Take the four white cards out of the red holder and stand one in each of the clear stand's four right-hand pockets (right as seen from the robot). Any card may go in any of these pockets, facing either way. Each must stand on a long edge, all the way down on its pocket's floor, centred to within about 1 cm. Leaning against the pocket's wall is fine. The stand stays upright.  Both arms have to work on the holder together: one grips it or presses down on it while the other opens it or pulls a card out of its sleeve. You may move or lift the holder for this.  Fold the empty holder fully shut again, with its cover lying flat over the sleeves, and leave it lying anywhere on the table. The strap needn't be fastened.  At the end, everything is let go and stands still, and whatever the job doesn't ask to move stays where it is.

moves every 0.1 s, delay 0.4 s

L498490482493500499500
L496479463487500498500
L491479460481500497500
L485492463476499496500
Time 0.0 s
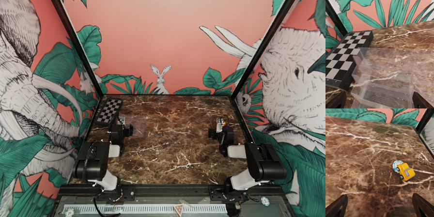C550 R596703383511547588599487495094 L434699386489541590599516505093

L481518470467499495500
L481530470463500495500
L480525470465501495500
L480520472468502494500
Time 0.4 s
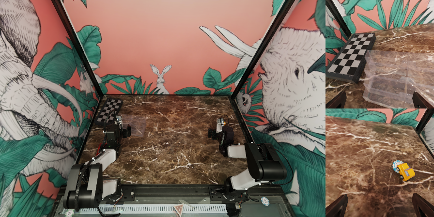C550 R596703383511547588599487495094 L432689378489546588599515505093

L481517472469503494500
L482515472470503494500
L482513472471503494500
L482512472471503494500
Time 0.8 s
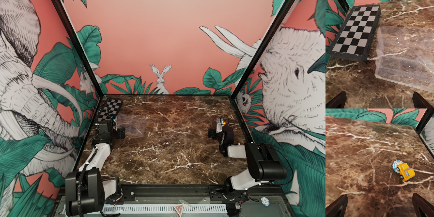C550 R596703383511547588599487495094 L424693372488571570599512504093

L489508478479503495500
L491506479480503495500
L492505480482503495500
L489503483483502496500
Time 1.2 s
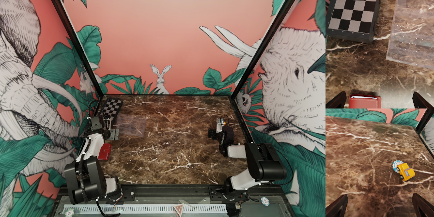C550 R596703383511547588599487495094 L416697366492588547600508503093

L492502486487502497500
L494501486489502497500
L494500488489501498500
L492499490490500498500
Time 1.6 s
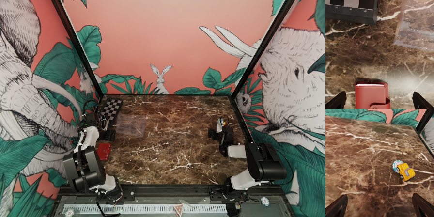C550 R596703383511547588599487495094 L411700361496595529600504501093

L491500490490500499500
L491500489490500499500
L491500488490500499500
L492499490491500499500
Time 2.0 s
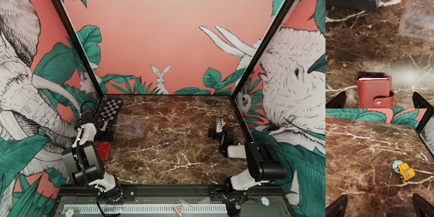C550 R596703383511547588599487495094 L410701358499598520600501499093

L494498491493500499500
L497498493495500499500
L498498494496500500500
L498498495497500500500
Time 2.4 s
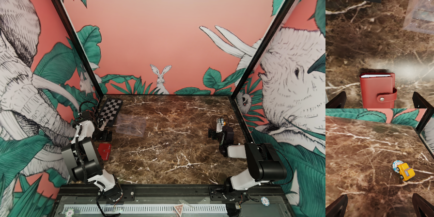C550 R596703383511547588599487495094 L408701357501599513600499499093

L498497496497500500500
L498498496
L498498496
L498497497
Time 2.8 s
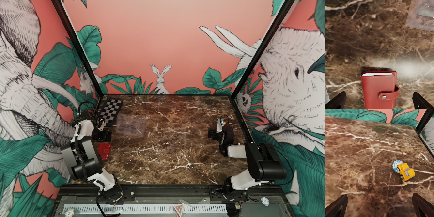C550 R596703383511547588599487495094 L407702356501599511600499499093

L498497497
L497497497
L497497497
L497497497
L498498497
L498498497
L498498497
L498498497
L498498498
L498498498
L498499498
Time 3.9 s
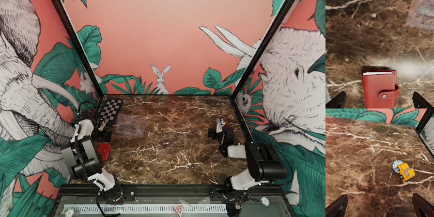C550 R596703383511547588599487495094 L407701356501600510600499499093

L498499498
L498499498
L498499497
L498499498
L498499498
L498499498
L499504490496499500500
L499509482494499500500
L500513476493498500500
L503516473492498499500
L503514476494499500500
L502507485496499500500
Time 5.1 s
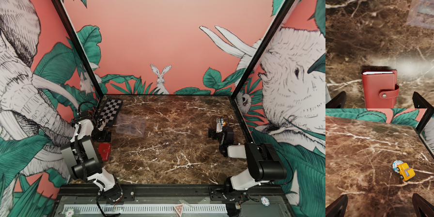C550 R596703383511547588599487495094 L406701356501600509600499499093

L501504488
L500502489499499501500
L501504488498499501500
L501504487
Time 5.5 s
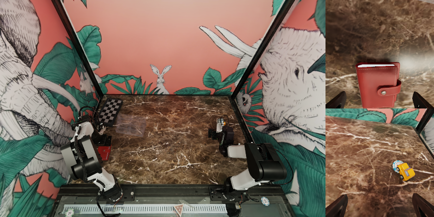C550 R596703383511547588599487495094 L407706349502600501600498501093

L501502488498500501500
L500502488
L500500491
L501499493
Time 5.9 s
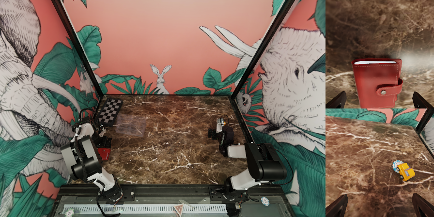C550 R596703383511547588599487495094 L407708347502600499600498502093

L501498495
L501498495
L501498495
L501498495
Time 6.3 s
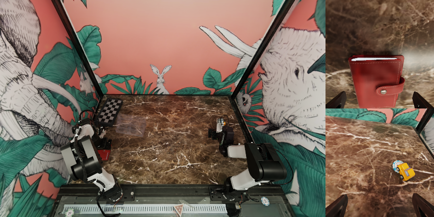C550 R596703383511547588599487495094 L407709345502600497600498502093

L501498495
L501498495
L501498495
L501498495
L501497495
L500498496
L500498498
L500500498
L501500498
L501500498
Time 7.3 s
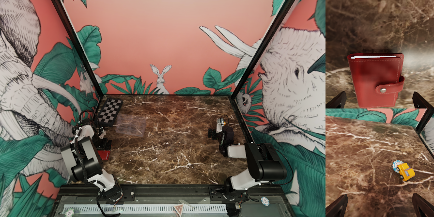C550 R596703383511547588599487495094 L407709344501600498600499502093

L501500498
L501500498
L501500498
L501500498
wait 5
L500504499
L500508499
L500511500
L498511502
L497510504
L497511505
L497513504
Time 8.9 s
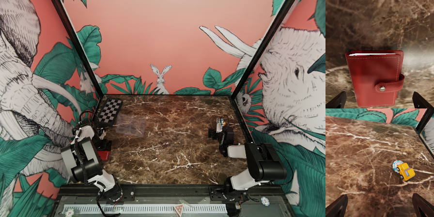C550 R596703383511547588599487495094 L408710343502600497600498502093

L497514503
L497512503
L497509503
L498507503
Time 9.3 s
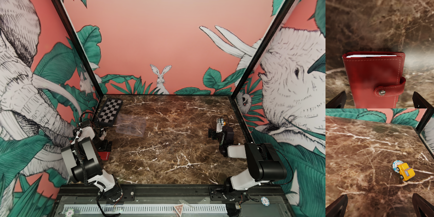C550 R596703383511547588599487495094 L408711343501600498600499502093

L498507502
L498507502
L499507502
L499507501
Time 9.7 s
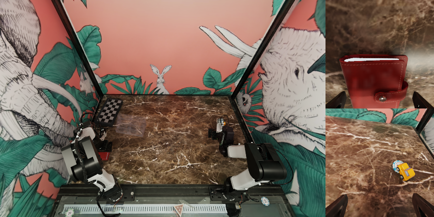C550 R596703383511547588599487495094 L407713343501600498600499502093

L499507501
L499507501
L499506501
L499506501
L499505501
L499504501
L499504501
L499504501
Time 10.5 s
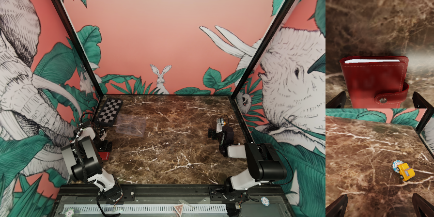C550 R596703383511547588599487495094 L407713343501600498600499502093

L499502501
hold
hold
hold
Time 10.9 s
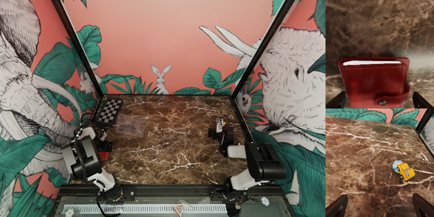C550 R596703383511547588599487495094 L407714343501600498600499502093

L499500500500500500495
L499500500500500500495
L500500501500500500494
L500500501500500500494
L500500501500500500494
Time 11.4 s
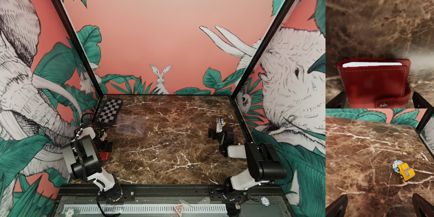C550 R596703383511547588599487495094 L407715343501600498600499502092

L500500501500500500494
L500500501500500500494
L500500501500500500494
L500500501500500500495
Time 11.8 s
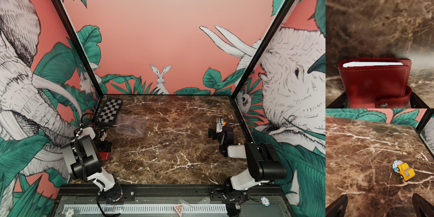C550 R596703383511547588599487495094 L407715343501600498600499502084

L500500501500500500495
L501500501500500500507
hold
hold
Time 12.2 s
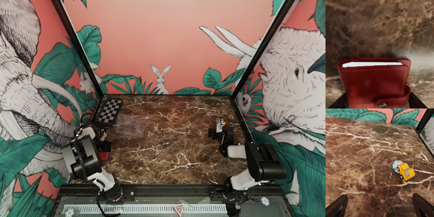C550 R596703383511547588599487495094 L407715343501600498600499502081

hold
R494493496495503503460 L501489501
R489485492490506506460 L502478501
R485478490488509507467 L517475503500496500500
R486476490487511508487 L531474506501493501500
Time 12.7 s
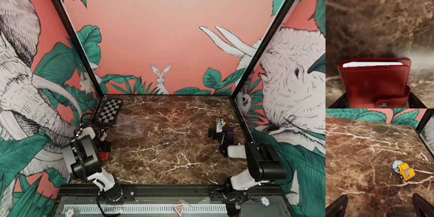C550 R596703383511547588599487495094 L407715343501600498600499502080

R492491486485511506493 L535477506502492501500
R494504483483511506500 L539482505501490500500
R493505483484511505500 L540487502501487500500
R490499487486511506500 L545490502500485499500
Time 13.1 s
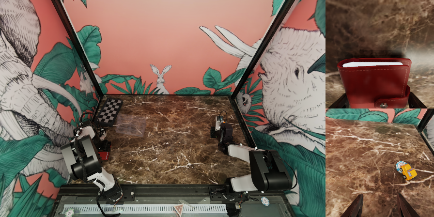C550 R591696383511551585599491493046 L408712343501600496600499503080

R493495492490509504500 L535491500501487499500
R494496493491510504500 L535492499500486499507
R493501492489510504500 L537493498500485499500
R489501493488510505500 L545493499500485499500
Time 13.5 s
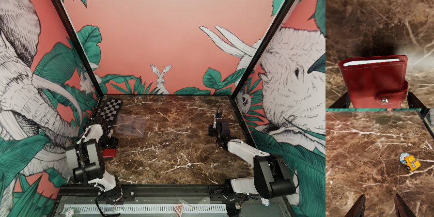C550 R587695380513564576599495487042 L421708346500600497600500507079

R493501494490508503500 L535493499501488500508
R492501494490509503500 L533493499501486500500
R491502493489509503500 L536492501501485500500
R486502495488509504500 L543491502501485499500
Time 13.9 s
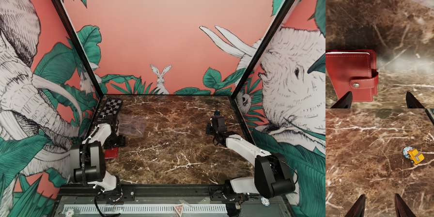C550 R583693380514570570598499481042 L432708347500600497599500515075

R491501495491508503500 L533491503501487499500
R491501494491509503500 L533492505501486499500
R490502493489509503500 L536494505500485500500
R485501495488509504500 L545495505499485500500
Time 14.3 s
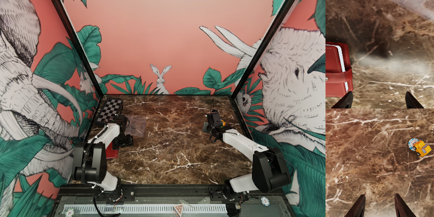C550 R578693380515577562597502475042 L444707347500600497597500523074

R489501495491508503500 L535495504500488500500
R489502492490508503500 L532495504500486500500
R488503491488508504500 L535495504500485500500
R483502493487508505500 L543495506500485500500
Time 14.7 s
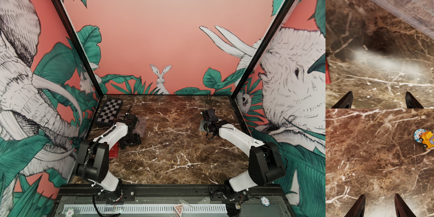C550 R574693380515583554595504469042 L456707349501600497595500531074

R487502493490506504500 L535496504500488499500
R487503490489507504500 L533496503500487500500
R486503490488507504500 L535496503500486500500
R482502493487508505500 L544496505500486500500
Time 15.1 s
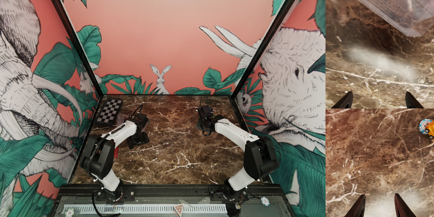C550 R569693380514587547593505463042 L467707350501600497592501539074

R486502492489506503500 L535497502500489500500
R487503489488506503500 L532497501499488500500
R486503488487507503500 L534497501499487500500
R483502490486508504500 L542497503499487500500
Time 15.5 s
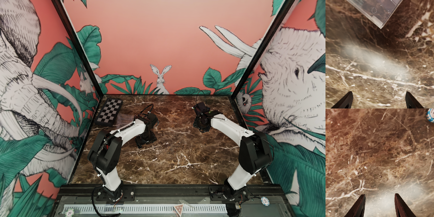C550 R564693381512591539590506457042 L479707352501600498588500547074

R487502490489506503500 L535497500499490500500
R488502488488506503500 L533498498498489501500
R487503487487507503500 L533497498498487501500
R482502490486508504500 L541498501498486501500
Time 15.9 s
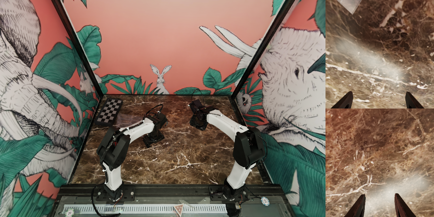C550 R559694381510595531587507452042 L490707354502600499584499555074

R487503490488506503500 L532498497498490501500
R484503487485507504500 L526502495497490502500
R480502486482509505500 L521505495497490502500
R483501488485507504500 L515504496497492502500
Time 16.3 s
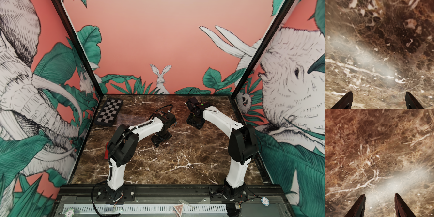C550 R553694382506597523584507446042 L502707356502600499579499562074

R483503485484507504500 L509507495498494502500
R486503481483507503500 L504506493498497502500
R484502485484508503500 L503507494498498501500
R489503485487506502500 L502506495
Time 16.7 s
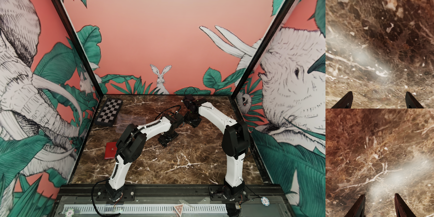C550 R547694383501599514580508440042 L512709358502600499574499567074

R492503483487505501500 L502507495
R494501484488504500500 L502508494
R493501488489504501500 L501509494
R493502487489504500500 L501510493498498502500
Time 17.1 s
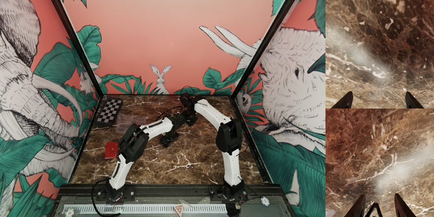C550 R541694383495600505576507435042 L513711357502600499572500569074

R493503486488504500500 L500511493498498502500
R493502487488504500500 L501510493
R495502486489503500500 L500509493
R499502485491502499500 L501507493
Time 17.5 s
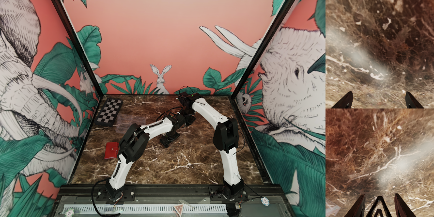C550 R538694383492600499573505432042 L513712358502600499572499569074

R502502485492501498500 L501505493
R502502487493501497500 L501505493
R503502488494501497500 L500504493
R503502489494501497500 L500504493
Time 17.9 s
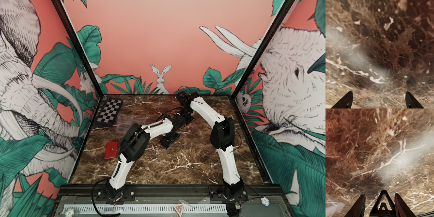C550 R535694383489599495571504430042 L513714358502600499572499570074

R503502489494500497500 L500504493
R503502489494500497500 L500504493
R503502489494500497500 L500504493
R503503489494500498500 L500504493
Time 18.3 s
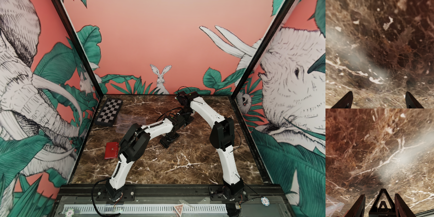C550 R535694382489599494571503429042 L513714358502600499572499570074

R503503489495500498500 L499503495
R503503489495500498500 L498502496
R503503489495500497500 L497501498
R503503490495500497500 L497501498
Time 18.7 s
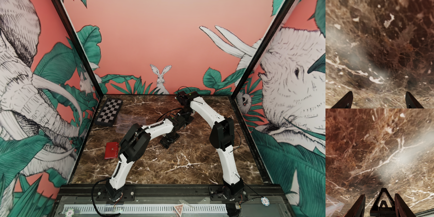C550 R535694382489599493570503429042 L514714357502600499571500570074

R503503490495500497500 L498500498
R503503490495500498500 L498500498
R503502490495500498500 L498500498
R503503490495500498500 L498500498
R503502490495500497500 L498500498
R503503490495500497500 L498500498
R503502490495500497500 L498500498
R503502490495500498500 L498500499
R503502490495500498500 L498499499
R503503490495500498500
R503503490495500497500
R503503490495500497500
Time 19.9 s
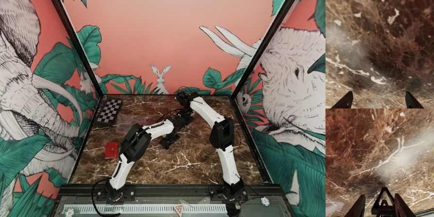C550 R535694382489599493570502429042 L514715356501600498571501570074

R503502490495500497500 L483486496500503500520
R503503490495500498500 L467472493500506500520
R503502490495500498500 L456468492500509499511
R503502490495500498500 L453464497502510497500
R503502490495500497500 L455469500503512496500
R503503490495500497500 L470480500502511497500
R503502490495500497500 L474485499502511498500
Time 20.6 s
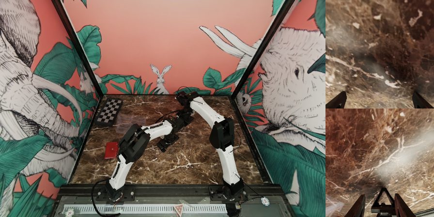C550 R535694382489599493570502429042 L508714353498600495573505569093

R503502490495500498500 L473488500503512497500
R503502490495500498500 L466488499503512497500
R503503490495500498500 L464485502504511496500
R503503490495500497500 L467484505505512495500
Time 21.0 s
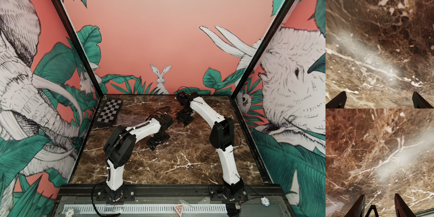C550 R535694382489599493570502429042 L494708351499600495577504564093

R503503490495500497500 L468486504505513496500
R503503490495500497500 L467488504505513496500
R503502490495500498500 L467489504505513496500
R503502490495500498500 L464489504506514496500
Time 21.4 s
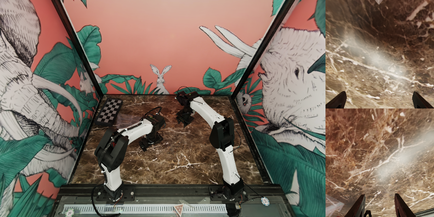C550 R535694382489599493570502429042 L482707349497600492582506558093

R503502491495500498500 L461489504506515496500
R503502491496500498500 L459490504506515497500
R503502492496500498500 L470491506506514497500
R502503492496500498500 L470492506506514497500
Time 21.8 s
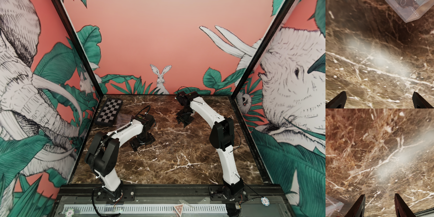C550 R535694382490599493571502429042 L470706347498600492586506551093

R502502492496500498500 L467493506505514498500
R502503492496500498500 L459494505505514498500
R503502492496500498500 L471493506506512498500
R503502492496500498500 L470494505506514499500
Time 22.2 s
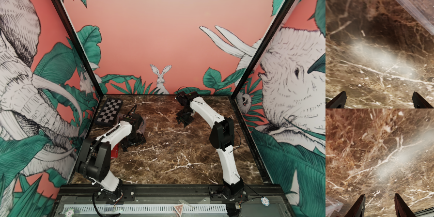C550 R535694381490599492571502429042 L457705346499600493590504543093

R503502492496500498500 L467494506506514499500
R503503492496500498500 L458495507506514499500
R503502492496500498500 L469494508506512499500
R502502493496500498500 L472495508507513500500
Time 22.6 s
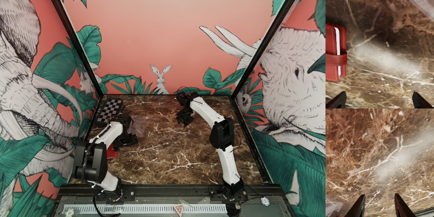C550 R535694381490599492571502429042 L446705346500600492593503536093

R502503494496500498500 L473496508507514500500
R502502495497500498500 L469496508507512500500
R501502495 L470496509507511500500
R501500496 L478496509506510501500
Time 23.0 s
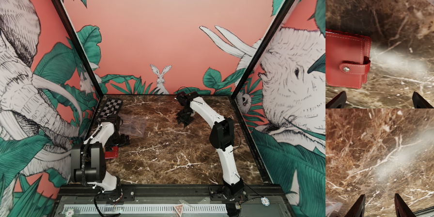C550 R535694381490599491571501429042 L435705345501600492596501530093

R501500496 L484499510506509501500
R501500496 L486501511506507501500
R501500496 L487503511505505501500
R501500496 L488504510505504501500
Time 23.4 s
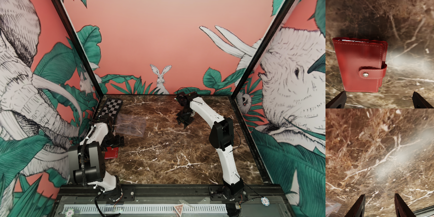C550 R535695380491599490571500429042 L427705344502600493597500522093

R501500496 L489505509505503501500
R501501498 L488504508505503501500
R501501499 L488504509505502501500
L490502509504502501500
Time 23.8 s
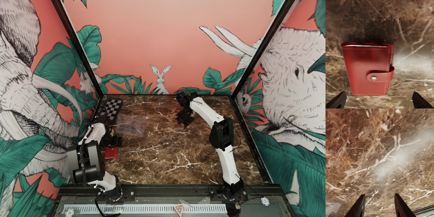C550 R535695380491599490571499429042 L424706345502600494598499518093

L493501509504502501500
L495499508504502501500
L495498509505502501500
L495498509505502501500
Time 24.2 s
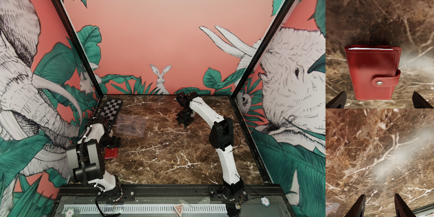C550 R535694379491599489571498429042 L421708345502600494599499517093

L495498508505502501500
L495498508505501501500
L495498508505501501500
L496498508505501501500
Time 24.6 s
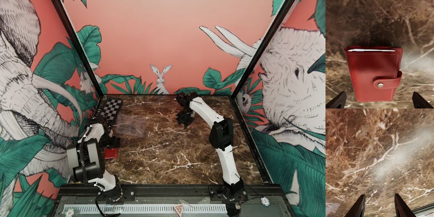C550 R535695379492599489571498429042 L421708345502600493599499516093

L496498508505501501500
L496497508504501501500
L496497508504501501500
L495497508505501501500
L495497508505501501500
L496497508504501501500
L496497508504501501500
L496497508504501501500
L496497508505501501500
L496497508505501501500
L496497508504501501500
L496497507504501501500
L496497507504501501500
L496497507504501501500
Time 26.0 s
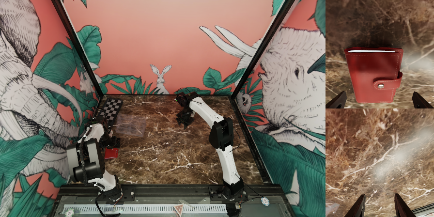C550 R535695379492599488571498429042 L421709345502600494599499516093

L496497507504501501500
L496497506504501501500
L496500506504501501500
L496503504503501501500
L497506503503501501500
L497509501
L497510502
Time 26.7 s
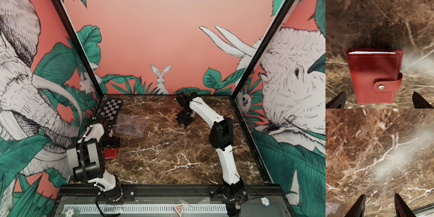C550 R535695379492599488571498429042 L421709345502600495599499516093

L497510504
L497508505
L497509505
L497509504
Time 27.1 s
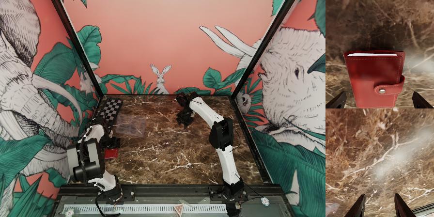C550 R535695379492599488571498429042 L420711345502600496599499515093

L497509504
L497506503
L497503504
L498501503
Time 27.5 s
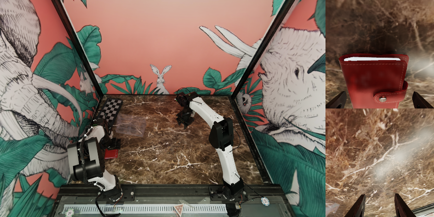C550 R535695379492599488571498429042 L420713345501600496599499515093

L498501503
L498501502
L498501502
L498501502
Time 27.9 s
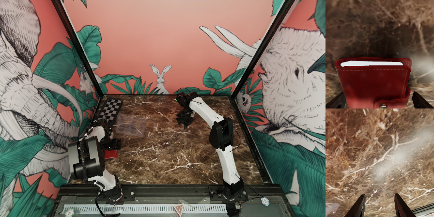C550 R535695379492599488571498429042 L420715345501600496599499515093

L498501502
L498501502
L499500501
L499500501
L500500500500500500495
L499500500500500500495
L499500500500500500493
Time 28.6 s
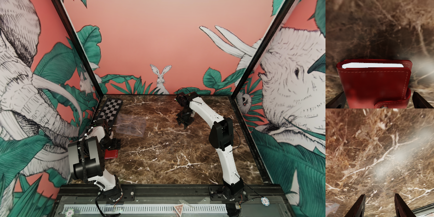C550 R535695379492599488571498429042 L420715346501600497599499515093

L500500500500500500493
L500500501500500500493
L500500501500500500493
L500500501500500500493
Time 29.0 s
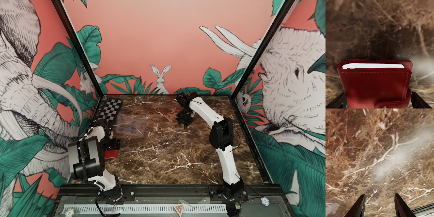C550 R535695379492599488571498429042 L420715346501600498599499515088

L500500501500500500495
L500500501500500500495
L500500501500500500506
hold
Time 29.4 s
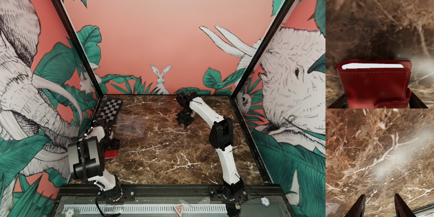C550 R535695379492599488571498429042 L419715346501600498599499515082

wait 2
L502493500
L504487501
L504487501
L504488501
L502488503
L501488505
L501489505
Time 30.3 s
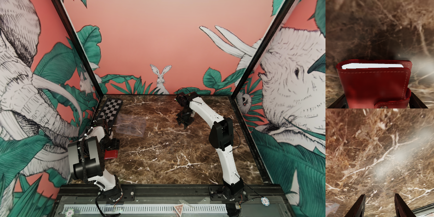C550 R535695379492599488571498429042 L420715345501600497599499515081

L501489505
L501489505
L501489506
L501489506
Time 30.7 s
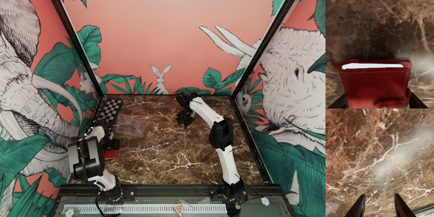C550 R535695379492599488571498429042 L420715345502600495599499515081

L501489506
L501489506
L501489506
L501490505503500501500
L500492504
L500496502
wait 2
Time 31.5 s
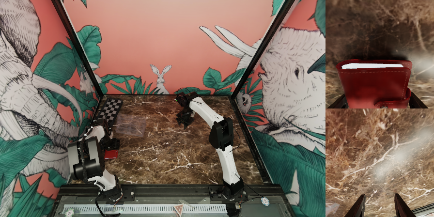C550 R535695379492599488571498429042 L420714345501600496599499514081

hold
L514498501500497500500
L527497501500495500500
L539497501500492500500
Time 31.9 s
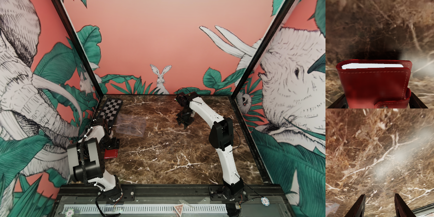C550 R535695379492599488571498429042 L420712346501600497599499514081

L543499499500489500500
L538501495499487500500
L537504493498485500500
L538505491498484500500
L538505492498485500500
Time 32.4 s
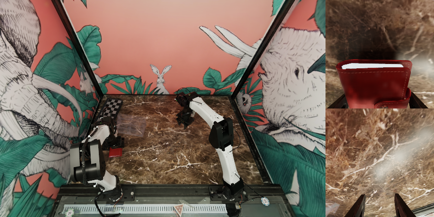C550 R535695379492599488571498429042 L429711348501600499599500515081

L539505492498484500500
L538505494498483500500
L537505496498484500500
L538505500498484500500
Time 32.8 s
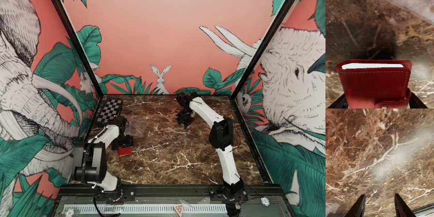C550 R535695379492599488571498429042 L443710348501600499597499523081

L540505503498484501500
L538505503498484501500
L539506503497484501500
L538506503497484501500
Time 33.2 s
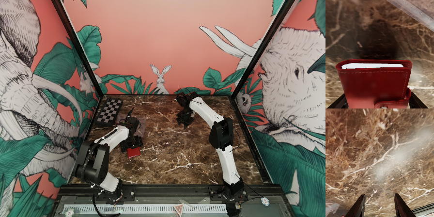C550 R535695379492599488571498429042 L457710347501600500594499533081

L536507503497484501500
L537507503497485501500
L537507504497484502500
L536507504497485502500
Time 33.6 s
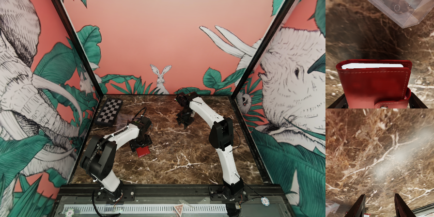C550 R535695379492599488571498429042 L471710349502600500590498543081

L537508504497485502500
L536509503497485503500
L534509503496486503500
L532510503496487503500
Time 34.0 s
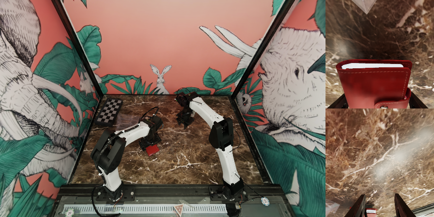C550 R535695379492599488571498429042 L485710351503600500585498553081

L527510502496488503500
L522510500496489504500
L518511499496490504500
L512511497496492504500
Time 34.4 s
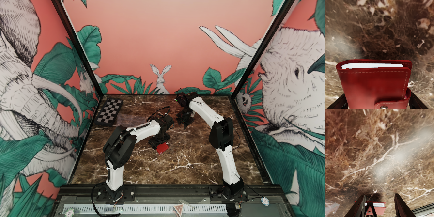C550 R535695379492599488571498429042 L499710354504600501578497562081

L507514497496494504500
L504515497496496504500
L503516497496497504500
L502515497496498504500
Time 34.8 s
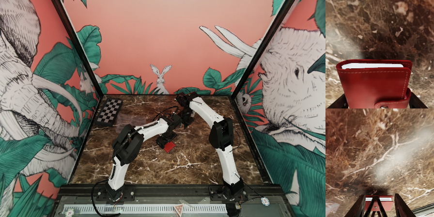C550 R535695379492599488571498429042 L509709356504600501573496569081

L502516497497498504500
L502517497497499504500
L502518497497499503500
L500517498497499503500
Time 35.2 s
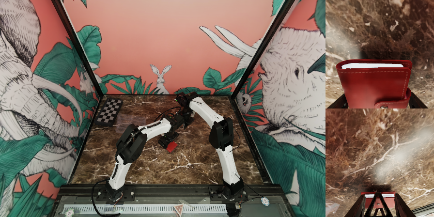C550 R535695379492599488571498429042 L512711357504600501570497572081

L499515498497499503500
L499512499498500503500
L499512499498500502500
L498512498498500502500
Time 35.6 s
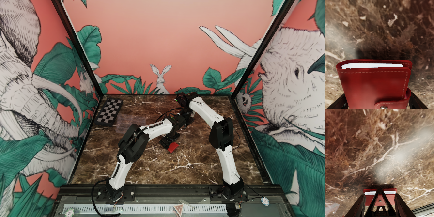C550 R535695379492599488571498429042 L513712357503600500569498572081

L498512498498500503500
L498512498498500503500
L498512498498500503500
L497512498498500503500
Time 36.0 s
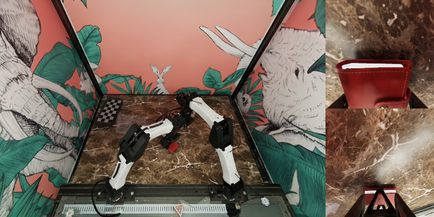C550 R535695379492599488571498429042 L514713357503600500569498572081

L497512498498500503500
L497511498498500502500
L498508499
L498508498
L498508498
L498508499
L498508499
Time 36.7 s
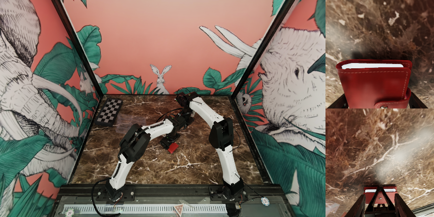C550 R535695379492599488571498429042 L514714357502600499569499572081

L498508499
L498508499
L498508499
L498507499
L498505499
L499503499
L499502499
L499502499
L499502499
L499502499
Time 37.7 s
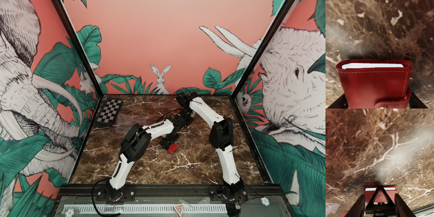C550 R535695379492599488571498429042 L514715356501600498569501572081

L499502499500500501514
L499501499500500501513
L499501499500500501509
L498501499
L498501499
L499501499
L498492499
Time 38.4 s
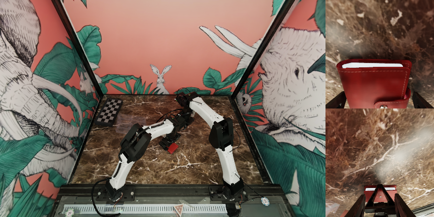C550 R535695379492599488571498429042 L514715356501600498569501572093

L499482499
L498474499500500500495
L497469498501500499495
L494474495507500493493
L493476495513500488493
L493477495519500482493
L500478502523500479493
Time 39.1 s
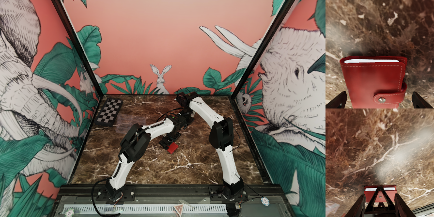C550 R535695379492599489571498429042 L514713357501600498569501572090

L505482506525501477493
L508483509526501477493
R490504490 L509484511527500477493
R481509480 L511483514528500476493
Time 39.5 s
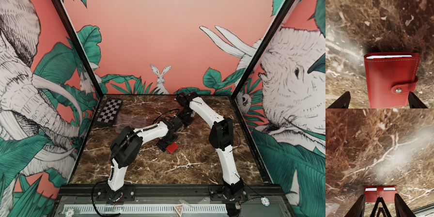C550 R535695379492599489571498429042 L509709352509599505569490572080

R474512472 L513482516528500475493
R469507471503500502500 L515482517528500475493
R469498478506502504500 L516480519528500475493
R473494484507503505500 L517478519526500477493
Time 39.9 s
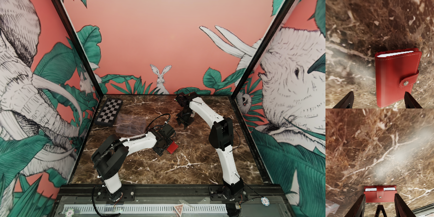C550 R535696378493599487571496429042 L506710349526594523565466568070

R478494489506503504500 L516476518524500479493
R486494495505503504500 L513478515518500485493
R488495495504503503500 L511478512514500489493
R490494495504502503500 L509479511511501493493
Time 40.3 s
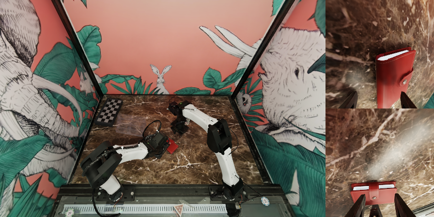C550 R526703367495598483572492431042 L506712349542582540556443559059

R490493494504502503500 L507482508509501495493
R489492493504501503500 L504485506507501496493
R490491494504501503500 L503486505507500497493
R491491495504501503500 L503487505507500497493
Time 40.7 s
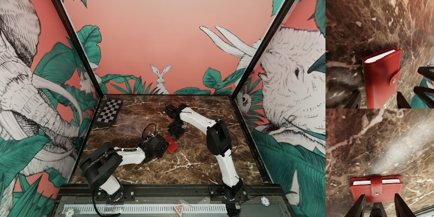C550 R522705364494599485571493430042 L508710351550571549549430552049

R492492495504501503500 L503487505507501497493
R493492495503501503500 L503487505506501497493
R494491497503501503500 L503487505506501497493
R496489499503501503500 L503487505506501497493
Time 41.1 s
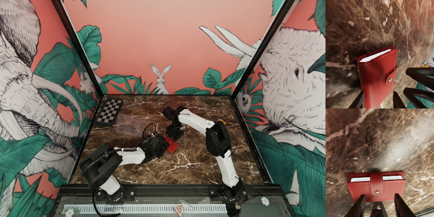C550 R519706361494599485571494430042 L509709352551570550548429551039

R497489500503501502500 L503487505506501497493
R498489500503501502500 L503487505506501497493
R498489500503500502500 L503487505506501497493
R498489500503500503500 L502489504505500497493
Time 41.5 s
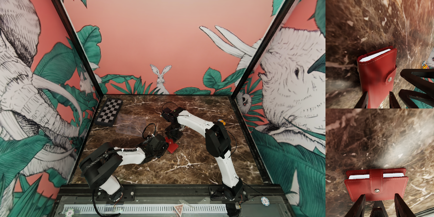C550 R518706360494599486571494430042 L509709352551570550548429551028

R498489500503500503500 L501491503504500498493
R498489500503500503500 L500494502503500499493
R498489500503500502500 L500497501502500500494
R498489500503500502500 L499498501501500500495
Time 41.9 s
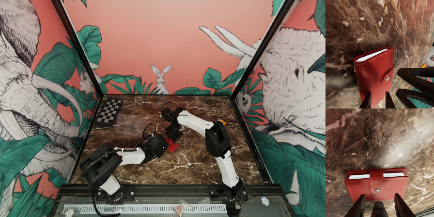C550 R518706360494599486571494429042 L510708353552568551547427549018

R498490500503500502500 L499498501501500500495
R498493500 L499498501501499500495
R499493500 L500498500
R499494500 L500498500
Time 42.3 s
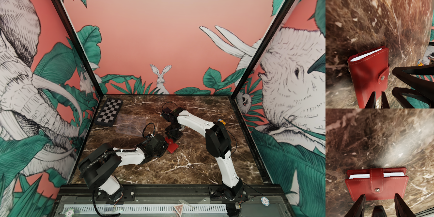C550 R518706360493599486571495429042 L510707353553567552547425547007

R499494499 L500498500
R499494499 L500498500501500499506
R499493500 L500498500
R498493500
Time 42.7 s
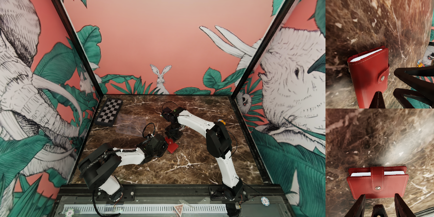C550 R517705360493599487571496429042 L510707353553567553547425547000

R498493500 L500498500
R498493500 L500498500
R499493500
R499493500
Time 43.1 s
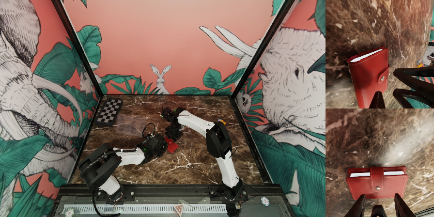C550 R518705360493599487571495429042 L510707353553566553547425547000

R499494500
R499496500
R499497500
R499497500
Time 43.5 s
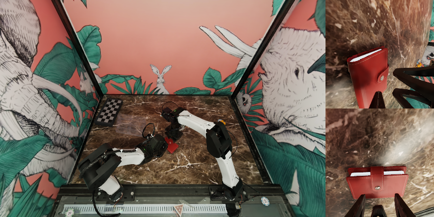C550 R517705360493599487571496429042 L510706353553566553546425547000

R496503498501501501500 L502504501
R492508495501502501500 L504509503
R492512495 L506513504
R493511497 L507519504
R496511500 L503520501497500503500
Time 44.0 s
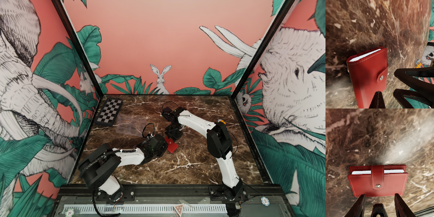C550 R517704360492599488571497429042 L510706353554565553546424547000

R498511502 L501518499497500503500
R498511502 L499515498497500503500
R498510502 L498516497497500504500
R498510501 L497517496496500504500
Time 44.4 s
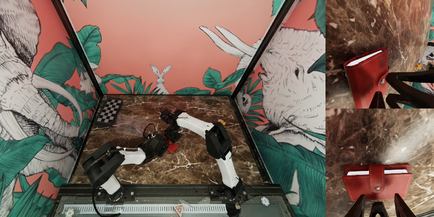C550 R516708358492599488570497429042 L511709354554565553546424547000

R500509500 L496517495496500504500
R500507500 L495519494495500505500
R500506500 L494522492495500506500
R500505500 L493523492494500506500
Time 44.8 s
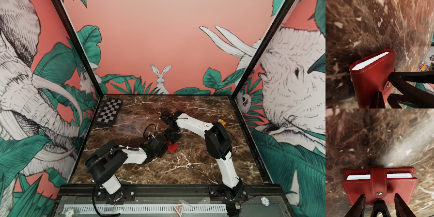C550 R515710358491599489570498428042 L511711354553567553547426547000

R500505499 L493522492494500506500
R501505499 L493522492494500506500
R501505499 L493522492494500506500
R500505499 L493522492494500506500
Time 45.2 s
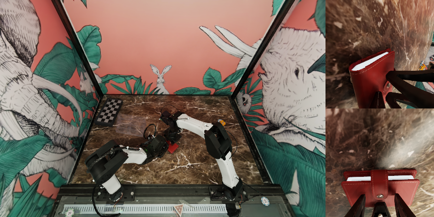C550 R515711358491599489570499428042 L511711354553566553547425547000

R501505499 L493522492494500506500
R501505499 L493522492494500506500
R501505499 L492522491494500506500
R501505499 L492522491494500507500
R500505499 L491522491494500507500
R500505499 L491522490494500507500
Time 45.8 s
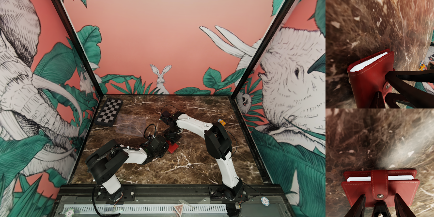C550 R515711358491599489570499428042 L511711354553566553546425547000

R500504500 L491521490494500507500
R500504500 L491521490493500507500
R500504500 L491521490493500507500
R500504500 L491522490493500507500
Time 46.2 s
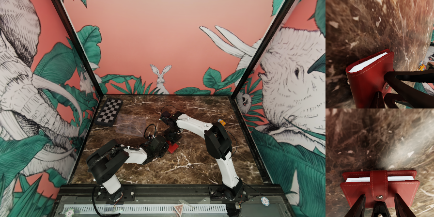C550 R515711358491599489570499428042 L511711355553566553546425547000

R500504499 L491521490494500507500
R500504499 L491521490494500507500
R500504499 L491521490493500507500
R500504499 L491522490493500507500
R501504499 L491521490493500507500
R501504499 L491522490493500507500
R501503499 L491522490493500507500
R500503500 L491522490493500507500
R500502500 L491521490493500507500
R500502500 L491521490493500507500
R500503500 L491521491494500507500
R500503500499500500495 L491521491494500507500
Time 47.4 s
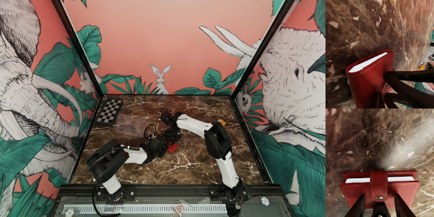C550 R515711358491599489569499428042 L511711355553566553546425547000

R500503500499500500495 L491521491494500507500
R500503500500500500490 L491521490494500507500
R500503500500500500490 L491521490494500507500
R501503500500500500490 L491521490494500507500
R500501500500500500490 L491521490493500507500
R500501501500500500490 L491521490493500507500
R499502502500500500490 L491521490493500507500
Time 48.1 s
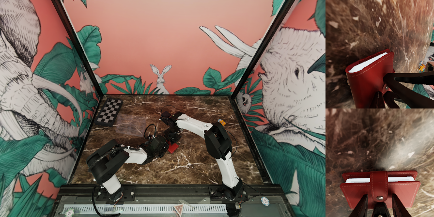C550 R515711358491599489569499428033 L511711355553566553546425547000

R500501501500500500490 L491521490493500507500
R500501501500500500495 L491521490493500507500
R500501501500500500495 L491521490493501507500
R500502501500500500495 L491521490493500507500
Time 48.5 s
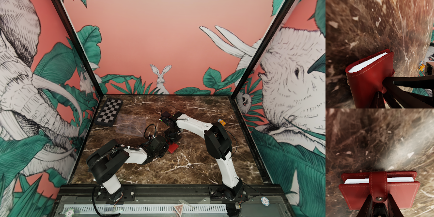C550 R515711358491599489569498428022 L511711355553566554546425547000

R500501501500500500505 L491521490493501507500
L491521490493500507500
L491521490493500507500
L491521490493501507500
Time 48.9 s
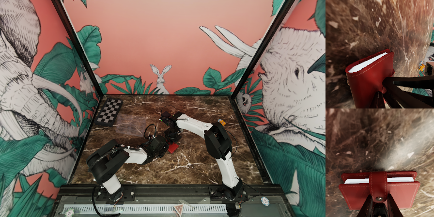C550 R515711358491599489569498428021 L511711355553566554546425547000

L491521490493500507500
L491521490493500507500
L491521490493500507500
R500497501 L491521490493501507500
R500492501 L491521490493500507500
R501488502 L491521490493500507500
R502484502 L491521490493500507500
R503480504 L491521490493501507500
R504478505 L491522490493501507500
R504480504 L491522490493501507500
R503485503 L490522490493501507500
R502488502 L490523489493501507500
R501489502 L490523489492501508500
R501489502 L490523489492501508500
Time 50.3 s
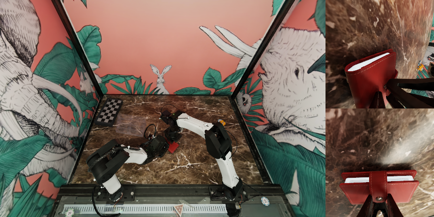C550 R516709359491599489570498429021 L512711355554565554546424546000

R501489502 L490523489492501508500
R502489502 L490522489493501507500
R501489502 L490522489493501507500
R501491501 L490522489493501507500
R501492501 L489524488492501508500
R501492501 L489524488492501508500
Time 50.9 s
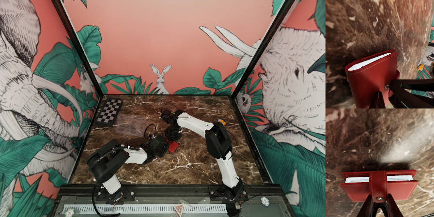C550 R516708359491599488570498429021 L512711355554565554545424546000

R501492501 L489524488492501508500
R501492501 L489524488492501508500
R501492501 L490523489492501508500
R501493501 L490523489492501508500
R501495501 L490523489492501508500
R500496501 L490523489492501508500
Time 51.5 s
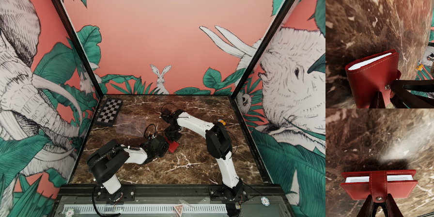C550 R516707359491599488571498429021 L512710355554564554545423546000

R500496500 L490523489492501508500
R500496500 L490523489492501508500
R500496500 L490523489492501508500
R500496500 L490523489492501508500
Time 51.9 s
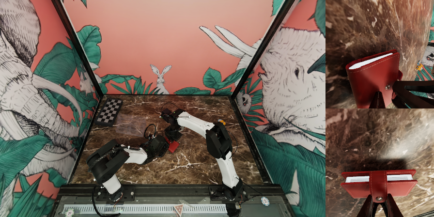C550 R516707359491599488570498429021 L512710355554564554545423546000

R500496500 L490523489492501508500
R500496500 L490523489492501508500
R500496500 L490523489492501508500
R500496500 L490523489492501508500
R500497500 L490523489492501508500
R500498500 L490523488492501508500
L489523488492500508500
L489524488492500508500
L489523489492500508500
R503500504496499504500 L489524489492501508500
R506501507491499509500 L489524489492500508500
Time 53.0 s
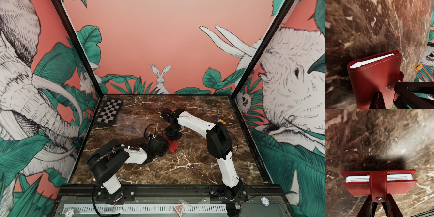C550 R516706359491599488569498428021 L512710355554564555545423545000

R509503511488499513500 L489524488492501508500
R511506512486498514500 L489524488492500508500
R507510510490497510500 L489524488492500508500
R505516508490496509500 L489523488492500508500
R502523504489495509500 L491517491494500506500
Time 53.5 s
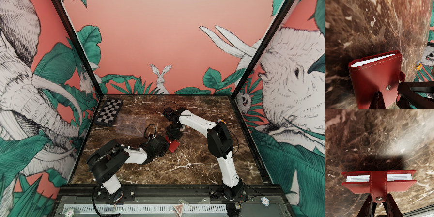C550 R517705360485597483568498427021 L512710355554564555545423545000

R501527500487495509500 L498505496497500502500
R500527498488495507500 L499503497
R501526498489496506500 L499503497
R500524498490496506500 L499503497
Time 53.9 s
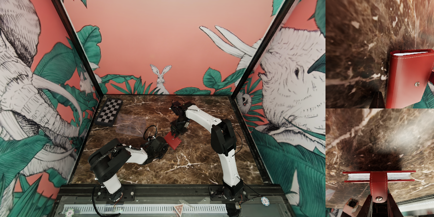C550 R521701365473593477567501426022 L509716353550570551550429550000

R501525498490496506500 L499503497
R501525498491497504500 L499503497
R500524497493497503500 L499503497
R498522495494497501500 L499503498
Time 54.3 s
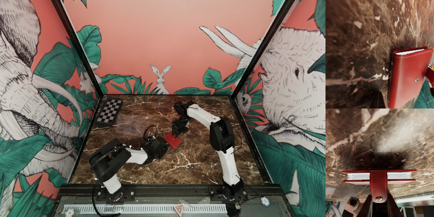C550 R522703366466589470568501426021 L509716353550570551550429550000

R498521495494497501500 L499503497
R498521495495497500500 L499503498
R498522495495497500500 L499503498
R498522495495497500500 L499503497
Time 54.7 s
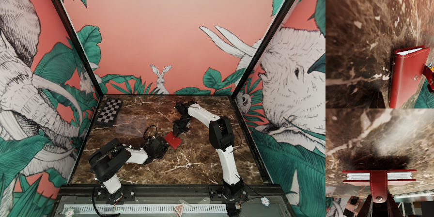C550 R523704367463587467568501427021 L509716353550571550550429550000

R498522495495497500500 L499503497
R498522495495498500500 L499503497
R498522495495498500500 L499503497
R498522495495498500500 L499503497
R498522495495498500500 L499503498
R498522495495498500500 L499503498
R498522495495498500500 L499502499
R499521496495498499500 L500502498
R499516496496498499500 L500502498
R499508497 L500502498
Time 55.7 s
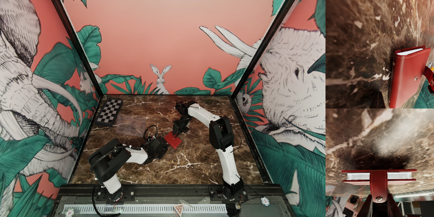C550 R523704367462586466569501427021 L509716353550571550550429550000

R500503499 L500502499
R501503499 L500502498
R501503500 L500502498
R501503499 L499502499
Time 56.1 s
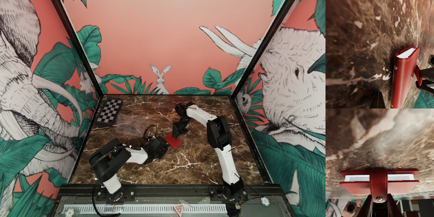C550 R522709366463585462569498428021 L509716353550571550550429550000

R501503499 L500502499
R500503499 L500502498
R500503499 L500502498
R501503499 L500502498
R501503500 L500502499
R501502500500500499540 L498494498502502498500
R501501499500500499540 L496486498504503496500
R501501499500500499528 L497482495505504495500
R500501499500500499505 L501477495506504495500
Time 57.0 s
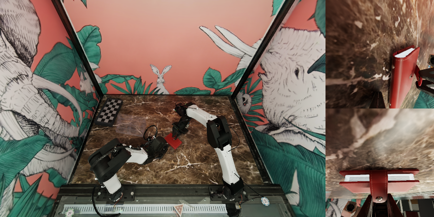C550 R522709366463585462570498428021 L509716353550571550550429550000

R501490500503501495500 L511475495506503495500
R501479501507502492500 L519473495506502495500
R503472502510500490500 L523473494506500495500
R504464502513498490500 L524471498506498495500
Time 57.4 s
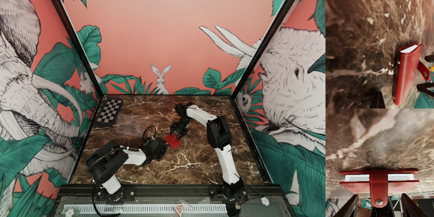C550 R522709366463585462570498428063 L507716350550572548551430551000

R505466501514491494500 L519469508507496493500
R508473499514485497500 L514470515508495492500
R510482498513479500500 L509473518508495492500
R510487497512475501500 L509474517508495492500
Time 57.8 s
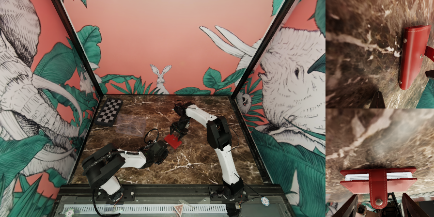C550 R522707366467588465570497428064 L510715342551575543556433549000

R510488496512473502500 L510473518508496492500
R510487494513472503500 L511473518508496491500
R510486494513472503500 L512472519508497491500
R509486494513472504500 L512472518509497491500
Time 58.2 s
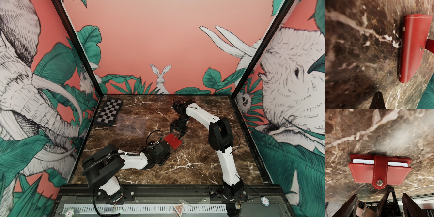C550 R523702366472591470578503438064 L512714341550576543557434550000

R508487496514471504500 L512472518509497491500
R508489496514471504500 L512472518509497491500
R507489497514471504500 L512472518509497490500
R506489499515471505500 L512472518508497490500
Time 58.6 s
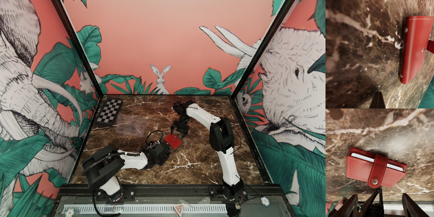C550 R525702365476593471591511460064 L512715341549576543557435550000

R506489500515471505500 L512472518508497490500
R506489500515471505500 L512472518509497490500
R505490501515471506500 L513472517509497491500
R504491501515471506500 L513472517509497491500
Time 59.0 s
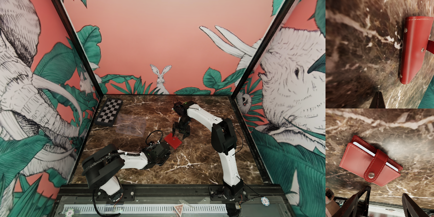C550 R527701363479594473597517485064 L512715341549576543557435550000

R503494500514471505500 L512472518508497490500
R502496500514471505500 L512472518508497490500
R500499500514472504500 L512472518508497490500
R499500500513475504500 L513472517508498490500
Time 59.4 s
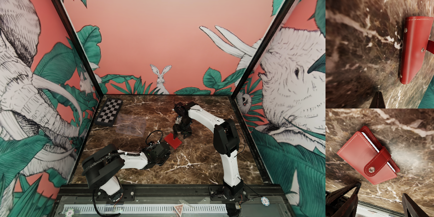C550 R529701361481595475597523513064 L512715341549576543557435550000

R498499502513478503500 L513472517508498490500
R498498504512480503500 L513472517508498490500
R498498504512481503500 L513472517508497490500
R498499504511482503500 L513472517508497490500
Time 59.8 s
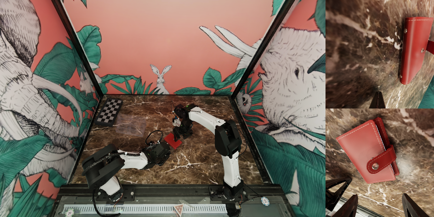C550 R529703360483596477589525539064 L511715341549576543557435550000

R498497503510485503500 L512474516508497491500
R498494505509489502500 L511477515508498492500
R498491505508494502500 L511477515507498492500
R499490505507496502500 L511477515507498492500
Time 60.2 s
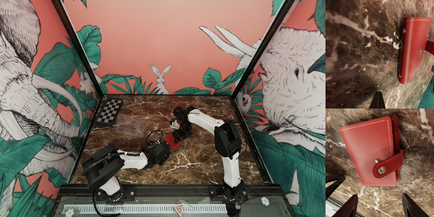C550 R529705359484597480579525556064 L512714341549576543557434550000

R499489504506498501500 L511477515507498492500
R499490504506498501500 L510478514507498492500
R499490504505499501500 L510479514507498492500
R499490504505499501500 L510479514507498492500
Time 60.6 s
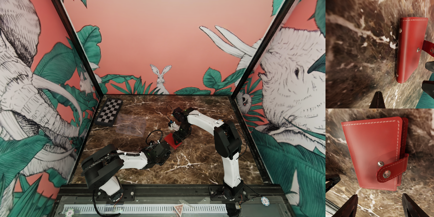C550 R529707359485597481573524564064 L512713341550575544556434550000

R499490504505499501500 L510479514507498492500
R499490504505499501500 L510479514507498492500
R499490504505499501500 L510479514507498492500
R499491503505499501500 L509480513507498493500
R499493502504499501500 L507484511505498494500
R499498501 L504489508504498496500
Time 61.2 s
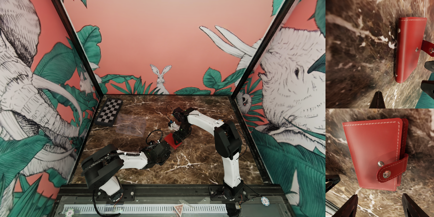C550 R529707359485597482573524564064 L512713342550575544556433550000

L502494505502499498500
R501503499 L501496504
R501503499 L501496504
R501502499 L501496504
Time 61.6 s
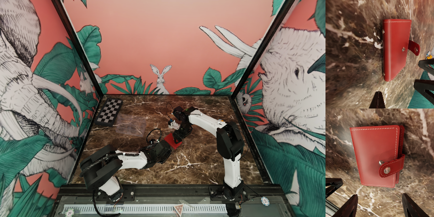C550 R528704360483598486572522566064 L514709344553570548552429547000

L501496503
L502496503
L502496503
L502496503
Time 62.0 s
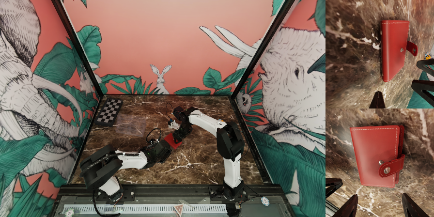C550 R528704360483598486572522566064 L514709344553570548551428547000

L502496503
L502496503
L501497503
L501498502
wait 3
R501502509501499498500 L503499512501499499500
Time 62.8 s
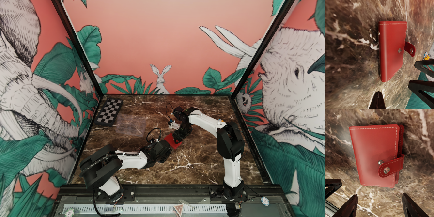C550 R528704360484598486572521566064 L515708345554569549551428547000

R501503518502499497500 L506500525502498499500
R497505525502499497500 L509501535502498498500
R495510525501500496500 L510507533502500499500
R498514515498500496500 L508510520
R500516511497500495500 L507514511500504501500
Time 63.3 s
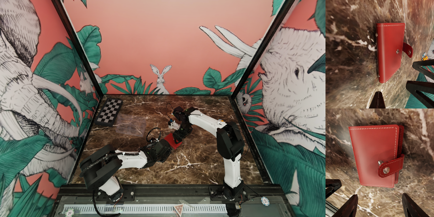C550 R528704360484598487571520567064 L515707347554568550549426547000

R499516512497500496500 L507517507499504501500
R498514511498501497500 L505516504499504501500
R500517507497501497500 L502518499497504502500
R503518503497501497500 L500517495497504503500
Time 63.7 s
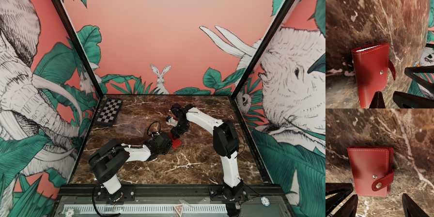C550 R525704367485598491571517569064 L517706358553565555545424547000

R502519503497501498500 L499519494496503504500
R502517504497501498500 L499518494496503504500
R502515503497501498500 L498519493496503504500
R502515502497501498500 L497519492496503504500
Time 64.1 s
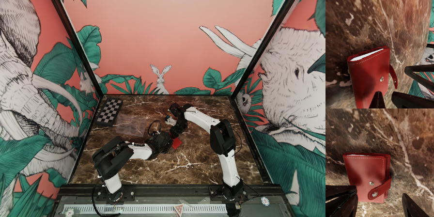C550 R524706369486599491570516569064 L518709360553565555545424547000

R502513503 L496521491495503505500
R502512503 L495523490494503505500
R502512503 L495523490495503505500
R502512503 L495521490495503505500
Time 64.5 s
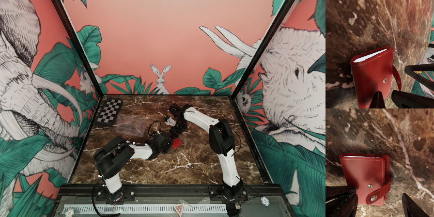C550 R524707370487599491571516569064 L517710360553566554546425547000

R502512503 L495520491495503505500
R502510503 L495520491495503505500
R501504503 L495520491495503505500
R500499503 L495520491495503505500
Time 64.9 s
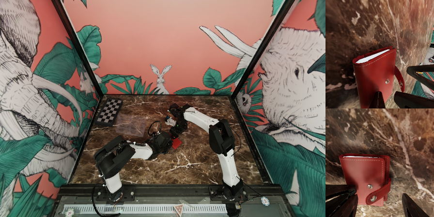C550 R524707370487599490571516569064 L517711360552566553546425548000

R499497503 L495520491495503505500
R499498502 L495520491495503505500
R499498502 L495519490495502505500
R500498502 L494519490495502505500
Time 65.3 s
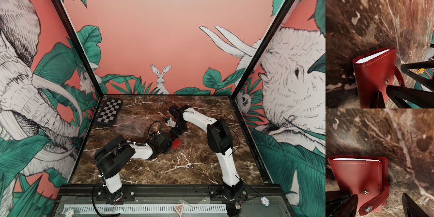C550 R525711370489599488571516568064 L517711360552566553546425548000

R500499501 L494519490495502505500
R500499501 L494519490495502505500
L494519490495501505500
L493519490494501505500
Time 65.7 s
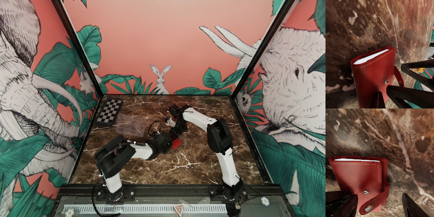C550 R525710370489599488571516568064 L518711360553566553547425547000

L493519490494501505500
L493519490494501505500
L493519490494501505500
L493519490494501505500
R503499504 L493519490495501505500
R506499507 L493519490495501505500
R508500508 L493519490495501505500
R510502508 L493519490494501505500
R511503506 L493519490494501506500
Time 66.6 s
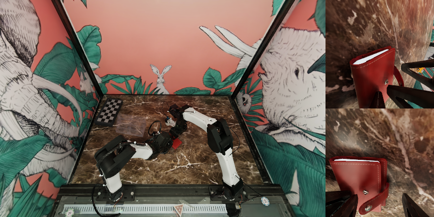C550 R525710370488599489571516568064 L518711360553566553547425546000

R511503506 L493519490494501506500
R512502506499499498500 L493519490494501506500
R513502506 L493519490494501505500
R513502506500499497500 L493519489494501506500
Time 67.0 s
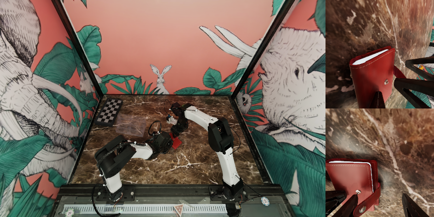C550 R527710374487599490572516568064 L518711360553566553546424546000

R514503506499499497500 L493519490494501506500
R513503506500499497500 L492519490494501506500
R513504506499499497500 L493519490494501505500
R508501496498499499500 L493519489494501505500
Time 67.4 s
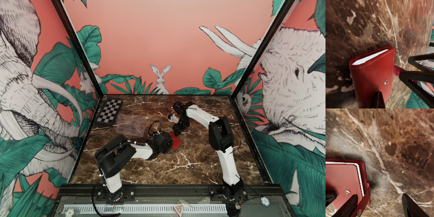C550 R530710377487599491572515568064 L518711360553566553546424546000

R502498486496498501500 L493519489494501506500
R503494473494498503500 L492519490495501506500
R504489463492499506500 L492519490495501506500
R499481462492499510500 L493519489494501505500
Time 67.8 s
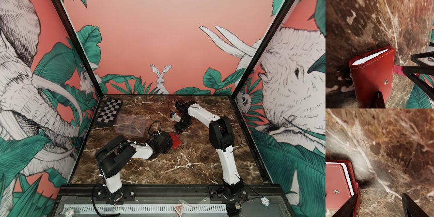C550 R534710381489599493572513568064 L518711360553566553546424546000

R493475469493499513500 L493519489494501505500
R490476476494500513500 L493519489494501505500
R489482478493500511500 L492519489494501506500
R489486478492500510500 L492519490494501506500
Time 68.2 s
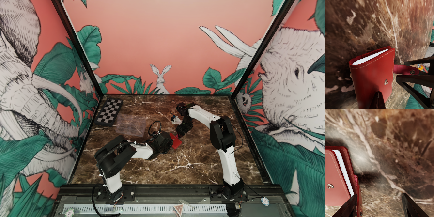C550 R536713374489598485572518567064 L518711360553566553546424546000

R489487479493500509500 L493519490494501506500
R489487480493499508500 L493519489494501506500
R490486481493499508500 L493519489494501505500
R490486482494499508500 L493519489494501505500
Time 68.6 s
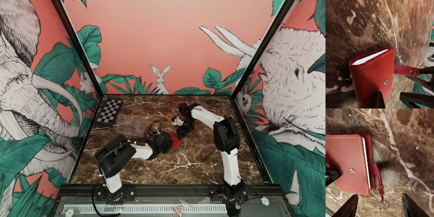C550 R534709369480596480570528566064 L518711360553566553546424546000

R490486482494499507500 L493519489494501505500
R491487483495499506500 L492519490494501506500
R493488485495499505500 L492519490494501506500
R496489487496500504500 L493519490494501506500
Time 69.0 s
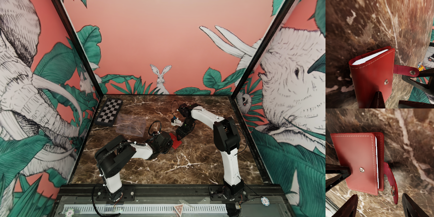C550 R532708366474594475568535564064 L518711360553566553546424546000

R497489488497500503500 L492519490494501506500
R497490489497499503500 L492519489494501506500
R497490489498499503500 L493519490494501506500
R497490489498499502500 L493519490494501506500
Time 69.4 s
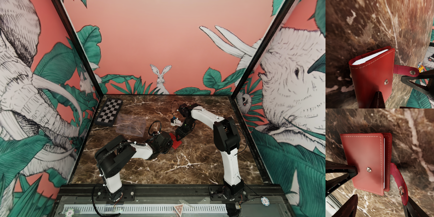C550 R531708365471592473567540563064 L518711360553566553546424546000

R497490489498499502500 L493519490494501505500
R498490489498500502500 L492519489494501506500
R498490490498500502500 L492519489494501506500
R498490490498500502500 L492519490494501506500
R498490490498500502500 L492519490494501506500
R498490489498500502500 L493519489494501506500
R498490489498500502500 L492519489494501506500
R498490490498500502500 L492519489494501506500
R498491492 L493519489494501505500
R498491492 L493519489494501505500
R498491492 L493519489494501506500
R498491492 L492519489494501506500
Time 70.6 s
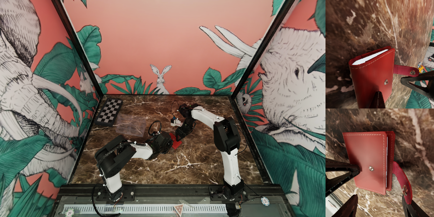C550 R531707364470591472567541562064 L518711360553566553546424546000

R498491492 L492519489494501506500
R498491492 L493519489494501505500
R498492493 L493519489494501505500
R498495495 L493519489494501506500
R499499497 L492519489494501506500
R500502499 L492519489494501506500
R501502500 L493519489494501505500
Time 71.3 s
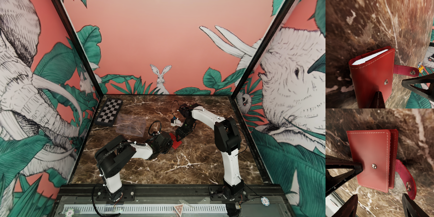C550 R530706363469591472567542562064 L518711360553566553546424546000

L493519489494501505500
L493519489494501506500
L494510491496501504500
L496500492498501502500
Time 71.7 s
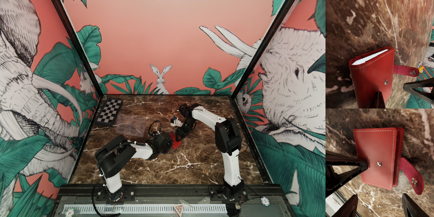C550 R530704362469590471566543562064 L518711360554566553546424546000

L497494490498501501500
L498488488499502500500
L498490477499501501500
L498492471499501500500
L499494470
R499505499497500503500 L498498477500498500500
R497508498495500505500 L497499485500497499500
R496510498494499506500 L498499489501497499500
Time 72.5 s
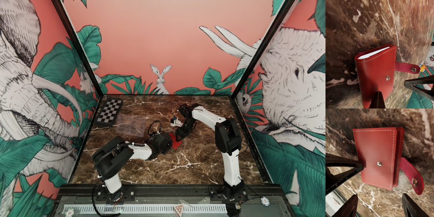C550 R530705362469590471566543562064 L517710357553568551549426547000

R496511498495499505500 L499500494501497498500
R497513499496499503500 L501499499502497498500
R497513498497499502500 L502499502503497497500
R498512499498499502500 L503500503503497497500
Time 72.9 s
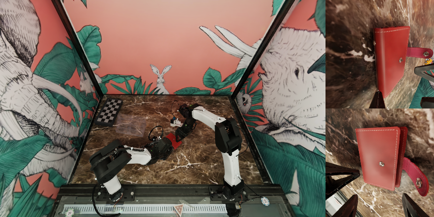C550 R529704361466589469565545561064 L517712349553570548551429548000

R497512499 L503502503502497497500
R496512500 L504502503502498498500
R495511500 L504501504502498497500
R496511501 L504498503503498497500
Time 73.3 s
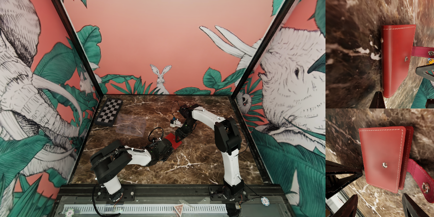C550 R528705360464587467564549559064 L517714348552570548551429548000

R497510502 L504496503503498497500
R498509502 L502496501502498498500
R498508502 L502496501502498498500
R498508502 L501496501502498498500
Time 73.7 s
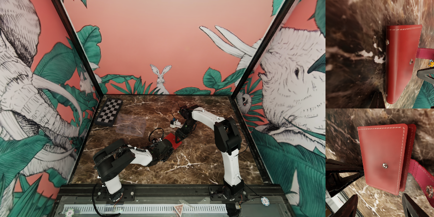C550 R528706360463587466564550559064 L517716349552570549551429549000

R498508502 L501496501502498498500
R498508502 L501497501502498498500
R498508502 L501496501502498498500
R498508502 L501496501502498498500
R498508502 L501496501502498499500
R498505501 L501496501502498498500
R499502501 L501496501502498498500
L501497501502498499500
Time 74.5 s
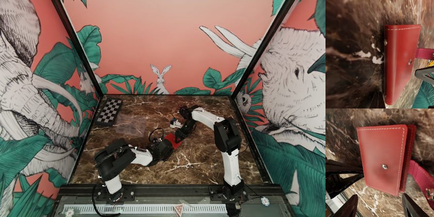C550 R528707360463587466564550559064 L518716349552570549550428548000

L501496501502498498500
L501496501502498498500
L501496501502498498500
L501496501502498499500
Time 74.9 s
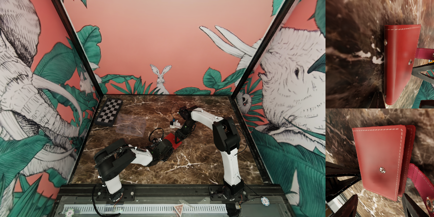C550 R528709360463586465564550558064 L518716349552570549550428548000

L501496501502498498500
L501497501
L502497500
L501497500
L501498500
L501498500
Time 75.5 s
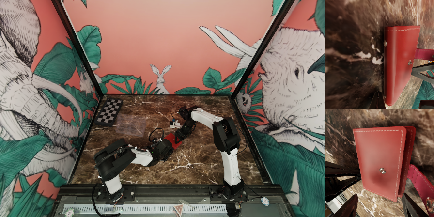C550 R528709360463586466563550559064 L518716349552570549550428548000

L501498500
L501498500
R498499498 L501498500
R496499497
R494498495
R493497495
R492493495
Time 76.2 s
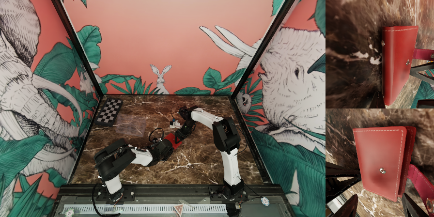C550 R528709360463586466563551559064 L518715350552569550549427548000

R493490496
R493487496
R492484495
R490481493
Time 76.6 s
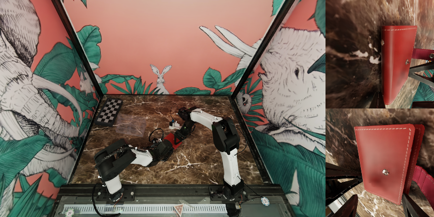C550 R527709359464586465562551559064 L518715350553568551548427548000

R488479491
R486476489 L501498501
R483475486 L502497501
R485477487 L502497501
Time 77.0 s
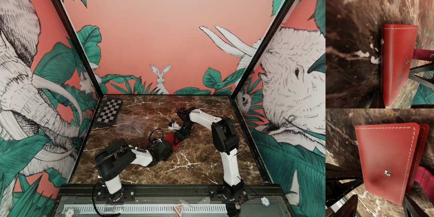C550 R526709358464586464563551559064 L518715349552568551549427548000

R486481487 L502497501
R489484489 L502497501
R492485492 L502497501
R493485493 L502497501
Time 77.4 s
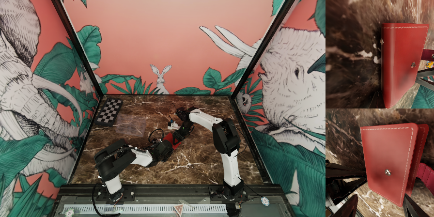C550 R524707357465587467564548559065 L518716349552569551549428548000

R493485493 L502497501
R493485493 L502497501
R493485493 L502497501
R493485493 L502497501
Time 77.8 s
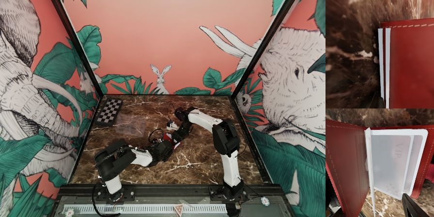C550 R523706356465588466564548560065 L518716349552569551549428549000

R494486494 L502497501
R494489495 L502497501
R496493496 L502497501
R502499503
R505500507
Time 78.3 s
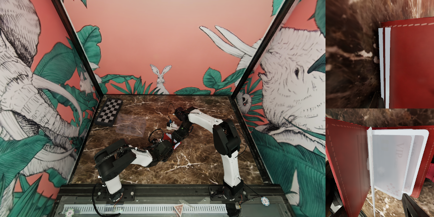C550 R522705355465587467564548559065 L518716349552569551549427548000

R506501508502501498500
R506501509502501497500
R506501509503501497500
R506502510503501498500
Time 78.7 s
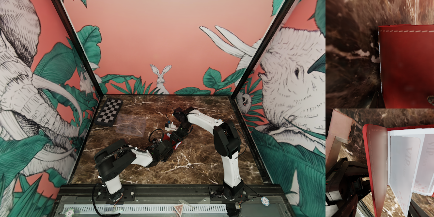C550 R519702352462585463561553558065 L518715349552568551548427548000

R506503510503501498500
R506503510503501498500
R506503510503501497500
R506503509503501497500
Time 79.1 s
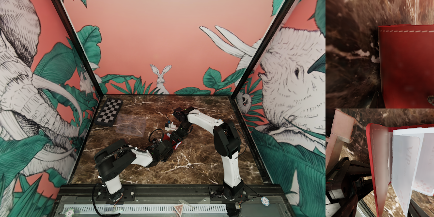C550 R519702352462585463562553558065 L518715349552568551548427548000

R506503510503501497500
R506503510503501498500
R506503510503501498500
R506504510503501498500
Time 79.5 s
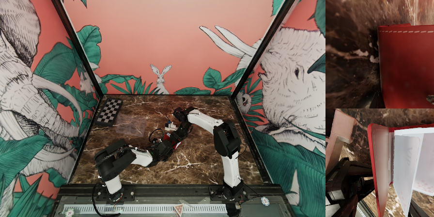C550 R519702351462585463562553558065 L518715349553568551548427548000

R506504510503501497500
R511505509503501497500
R516506508503501497500
R519506505503501498500
R521506501504500498500
R521504501505500498500
R519502501506500499500
R514500501506500499500
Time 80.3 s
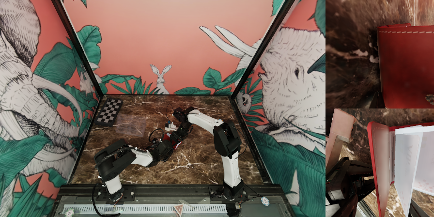C550 R520702351462584462562554558065 L518715349553568551548427548000

R509499501505500498500
R502497502505500498500
R498496500505500498500
R500499502504501498500
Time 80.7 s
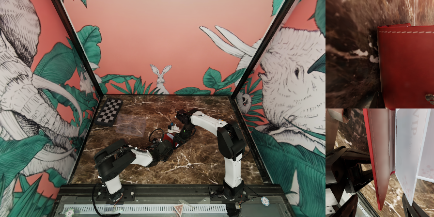C550 R524701347462584461562554557065 L518715349553568551548427548000

R502501504504501498500
R503503505503501498500
R503504506503501498500
R503504506503501498500
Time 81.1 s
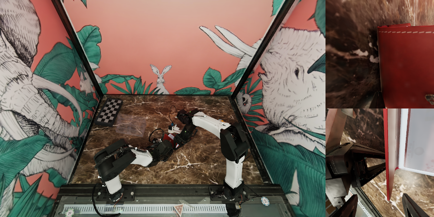C550 R524699345462585463562553558065 L518715349553568551548427548000

R503504506503500498500
R503504506503500498500
R503504506503500499500
R503504506503500499500
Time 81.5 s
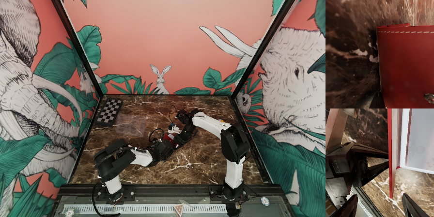C550 R524698345462585463563553557065 L518715349553568551548427548000

R503504506503500498500
R503504506503500498500
R503504506503500498500
R503504506503500499500
R503504506503500499500
R503504506503500498500
R503504506503500499500
R503504506503500499500
R503504506503500499500
R503504506503500498500
R503504506503500499500
R503504506503500499500
R503504505503500499500
R503504505503500499500
R503503505503500498500
R503503505503500498500
R503503505503500498500
R498503511503500498500
R494503517503500498500
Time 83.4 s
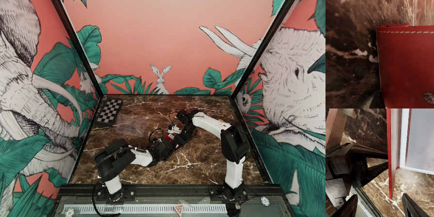C550 R524699345462585463563553558065 L518715349553568551548427548000

R489503521503500498500
R486506521
R484509515 L491498491
R486509509 L482494481500501501500
R487508500499501498500 L472489474500501500514
R488507496500501496500 L468480472501501499513
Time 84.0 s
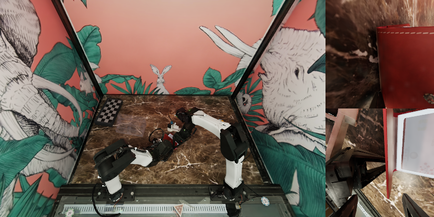C550 R522697349463586466563550559065 L518715349552568551548427548000

R490507495500502495500 L471482478501500499508
R489507495502502495500 L468486477
R488508496503502495500 L465490475499500502500
R488508496505502495500 L462492473
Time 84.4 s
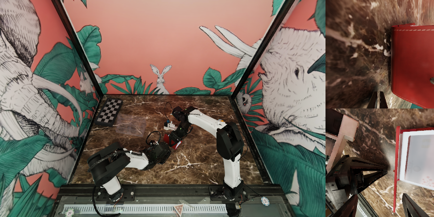C550 R517697349463586466562550560065 L513713344553568551549427547009

R487511494506502495500 L462487476500500502500
R486514493506503494500 L462484479500500502500
R490512497506503495500 L467491483499500503500
R490513499507503496500 L474488493499500503500
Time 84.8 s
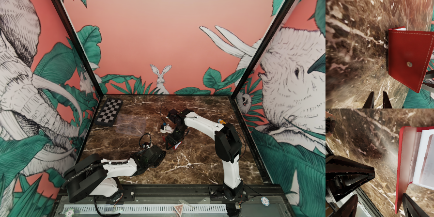C550 R512697344465587465562550560065 L504706338556564553546423545013

R491516500507504496500 L478486502498500504500
R491517501507503497500 L482481506499500503500
R490520501506503498500 L492479505
R490523503506503498500 L498486500
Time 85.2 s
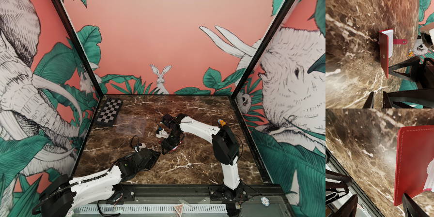C550 R507700338468588466564547561065 L496696334560558555541419541013

R504514502508503496505 L498497497
R517505500510503494505 L497499497
R532496507513502491500 L498497499
R539487517516502489500 L498495500
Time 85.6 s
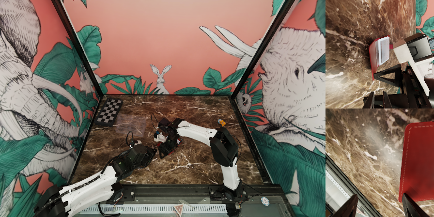C550 R504704334470589467565545562065 L492691336558559556542419541013

R531491521514502491500 L498495500
R535500526513501488500 L498495500
R541507532513501485500 L498495501
R541508533513500485500 L498495501
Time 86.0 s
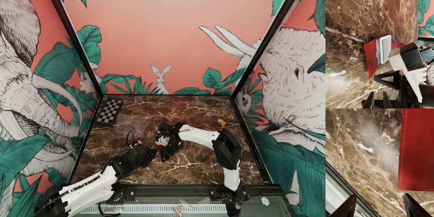C550 R508705331473592472567539563069 L492692335558560555544420541013

R538507536513498485500 L498495501
R533505535513496486500 L498495501
R528504534513495487500 L498495500
R521503530511496490500 L499494500
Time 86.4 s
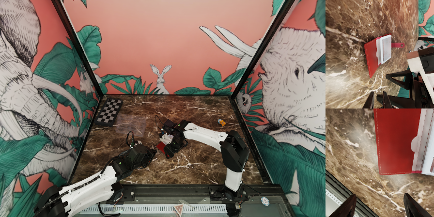C550 R515702336480596482570527566069 L492692335558560555544420541013

R515505528509495491500 L500494500
R512507527508494491500 L500495501
R510508527507494492500 L500495501
R510511525506495492500 L500496501
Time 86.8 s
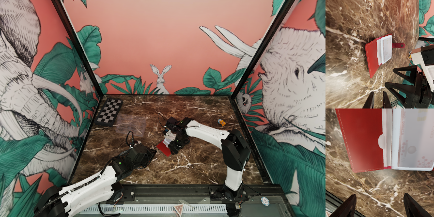C550 R523702343489599491570514570069 L491692335558561555544420542013

R511512522505496492500 L500496501
R510511522505496492500 L500496501
R509510522505496492500 L500496501
R509510522505496492500 L500496501
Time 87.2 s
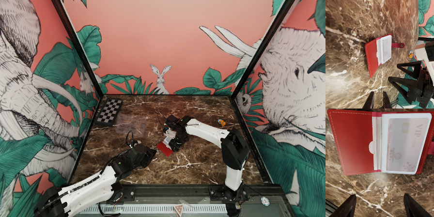C550 R523702348492600496566508574069 L491692335558561555544420542013

R509510519504498493500 L500496501
R510510515503499494500 L500496500
R510509513502500494500 L500498500
R509508513502500494500
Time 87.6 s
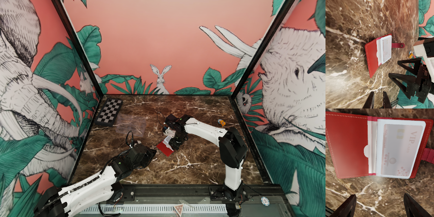C550 R523702351495600498563505577069 L491692335558561555544420542013

R509509512502500494500
R509509512502500495500
R509509512502501495500
R509509512502501495500
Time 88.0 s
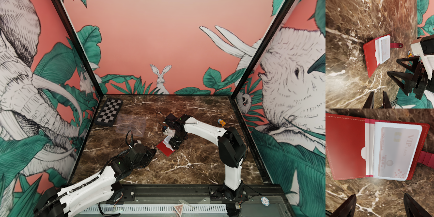C550 R524703352496600499562503579069 L491691335558560555543420541013

R509509512502501495500
R509509512502501495500
R509509512503501495500
R509509512503501494500
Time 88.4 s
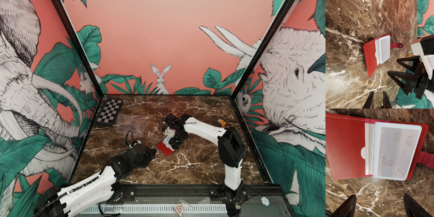C550 R524703352496600499561503579069 L491691335558560555543420541013

R507508510502501495500
R505508509502500496500
R504506508502500497500
R504506508502500497500
R504505508502500497500
R504506508502500497500
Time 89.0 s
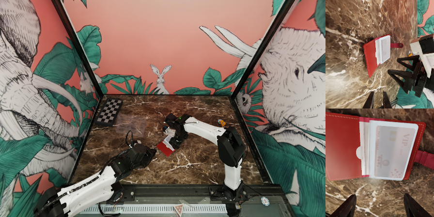C550 R525703353498600500562502579069 L491691335558560555543420541013

R504506508502501497500
R504506508502501497500
R504506508502501497500
R504506508502501497500
R504505508502501497500
R503505507
R502503506
R500501505
R500500505
R500501505
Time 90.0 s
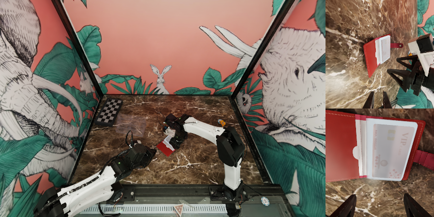C550 R526704353500600500562500579069 L491691335558560555543420541013

R501504506501499500500 L511501510501499499500
R502508508501498500500 L522502521502498498500
R502510508501497499500 L527499526503498497500
R504514508501496499500 L531502530504497495500
R504516506501496499500 L530500530507496493500
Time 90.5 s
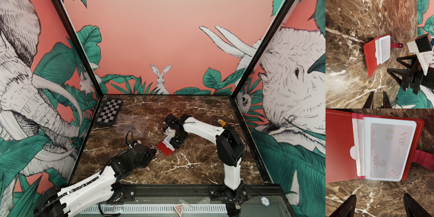C550 R526705354500600500562500579069 L491691335558560555543420541013

R505514505501496499500 L525495525508496492500
R504511503501497498500 L519500520506497493500
R503508502 L514502515506497494500
R503506501 L512507513504498495500
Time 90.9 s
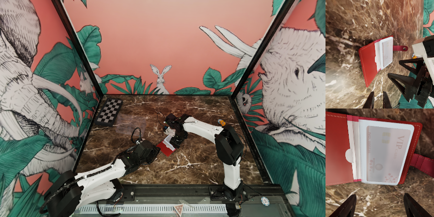C550 R526707356500600501560499580069 L498696341556563554545422544013

R503506500 L508511510503498497500
R503506500 L505510507503498497500
R503506500 L503510504502498497500
R503506499 L501512502
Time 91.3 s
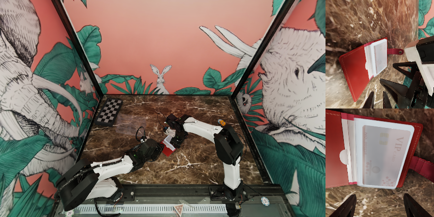C550 R527708356500600502559498581069 L503698346557559557542419541013

R503506499 L499515501
R503506499 L498516500
R503506499 L497516500
R503506499 L497514499
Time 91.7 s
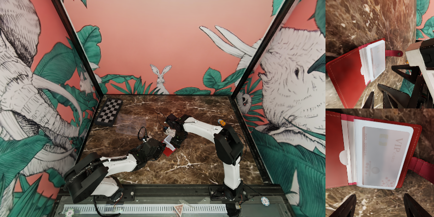C550 R527708357500600502558498581069 L506700349559556558540417540013

R502505499 L496511498
R502504500 L496509498
L495509497
L495510497
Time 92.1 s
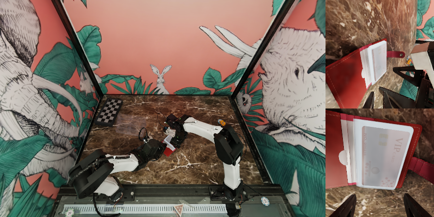C550 R527709357501600502558498581069 L507702350559556559539417539013

L495510496
L494511496
L494511496
L494511497
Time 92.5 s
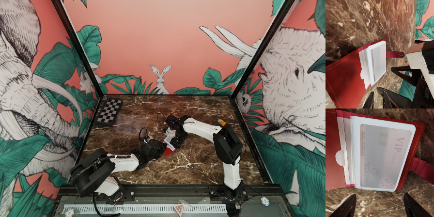C550 R527710357501600502558497582069 L507702350560555559538416539013

L494511496
L494511496
L495511496
L494511496
L494511497
L494511497
L495511496
L495511496
L495511496
L494511497
L494511497
L495509497
L496507498
L496507498
L496507498
L496507498
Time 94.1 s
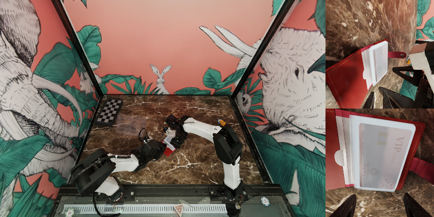C550 R527710357501600502558497582069 L507703350559555559539416539013

L496507498
R500503500 L496507498
R499506500 L496507497
R499508499 L496507497
R499509500 L497506498
R499506500 L497505499
R498503501 L498505499
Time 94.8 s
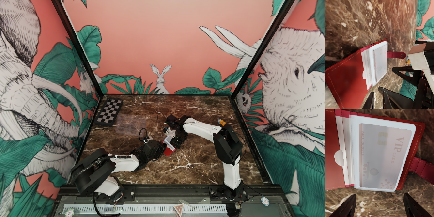C550 R527710357502600502558497582069 L507703350559555559538416539013

R498500501 L498504499
R498499501 L498504499
L498504499
L498504499
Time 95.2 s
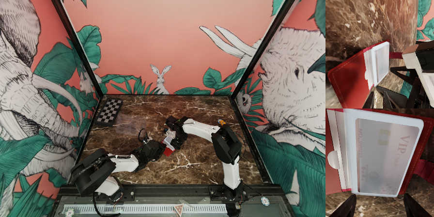C550 R528713356502600502558497582069 L506704350559555559538417540013

L498504499
L498504499
L498504499
L498504499
L498503499
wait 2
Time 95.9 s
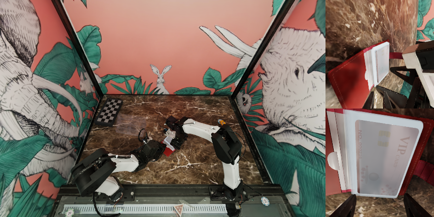C550 R528713356502600502558497582069 L506704350558555559538417540013

hold
hold
R498498501
R498498501
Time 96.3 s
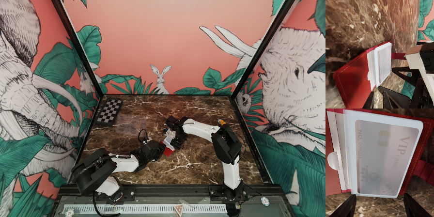C550 R527713356502600502558497582069 L506705349558556559539417540013

R499498501
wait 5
R499499501500500500494
R500499500500500500494
R500500499500500500489
R501500499500500500489
R501500499500500500489
R501500499500500500489
R501501499500500500489
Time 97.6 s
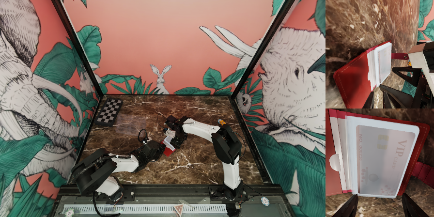C550 R527712357501600503558497582062 L506705349558556559539417540013

R501500499500500500494
hold
hold
hold
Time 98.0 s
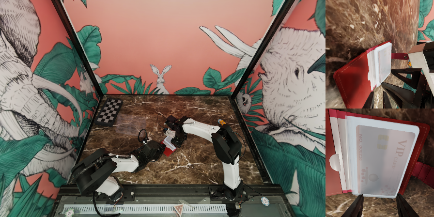C550 R527712357501600503558497582046 L506705349558556559539417540013

R501500499500500500523
R501500499500500500523
R501501499500500500512
hold
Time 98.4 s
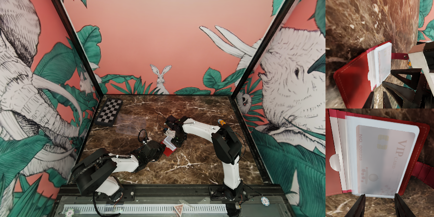C550 R527712357501600503558497582042 L506705349558556559539417540013

hold
hold
R501501498
R500501498
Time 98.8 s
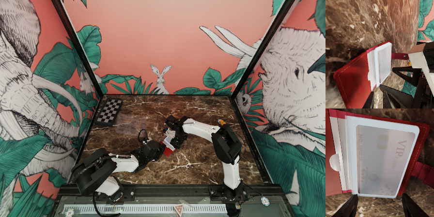C550 R527712357501600503558497582064 L506705349558556559539417540013

hold
hold
hold
hold
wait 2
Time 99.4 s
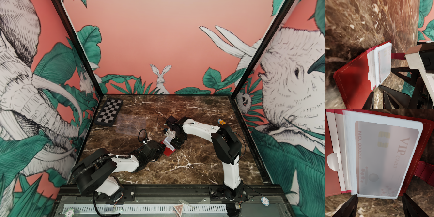C550 R527713357501600502558497581064 L506705349558556559539417540013

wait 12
R500498500
R500498499
hold
hold
hold
hold
hold
hold
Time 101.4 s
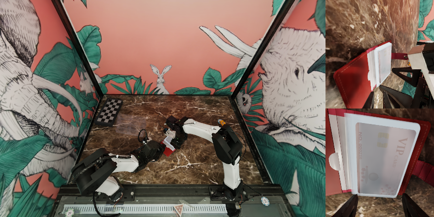C550 R527712357501600503558497581064 L506705349558556559539417540013

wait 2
R500497499
R500494499
R500494499
R499494500
R498497501
R498499501
R498501502
R498503502
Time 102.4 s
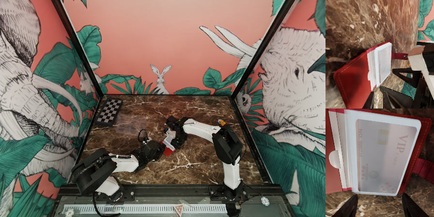C550 R528712356501600502558497581064 L506705349558556559539417540013

R498502502
R498502501
R498502501
R498502501
R498502502
R498502502
R498502501
R498502501
R498502501
R498502501
R498502502
R498502501
R499502501
R499502500
R499502500
hold
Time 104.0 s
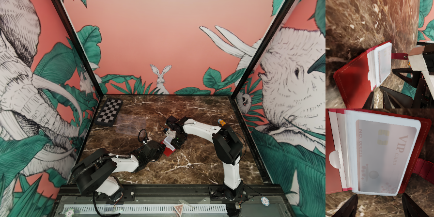C550 R528712356501600503558497581064 L506705349558556559539417540013

hold
hold
hold
hold
hold
hold
hold
hold
hold
hold
R500502500
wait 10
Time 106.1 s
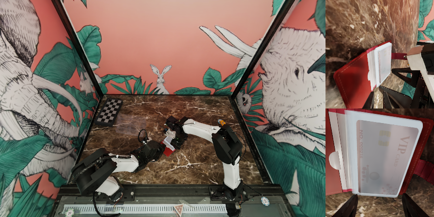C550 R527713356501600502558497581064 L506705349558556559539417540013

R500499501500500500494
R500499501500500500494
R499499501500500500489
R499499501500500500489
R500499501500500500489
R500499501500500500489
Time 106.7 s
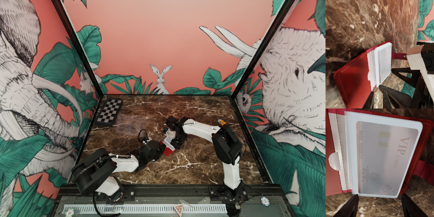C550 R527713356501600503558497581061 L506705349558556559539417540013

R500500500500500500489
R500500500500500500494
R500500500500500500494
R500500500500500500494
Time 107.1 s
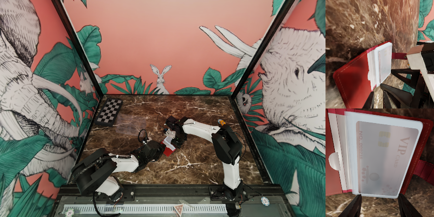C550 R527713356501600503558497581053 L506705349558556559539417540013

R500500500500500500504
R500500500
hold
R499497500498500502500
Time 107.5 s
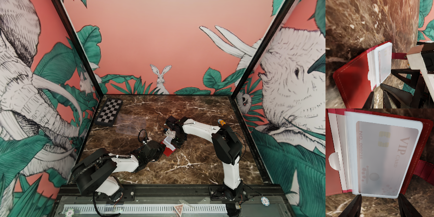C550 R527713356501600503558497581053 L506705349558556559539417540013

R499494500496500503500
R498492499492500507500
R496492497488500511500
R497492496486500514500
R497492495484499515500
R495491493483498516500
R493491492483498516500
R493490491484498516500 L503497503
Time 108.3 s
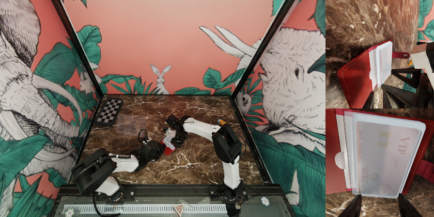C550 R527712357496600497559505581053 L506705349558556559539417540013

R493491490485497515500 L505495505
R492492489486497514500 L507494507
R492493489489497511500 L507494506
R492495489491498509500 L507495507
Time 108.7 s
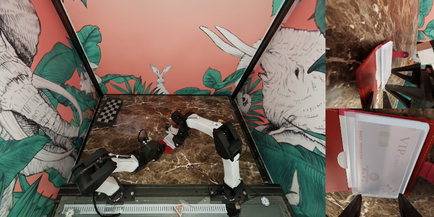C550 R527711357484597484558522578053 L506705349558556559539417540013

R494496490493498507500 L507496506
R494496490494498506500 L508495507
R494497491494499505500 L508494507
R494497491494499505500 L506496505
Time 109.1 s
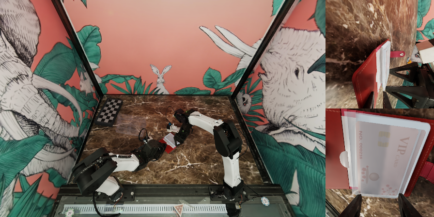C550 R527710357476594477556533576053 L507704350558555560538416540013

R494497491494499505500 L504498503
R495497491494499505500 L503499502
R495497491494499505500 L503499502
R494497491494499505500 L503498503
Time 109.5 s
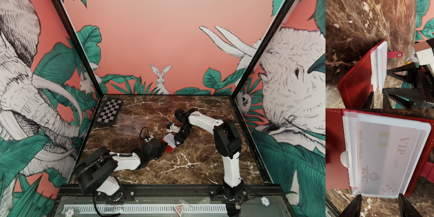C550 R527709357475594476555534576053 L508702352558555560538416540013

R495497491494499505500 L503498503
R495497491494499505500 L504498503
R495497491494499505500 L504498503
R495497491494499505500 L503498503
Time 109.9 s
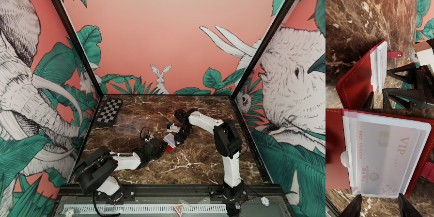C550 R527709357475594476555534576053 L508703352558555560538417540013

R495497491494499505500 L503497503
R495497492495499504500 L504497503
R496498494496499503500 L503497503
R498499495497500502500 L504496503
R498499496 L504497503
R499499497 L504497503
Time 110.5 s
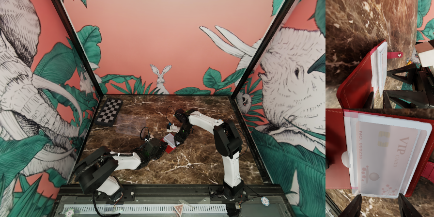C550 R526709356473593474554537576053 L508703352558556559539417540013

R500500497 L503497503
R500500498 L503497503
R500500498 L503497503
R500500498 L503497503
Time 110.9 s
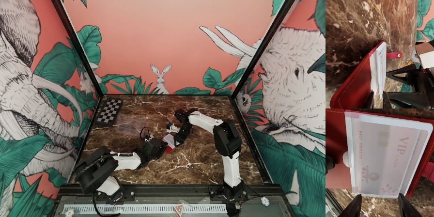C550 R526709356471592472553540575053 L508703352558556559539417540013

R500500498 L503497502
R500500498 L503497502
R500500498 L502499501
hold
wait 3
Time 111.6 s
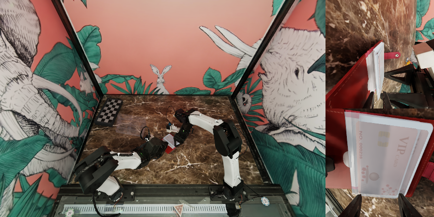C550 R526709355471591471553540575053 L509702352558555560538417540013

L504501505500499500500
L507502509
L507502509
L506501509
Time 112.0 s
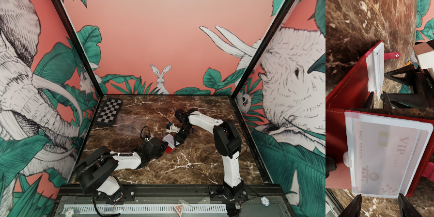C550 R525709355471591471553541574053 L509702352558556559538417540013

L505499509501498498500
L504498508501498498500
L504498508501498497500
L503498507501498497500
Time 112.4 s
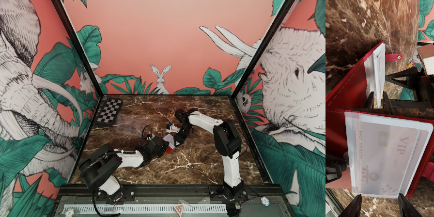C550 R525709355471591471553541574053 L511704354557557559540418541013

L504499508502498497500
L504499509502498497500
L503498508502498498500
L502496506502498498500
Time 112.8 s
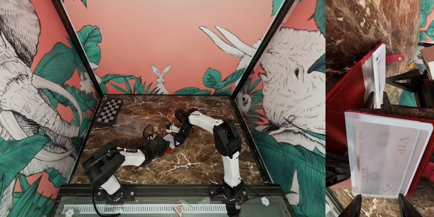C550 R525709355471591471553541574053 L512705355557558558540418542013

L501494505502498498500
L500495505502499498500
L500495505502498498500
L500495505502499498500
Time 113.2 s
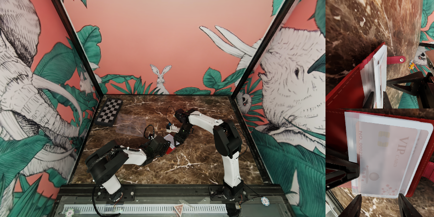C550 R525709355471591471553541574053 L513707356557558558540419542013

L500495505502499498500
L500495504502499498500
L501495504502499498500
L501495504502499498500
L501495504502499498500
L501495504502499498500
L501495504502499498500
L500496504
L500497503
L499498502
hold
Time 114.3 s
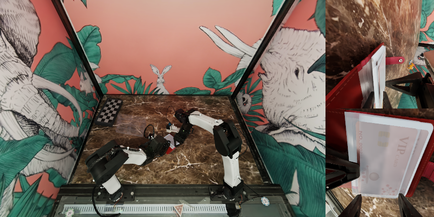C550 R525709355470591471553541574053 L513706357557557559539418542013

hold
hold
L499501500500499500495
L499502500500499500495
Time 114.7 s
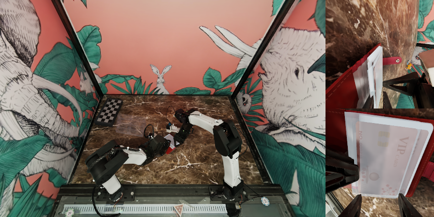C550 R525709355470591471553541574053 L513705357557556560538417541013

L499502500500499500492
L499500500500499499494
L500498501
L500498501
L500498501
L500498501
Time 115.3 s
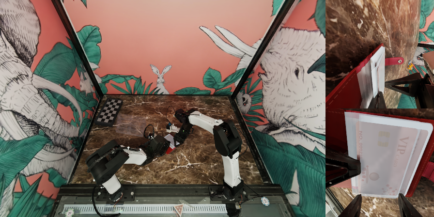C550 R525709355471591471553541574053 L513706357557557559539418542001

L500498501
L500497501
L500497501
L500498501
L500498501
L500498501
L500498501
L500498501
L500498501
L500498501
L500498501
L500498501
L500498501
L500498501
L500498501
L500498501
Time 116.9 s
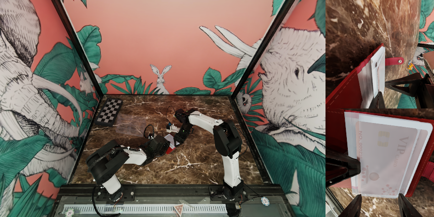C550 R525709355471591471553541574053 L513706357557557559539418542000

L500498501
L500498501
L500498501
L500498501
hold
L500498501
hold
L498497499
L496496497
L496496496
L494495494
L493493493
L494493493
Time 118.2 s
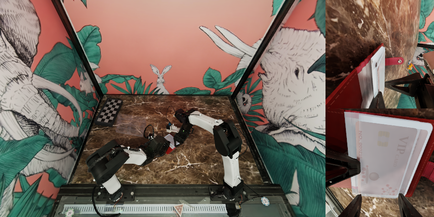C550 R525709355471591471553541574053 L513706357557557560538418542000

R502501502 L496494495
R503501503 L498495497
R503501503 L499495498
R504501504 L499495498
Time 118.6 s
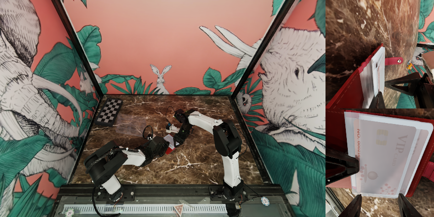C550 R525708354470591470552542574053 L512706356557556560538417542000

R504501504 L499495498
R503501504 L499495498
R503501503 L499495498
R503501503 L499495498
R503501504 L499495498
R504501504 L499496499
R504501505 L500496500
R504502505 L500497501
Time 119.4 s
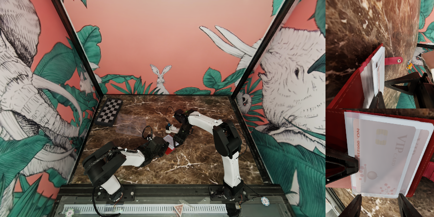C550 R524708354470590469552543574053 L511706355557557560538418542000

R504502505502500498500 L500497501
R504502505502500498500 L500497501
R504502505502500498500 L501497501
R504502505503500498500 L501497501
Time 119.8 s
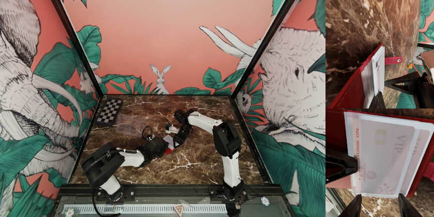C550 R524708353469590468551544574053 L511705355557557559538418543000

R504502505503500498500 L501497501
R504502505503500498500 L501497501
R504502505502500498500 L501497501
R504502505503500498500 L501497501
R504502505503500498500 L501497502
R504502505502500498500 L501497502
R504502505502500498500 L501497502
R504502505503500498500 L501497502
R503502505503500498500 L501497502
R504502505503500498500 L498496498
R504502505503500498500 L496496495
R504502506503500498500 L492493490
R505502507503500498500 L489491488
R506503509504501497500 L488490487
R507503510504501496500 L489491489
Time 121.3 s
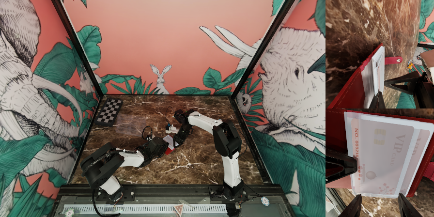C550 R524708353469589468551544574053 L510705354557557559538418542000

R507504511505501496500 L491493491
R508505513506501495500 L494496495
R509505514506501495500 L495497496
R509505514507501495500 L495498496
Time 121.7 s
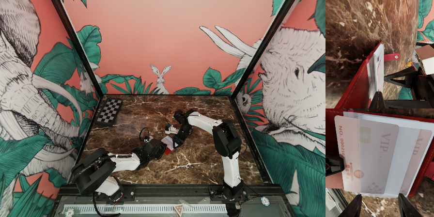C550 R523707351467588466549547573053 L507702350557556559538417542000

R509505514507501495500 L494497495
R509506515507501494500 L493497494
R509506515507501494500 L493497494
R509506515507501495500 L495499496
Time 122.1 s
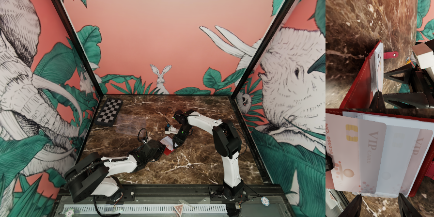C550 R522707351467587465549548573053 L505701348557556559538417541000

R507504513506502496500 L497503498
R503502511504501499500 L498506498
R500501510504501500500 L498515494496502505500
R500501510504501500500 L498521492494503506500
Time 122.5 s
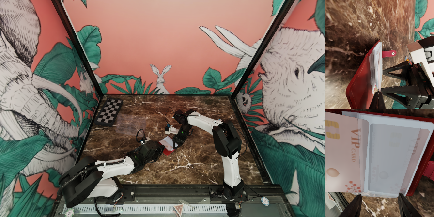C550 R524708351469589466550545574053 L504698346558555560537416541000

R500501510504501500500 L499522491493504506500
R500500510504501500500 L499522490493504506500
R500500510504501500500 L499523490493504507500
R500500510504501500500 L499523490493504507500
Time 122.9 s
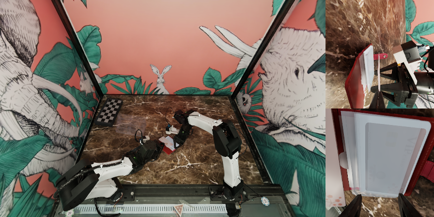C550 R525708352471590467551544574053 L503693348558549565532413537000

R499500510503501501500 L499523490493504507500
R499500510503501501500 L499523489493505506500
R499500510503501501500 L499523489493505506500
R499500510504501501500 L499523489493505506500
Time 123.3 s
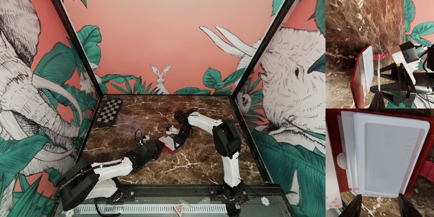C550 R525709352472590467552543574053 L503693349558549566531413537000

R499500510504501501500 L499523489493505506500
R499500510504501501500 L499523489493505506500
R499500510503501501500 L498522490493504506500
R499500510504501501500 L497518492495503506500
R499500510503501501500 L497512495497502504500
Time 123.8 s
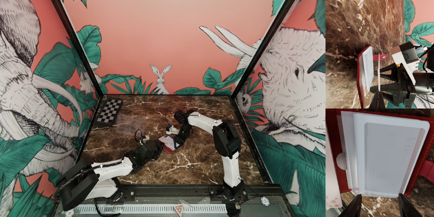C550 R525709352472590467552543574053 L503693349558549566531413537000

R499500510503501501500 L497509496498501504500
R499500509503501501500 L497509496498501503500
R499500510503501501500 L497509497498501503500
R499500510503501501500 L497508497498501503500
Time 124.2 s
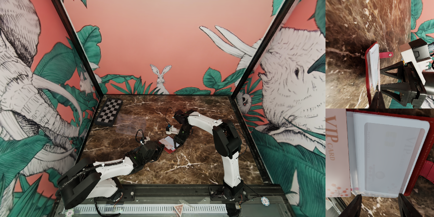C550 R525709352472590467552543574053 L504696347558553562534415540000

R499500510503501501500 L497508497498501503500
R499500510503501501500 L497508497498501503500
R499500510503501501500 L497507498499500503500
R498500509503501501500 L497507498499500503500
R497499508503501501500 L497507498499500503500
R496499507503501502500 L497507498499500503500
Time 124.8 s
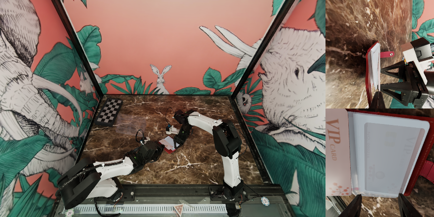C550 R525709352472590467552543574053 L504697347558553561535416540000

R496499506503501502500 L497507498499500503500
R495499506503501502500 L497507498499500503500
R495499506503501502500 L497506498
R495499506503501502500 L497505499
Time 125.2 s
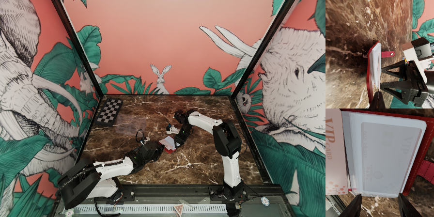C550 R526709353473591468552542574053 L504697347558554561535416541000

R495499506503501502500 L498504499
R496499506503501502500 L499503500
R496499506503501502500 L499502500
R495499506503501502500 L498501500
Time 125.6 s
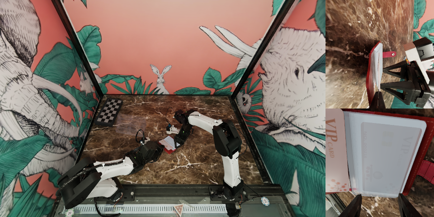C550 R526709353473591468552542574053 L503698346558555560536416541000

R495499506503501502500
R495499506503501502500
R496499506503501502500
R495499506503501502500
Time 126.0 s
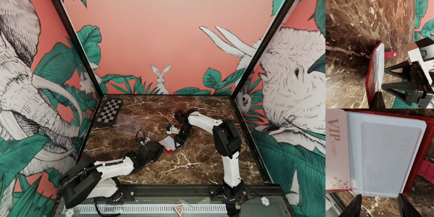C550 R526709353473591468552542574053 L503699346558555560537417541000

R496499506503501502500
R496499506503501502500
R496499506503501502500
R495499506503501502500
R496499506503501502500
R496499506502501502500
R496499506502501502500 L492488499496498501500
R496499506503501502500 L483477498492496503500
R495499506503500502500 L476474501486493506500
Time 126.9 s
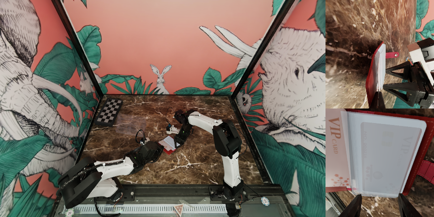C550 R526709353473591468552542574053 L503699346557556560538417542000

R495499506503500502500 L473477506481490507500
R496502504508500497500 L469492504475489510500
R497504502513500492500 L465504499471489512500
R499506500518500487500 L465506497470490512500
R500507499521500485500 L466504497470490511500
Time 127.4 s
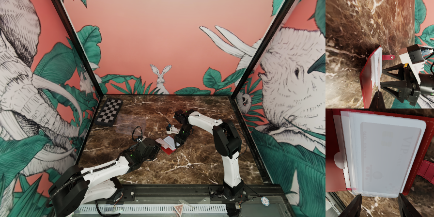C550 R526709353473591468553542574053 L498691347552560561538420547000

R500505500516500489500 L467503498471490510500
R501503502510501494500 L467501499471490510500
R501500502504501498514 L465501501472490510500
R500499502502500500512 L462499503472490510500
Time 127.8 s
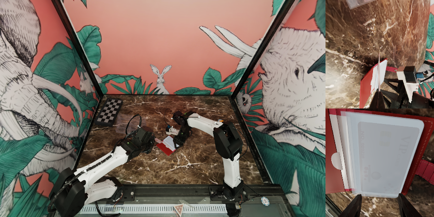C550 R526710353481596478555529578053 L487688352537577552538436567000

R499498501502500500509 L460499505472490509500
R497497501 L460499506472490509500
R496497500 L473501499478494506500
R495497499 L474501498478495506500
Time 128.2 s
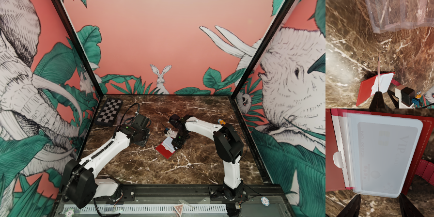C550 R526712352489599487557517580060 L476686356522590536533458584000

R495496499501499503500 L472500500478494506500
R495496499500499503500 L476499502481494505500
R495496499500499503500 L478501504482494505500
R494496499500499503500 L481502501483495505500
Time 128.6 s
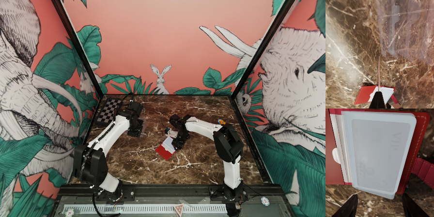C550 R527712353491599488558515580064 L465685363511598520526478594000

R494496499500499503500 L482500505484495506500
R494496499500499503500 L486503506488496505500
R494496499501499503500 L491504503490498503500
R494496499500499503500 L496504502492499502500
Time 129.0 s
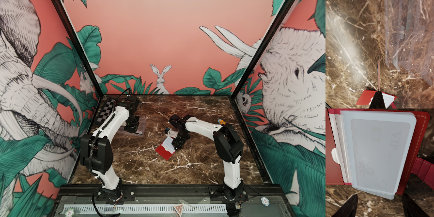C550 R527712353491599488558515580064 L458685367505600506521493598000

R495496499500499503500 L497503503494498501500
R495496499500499503500 L497503504494498501500
R495496499500499503500 L496504503494498501500
R495496499500499503500 L497504504495498501500
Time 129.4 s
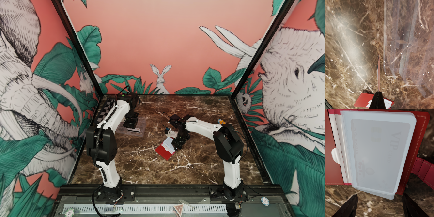C550 R527712353491599488558515580064 L456686371502600499519501598000

R495496499500499503500 L497505502495498501500
R495496499500499503500 L497504500495498501500
R495496499500499503500 L497503498495498501500
R495496499 L496502497495498501500
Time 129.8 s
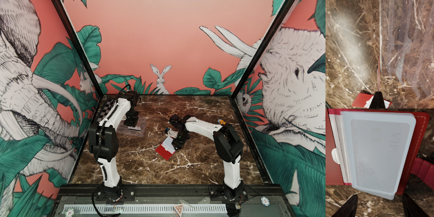C550 R527712353491599488558515580065 L456686374502600498519501598000

R496496499 L496502496495498501500
R497496499 L496502496495498501500
R497496499 L496503496495498501500
R498497500 L496503496495498501500
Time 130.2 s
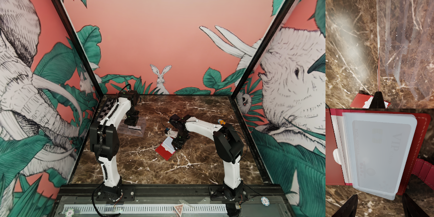C550 R527712353490599488558516580065 L456686375502600498519501598000

R498497500 L496503496495498501500
R498497500 L496503496495498501500
R498497500 L496503496495498501500
R498497500 L497503497495499501500
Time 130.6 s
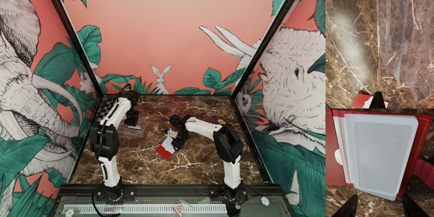C550 R527712353489599488558516580065 L456686375502600498518501598000

R498497500 L498502497497499501500
R498497499 L499500498
R498497499 L500499498
R499497500 L500499498
R499497500
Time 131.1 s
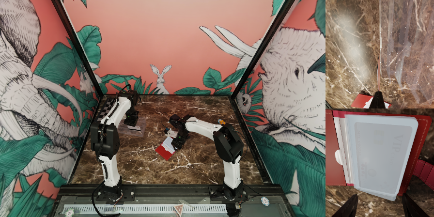C550 R526712353489599488558516580065 L455687375501600495518505598000

R499497500
R499497499
R499497500
R499497500
R499497500
R499497499
R499497499
R499497500
R499497500
R499496502499498503500 L501503503
R499495503497497504500 L502507506
R498495503497497504500 L502507507500501500500
R499495504496498504500 L503510508
R499497502495498504500 L503511509
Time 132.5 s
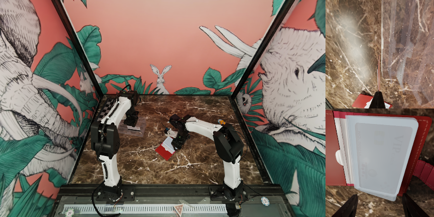C550 R526712353489599488557517580065 L455687374501600494517506598000

R500499501493497504500 L503511510
R500501500494498502500 L503512510
R501502498495498501500 L503513510
R501502496496499500500 L503512509
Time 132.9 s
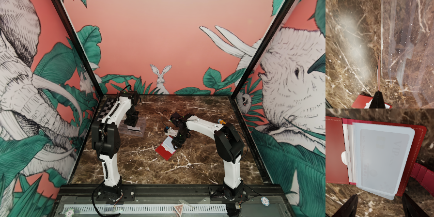C550 R525710354484598486555520581065 L455688375500600493517507598000

R501502497497499499500 L503510507
R501502498497500499500 L502509505
R501502498 L502508503
R501502499 L501508503
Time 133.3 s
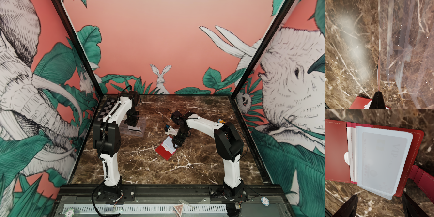C550 R525710355481597483553525581065 L455690376500600493517507598000

R501502499 L501508502
R501503499 L501508502
R501503499 L502508502
R501503499 L502508502
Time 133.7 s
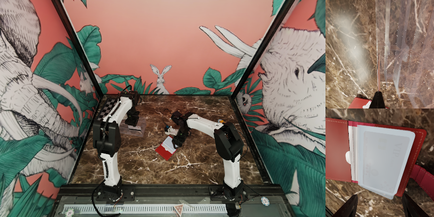C550 R525710354481597482553525581065 L455691377501600494517506598000

R501503499 L502508502
R501503499 L501508502
R501502499 L501508502
L501507502
L501507501
L501507501
L501506501
L501506500
L500506501
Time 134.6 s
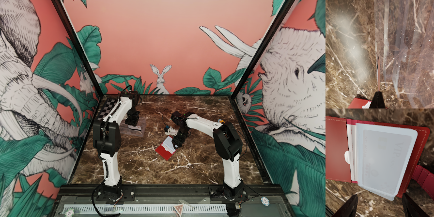C550 R525710354482596480553526581065 L455691378501600494517505598000

L500506500
L501506500
L501506500
L501506500
L500506500
L501506500
L501506500
L501506500
L501509500
L501512501
L501512501
L501513501
L502513501
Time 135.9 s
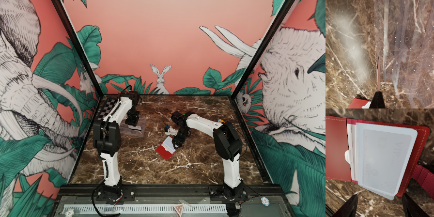C550 R526710354482596480553527581065 L455691378501600495517505598000

L502512500499502500500
L502512501
L502512501
L502512500
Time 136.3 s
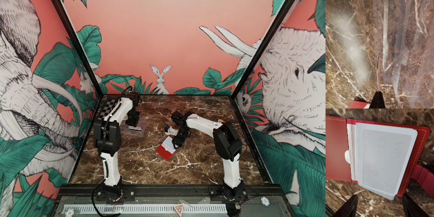C550 R526710354482596480553527581065 L456694378501600494517506598000

L501513499
L501513499
L501512499
L502512500
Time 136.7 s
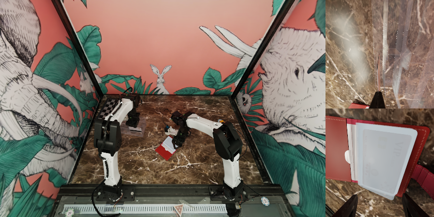C550 R526710354482596480553527581065 L456696378501600494517506598000

L502512500
L501512499
L501512499
L501512499
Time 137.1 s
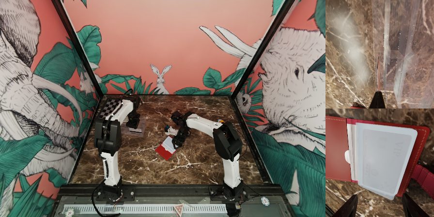C550 R526710354482596480553527581065 L455699378500600493517507598000

L501511500
L501511500
L501512500
L501512499
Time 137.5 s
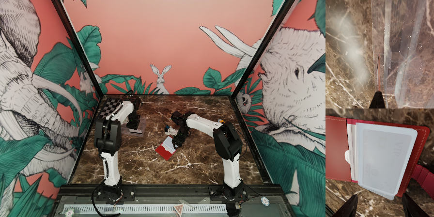C550 R526710354482596480553527581065 L455701377500600493517507598000

L500500500500500500500
hold
L501499500
hold
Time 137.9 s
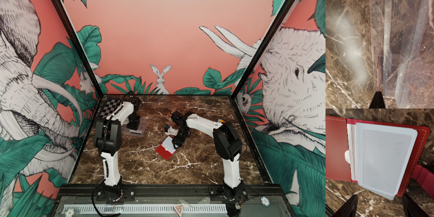C550 R526710354482596480553527581065 L455703377500600494517506598000

R498500498 L501499500500500500514
R496500496 L500500500500500500511
R494499493499500501500 L500499500500500500508
R493499492498500502500
R491498490496500503500 L503492499500501499500
R489497489495500504500 L505485499500502499500
R488496488494500505500 L518479497
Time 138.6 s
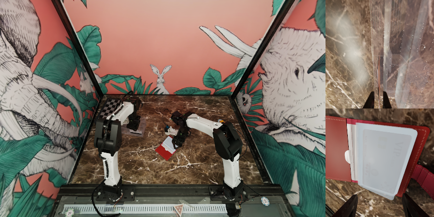C550 R525710354482596480553527581065 L456703377500600494517506598012

R488494487493500505500 L532475494
R490495489494500504500 L532480492
R489492488494500504500 L532483482501500499500
R488490486494500504500 L529486475502498498500
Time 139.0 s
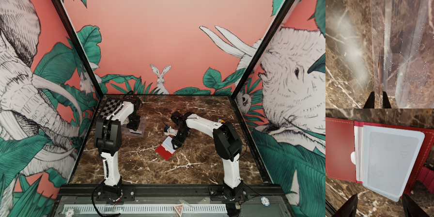C550 R524710353479595478552530580065 L456702378500600494518506598012

R488490486494500504500 L526485473504498498500
R486487482495500502500 L528482470510499496500
R484484480497501501500 L529482471515500494500
R485484480 L524485476514500494500
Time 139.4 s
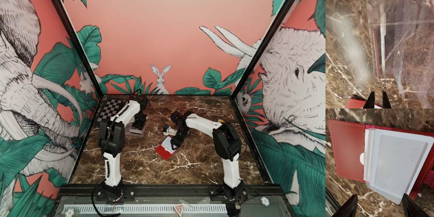C550 R521708351475593474551536578065 L466698375500600494521506598012

R481486476 L522485485518503491500
R479486474501501500500 L521488491522506489500
R477492471503501499500 L521490489524508488500
R476498471506502499500 L525485492526510487500
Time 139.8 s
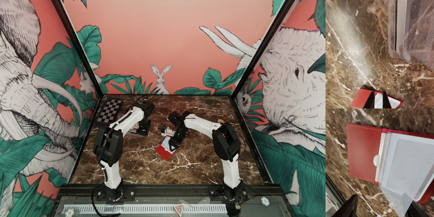C550 R517706347473592470550540577065 L474695363501600499523501597012

R500497479509503497500 L528484497527511486500
R523493490512503494500 L527485499526510486500
R529488499513503495500 L522487503521508488500
R530488518516503494500 L522487503521508488500
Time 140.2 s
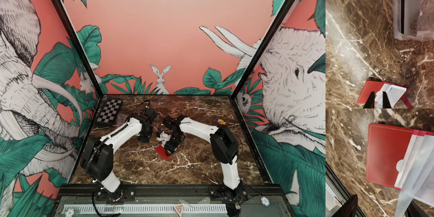C550 R511705339476592468549540577065 L479694355509599514530484594012

R531494529518502491500 L524487502522509488500
R530500530516501490500 L522488500520509490500
R530503534517500488500 L524486500522510489500
R527503535518499487500 L525486502522510488500
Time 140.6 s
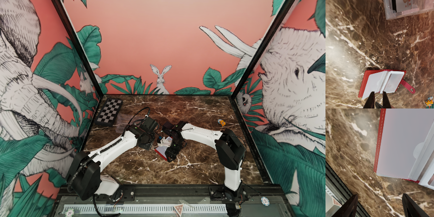C550 R515705332481595474551532580065 L485692351521593531535463586012

R523503534517498488500 L524488500521510489500
R513508531515498490500 L525486501522510488500
R503511528512499492500 L526485503522509488500
R497514524510499494500 L524485503521508488500
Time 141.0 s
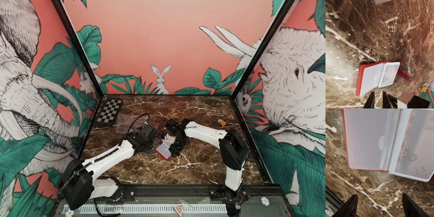C550 R522705341489599486555517581065 L489693347530586542539449577012

R497511519508499496500 L521482506518507489500
R498505513507499498500 L520481506517506489500
R498500510506499499500 L518480506516506490500
R498499508505499500500 L518482503516506490500
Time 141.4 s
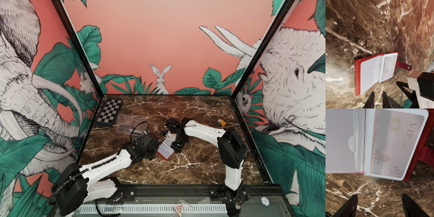C550 R526708348499600496556504583065 L494695344540577549542437565012

R498499507504500499500 L517483502515506491500
R498499506504499499500 L517483502515506491500
R499499506504499499500 L517482502515506491500
R500500505504500499500 L514481504513504491500
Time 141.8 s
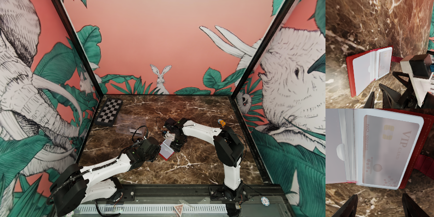C550 R526710350501600499555501583065 L497696343546570554542429556012

R500500504503500499500 L511481505511503492500
R500500504503500499500 L509480505509502493500
R500500504503500499500 L508482504508502494500
R500500504503500499500 L507484503507502495500
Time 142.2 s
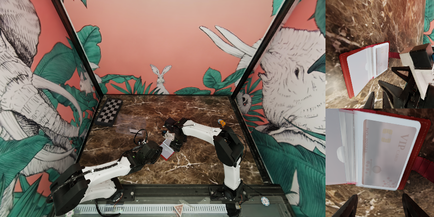C550 R525710351500600500555500583065 L500696342551564557542423549012

R500500504503499499500 L507485503506502495500
R500500504503500499500 L506485503506502495500
R500500503 L506485503506502495500
R500500502 L506485503506502495500
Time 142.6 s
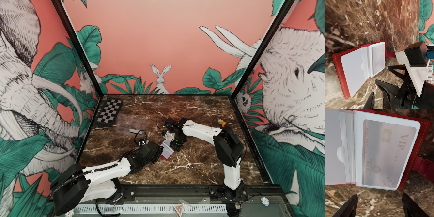C550 R525710351501600500555500583065 L501695342552561559540421547012

R500500502 L506485503506502495500
R500500502 L507485503506502495500
R500500502 L506487502505502496500
R499500502 L504491501504502497500
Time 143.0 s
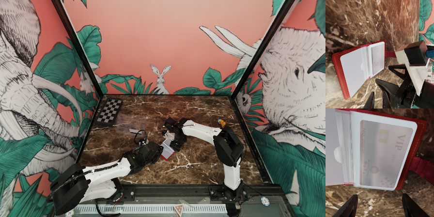C550 R526710352501600501555499583065 L501695342552561559540421546012

L503494500503502498500
L503495500502502498500
L503495500
L503496500
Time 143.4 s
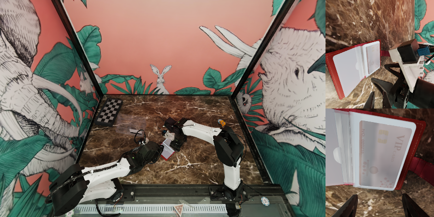C550 R526710352501600501555498583065 L502693343554558561538419544012

L503496500
L503496500
L503496500
L503496500
L503496499
L504496499
L503496499
L503497499
L503497499
R500501500 L504508501
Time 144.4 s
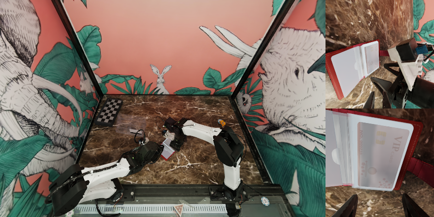C550 R526710352502600502556497583065 L502692343555557561538418543012

R499503499 L505517504
R499504499 L506522504
R499504498 L507521504501503499500
R500504498 L507512506502503497500
R501504497499501500500 L507507507502502496500
R501505497 L506505506502502497500
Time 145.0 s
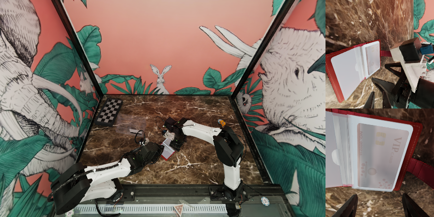C550 R525710353501600503556497583065 L502696343555557561539418542012

R502505497 L506505505502502497500
R502505496 L505506504501502498500
R502505496 L504507503
R502507495 L503504502
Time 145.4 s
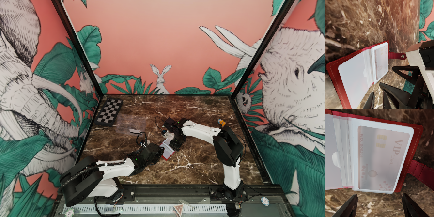C550 R525711353501600503556497583065 L503702344555558560540419542012

R502509494 L502501502
R502508494 L502500501
R503507494 L501501501
R504506494
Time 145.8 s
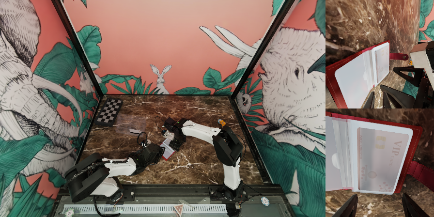C550 R525711353501600503556497583065 L504704345556557560539418541012

R504506494 L501502501
R504506494 L501502501
R504506494 L501502500
R504505494 L501503500
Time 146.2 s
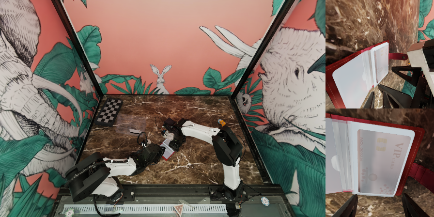C550 R524712353500600503556497582065 L505704345557556560539417541012

R504504495 L501503500
R502502497 L500503500
R501501498 L500503500
R501501498 L500503500
R502501498 L500502500
R501501498 L501502500
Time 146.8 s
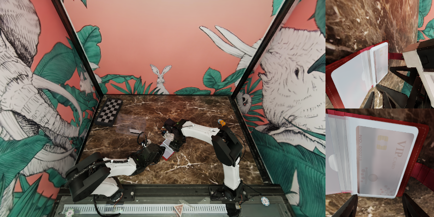C550 R525713353501600503556497582065 L505704345557556560539417540012

R501501498 L500502500
R501501498 L500502500
R501501498 L501502500
R502501498 L500502500
R501501498 L500502500
R501501498 L500502500
L500502500
L500502500
L500502500
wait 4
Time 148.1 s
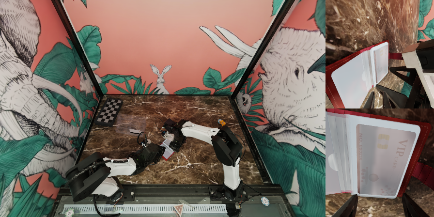C550 R525713352501600503556497583065 L505704345557556560539417541012

R500500500500501500494
R500500500500501500494
R500499500500501500489
R500500500500500500489
R500500500500500500489
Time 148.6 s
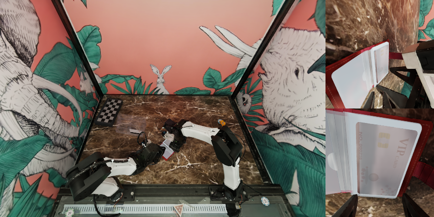C550 R525713352502600502556497582064 L505704345558556559539417541012

R501500501500500500489
R501500501500500500490
R502500501500500500495
hold
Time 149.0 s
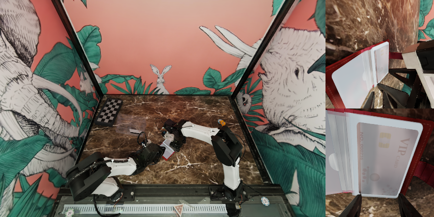C550 R525713352501600502557497582053 L505704345558556559539417541012

R501500501
R501500502
R502500502
R502500502
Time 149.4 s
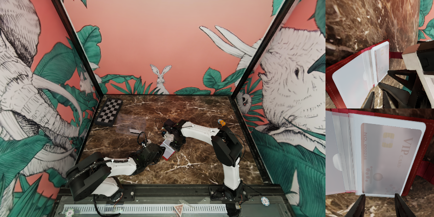C550 R525713351501600502557498582042 L505704345558556559539417541012

R502500502
R502500501
R502500502
R501500502
R501500502
hold
R502500502
R502500502
hold
R501498501
R501496501
R501495501501500500523
R500494500500500500523
R502495502500499500513
R503495504500498500500
R503496504
R502498503
R502500503
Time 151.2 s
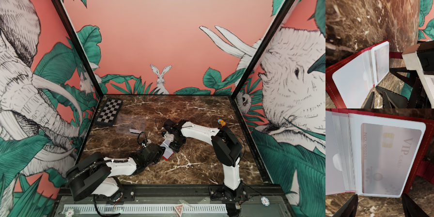C550 R525713351501600502557498582064 L505704345558556559539417541012

R502502503
R502501503
R502501503
R501501502
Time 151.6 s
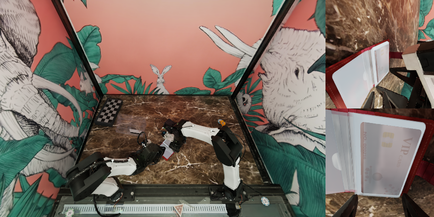C550 R525713352501600502556498583064 L505704345558556559539417541012

R501501502
R501501502
R501501502
R502501502
R502501502
R501500502
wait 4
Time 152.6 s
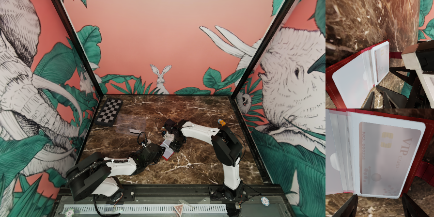C550 R525713352501600502555498583064 L505704345558556559539417541012

R500499501500500501494
R500500501500500501494
R500499501500500500489
R500499500500500500489
R500500500500500500489
R500500500500500500489
R500500499500500500489
R500500499500500500494
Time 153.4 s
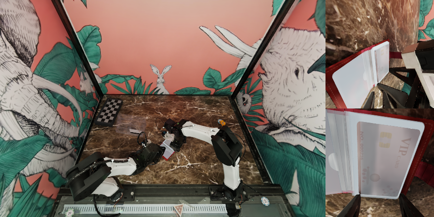C550 R525713352501600502555498583055 L505704345558556559539417541012

R500500499500500500494
R500500499500500500494
R500500499500500500504
hold
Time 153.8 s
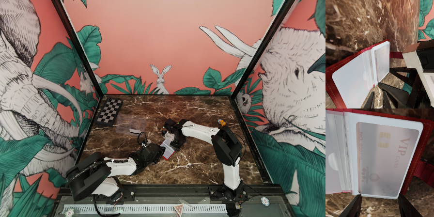C550 R525713352501600502555498583053 L505704345558556559539417541012

hold
R500497499498500502500
R499494499496500503500
R499493499492500507500
R499491498488500511500
R497490498485500513500
R495489497484499515500
R492489495483498516500
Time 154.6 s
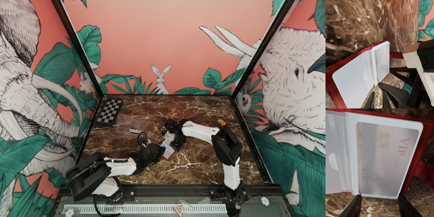C550 R525713352500600500556500583053 L505704345558556559539417541012

R491489493483498516500
R491489492483498516500 L504498504
R491489491484498515500 L507497507
R490490491486498514500 L509494510500499499500
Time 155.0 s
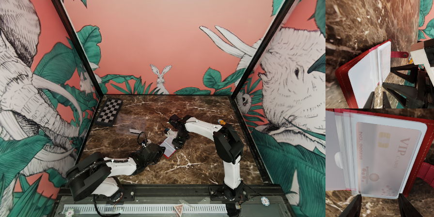C550 R527712353489599488556516581053 L505704345558556559539417541012

R490492491489498511500 L510491509
R490493491492498508500 L510489509
R491494491493498506500 L509490509
R491495492494499505500 L510490510501499499500
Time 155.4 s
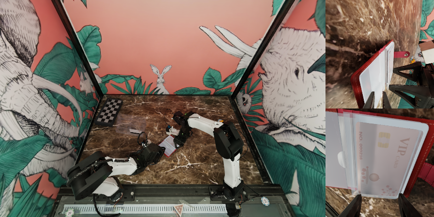C550 R527711354478595476554532578053 L505706345557558559540418542012

R492495493495499504500 L511489510
R492496493495499504500 L510490509
R492496493495499504500 L507492507
R492496493495499504500 L505494505
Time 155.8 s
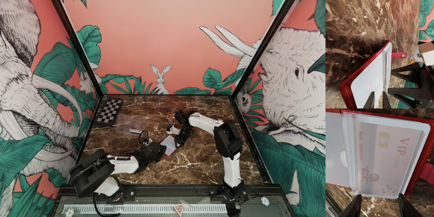C550 R527710354474593472552538577053 L506704347557557559539418541012

R492496493495499504500 L503495504
R492496493495499504500 L503495504
R493496494496500504500 L503494504
R494497495497500503500 L503494504
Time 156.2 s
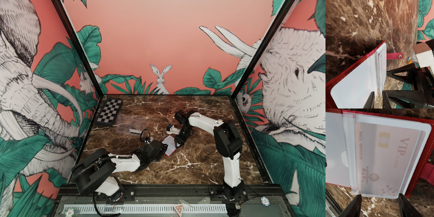C550 R527710354474592472552538577053 L508703349557557560539418541011

R494497495497500503500 L503494504
R495497495497500503500 L504494504
R495497495497500503500 L504494504
R495497495497500503500 L503494504
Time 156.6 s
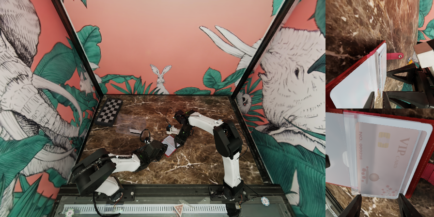C550 R526710353473592471551539576053 L508703349557557559539418541011

R495497496497500502500 L502496503
R496497496498500502500 L502496503
R496497496498500502500 L502496503
R496497496498499502500 L502496503
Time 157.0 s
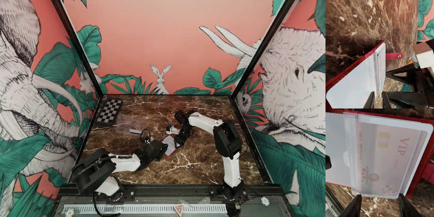C550 R526709353473591470551540576053 L509703349557557560539418541011

R496497496498499502500 L502496503
R496498496498500502500 L502496503
R496497496498500502500 L502497502
R496497496498500502500
R496497496498500502500
R496498496498500502500
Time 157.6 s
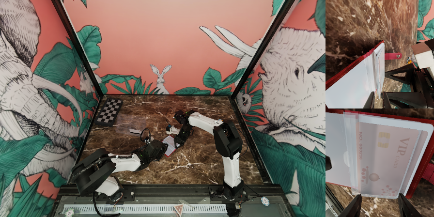C550 R526709353472591470551540576053 L509702350557556560539417541011

R496498496498500502500
R496498496
R496498496
R496498496
R498498497
R499499498
hold
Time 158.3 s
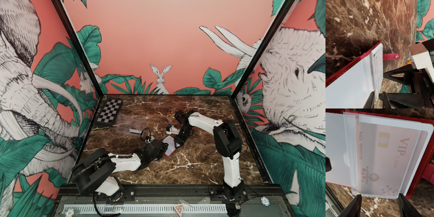C550 R526709353472591470551541576053 L509702350557556560538417541011

hold
hold
hold
hold
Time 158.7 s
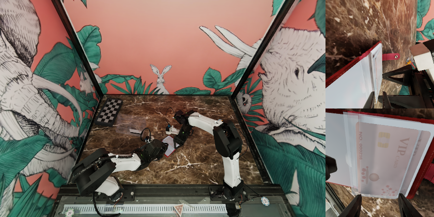C550 R525709352470590469550543575053 L509702350557556560538417541011

L503503503
L505505506
L506505507501499500500
L506501507
L506498507503499498500
L506497508503500497500
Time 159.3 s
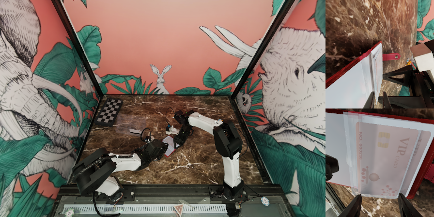C550 R525709352470590468550543575053 L509703350556557560539418542011

L507498508502500497500
L507499508502500497500
L506497507502500497500
L504495505502500497500
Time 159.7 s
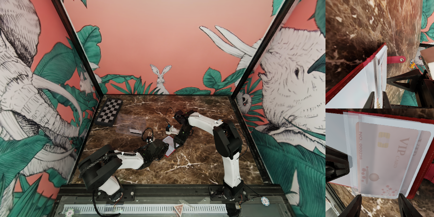C550 R525709352470590468550543575053 L510706352555559560540419543011

L503494504502500498500
L502494503502500498500
L502495503
L501496502
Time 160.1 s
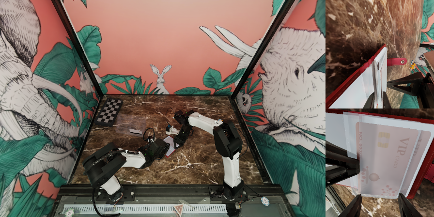C550 R525709352471590468550543575053 L512707353555558560540419543011

L500496502
L501496502
L501496502
L500496502
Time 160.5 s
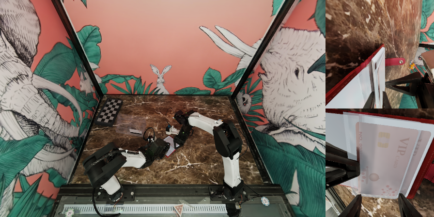C550 R525709352471590468550543575053 L512706353555558560540418542011

L501496502
L500496502
L501496502
L500496502
L500496502
L501496502
L501496502
L501496502
L500496502
L500496502
L500497502
L500497502
L500497502
L500497502
L500497502
L500498502
L500498501
L500499501501500499495
L499501501501500499495
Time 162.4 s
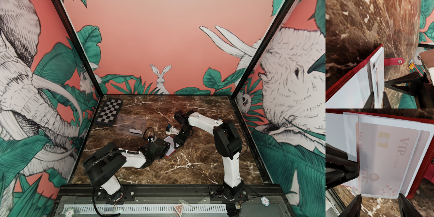C550 R525709352471590468550543575053 L512706353555557560539418542011

L499501501501500499493
hold
hold
hold
hold
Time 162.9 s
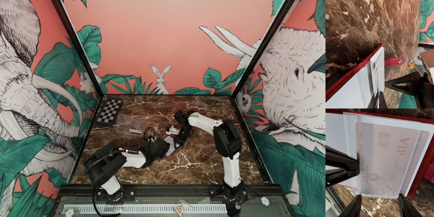C550 R525709352471590468550543575053 L512706353555557560539418542002

hold
hold
hold
hold
hold
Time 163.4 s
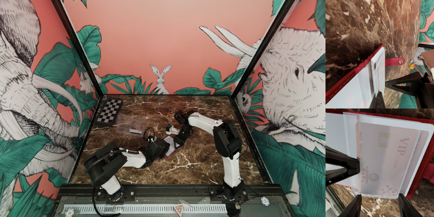C550 R525709352471590469550542575053 L512707353555557561539418542000

hold
hold
L498497497
L496496495
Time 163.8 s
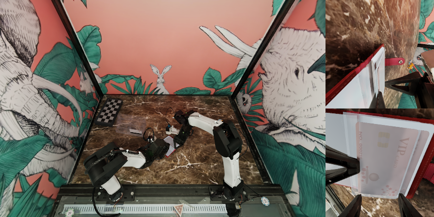C550 R525709352471590469550542575053 L512707353556557561538418541000

L493494492
L492493490
L492493491
R503501501 L494493491
R505501503 L494493491
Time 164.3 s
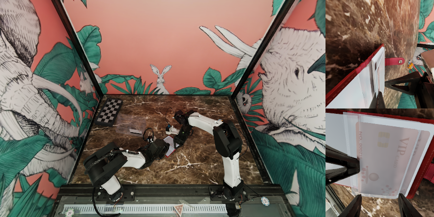C550 R524709352470590468550543575053 L512706353556556561538417541000

R506501503 L494493490
R506502504501501497500 L494494491
R506502504501501497500 L495495493
R507502504501501496500 L497497495
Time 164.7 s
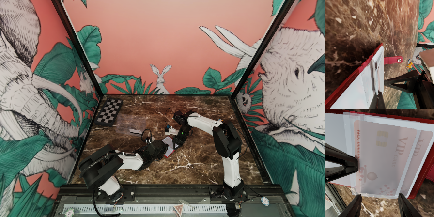C550 R523708350469589467548545576053 L510705351556556561538417541000

R507503505501501496500 L498498496
R507503505501501496500 L498498496
R507504504501501496500 L498499496
R507504504502501496500 L498499496
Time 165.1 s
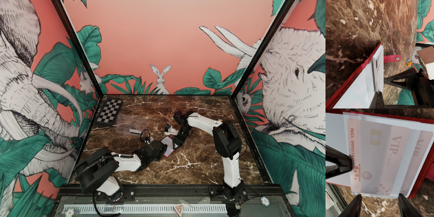C550 R522708350468588466547546575053 L508704350556555561538417541000

R507504504502501496500 L498499496
R507504504501501496500 L498499496
R507504504501501496500 L498499496
R507504504501501496500 L498499496
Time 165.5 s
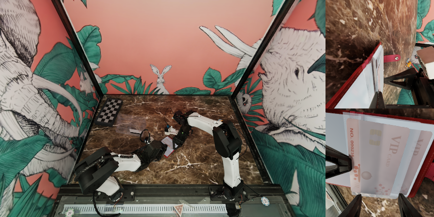C550 R522708350468588466547546575053 L508704350557555561537417540000

R507504504501501496500 L498499496
R507504504501501496500 L498499496
R506505505502502496500 L498500497
R506505505502502497500 L498501498
R506505505502502497500 L499502499
R505505504501501497500 L499502499
R505505504502501497500 L499502499
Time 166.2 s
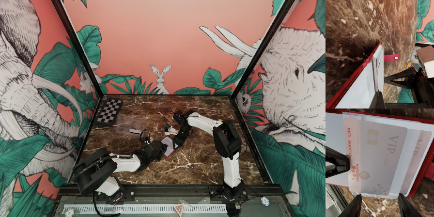C550 R523707350468588466547546576053 L508703350556555561538417541000

R505505504502501497500 L499502499
R505505504501501497500 L499502499
R505505504501501497500 L499501499
R505505504501502497500 L499501499
R505505504501501497500 L499502499
R505505504501501497500 L499502499
R505504504501501497500 L499502499
R505504504501501497500 L499502499
R504504504501501498500 L495499495
R504504504501501498500 L491496490
R504504504501502498500 L488495488
R504505504501502497500 L489495488
R504504504501502498500 L491497491
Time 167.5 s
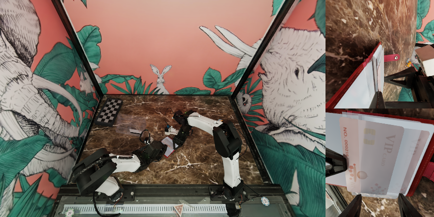C550 R523708350469589466547545576053 L508703349556555562538417541000

R504505504 L494499494
R502504503 L495500496
R498502499 L494501495
R494501496 L494503492497500502500
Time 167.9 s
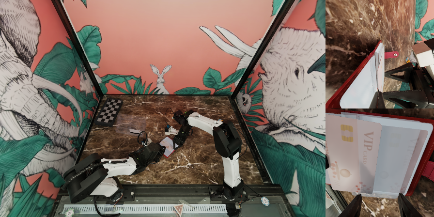C550 R523708350470589466548545576053 L505701346557555562537416540000

R493501496 L493505490497501502500
R493501496499499503500 L494506492497501503500
R493501496499499503500 L495509494496501503500
R493501496498499503500 L497509495496501503500
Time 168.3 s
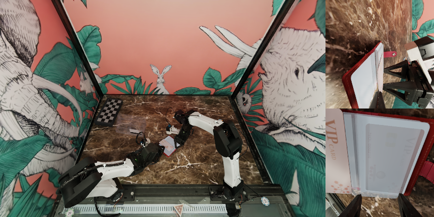C550 R526709352473591469551541576053 L504698345556553563536415539000

R493500495498499503500 L499509496497501503500
R492500495498499503500 L499508497497501502500
R492500495498499503500 L500507497497501502500
R492500495498499503500 L500507497497501502500
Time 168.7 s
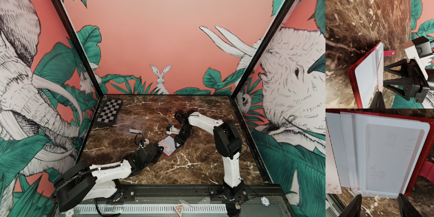C550 R526709353473591469551540576053 L502697343556553563536415539000

R492500495498499504500 L500507497497501502500
R492500495498499504500 L500507497497501502500
R493500496498500504500 L500506497497501502500
R493500496498500504500 L500506498
R493500496498500504500 L501505498
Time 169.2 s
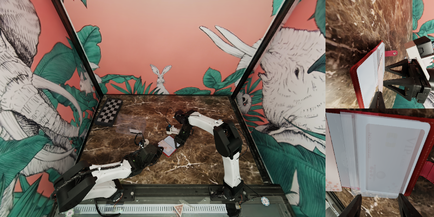C550 R526709353474591469551540576053 L502697343556554563537416539000

R492500495498499504500 L501504498
R492500495498499504500 L501504498
R493500496498500503500 L501504498
R494500497499500503500 L501504498
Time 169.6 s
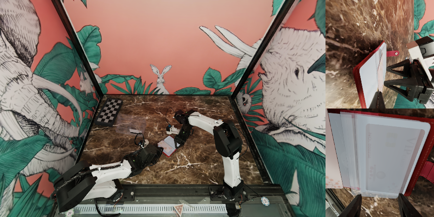C550 R526709353474591469551540576053 L502698343555555563537416540000

R494500497499500503500 L501503498
R494500497499500503500 L501503498
R494500497499500503500 L502503499
R494500497499500503500 L502502499
R495500498499500503500 L502501499
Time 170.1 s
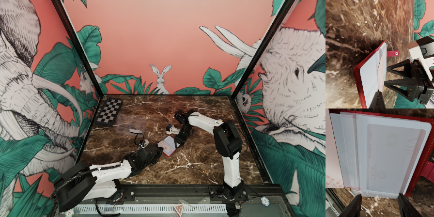C550 R526709353473591469551541576053 L502698343555555562538417540000

R495500498 L502501499
R496499499 L502502499
R497499499 L502501499
R498499499 L502501499
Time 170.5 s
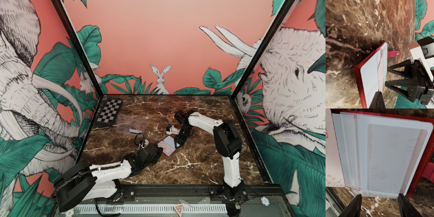C550 R526709352473591469551541575053 L501699343555556562538417541000

R498500499 L502501499
R498500499 L502501499
R498499499 L494490499495499501500
R498499499 L486479498491497503500
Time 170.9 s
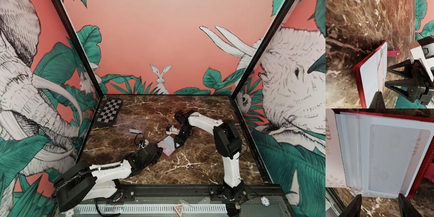C550 R525709352472590468551542575053 L501699343555556562538417541000

R498499499 L478473504486494505500
R498499499 L472474511483491507500
R500503501506500496500 L466490512477490512500
R502506503512499490500 L463501508474491514500
R505508505518499485500 L462503507472491514500
R507510508521499482500 L462502506472492514500
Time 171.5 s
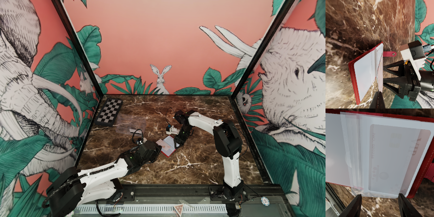C550 R525709352471590468551542575053 L498691344552560561537420547000

R508508510517500486500 L463499506473492513500
R509505511512502491500 L464498505473493512500
R508502511508502495514 L461498505473493512500
R508501509505502496512 L459498506473493512500
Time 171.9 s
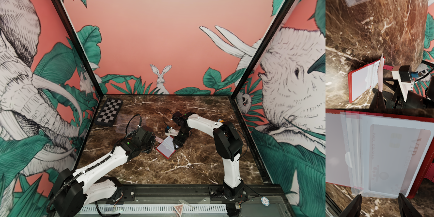C550 R525710351479595476552532579053 L488685352538576553536435567000

R507501509505501496508 L470501498479496509500
R507500509504501497500 L470501497479497509500
R506500509505501497500 L466500499478496509500
R506500509505501497500 L473499502482497507500
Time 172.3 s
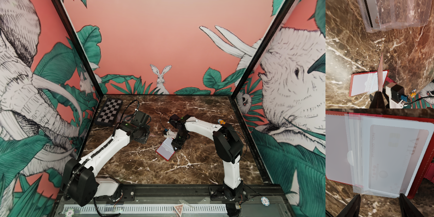C550 R525712351486598483553522582060 L477682359524589538532456584000

R507500509505501497500 L469499504481495508500
R507500508504501497500 L468499500479495508500
R507500508504501497500 L473498500482496507500
R507500508504501497500 L472500502483496507500
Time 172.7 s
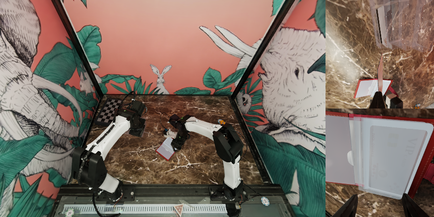C550 R525712351486598484553521582064 L469681364514596524527473592000

R507501509505501497500 L477502499483497507500
R507501509505501497500 L479501503484497507500
R507501509504501497500 L483504504487498506500
R507500508504501497500 L487505500490500505500
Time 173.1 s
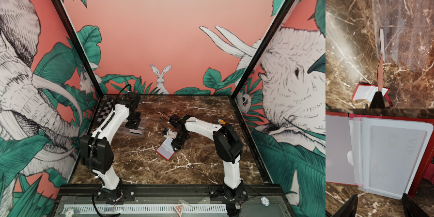C550 R525712351486598484553521582064 L461680370508599512522486597000

R507500508504501497500 L491504499492501504500
R507500508504501497500 L492503500494501503500
R507501509504501496500 L493504501494501503500
R507501509505501496500 L493505501494501503500
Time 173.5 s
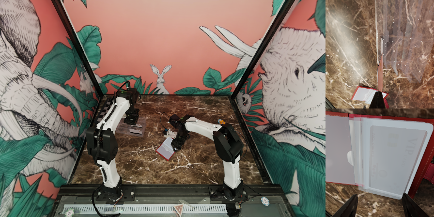C550 R525712351486598484553521582064 L458680375505600503519496598000

R507501509505501497500 L493505502494500503500
R507500509505501497500 L492505501495500503500
R507500508504501497500 L492504498495500503500
R507500508504501497500 L491504495495500503500
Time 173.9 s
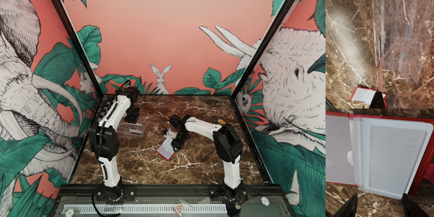C550 R525712351486598484553521582064 L458680377504600502519498598000

R507500508504501497500 L491503495495500503500
R507500509504501497500 L492503495495500503500
R507501509505501497500 L492503495495500503500
R507501509505501497500 L492504494495500503500
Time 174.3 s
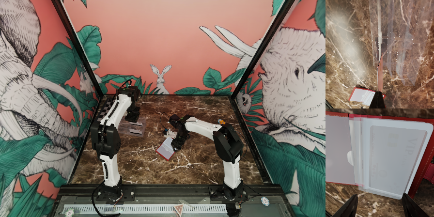C550 R525712351486598484553521582064 L458681379504600501519498598000

R507501509505501497500 L492504494495500503500
R507500508504501496500 L492504494495500503500
R507500508504501496500 L492504494495500503500
R507500507504501497500 L492504494495500503500
R506500508504501497500 L492504494495500502500
R506500507504501497500 L493503495495500502500
R506500507503501497500 L494502496497500501500
R506500506503501498500 L497500497
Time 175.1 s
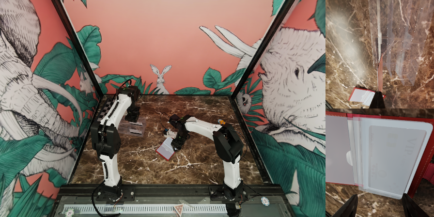C550 R525712351486598484553521582064 L458680379504600501519498598000

R505500506503500498500 L497500497
R505499504 L497500497
R504498505 L497500497
R504498505 L497500497
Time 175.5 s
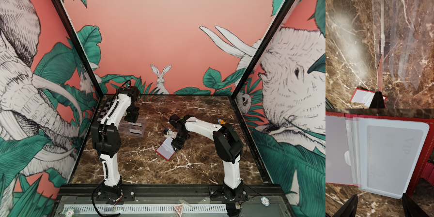C550 R525712352487598485554519582064 L457681378503600499519501598000

R504498505 L497500497
R504498505 L498500497
R504498504 L499500498
R503498504
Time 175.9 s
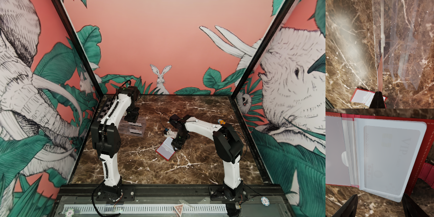C550 R525712352487598486554519582064 L457681378503600498519501598000

R502498503
R501498502
R500498502
R500498501
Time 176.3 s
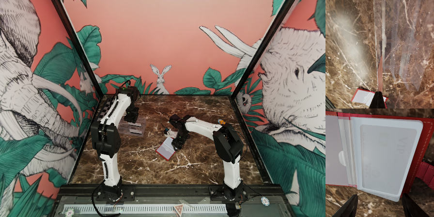C550 R526712353488598487554517582064 L456681378502600498519502598000

R500497503498499502500 L501504505499500501500
R500496504497498504500 L502507510498500501500
R499496504496498504500 L502507511
R498496503495497505500 L502508509
R496497500494496505500 L502507506
R496497499493496505500 L502505507499500500500
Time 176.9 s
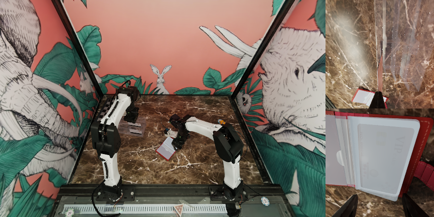C550 R527712353488599487554517582064 L456681378502600497519503598000

R497497498493496504500 L502505507
R497498497495497503500 L502506506
R497498496496498502500 L501507505
R497499495496498501500 L502508505
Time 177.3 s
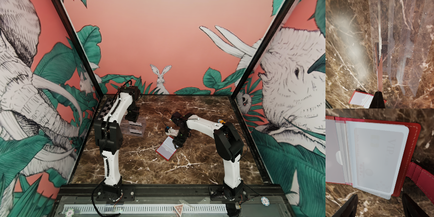C550 R527711355485598485553521583064 L457684381501600495519504598000

R497499496497499501500 L501506505
R497499497497499501500 L501504505
R497499497497499501500 L501503505
R497499497497499501500 L501502505
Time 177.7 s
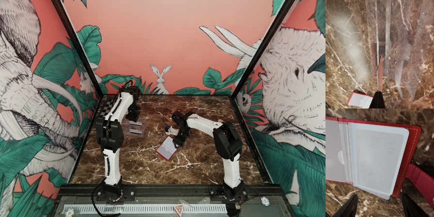C550 R527711356484597483551523583064 L457686382501600494519505598000

R497499497497499502500 L501502505
R497499497497499502500 L501502505
R497499497497499501500 L501502505
R497499498497499501500 L501502505
R497499498 L501502504
R497499498 L501501503
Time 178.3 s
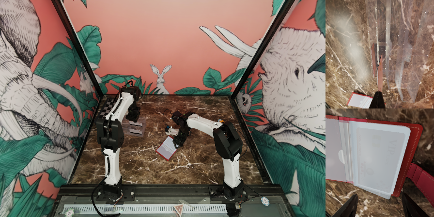C550 R527711355484597482551524583064 L457687383501600493519506598000

R497499498 L501500502
R497499497
R497499497
R497499497
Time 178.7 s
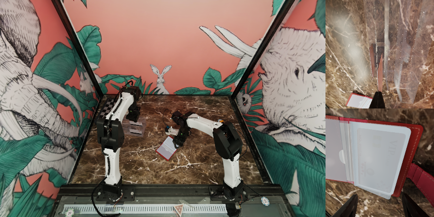C550 R527711355484597482551524583064 L457687383501600494519506598000

R497499497
R497499498
R498499498
R498500498
R499500498
hold
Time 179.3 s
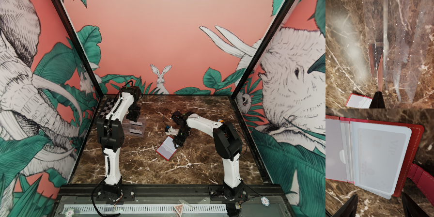C550 R527711355483597481551525583064 L457687384501600494519505598000

hold
L500503500
L500506499
L500507499499499500500
L499510497
L499511496
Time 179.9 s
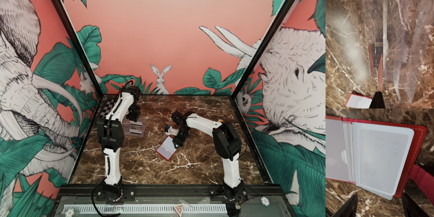C550 R526711355483596480550526583064 L457687384501600495519505598000

L499512495
L499511496
L499511496
L499510496
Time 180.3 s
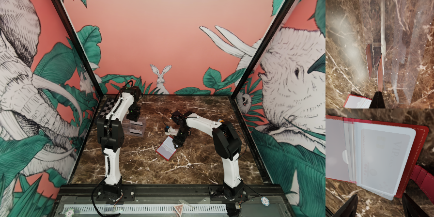C550 R526711355483596479550527583064 L457688385501600496519504598000

L499510496
L499508497
L499507497
L499507496
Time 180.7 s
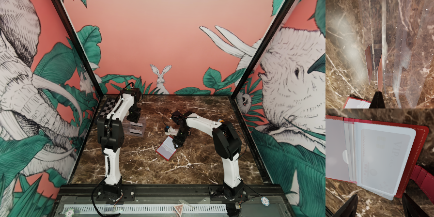C550 R526711355483596479550527583064 L457691384501600494519505598000

L499507496
L498506495
L499506495
L499506496
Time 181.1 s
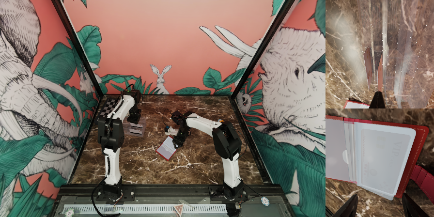C550 R526711355483596479550527583064 L457694384501600494519506598000

L499504496
L500500500500500500500
hold
hold
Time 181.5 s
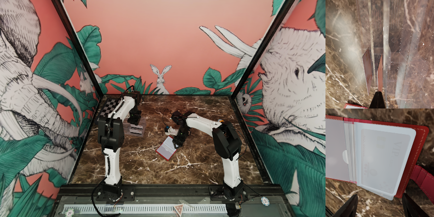C550 R526711355483596479550527583064 L457697383501600493519506598000

hold
R499500498 L500500500500500500514
R497499496 L500500500500500500511
R495499494499500501500 L500500500500500500508
R495499493
R493498491498500502500 L502493499
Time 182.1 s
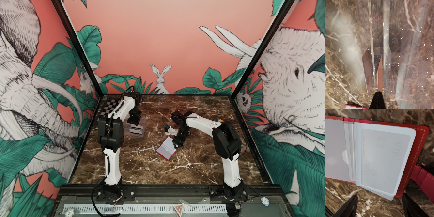C550 R526711355483596479550527583064 L457697383501600494519506598001

R492498490496501503500 L504486499500499500500
R491497489495501504500 L517481496
R491496489494501505500 L529480490
R493497490495501504500 L526488487497498500500
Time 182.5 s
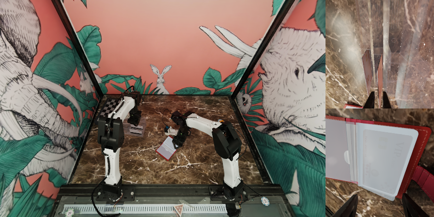C550 R526711354482596479549527583064 L457697384501600494519506598012

R492494490494501504500 L530491479498498500500
R491492489493501504500 L529493474499497500500
R491492489494501504500 L525492474500497500500
R490490488495501503500 L526487469505498499500
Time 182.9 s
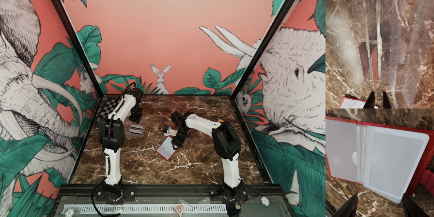C550 R524710352479595476548532582064 L462691385502600498520502598012

R490488486495501502500 L526482467510498497500
R489486486496501502500 L523482466512498496500
R485483482497501502500 L522484474517501493500
R482482477 L520488481520505491500
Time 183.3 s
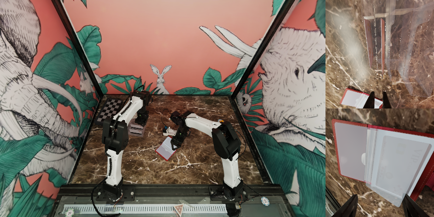C550 R521708351475593472547537580064 L471692379500600494520505598012

R479486472501501500500 L518492484522508490500
R477488470503502500500 L520491487524510488500
R483493473506503499500 L523490489525511487500
R490498477507503498500 L524489490526513487500
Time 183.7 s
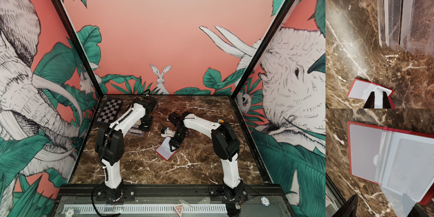C550 R518707347475591468546540579064 L478689367504600503523496597012

R511496490511504496500 L524490491525513487500
R529492501514504494500 L524490493525513487500
R530489507514503495500 L519490499520510489500
R529490523517502494500 L520491499520510490500
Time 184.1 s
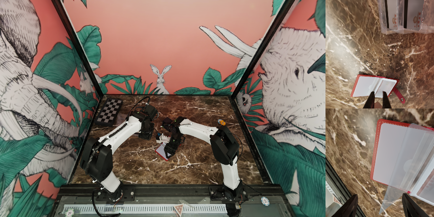C550 R512706336478592467546540580064 L482689359514597520530477592012

R529496534518502492500 L521492497520510490500
R528501533516502491500 L519493493519510491500
R526503538518501489500 L520492493520510489500
R521504539518499489500 L521491496521510488500
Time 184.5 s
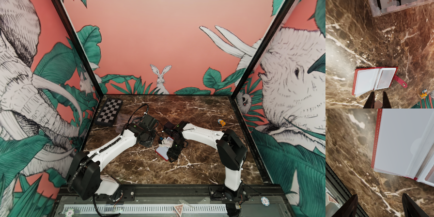C550 R517705333483595474548531582064 L487689354526590534537458583012

R517504537517499490500 L520492496519509489500
R508509534514499492500 L521492496520509489500
R501513528511499494500 L521490497520509489500
R497514523509500496500 L520490497519509489500
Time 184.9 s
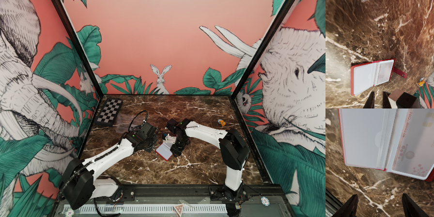C550 R524706341492599487552516584064 L491691350535583542541445573012

R497510518508500498500 L517487500516507490500
R498503514507500499500 L516485502516506490500
R498499512506500500500 L514486500515505491500
R499498510505500500500 L513488498514505491500
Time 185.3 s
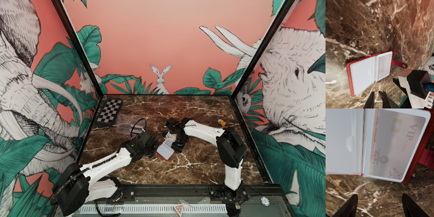C550 R527709349500600496552504586064 L495694346545575548544435562012

R499499509505500500500 L513488498514505492500
R499499507504500500500 L513487499514505491500
R499500507504500500500 L513487498514505491500
R499500507504500500500 L510486499512504492500
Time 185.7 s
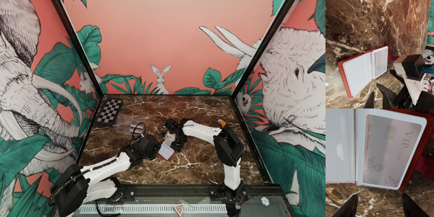C550 R526711350500600498552501586064 L498695345551569552544427553012

R499499507504500500500 L508484501510503493500
R499499507504500499500 L507483503508502494500
R500499507504500499500 L505485502507502494500
R500500507504500499500 L504486501506502495500
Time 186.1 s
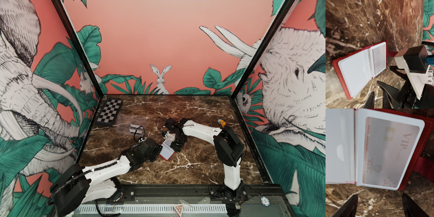C550 R526711351500600499552501586064 L500696343555564554544423546012

R501500506504500499500 L504487501506502495500
R501500506503500500500 L504487500506502495500
R501500506503501500500 L504488500506502495500
R501500506503500500500 L504488500506502495500
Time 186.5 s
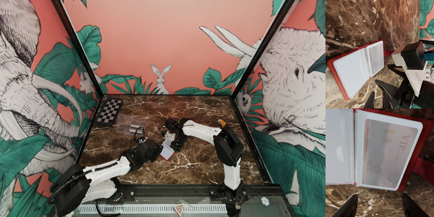C550 R526711351500600499552501586064 L501695343556561555543421544012

R500500505504500499500 L504488500505502495500
R500500505504500499500 L504489500505502496500
R501500505504500499500 L504489500505502496500
R501500506503501500500 L504489499505502496500
R501500506503501500500 L503489500505502496500
R501500506503501500500 L503489500505501496500
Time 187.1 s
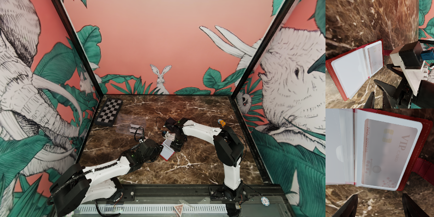C550 R526711351500600499551500586064 L501695344557560556542420543012

R500500505503500499500 L503489500505501496500
R500500505504500499500 L503489499505502496500
R500500505504500499500 L503489500505501496500
R501500506503501500500 L503489500505501496500
R501500506503501500500 L503489500505501496500
R501500506503501500500 L503489500505501495500
R500500505504500499500 L503489500505502495500
R501500505504500499500 L503491500504502496500
R501500505504500499500 L503493499503502497500
R501500506503501500500 L503493499503502497500
R501500506503501500500 L503493499503502497500
R500502505503501500500 L506505501503500497500
R500503504503501500500 L508513501503498497500
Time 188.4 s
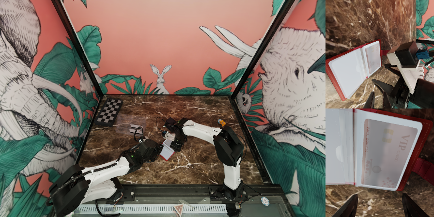C550 R526711351500600499551500586064 L501694344558559557541419542012

R500504504503502499500 L509519502503498497500
R500505504503502499500 L508516503503497497500
R501506503503502499500 L508507506504496495500
R501505504503503499500 L508502506504496494500
R502505503503503499500 L507501505504496494500
R502505502503503499500 L505502504503497494500
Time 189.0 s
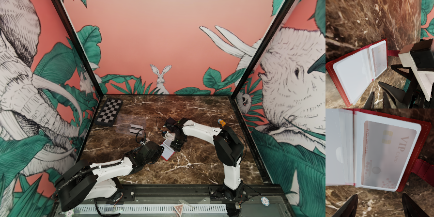C550 R526711351500600500551500586064 L502700343556561556543421542012

R502506502503502499500 L505503503503497495500
R503506502502502499500 L504502502502498495500
R502507501502502499500 L504499501502498496500
R502509500502503499500 L503496501502499496500
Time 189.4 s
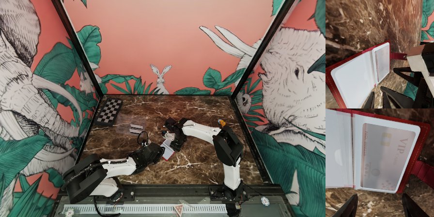C550 R525711352500600500552500585064 L504704345555559559542420542012

R502509500502503498500 L502496500502499496500
R502507500502503498500 L502497500502499497500
R502505501502502498500 L501498500501499497500
R502504502503502499500
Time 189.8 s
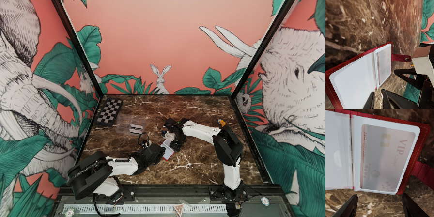C550 R525712352499600500553500585064 L505706345554558560540419542012

R502504502503502499500 L501498499
R502504502503501499500 L501498499
R502503501502501499500 L501498499
R502503501
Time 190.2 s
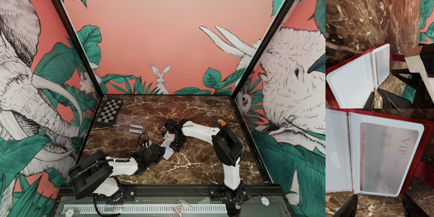C550 R525713352500600500554500584064 L505705345554557561539418542012

R503503501 L501498499
R503503501502501498500
R503503501502501498500
R503503501502501498500
R503503501502501498500
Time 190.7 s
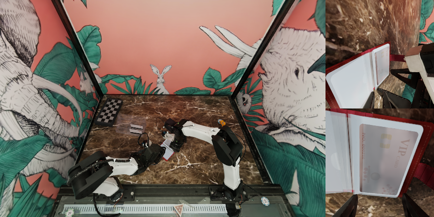C550 R525713352500600500554500584064 L505705345555557561539418542012

R503503501502501498500
R502503501
R502503501
R501502501
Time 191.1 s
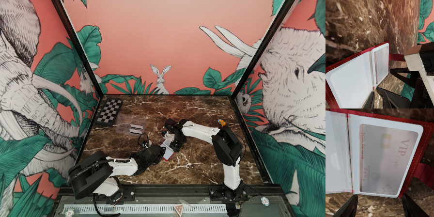C550 R525713352500600500554500584064 L505705345555556562537417542012

hold
hold
hold
hold
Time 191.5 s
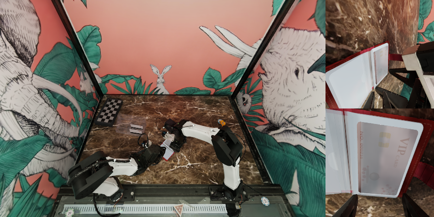C550 R525713352501600501555499584064 L505705345555556562537417542012

hold
hold
hold
R500500499
hold
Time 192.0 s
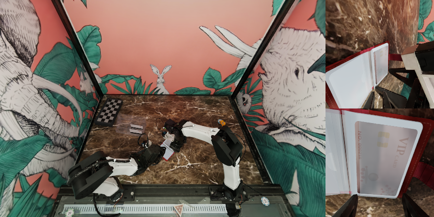C550 R526714352501600502555498583064 L505705345555556562537417542012

hold
hold
hold
hold
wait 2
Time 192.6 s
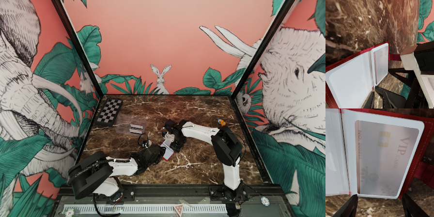C550 R526714352501600502555498583064 L505705345555556562537417542012

R499499500500500501494
R499499500500500501494
R500500500500500501489
R500499500500500500489
R500499500501500500489
R500500500500500500489
R500501500500500500489
R500501499500500500494
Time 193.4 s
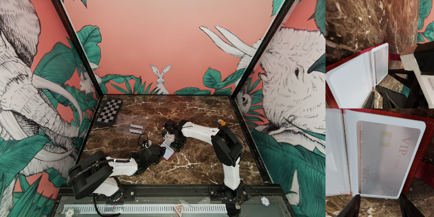C550 R526714352501600502555498584056 L505705345555556562537417542012

R500501499500500500494
R500501499500500500494
R500501499500500500504
hold
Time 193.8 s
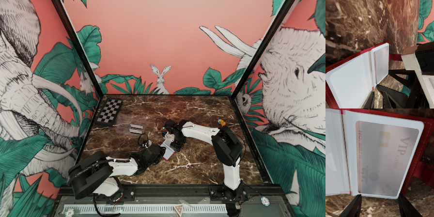C550 R526714352501600502555498583053 L505705345555556562537417542012

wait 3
R500497499498500502500
R500494498496501504500
R499492498492502507500
R497491498488502512500
R496489497485503515500
R496487498484502516500
R495487497484502516500
R493486496483501517500
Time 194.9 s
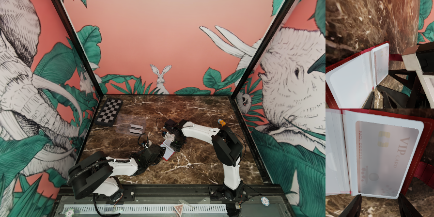C550 R525714352499600500556501583053 L505705345555556562537417542012

R491486496484501517500 L502498504500502500500
R491487496485500516500 L504496508500503500500
R492487496487500514500 L506495510500504500500
R492489496490499511500 L507495509500504499500
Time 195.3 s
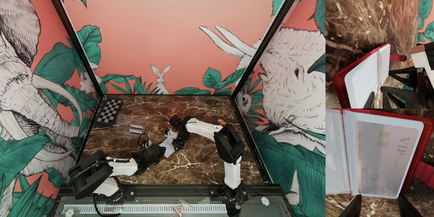C550 R526712352486598487559519579053 L505705345555556562537417542012

R492490496493499508500 L509494509501504499500
R494492497496499506500 L510495509500505499500
R495492499497499505500 L511494511500505499500
R496493499497499505500 L511492512500504499500
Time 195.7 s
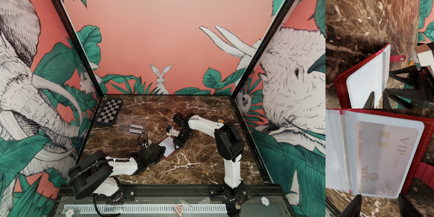C550 R526711351475594476558534574053 L505704346556556561538417541012

R496493500497499504500 L510494510500504499500
R496493500497499504500 L508497507500503500500
R497493500498499504500 L505499505
R497493500498499504500 L505499505
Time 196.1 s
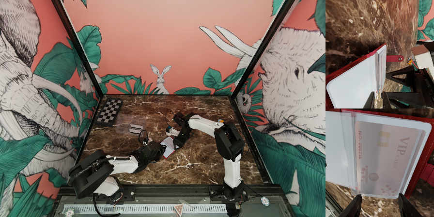C550 R525710351473592473557538573053 L507703348558556559539417540012

R497493500498499504500 L505498505
R497493500498499504500 L505498505
R497493500498499504500 L505498505
R497494501498500503500 L505498505
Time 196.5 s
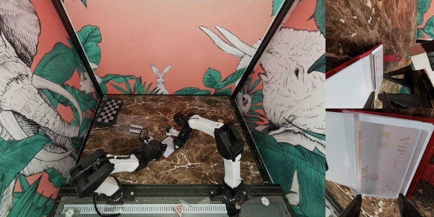C550 R525710351472592473557538573053 L507703349559556558540417539012

R498495501 L505498505
R498497501 L505498505
L505498505
L504498505
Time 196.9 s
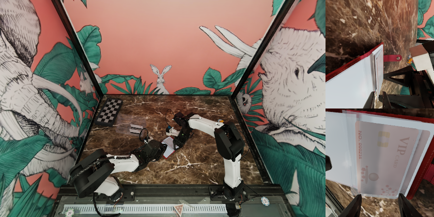C550 R525710350471592472555540573053 L507703349559556558540417539012

L503497503
L502498502
hold
hold
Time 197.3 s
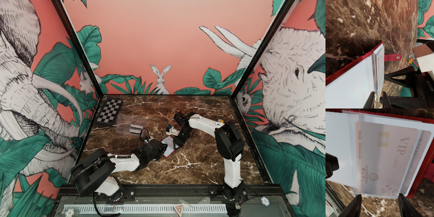C550 R524709350470591471555541573053 L508703349559556558540417539012

hold
hold
L503502504
L504504505
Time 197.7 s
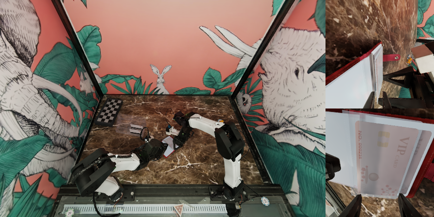C550 R524709350470591471555541572053 L509702350560556558540417539012

L505505507
L505500505
L506497506502501497500
L506497506502501497500
L507499506502500497500
L507500506
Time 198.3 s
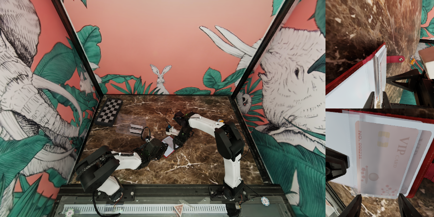C550 R524709350470591471555541572053 L509705351559558556542419540012

L506497505
L505495504
L503494502
L503495502
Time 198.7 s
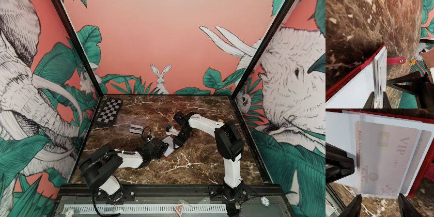C550 R524709350470591471555541572053 L510706352559558556542418540012

L502496501
L502496501
L502496501
L502496501
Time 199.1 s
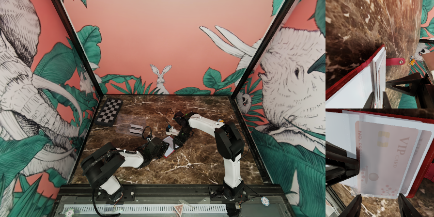C550 R524709350470591471555541572053 L511706353559557557541418540012

L502496501
L502496501
L502496501
L502497501
L501498501
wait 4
L499502499499500500495
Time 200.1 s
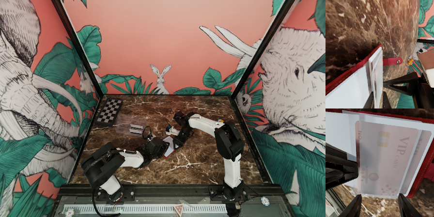C550 R524709350470591471555541572053 L512705353560556557540417539012

L499503499500500500495
L499501499500500500493
hold
hold
hold
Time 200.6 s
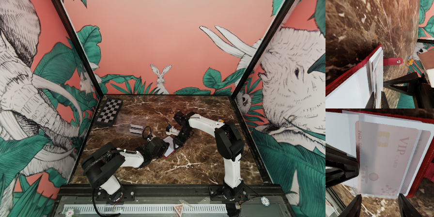C550 R524709350470591471555541572053 L512706353560556557540417539006

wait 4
L497497496
L494495493
L489491488
R501501501 L485488484
R504501504 L483486483
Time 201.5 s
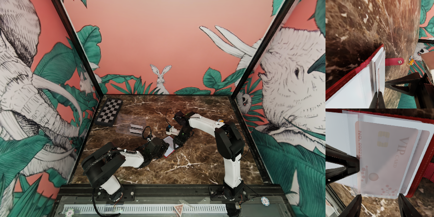C550 R524709351470591471555542572053 L511706353560556557540417539000

R506502505 L484488484
R508504505502500497500 L487490487
R509505505502501496500 L491494491
R510505506503501495500 L493496492
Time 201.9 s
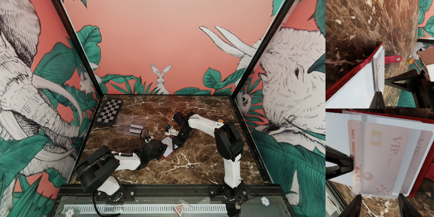C550 R522708349467589469553545572053 L508704350560555557540417539000

R510506506503501495500 L493496492
R510506506503501495500 L493496491
R510506506503501495500 L493496491
R509505504502501495500 L493496492
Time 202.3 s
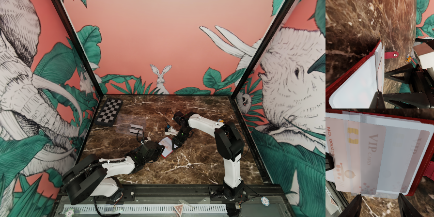C550 R521707349465588468552546572053 L504701346560555558540416538000

R506504501501500496500 L492497493
R504503499 L493500493
R503502498 L493508493496499503500
R502502498 L493513493495499505500
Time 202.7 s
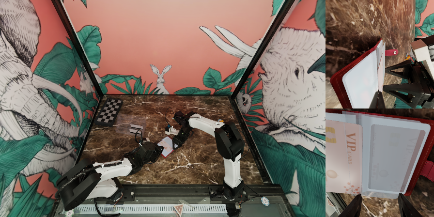C550 R523708350467590471554543572053 L502699344561554558539416537000

R501501498 L494514493495499505500
R501501498 L495513494496499504500
R501501498 L495511495496499504500
R501501498 L494511495496499504500
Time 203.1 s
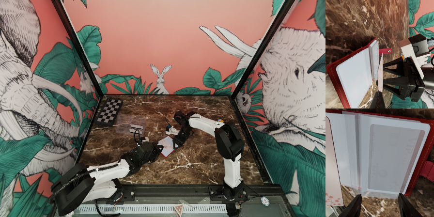C550 R524708351469591472555541573053 L502695344562551559537414535000

R501501498 L495510496496499504500
R501501498 L495510496497499504500
R501501498 L495510496497499503500
R501501498 L495510496497499503500
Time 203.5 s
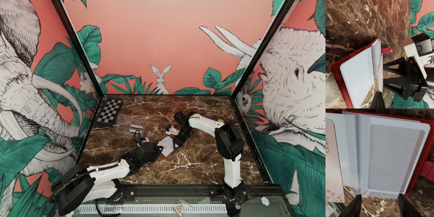C550 R524708351469591472555541573053 L502696344562552559537415536000

R501500498 L495509496497499503500
R501500498 L496508497497499503500
R501500498 L496508497497499503500
R501500498 L496508497497499503500
R501500498 L496508497497499503500
R501500498 L496508497497499503500
R501500498 L496507497497499503500
L497506498498499502500
L498504498
L499502499
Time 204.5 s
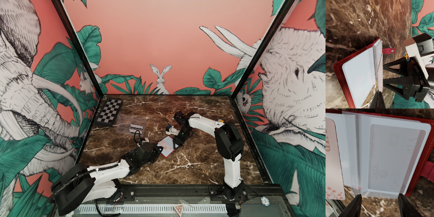C550 R524709351469591472555541573053 L501697343562553558538415537000

L499502499
L498502499
L498502500
L498502499
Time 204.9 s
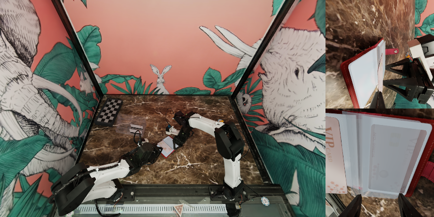C550 R524709351470591471555541573053 L501698343561555558539416538000

L499502499
L490491499496497503500
L482480498493495505500
L475471506488491507500
L471470516484489508500
R502504502505499495500 L466482518479487512500
R505508504511498489500 L464493513474489514500
R507511508516498485500 L464497509473490514500
R506510511519497483500 L464495509473490513500
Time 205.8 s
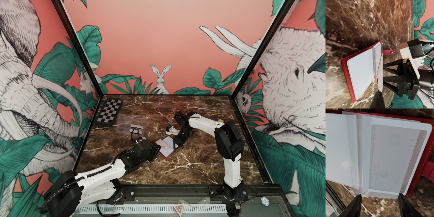C550 R524709351470591471555541573053 L497690344557558559538419544000

R505505511516499488500 L464494508473490512500
R505503512512500493500 L464493507474490512500
R504501511508501497514 L463495507474490511500
R503500510506501499512 L461496507474491511500
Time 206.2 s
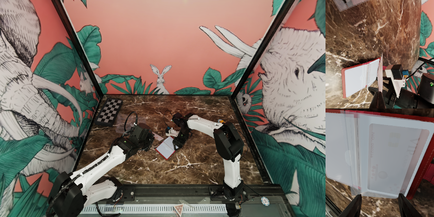C550 R525711351480595477557531577053 L487682354541573554537432563000

R502500509506501499508 L459497508474491511500
R502500508505501499500 L459498508474491511500
R501499507504501500500 L471501498479495508500
R499498507504501501500 L471501497479495508500
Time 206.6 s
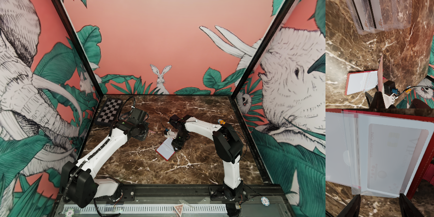C550 R525712351487598484557521580060 L477677362526587542532451581000

R499498507504501501500 L469500498479494509500
R499498507504501501500 L472499501482494507500
R499498507504501501500 L474502504484495507500
R499498507504501501500 L478504500484496507500
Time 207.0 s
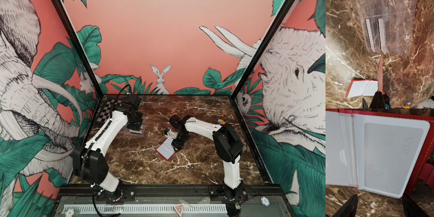C550 R526713351489598485557519580064 L466675369515595528525469592000

R499497505503501501500 L480502504485496507500
R499496504 L485504505488498506500
R499496503 L489505501490499505500
R500496502 L493505499492500503500
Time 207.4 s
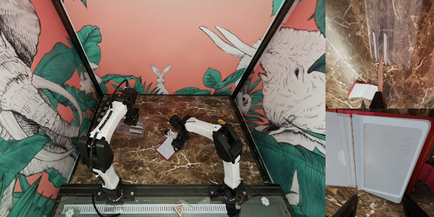C550 R526713352489598486557518580064 L460674374509598517520481596000

R500496502 L494504499493500503500
R500496502 L494505501494500502500
R500496501 L494505501494500502500
R500496501 L494506502494500502500
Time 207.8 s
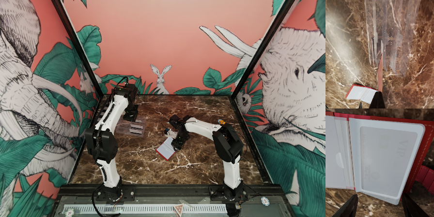C550 R526713352489599487557517580064 L457674379506599511517488598000

R500496501 L494505501495500502500
R499496501 L494505498495500502500
R499496501 L494504495495501502500
R499496502 L494503495495501502500
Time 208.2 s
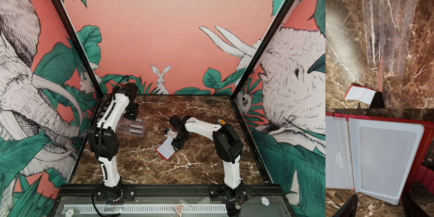C550 R526713353489599488558517580064 L458675381505599510517489598000

R499496501 L494503495495500502500
R499496501 L494503494495500502500
R499495501 L494504494495500502500
R500495501 L494504494495500502500
R499496501 L494504494495500502500
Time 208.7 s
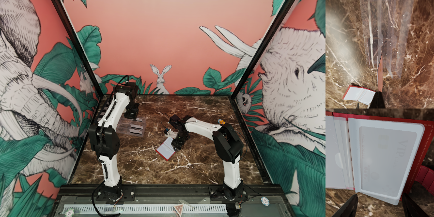C550 R526713353489599488558517580064 L458675383505599510517489598000

R500496501 L494504494495500502500
R500496501 L494504494495500502500
R499496501 L494504495495500502500
R499495501 L495503496496500502500
R499495501 L497501497
R499495501 L499500498
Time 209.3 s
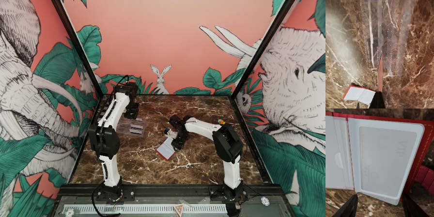C550 R526713353489599488558517580064 L457675382505599509517490598000

R499495502
R499495502
R499495501
R499495501
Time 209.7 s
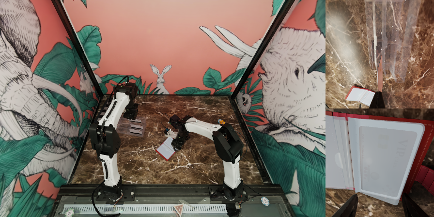C550 R526713353489599488558517580064 L456676382504600506517494598000

R499495502
R499496501
R499496501
R499496501
R499496501
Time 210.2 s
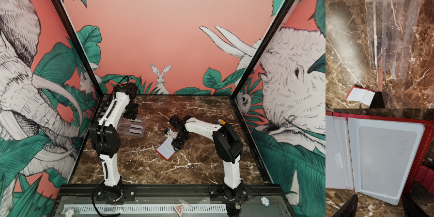C550 R526713353489599488558517580064 L456676381503600506517494598000

R499496501
R499496501
R500497501
hold
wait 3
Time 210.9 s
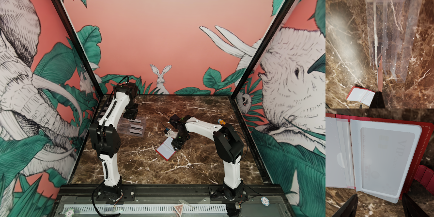C550 R526712353488599488558516580064 L456676381503600505517494598000

R500499501498499502500 L501503505500501500500
R501498502496498504500 L502506510499502500500
R501498502496498504500 L502507510
R499497501495498505500 L502508509
R497498499494497505500 L502507506498501500500
R496498498494496505500 L502505507
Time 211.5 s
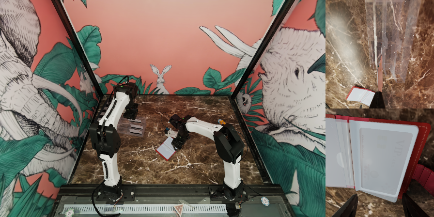C550 R527712353488599488558517580064 L456676382503600505518494598000

R497500498494497504500 L502504505
R497503496494497503500 L501506503
R498504495495497501500 L501506503
R497505495496498501500 L502507504
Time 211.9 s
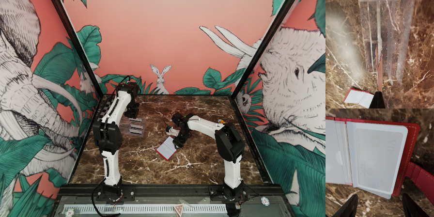C550 R528711355484598486557521579064 L457679385503600504519495598000

R497506496496498500500 L502507504
R497506496496498500500 L501505504
R497506496496498500500 L501503503
R497506496496498500500 L501503503
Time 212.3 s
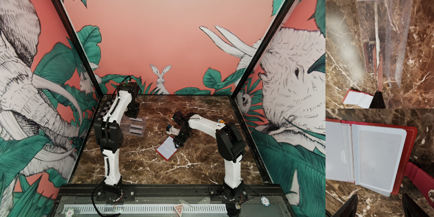C550 R528710355481597485556523580064 L457680386503600503519497598000

R497506496496498500500 L501503502
R497506496496498500500 L501503502
R498507496497498500500 L501503502
R499506496497499500500 L501503502
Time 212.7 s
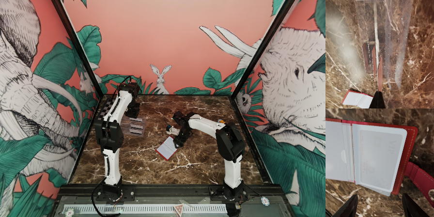C550 R528710355482597484556523580064 L457681387503600503519497598000

R500504497 L501503502
R500503498 L501503502
R500503498 L501503502
R500503498 L501503502
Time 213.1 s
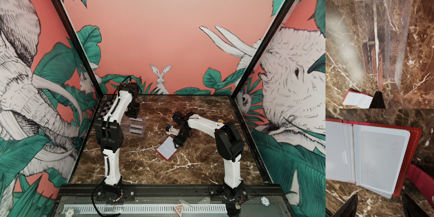C550 R527710355481597482555525580064 L457681387503600503519497598000

R500503498 L501503501
R500503498 L501503500
R501503499 L501503499
R501502499 L500503498
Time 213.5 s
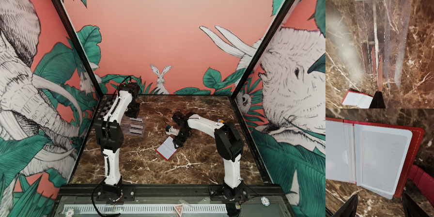C550 R527710355481596482555526580064 L457681387503600503519496598000

L500502498
L500502498
L501502498
L501502498
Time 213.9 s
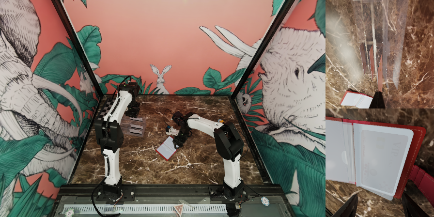C550 R527711354481596481555526580064 L457681388503600504519495598000

L501502498
L500502498
L500502498
L500502498
L500502498
L500502498
L501505498498500500500
L501508499497500500500
L501509499497500500500
L501510500497500500500
L501509500497499500500
L502507500
L502508500498499500500
L502507500498499500500
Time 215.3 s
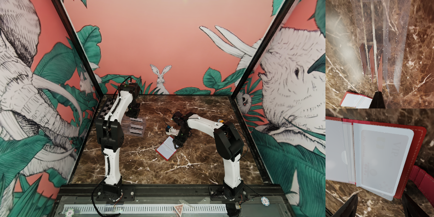C550 R527711354481596481555526580064 L457683388503600502519497598000

L501506500
L501508500
L501509499498499500500
L501509499
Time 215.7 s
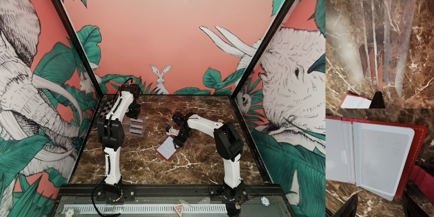C550 R527711354481596481555526579064 L457686388502600500519500598000

L501510499497499500500
L501511499
L501510499
L501509498498499500500
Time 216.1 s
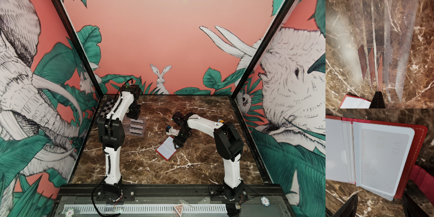C550 R527711354481596481555526579064 L457687388502600499519501598000

L501509499
L501509499498499500500
L501510499
L501511499497499500500
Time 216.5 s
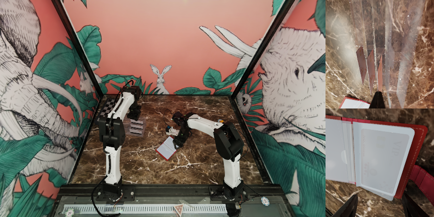C550 R527711354481596481555526579064 L457690388502600497519503598000

L501510498
L501509498
L500500500500500500500
hold
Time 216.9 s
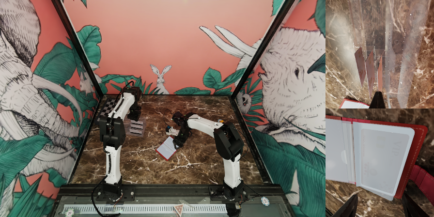C550 R527711354481596481555526579064 L457692388501600496519504598000

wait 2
R498500498 L500500500500500500514
R496499496 L500500500500500500511
R495499494499500501500 L500500500500500500508
R494499494
R491497493498500503500 L502493500502499500500
R490496493497500504500 L504486499504499499500
R489495493496501505500 L518480497505499499500
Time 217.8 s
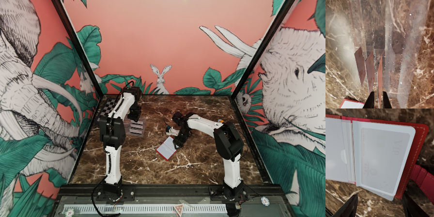C550 R527711354482596480555527579064 L457692389501600496519504598012

R489494493496501505500 L530474495507499499500
R490495495496501504500 L530474495507499499500
R489493494496501504500 L532470488509498498500
R487490494495501505500 L529468482510496498500
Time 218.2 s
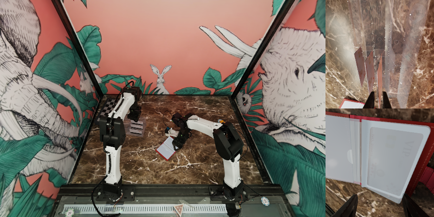C550 R526712352480595478553530579064 L458692389501600496519504598012

R487490495495501505500 L525469481510495498500
R485487494496501505500 L525474476512497497500
R484485493497501504500 L526481472513498496500
R484484492498501503500 L522485470512498496500
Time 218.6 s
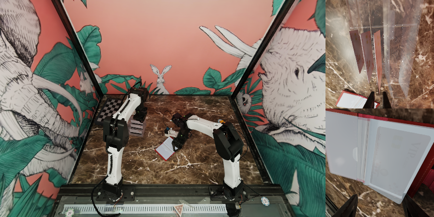C550 R524711350477594474552535578064 L468690386502600498522502598012

R480482488 L522483477518501493500
R477480484 L522484482523505490500
R474483479502502501500 L521487482525508488500
R471486478504502501500 L524485485527509486500
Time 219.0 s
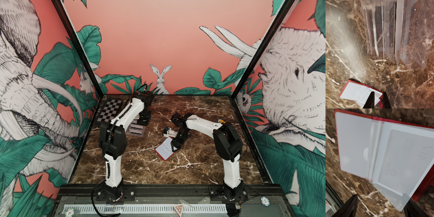C550 R521708347474592470551539576064 L475687376503600504523496597012

R476490480507503500500 L527485488528510485500
R483496483509504499500 L529486489529511485500
R506494493512504496500 L529488490528512486500
R524490503515504495500 L529488492528512486500
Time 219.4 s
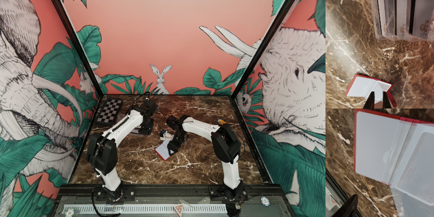C550 R516707340476591467551541576064 L480687364509598517529481594012

R525486511515503496500 L524485499523509488500
R526487526517503495500 L524486499523508487500
R525493537518502492500 L525487498523508487500
R526498536517502491500 L523489495521508488500
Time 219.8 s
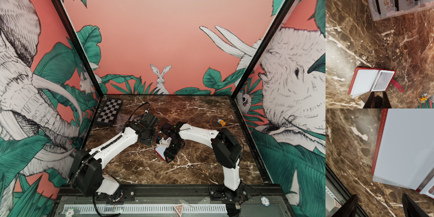C550 R513708331481593469551536578064 L486689355523591534537460584012

R523499537517500490500 L524487495521508488500
R518500536516499490500 L524485499521507487500
R514500536515499491500 L523486498520507488500
R510500534514500492500 L520484500518506488500
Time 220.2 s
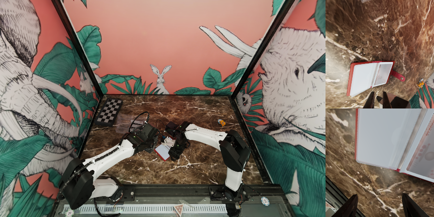C550 R521706336486597481555524580064 L491692349533583544541445573012

R505502529511500494500 L519482502517505488500
R500504523509500496500 L517481502516504489500
R497504521508500498500 L517481501515504489500
R495503520508500499500 L515481501514504490500
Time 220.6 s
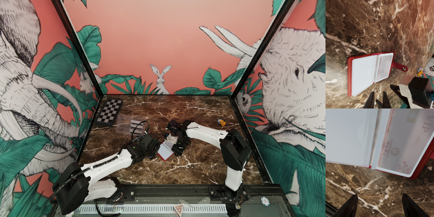C550 R527707343495600492556510582064 L496695345542575550544434562012

R494501520508500500500 L514481501513503490500
R493501520507500500500 L513481501513503490500
R492501520507500500500 L514482501512503490500
R493501518507501500500 L512482502511503491500
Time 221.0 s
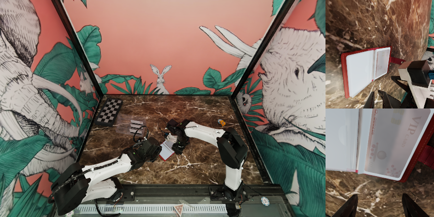C550 R528710346500600495556504583064 L499696343548569554543428554012

R494499516507501501500 L510480503510502492500
R495498514506501501500 L509480504508501493500
R496497513506501501500 L507481504507501493500
R496497512505501501500 L506482504506500494500
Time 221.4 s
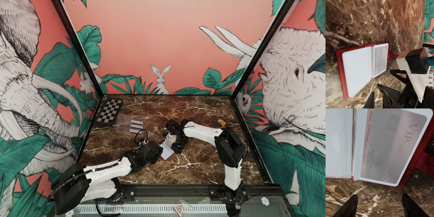C550 R528711348501600496556502583064 L501697341552564556543423548012

R496497512505501501500 L506483503506500494500
R496497512505501501500 L506483503506500494500
R496497512505501500500 L506483503506501494500
R496497512505501500500 L506484503505501494500
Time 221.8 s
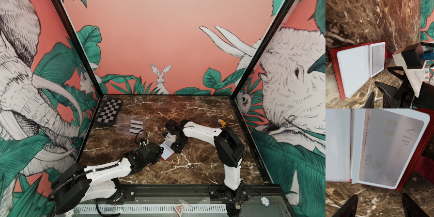C550 R527712349501600497556502583064 L502696341553562558542421545012

R497497511505501501500 L505484503505501494500
R497498509504501501500 L505484502505501494500
R498498509504501501500 L505484502505501494500
R498498508503501500500 L506484502505501494500
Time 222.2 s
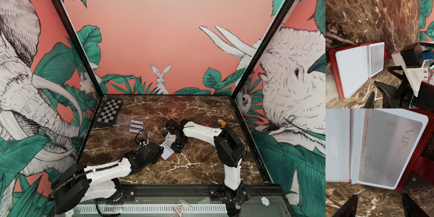C550 R527712349501600498556501583064 L502696342553561558542421545012

R499498508503501500500 L505484502505501494500
R499498507503501500500 L505484502505501494500
R499498508503501500500 L505484503505501494500
R499498507503501500500 L505484503505501494500
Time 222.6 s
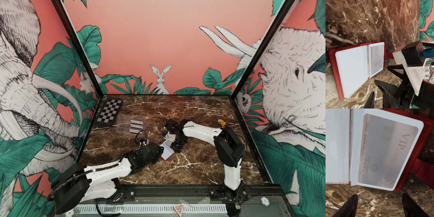C550 R527712350501600499556500583064 L502696342553561558542421545012

R499498507503501500500 L506484502505501494500
R499498507503501500500 L506484502505501494500
R499498507503501500500 L506484502505501494500
R499498507503501500500 L505484503505501494500
R498498507503501500500 L505484503505501494500
R498498506 L505484503505501494500
R498499505 L506484502505501494500
R499500503 L506484502505501494500
R499500502 L506486502504501495500
R499500502 L504488502504500496500
R499500502 L504489502504500496500
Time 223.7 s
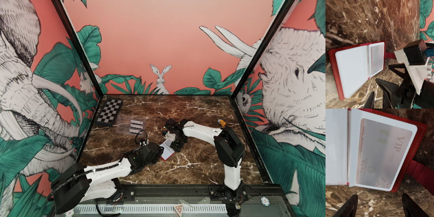C550 R526711351501600501556499583064 L502696342554561558542421544012

R499500502 L504489502504500496500
L504489501503500496500
L503490501503501496500
L503490501503501497500
L503490501503500497500
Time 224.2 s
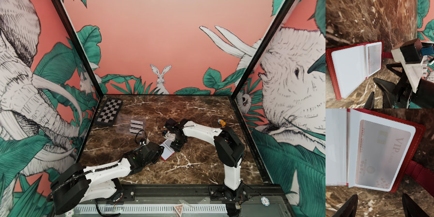C550 R526711351501600502556498583064 L502695342554559559541420543012

L504490501503501496500
R499502499500501500500 L505499505504503495500
R498503498500503500500 L507506508505505495500
R498504497500503500500 L508509508504507495500
R498505496500503500500 L510506508504507494500
R499505495 L512497508506507492500
R500506495499502499500 L513495507506507492500
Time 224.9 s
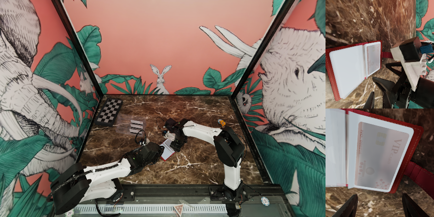C550 R526711352501600502557498582064 L503696342555559559540419542012

R501506494499502499500 L511495507506507493500
R502507493 L511495506505506493500
R501506493499502499500 L510494506505505493500
R501508491499503499500 L509492504504504494500
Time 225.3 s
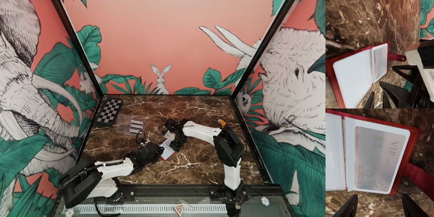C550 R526711352500600503560498580064 L503702344558559557542419541012

R500509490498504499500 L507490503504503495500
R500509490498503498500 L506489503504503495500
R501507491 L505490502503502496500
R501506492 L504492502503502496500
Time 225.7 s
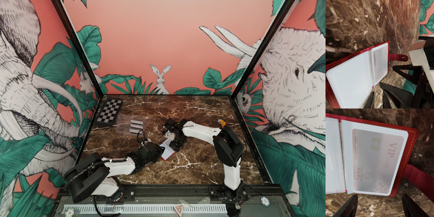C550 R525712352500600503562498578064 L504704345561556555542417538012

R501504493 L504493502502502496500
R502504493 L504492502502502496500
R502504493 L503493502502501497500
R502504493 L504493501502501497500
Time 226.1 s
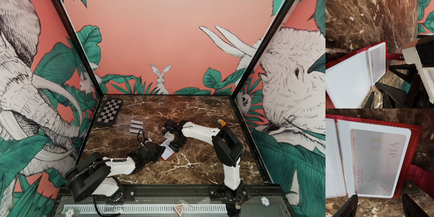C550 R525713352500600503565498576064 L505704345563555555541416536012

R502504493 L504493501503501497500
R502504493 L504493501502501497500
R502504493 L503493502502501497500
R501503495 L503493502502501497500
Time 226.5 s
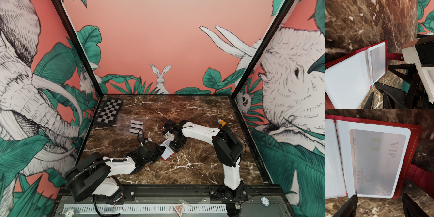C550 R525713352500600503565498576064 L505703345563555555541416536012

R500501498 L503493501502501497500
L504493501502501497500
L504493501502501497500
L503493501502501497500
L503493501502501497500
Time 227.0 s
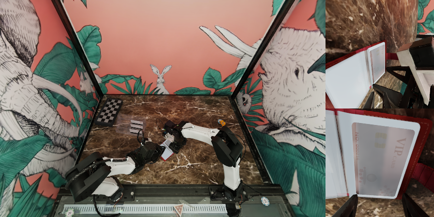C550 R525714350501600502565498576064 L505703345563554555541416536012

L503493501502501497500
L503493501502501497500
L503493501502501497500
L503493501502501497500
L503494501502501498500
L502495501
L502496501
L501496501
L502496501
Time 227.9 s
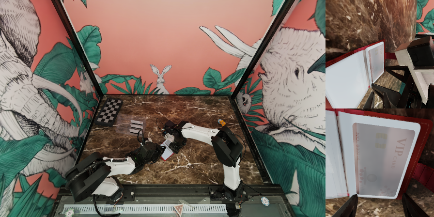C550 R525714350501600502565498576064 L505703346564553555540415535012

R501500500500500500494 L502496501
R501500500500500500494 L502496501
R501500500500500500489 L501496501
R501500500500500500489 L501497501
R502500501501500500489 L501497501
R501500501500500500489 L501497501
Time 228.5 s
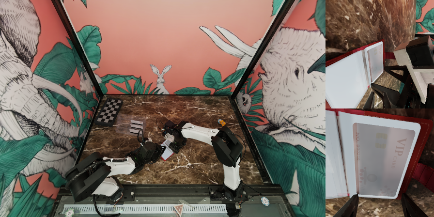C550 R525714350501600502565498576061 L505703346564553555540415535012

R502500500500500500494 L501497501
R502500500500500500494 L501498501
R502500500500500500494 L501498501
R502500500500500500504 L501498501
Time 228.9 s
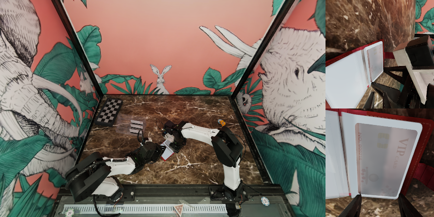C550 R525714350501600502565498576053 L506702346564553555540415534012

L501498501
L501498500
L501498500
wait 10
R501497499498500502500
R501493499496500503500
R499492498493499508500
R499490499489499512500
R497487498487499515500
R497486498485499517500
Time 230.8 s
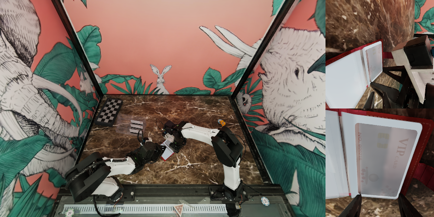C550 R525714350501600502565498576053 L506702346565552556539415534012

R496485497485499517500
R495484496485499518500
R493485496487498516500 L502499503
R490486495489498514500 L504499506499499501500
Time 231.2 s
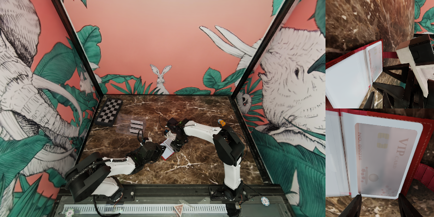C550 R525714350491599493565511575053 L506702346565552556539415534012

R489487496491497512500 L507499508
R489489497492498510500 L508500509
R491490498493498510500 L506505507497499503500
R492490499494499510500 L504508506496499504500
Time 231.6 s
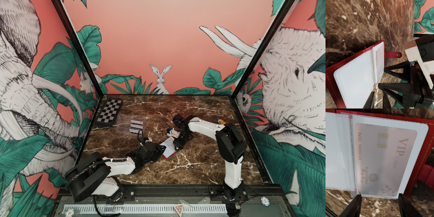C550 R527712351479596481564528572053 L506702346565552556539415534012

R492490499495499508500 L503507505496499504500
R492491499496499507500 L501508503496499504500
R492492499496499505500 L499510501497499504500
R493492499497499505500 L498511500497499503500
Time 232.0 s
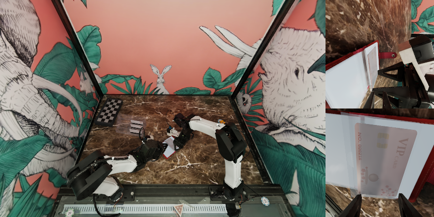C550 R526711350473593476561536571053 L508699348565551556538414533012

R493492500497499505500 L498510500497499503500
R493492500498499505500 L498509500497499503500
R494492500498499505500 L498509500497499503500
R494492500498499504500 L498509500497499503500
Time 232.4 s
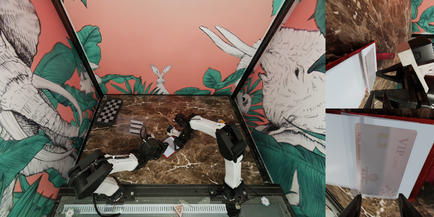C550 R526711350471592474560539570053 L510699349565552556539414534012

R494492500498499504500 L498508500498499502500
R494492500498499504500 L498508501498499502500
R494492500498499504500 L499507501498499502500
R494492500498499504500 L499506501
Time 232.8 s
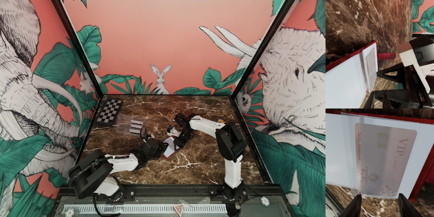C550 R526711350471592473559539570053 L509699349565552556540415534012

R494493501498500504500 L499506501
R496496500498500503500 L499505501
R498498500 L499505501
L499505501
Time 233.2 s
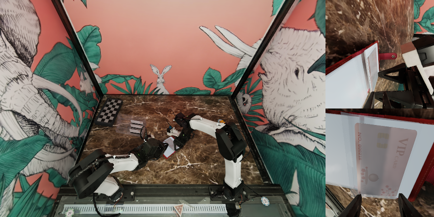C550 R525710350470592473559540570053 L509700349564553555540415535012

L499505501
L499505501
L499504501
L499502501
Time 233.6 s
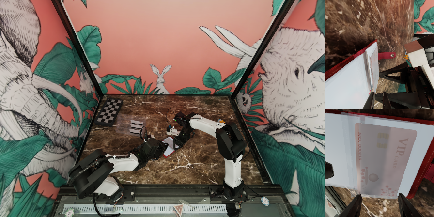C550 R524709350468590472558542570053 L509700349564553555540415535012

hold
hold
hold
L502503504
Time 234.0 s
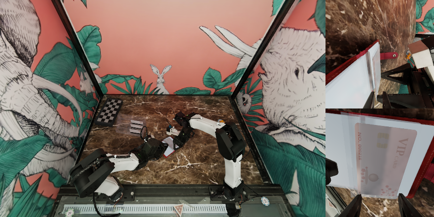C550 R524708350468590471558543570053 L509701349564554555541416536012

L504505506499498500500
L505506507
L505502506
L505499506
L506499506
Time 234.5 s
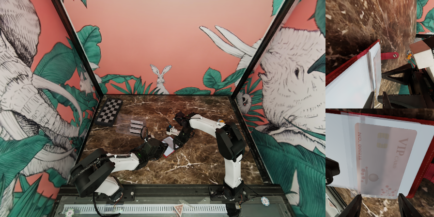C550 R524708350467590471558543569053 L509702349563555554542417536012

L507500507
L507500507
L505498505
L504496504
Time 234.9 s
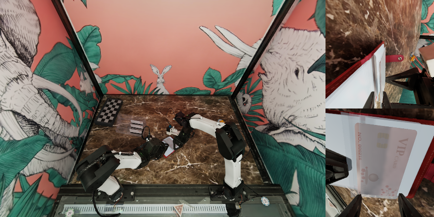C550 R524708350467590471558543569053 L510705350562557554543418538012

L502496503
L502496502
L502496502
L502496502
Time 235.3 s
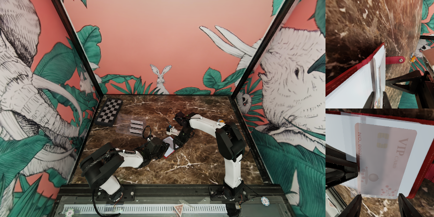C550 R524709350467590471558543569053 L512706352562557554543418538012

L502496502
L502496502
L502497502
L501498501
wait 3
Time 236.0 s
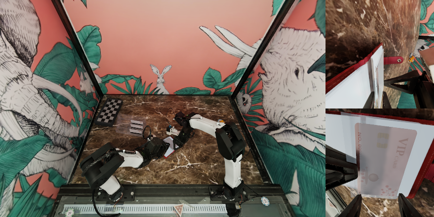C550 R524709350467590471558543569053 L512705352562556555542417538012

hold
L500501500500500501495
L500502500500500501495
L500502500500500501493
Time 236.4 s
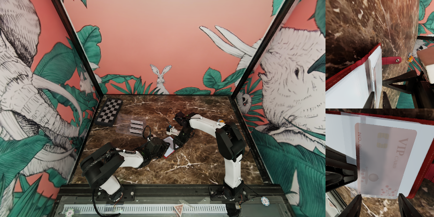C550 R524709350467590471558543569053 L512705352562555555541417537012

hold
hold
hold
hold
hold
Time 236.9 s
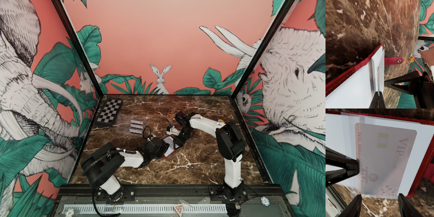C550 R524708350467590471558543569053 L512706352562556555541417538000

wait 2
L498497499
L496496497
L496496496
L494495494
L492494492
L491494492
R502501500 L490493491
R503502501 L491493491
R504502502 L491493492
R505502502 L491493492
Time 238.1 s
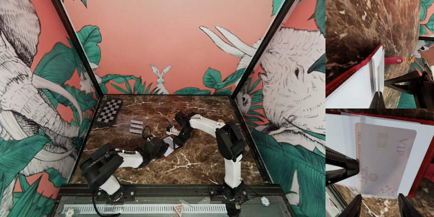C550 R523708350466589470557544569053 L511705352561557555542418538000

R505503503501501497500 L491493491
R506503503502501497500 L492493491
R506503503502502497500 L491493491
R507503504502502496500 L491493491
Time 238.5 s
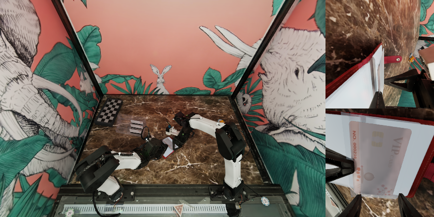C550 R523708349465589470556546570053 L509704350561557555542418538000

R507503504502502496500 L492494491
R507503504502502496500 L492494491
R507504504502502496500 L492494491
R507504504502502496500 L492494491
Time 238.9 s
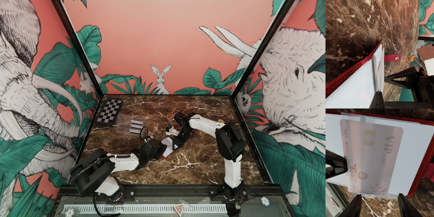C550 R522708349464588469555546570053 L507703349561557555542418538000

R508504504502502496500 L492494491
R508504505502502496500 L492494491
R508504505502502495500 L492495491
R508504505503502495500 L492495491
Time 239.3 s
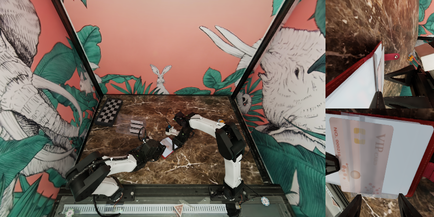C550 R522707348464588469554547569053 L506702347561557555542418538000

R509504505503502495500 L492495490
R509504505503502495500 L492495491
R508504504502502495500 L492495491
R506503502501501497500 L492496491
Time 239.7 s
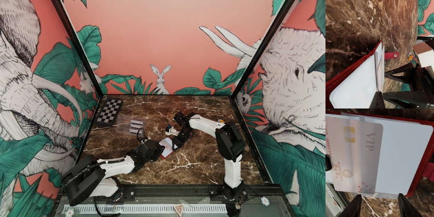C550 R522707348463588468554548569053 L504700346561557556542418538000

R505502501 L493497491
R504502501 L493502491
R503501500 L494508491
R503501500 L494511491497501502500
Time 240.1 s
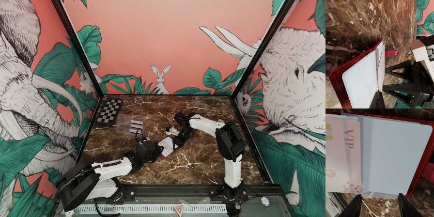C550 R523708349466589471556544570053 L503698344561556556541417537000

R503501500 L494511491497501502500
R503501500 L494511491497501502500
R503501500 L495510492497501502500
R503501500 L495509492497501502500
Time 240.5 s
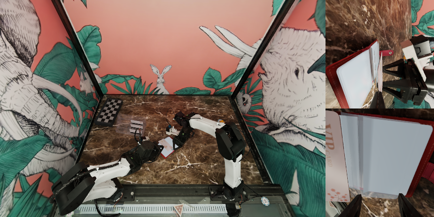C550 R523708350467590471556544570053 L502696344562553557539415535000

R502501500 L495509492497501502500
L495509492497501502500
L495509492497501502500
L495509492497501502500
L496508493
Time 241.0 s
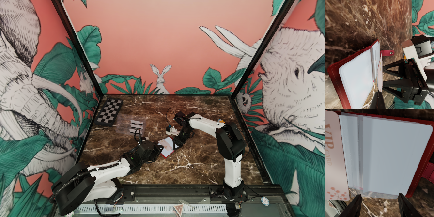C550 R524708350467590471557543570053 L502696344562553557540415536000

L497506494
L499503496
L500502497
L501501497
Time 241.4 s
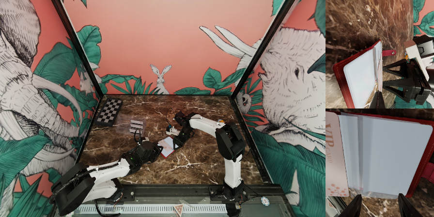C550 R524708350467590471557543570053 L501697344562555557541416537000

L501501497
L501501498
hold
hold
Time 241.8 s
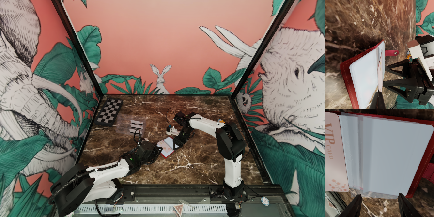C550 R524709350467590471557543570053 L501698343561556556541417537000

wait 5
L491489499497498501500
L482477499493495503500
L484476500494495503500
L482473510491492505500
L476481515486490509500
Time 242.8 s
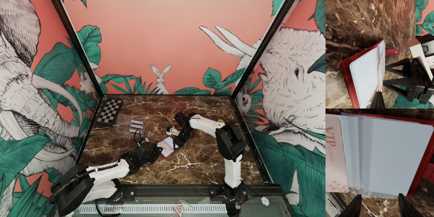C550 R524709350467590471557543570053 L501698342561556555542417538000

L476487514485490509500
R502503502505500495500 L474484515484490509500
R504507504510499490500 L473486513482490510500
R504507505511499489500 L475488512483491510500
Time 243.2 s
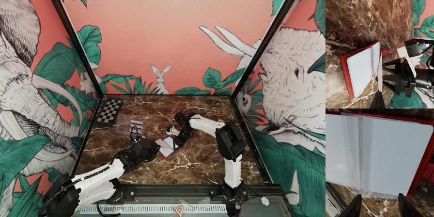C550 R524709350467590471557543570053 L497689343558559556540420544000

R502506507514499488500 L474485512483491510500
R503507509517499486500 L471485512482490510500
R503506510516500488500 L473488511484491509500
R503504510512501491500 L471489512483491509500
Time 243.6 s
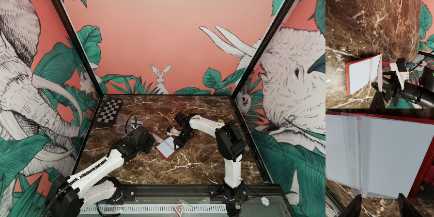C550 R526710350473592474560538571053 L489682350547570554539429558000

R502501510508501495500 L469491512481490510500
R501500508506501498500 L472493512483491509500
R500500508505501499514 L470494514484492509500
R500500507504501499512 L467496513483491510500
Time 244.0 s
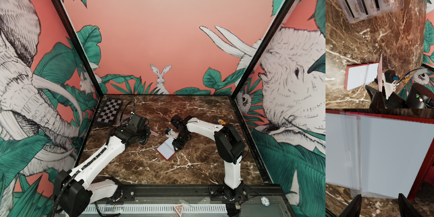C550 R526712350484597483561523576053 L482675357536580548536440571000

R499499506504501499508 L469497513484492509500
R499500506504501499500 L468497516484492509500
R499500506504500499500 L464498515482492510500
R499500506504500500500 L466498514484493510500
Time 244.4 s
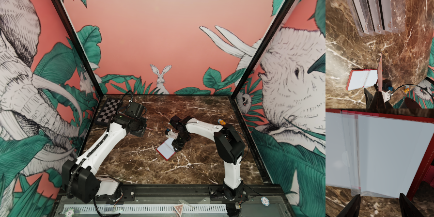C550 R526713350487598486562520576060 L474671364526588540531454583000

R499500506504500500500 L469501514484493510500
R498499505503500500500 L473503510484494510500
R499499505503500500500 L475502511485494509500
R499499505503500500500 L478503506488496508500
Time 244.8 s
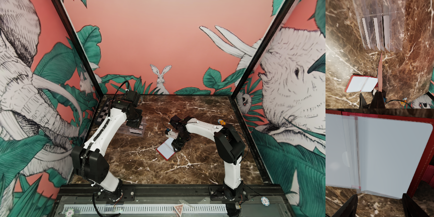C550 R526713350487598486562519576065 L466669372517594530524467591000

R498500505503500500500 L483505503491497507500
R498499505503500500500 L488506501493499505500
R498499505 L491506505495500504500
R497499504 L492506507495500504500
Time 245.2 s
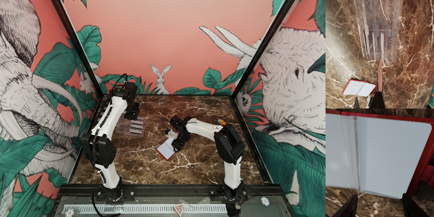C550 R527713351487598487562518576065 L461668380510597521519477595000

R497499504 L492506507496500504500
R497499504 L493506507496500504500
R497499504 L492506506496500504500
R497499504 L492506506496500504500
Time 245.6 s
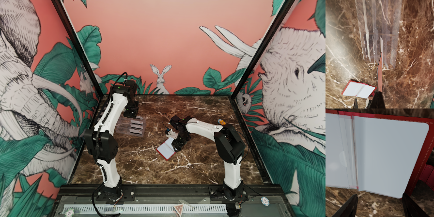C550 R527713351488598487562518576065 L459668382509598518518481596000

R497499503 L492506503496500504500
R498499503 L491505500496500504500
R498499502 L491504498496500504500
L491504499497500504500
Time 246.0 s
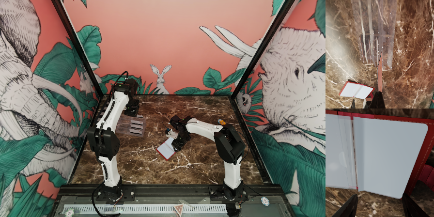C550 R527713351488598488563517576065 L460669385508598518518481597000

L491504499497500504500
L491505499497500504500
L491505499497500504500
L491504499497500504500
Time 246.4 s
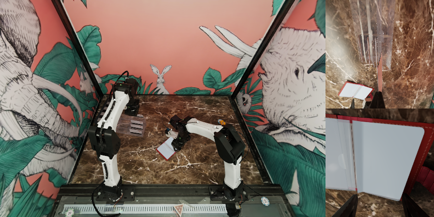C550 R527713352488599489563517576065 L460669386508598517518482597000

L491504499497500504500
L491505499497500504500
L491505499497500504500
L491505499497500504500
L491505499497500504500
L491505499497500504500
L492504499497500503500
L494503499497500502500
L497500499
L499499499
hold
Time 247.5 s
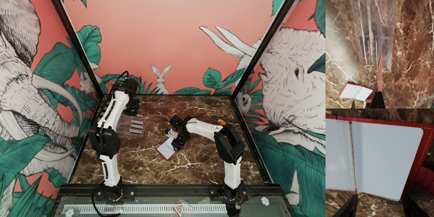C550 R527713352488599489563516576065 L459670386507598516518483597000

hold
hold
hold
R503491498500500500494 L501503505
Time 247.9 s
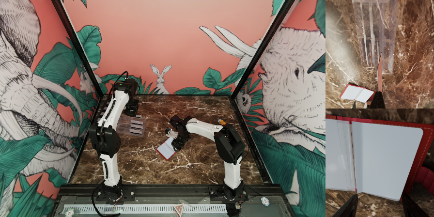C550 R527713352488599489563516576065 L458670386506599515518484597000

R505481497500500500494 L502507510498501501500
R506480498498501501489 L503510514
R507481500497502503489 L503513514497501501500
R509487501494504503489 L502513510
R510492501492504504489 L502511508
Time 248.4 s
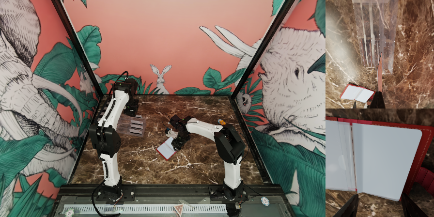C550 R526712352488599489563516576061 L458671387505599514518485597000

R509493500491503505489 L501506504
R507495500491503505489 L501502503
R506497498490503505489 L501500502
R506499498489502505489 L501500502
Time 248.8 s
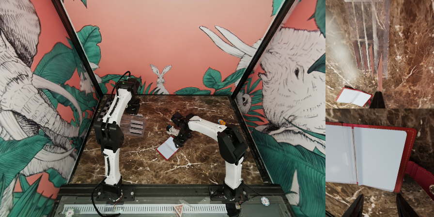C550 R528708354485598489565518574046 L459675391505599512519488597000

R505503497489502504489 L501500502
R504507497489502503489 L501500502
R502510495491500502489 L501500502
R499512495492499502490 L501500502
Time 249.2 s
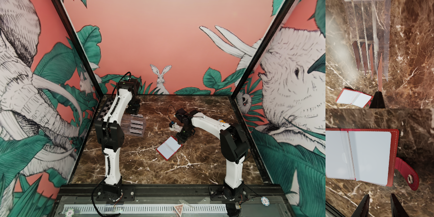C550 R530705357480597487568524569029 L459676392504599511519489598000

R499511495494499501492 L501500502
R498512496494499501494
R498513498495499501495
R498513499495499501500
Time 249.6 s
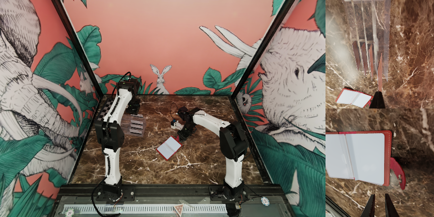C550 R531705359477596483569529566013 L459676392504599511519489597000

R498511498496499501500
R499509498496499501500
R499507497497499502500
R499507497497499502500
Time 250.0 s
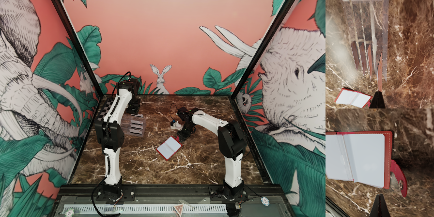C550 R531707359477595481569530566000 L459676392505599512519488597000

R499507497497499501500
R500507496496499501500
R500507496496499501500
R500507496496499501500
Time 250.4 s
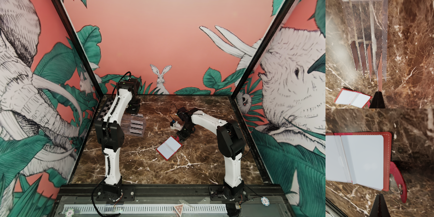C550 R531708359477595481569530566000 L459676392505599512519487597000

R500507495496499501500
R500507496496499501500
R500507496496499501500
R500507496496499501500
R500507496496499501500
R500507496496499501500
R500506496496499501500
R500503497
R500501497
R500500497
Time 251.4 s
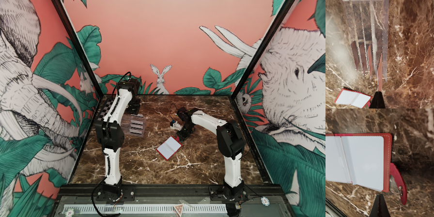C550 R531708360476595480569531566000 L459676392505599511519488597000

R501500497
R501500498
R501500498
R501500498
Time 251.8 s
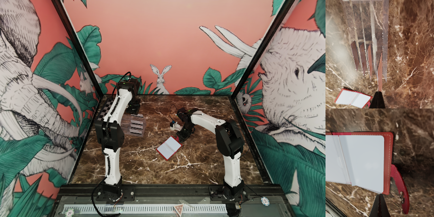C550 R530709359476594478568533566000 L459676392505599511519488597000

R501500498
R501500498
R501500498
R501500498 L500502501
R501500498 L500505501499500500500
L500506502
L501507503498500500500
L501510503
L501511503497500501500
L501514504497500501500
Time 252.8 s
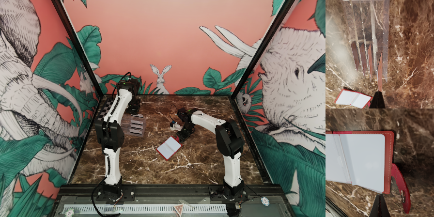C550 R531709359476594477568533565000 L459677392504599511519488597000

L501516504496500501500
L500515504497500500500
L500514503497500500500
L501515503
L501515502497500500500
L501517502496500501500
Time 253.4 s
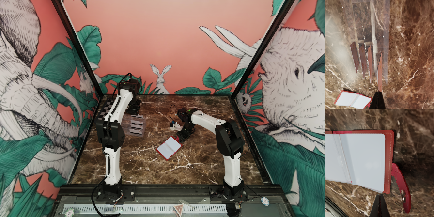C550 R531709359476594477568534565000 L459679393504599509519490598000

L501517502496500500500
L501517502496500500500
L501517502497500500500
L501517502497500500500
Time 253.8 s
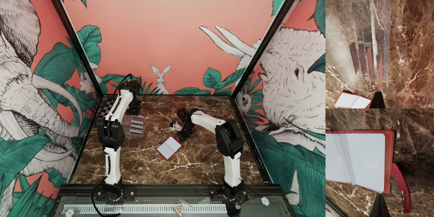C550 R531709359476594477568534565000 L459681393504600509519491598000

L501517502496500500500
L501516502497500500500
L501518502496500500500
L501516501497500500500
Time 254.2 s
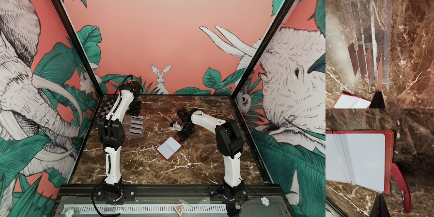C550 R531709359476594477568534565000 L459683393504600507519492598000

L501514501497500500500
L501512501
L501510501
L501510501
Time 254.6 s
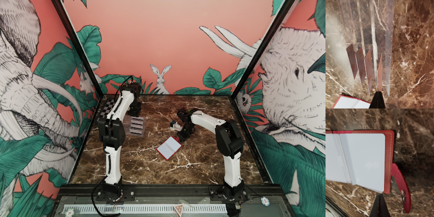C550 R531709359476594477568534565000 L459686393503600506519494598000

L501510501
L501510501
L501510500
L501510500
L501510500
L501509500
L501509500
L501509500
L500509500
L500509500
L501509500
L501509500
L501509500
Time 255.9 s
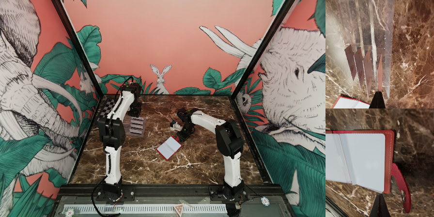C550 R531709359476594477568534565000 L459687393503600506519494598000

L501509500
L501509500
L501509500
L500500500500500500500
hold
L500499500
hold
L500498500
L500497500
L500497500
L500497500500500500514
L500497500500500500511
L499497500500500500508
L500495500
L500495500
L500495500
L500496500
L500496500
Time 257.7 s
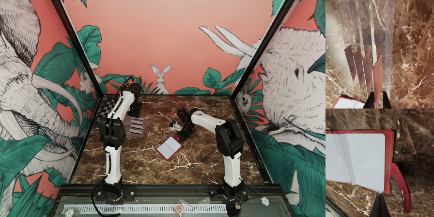C550 R531709359476594477568534565000 L459687393503600505519494598012

L502489499502500500500
L504482497503500500500
L517477495505500499500
L529473492506500499500
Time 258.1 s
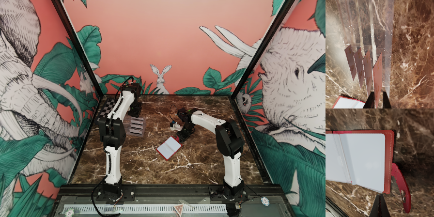C550 R531709359476594477568534565000 L459687393503600505519494598012

L529474492506500499500
L530472485508499499500
L526471478509497498500
L522472476510496498500
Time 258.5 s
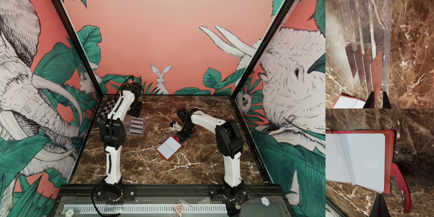C550 R531709359476594477568534565000 L461685393503600506520494598012

L522475473512498497523
L523481471514499496523
L521487471514500496513
L521491473517504493500
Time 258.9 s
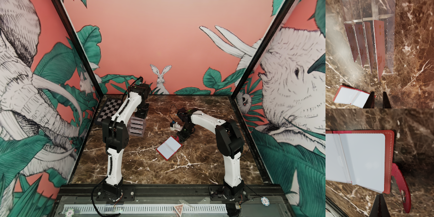C550 R531709359476594477568534565000 L471682388503600507523492597012

L521494476521509490500
L515493487518507490500
R501503499 L518493489520510489500
R501507499500500499500 L523495489522513487500
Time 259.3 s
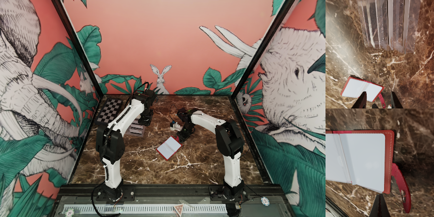C550 R531709359476594477568534565000 L478681375505599513526486596034

R501507499 L519497487517512490500
R501509500501500498500 L523495484518514489500
R501510502 L527494486521516486500
R501509502 L521497486517513488500
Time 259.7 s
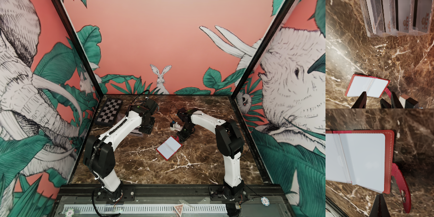C550 R531710358476594477568534565000 L482684366512596524532473591035

R501509503 L523496484516513488500
R501509503502500498500 L526495486517512488500
R501510503 L527503476517513488500
R502510503502500497500 L527505472517513488500
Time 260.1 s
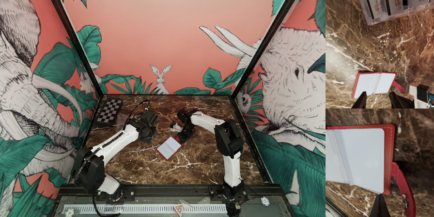C550 R531711358477594475568534565000 L485688356521592532542462582035

R502511502502500497500 L526503476518512488500
R502510502502500497500 L525502479518510487500
R502508502 L521495489516506488500
R502508502 L519496493514504488500
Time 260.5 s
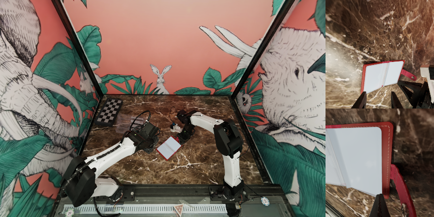C550 R532713357477594475568534565000 L491694346531588536550452572035

R502508503 L519496497513503488500
R502508502 L517500494512503489500
R502508502 L516499494511503489500
R501508502 L514491501510501489500
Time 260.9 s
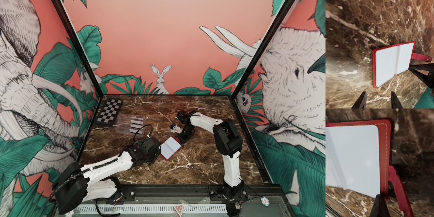C550 R532714357478594475569533565000 L495700336541582540557443560035

R501508502 L512490506508499490500
R502508502 L510490508507498491500
R502508503 L508495506506498492500
R502508503 L506500505504499493500
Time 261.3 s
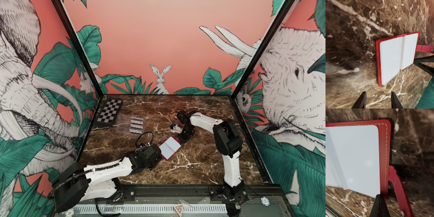C550 R532714357478594475569533565000 L498705331545579542559439553035

R502508502 L506501504504499494500
R501508502 L507499505504499494500
R502508502 L508498504504499493500
R502508502 L507495505504499493500
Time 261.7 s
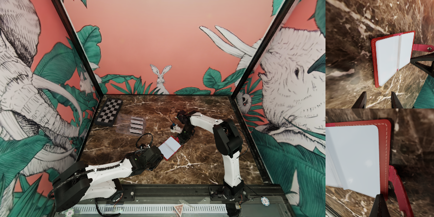C550 R532714357478594475569533565000 L499706332547576544557435551035

R502508503 L506493504504499494500
R502508502 L506491504504499494500
R502508502 L506491504503499494500
R501508502 L505491504503499494500
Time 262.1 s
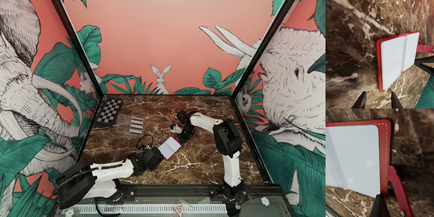C550 R532714357478594475569533565000 L499709332547576545557435551035

R501508502 L505492503503499495500
R502508502 L505492503503499495500
R502508503 L505492503503499495500
R502508503 L505491503503499495500
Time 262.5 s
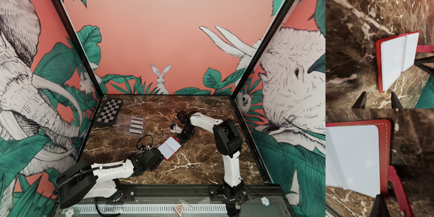C550 R532714357478594475569533565000 L500709332548575545556434551035

R502508502 L505491503503499494500
R502508502 L504492503503500495500
R501508502 L504493503503500495500
R501508502 L503493502502500496500
R502508502 L503493502502500496500
R502508503 L503493502502500496500
R502508503 L503493502502500496500
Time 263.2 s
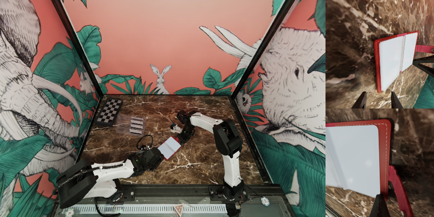C550 R532714357478594475569533565000 L500709333549575546555433550035

R502508502 L503493502502500496500
R502508502 L503494502502500496500
R501508502 L503493502502500496500
R502508502 L503494501502500497500
R502508502 L503494501501500497500
R502508503 L502494501501500497500
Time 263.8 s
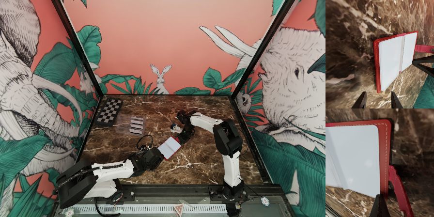C550 R532714357478594475569533565000 L500709333549574546555433550035

R501508502 L502494502501500497500
R502508502 L502494501502500497500
R502508502 L503494501502500497500
R502508503 L505500502501500497500
R502508502 L506505505501500497500
R501508502 L507509507501500497500
R501508502 L508511507501500497500
R502508502 L512504510502500496500
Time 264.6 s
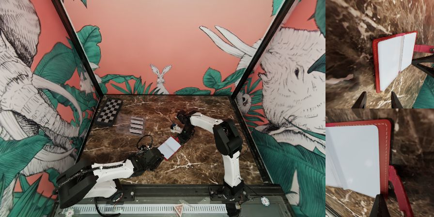C550 R532714357478594475569533565000 L501708333549574546554432550035

R502508503 L514497513502500496500
R502508503 L514494513502500497500
R502508502 L513493513
R502508502 L512488511
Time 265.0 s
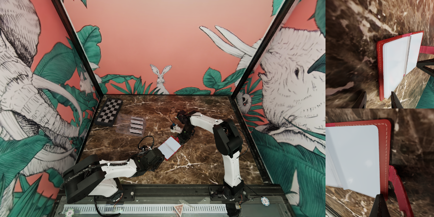C550 R532714357478594475569533565000 L502713334549574546555433550035

R502508502 L511482511
R502508502 L512475511
R501508502 L513470512
R501508502 L516465515501502498500
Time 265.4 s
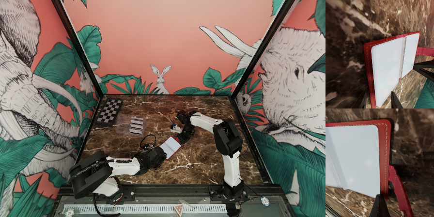C550 R532714357478594475569533565000 L505713337549573547553432550035

R502507502 L518462517501502498500
R503507502 L513471512
R503507502 L507483506
R503507502 L500495500
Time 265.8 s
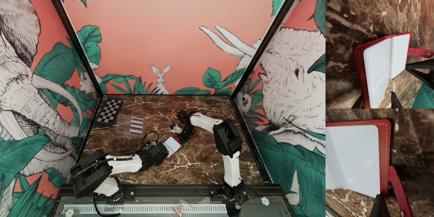C550 R532714357478594475569533565000 L508708340549573547553432551035

R502507502 L499497500
R502507502 L501495501
R502507502 L502494501
R503507502 L502493501
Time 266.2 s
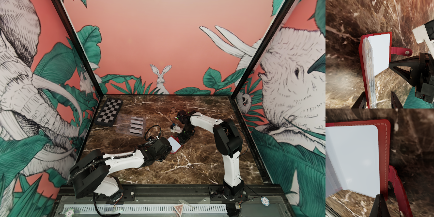C550 R532714357478594475569533565000 L512701343550572548552431550035

R502507502 L502493501
R502507502 L502493502
R502507502 L503493502
R503507502 L503493502
R503507502 L503493502
R502507502 L503493502
R502507502 L503493502
R502507502 L502493502
R503507502 L502493502
R502507502 L502493501
R502507502 L502493501
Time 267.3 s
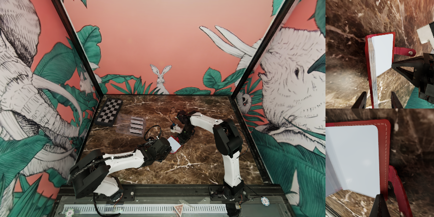C550 R532714357478594475569533565000 L512701343549573547553432550035

R502507502 L502493501
R503507502 L502493501
R503507502 L502493502
R502507502 L502494502
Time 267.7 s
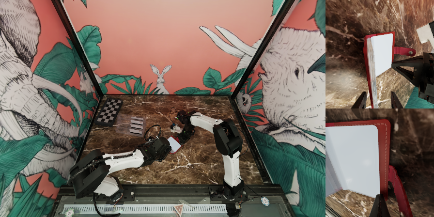C550 R532714357478594475569533565000 L512701343550573546554432550035

R502507502 L502496501
R502507502 L501498501
R502507502 L501498501
R502507502 L508493507
R502507502 L515488514
R503507502 L521488520
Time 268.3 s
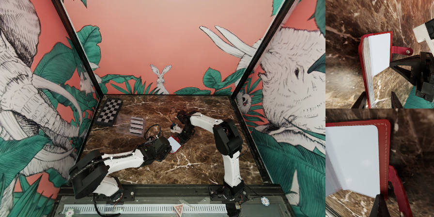C550 R532714357478594475569533565000 L512700343551572547553431549035

R503507502 L522496522
R504496502499501503500 L519507520
R505484501497501507500 L518512518498500502500
R515476505497500508537 L516515516
R525469508498500507537 L515515514
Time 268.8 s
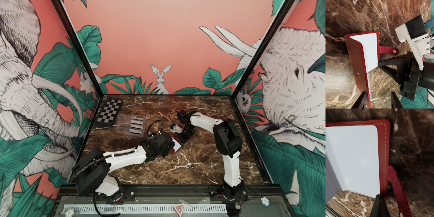C550 R532714357478594475569533565000 L517694348553570548551429548035

R524467509499499505523 L513513512
R524463511501498505500 L512513511
R522461509502497504500 L510514510
R523463507502497504500 L509514509
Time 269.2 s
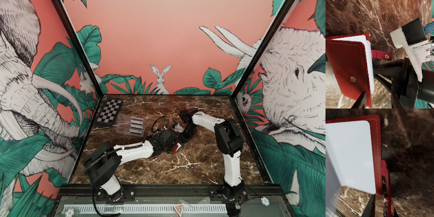C550 R536714359475593473569537562025 L523696354551572547552430549035

R520466505502497503500 L508513508
R511472502503497503500 L505514506
R503477500503497502500 L502516504
R499480499503498502500 L500516503
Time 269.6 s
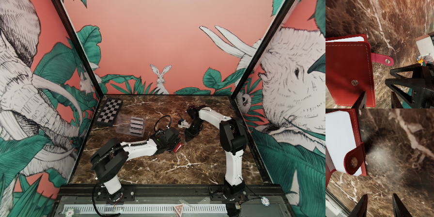C550 R545708363473592471569539561036 L525700356551573547553431550035

R499481500504499502500 L497519500
R498481501504499502500 L494522498
R498481501504499502500 L493523497
R498482501504499502500 L493523497
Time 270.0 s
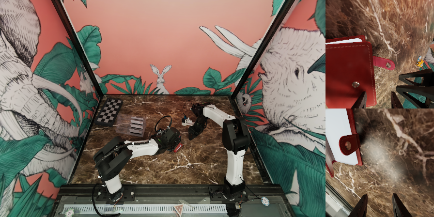C550 R549705364472591470568541561036 L527701358552571547552430549035

R498482501504499502500 L493522496
R498482501504499502500 L493522496
R498482501504499502500 L494520496
R498482501504499502500 L495518497
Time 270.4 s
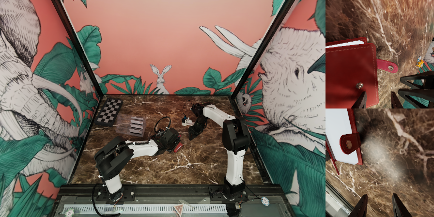C550 R549705364472591470568541561036 L526703358552571548551429549035

R498483501504499502500 L496516497
R498489501 L496515497
R498495500 L496515497
L495516497498500502500
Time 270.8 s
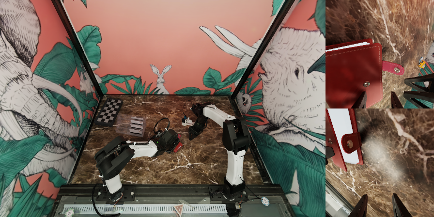C550 R549704364472591470568541561036 L525706358552571548551429549035

L495516497498500502500
L495516497498500503500
L496516497498500503500
L496516497498500503500
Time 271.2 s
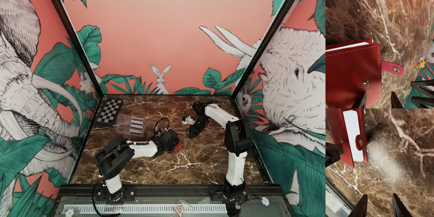C550 R549700364471592473567539563036 L525706358553570548551429548035

L496516497498500503500
L496515497
L496515497
L496513497
L497509497
L498504498
L498504498
L498504498
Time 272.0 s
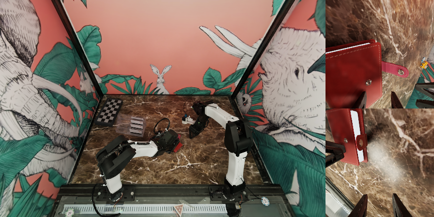C550 R549700364471592473567539563036 L525708358552572547552430549035

L498504498
L498504498
L498504498
L498504498
L497504498
L497504498
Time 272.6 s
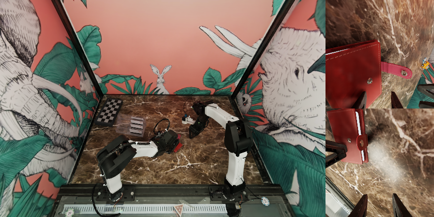C550 R549700364471592473567540563036 L525708357552572547552430549035

L497504498
L497504498
L498494499499500501500
L499485499500500500500
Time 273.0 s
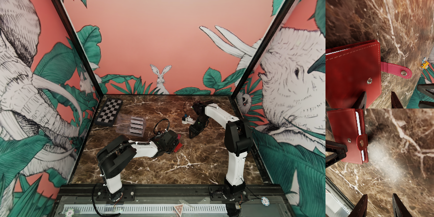C550 R549700364470592473567540563036 L525708358552571547552430549035

L494470495500500500512
L490456490500500500512
L483440483500500499507
L480428479
L486443486502500497500
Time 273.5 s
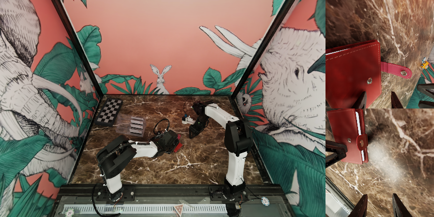C550 R549700364470592473567540563036 L524708357552571547552430549037

L494463492
L500483497
L502489499
L505486501
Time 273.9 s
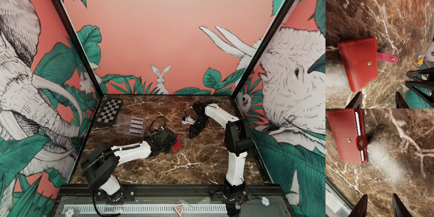C550 R549700364470592473567540563036 L518694352551572547553431549047

L506484502502499497500
L507483503503499497500
L507483503503499496500
L507482504503499496500
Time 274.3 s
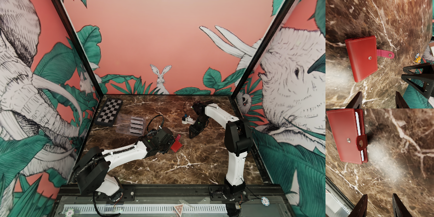C550 R549700364471592473567540563036 L516692350550573546554432550047

L507482505503499496500
L507482505503499496500
L507482505503499496500
L507482505503499496500
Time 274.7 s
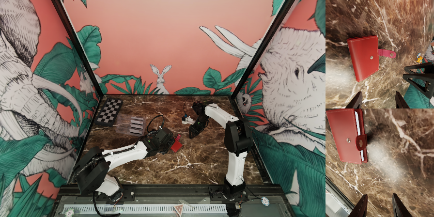C550 R549700364471592473567540563036 L516692350550574545554433550047

L507482505503499496500
L507483505503499496500
L505487503502499497500
L502492501
L501495501
L501495500
L501495500
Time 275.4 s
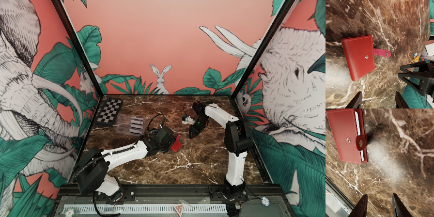C550 R549700364471592473567540563036 L517689351551572547553431549047

L501495500
L501495501
L501495501
L501495501
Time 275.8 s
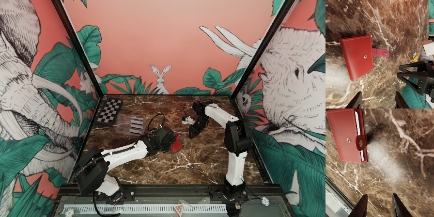C550 R549700364471592473567540563036 L517689351551572547553431549047

L500495501
L501495501
L500496500
L500496500
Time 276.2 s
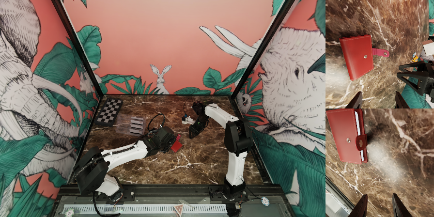C550 R549700364471592473567540563036 L517689351551572547553431549047

L500496500
L500496500
L500496500
L500496500
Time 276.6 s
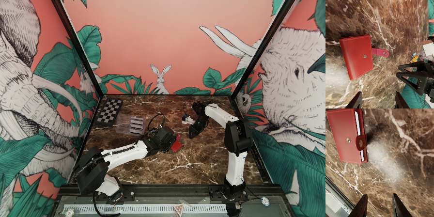C550 R549700364471592473567540563036 L517689351551572547552431549047

L500496500
L500496500
L500496500
done
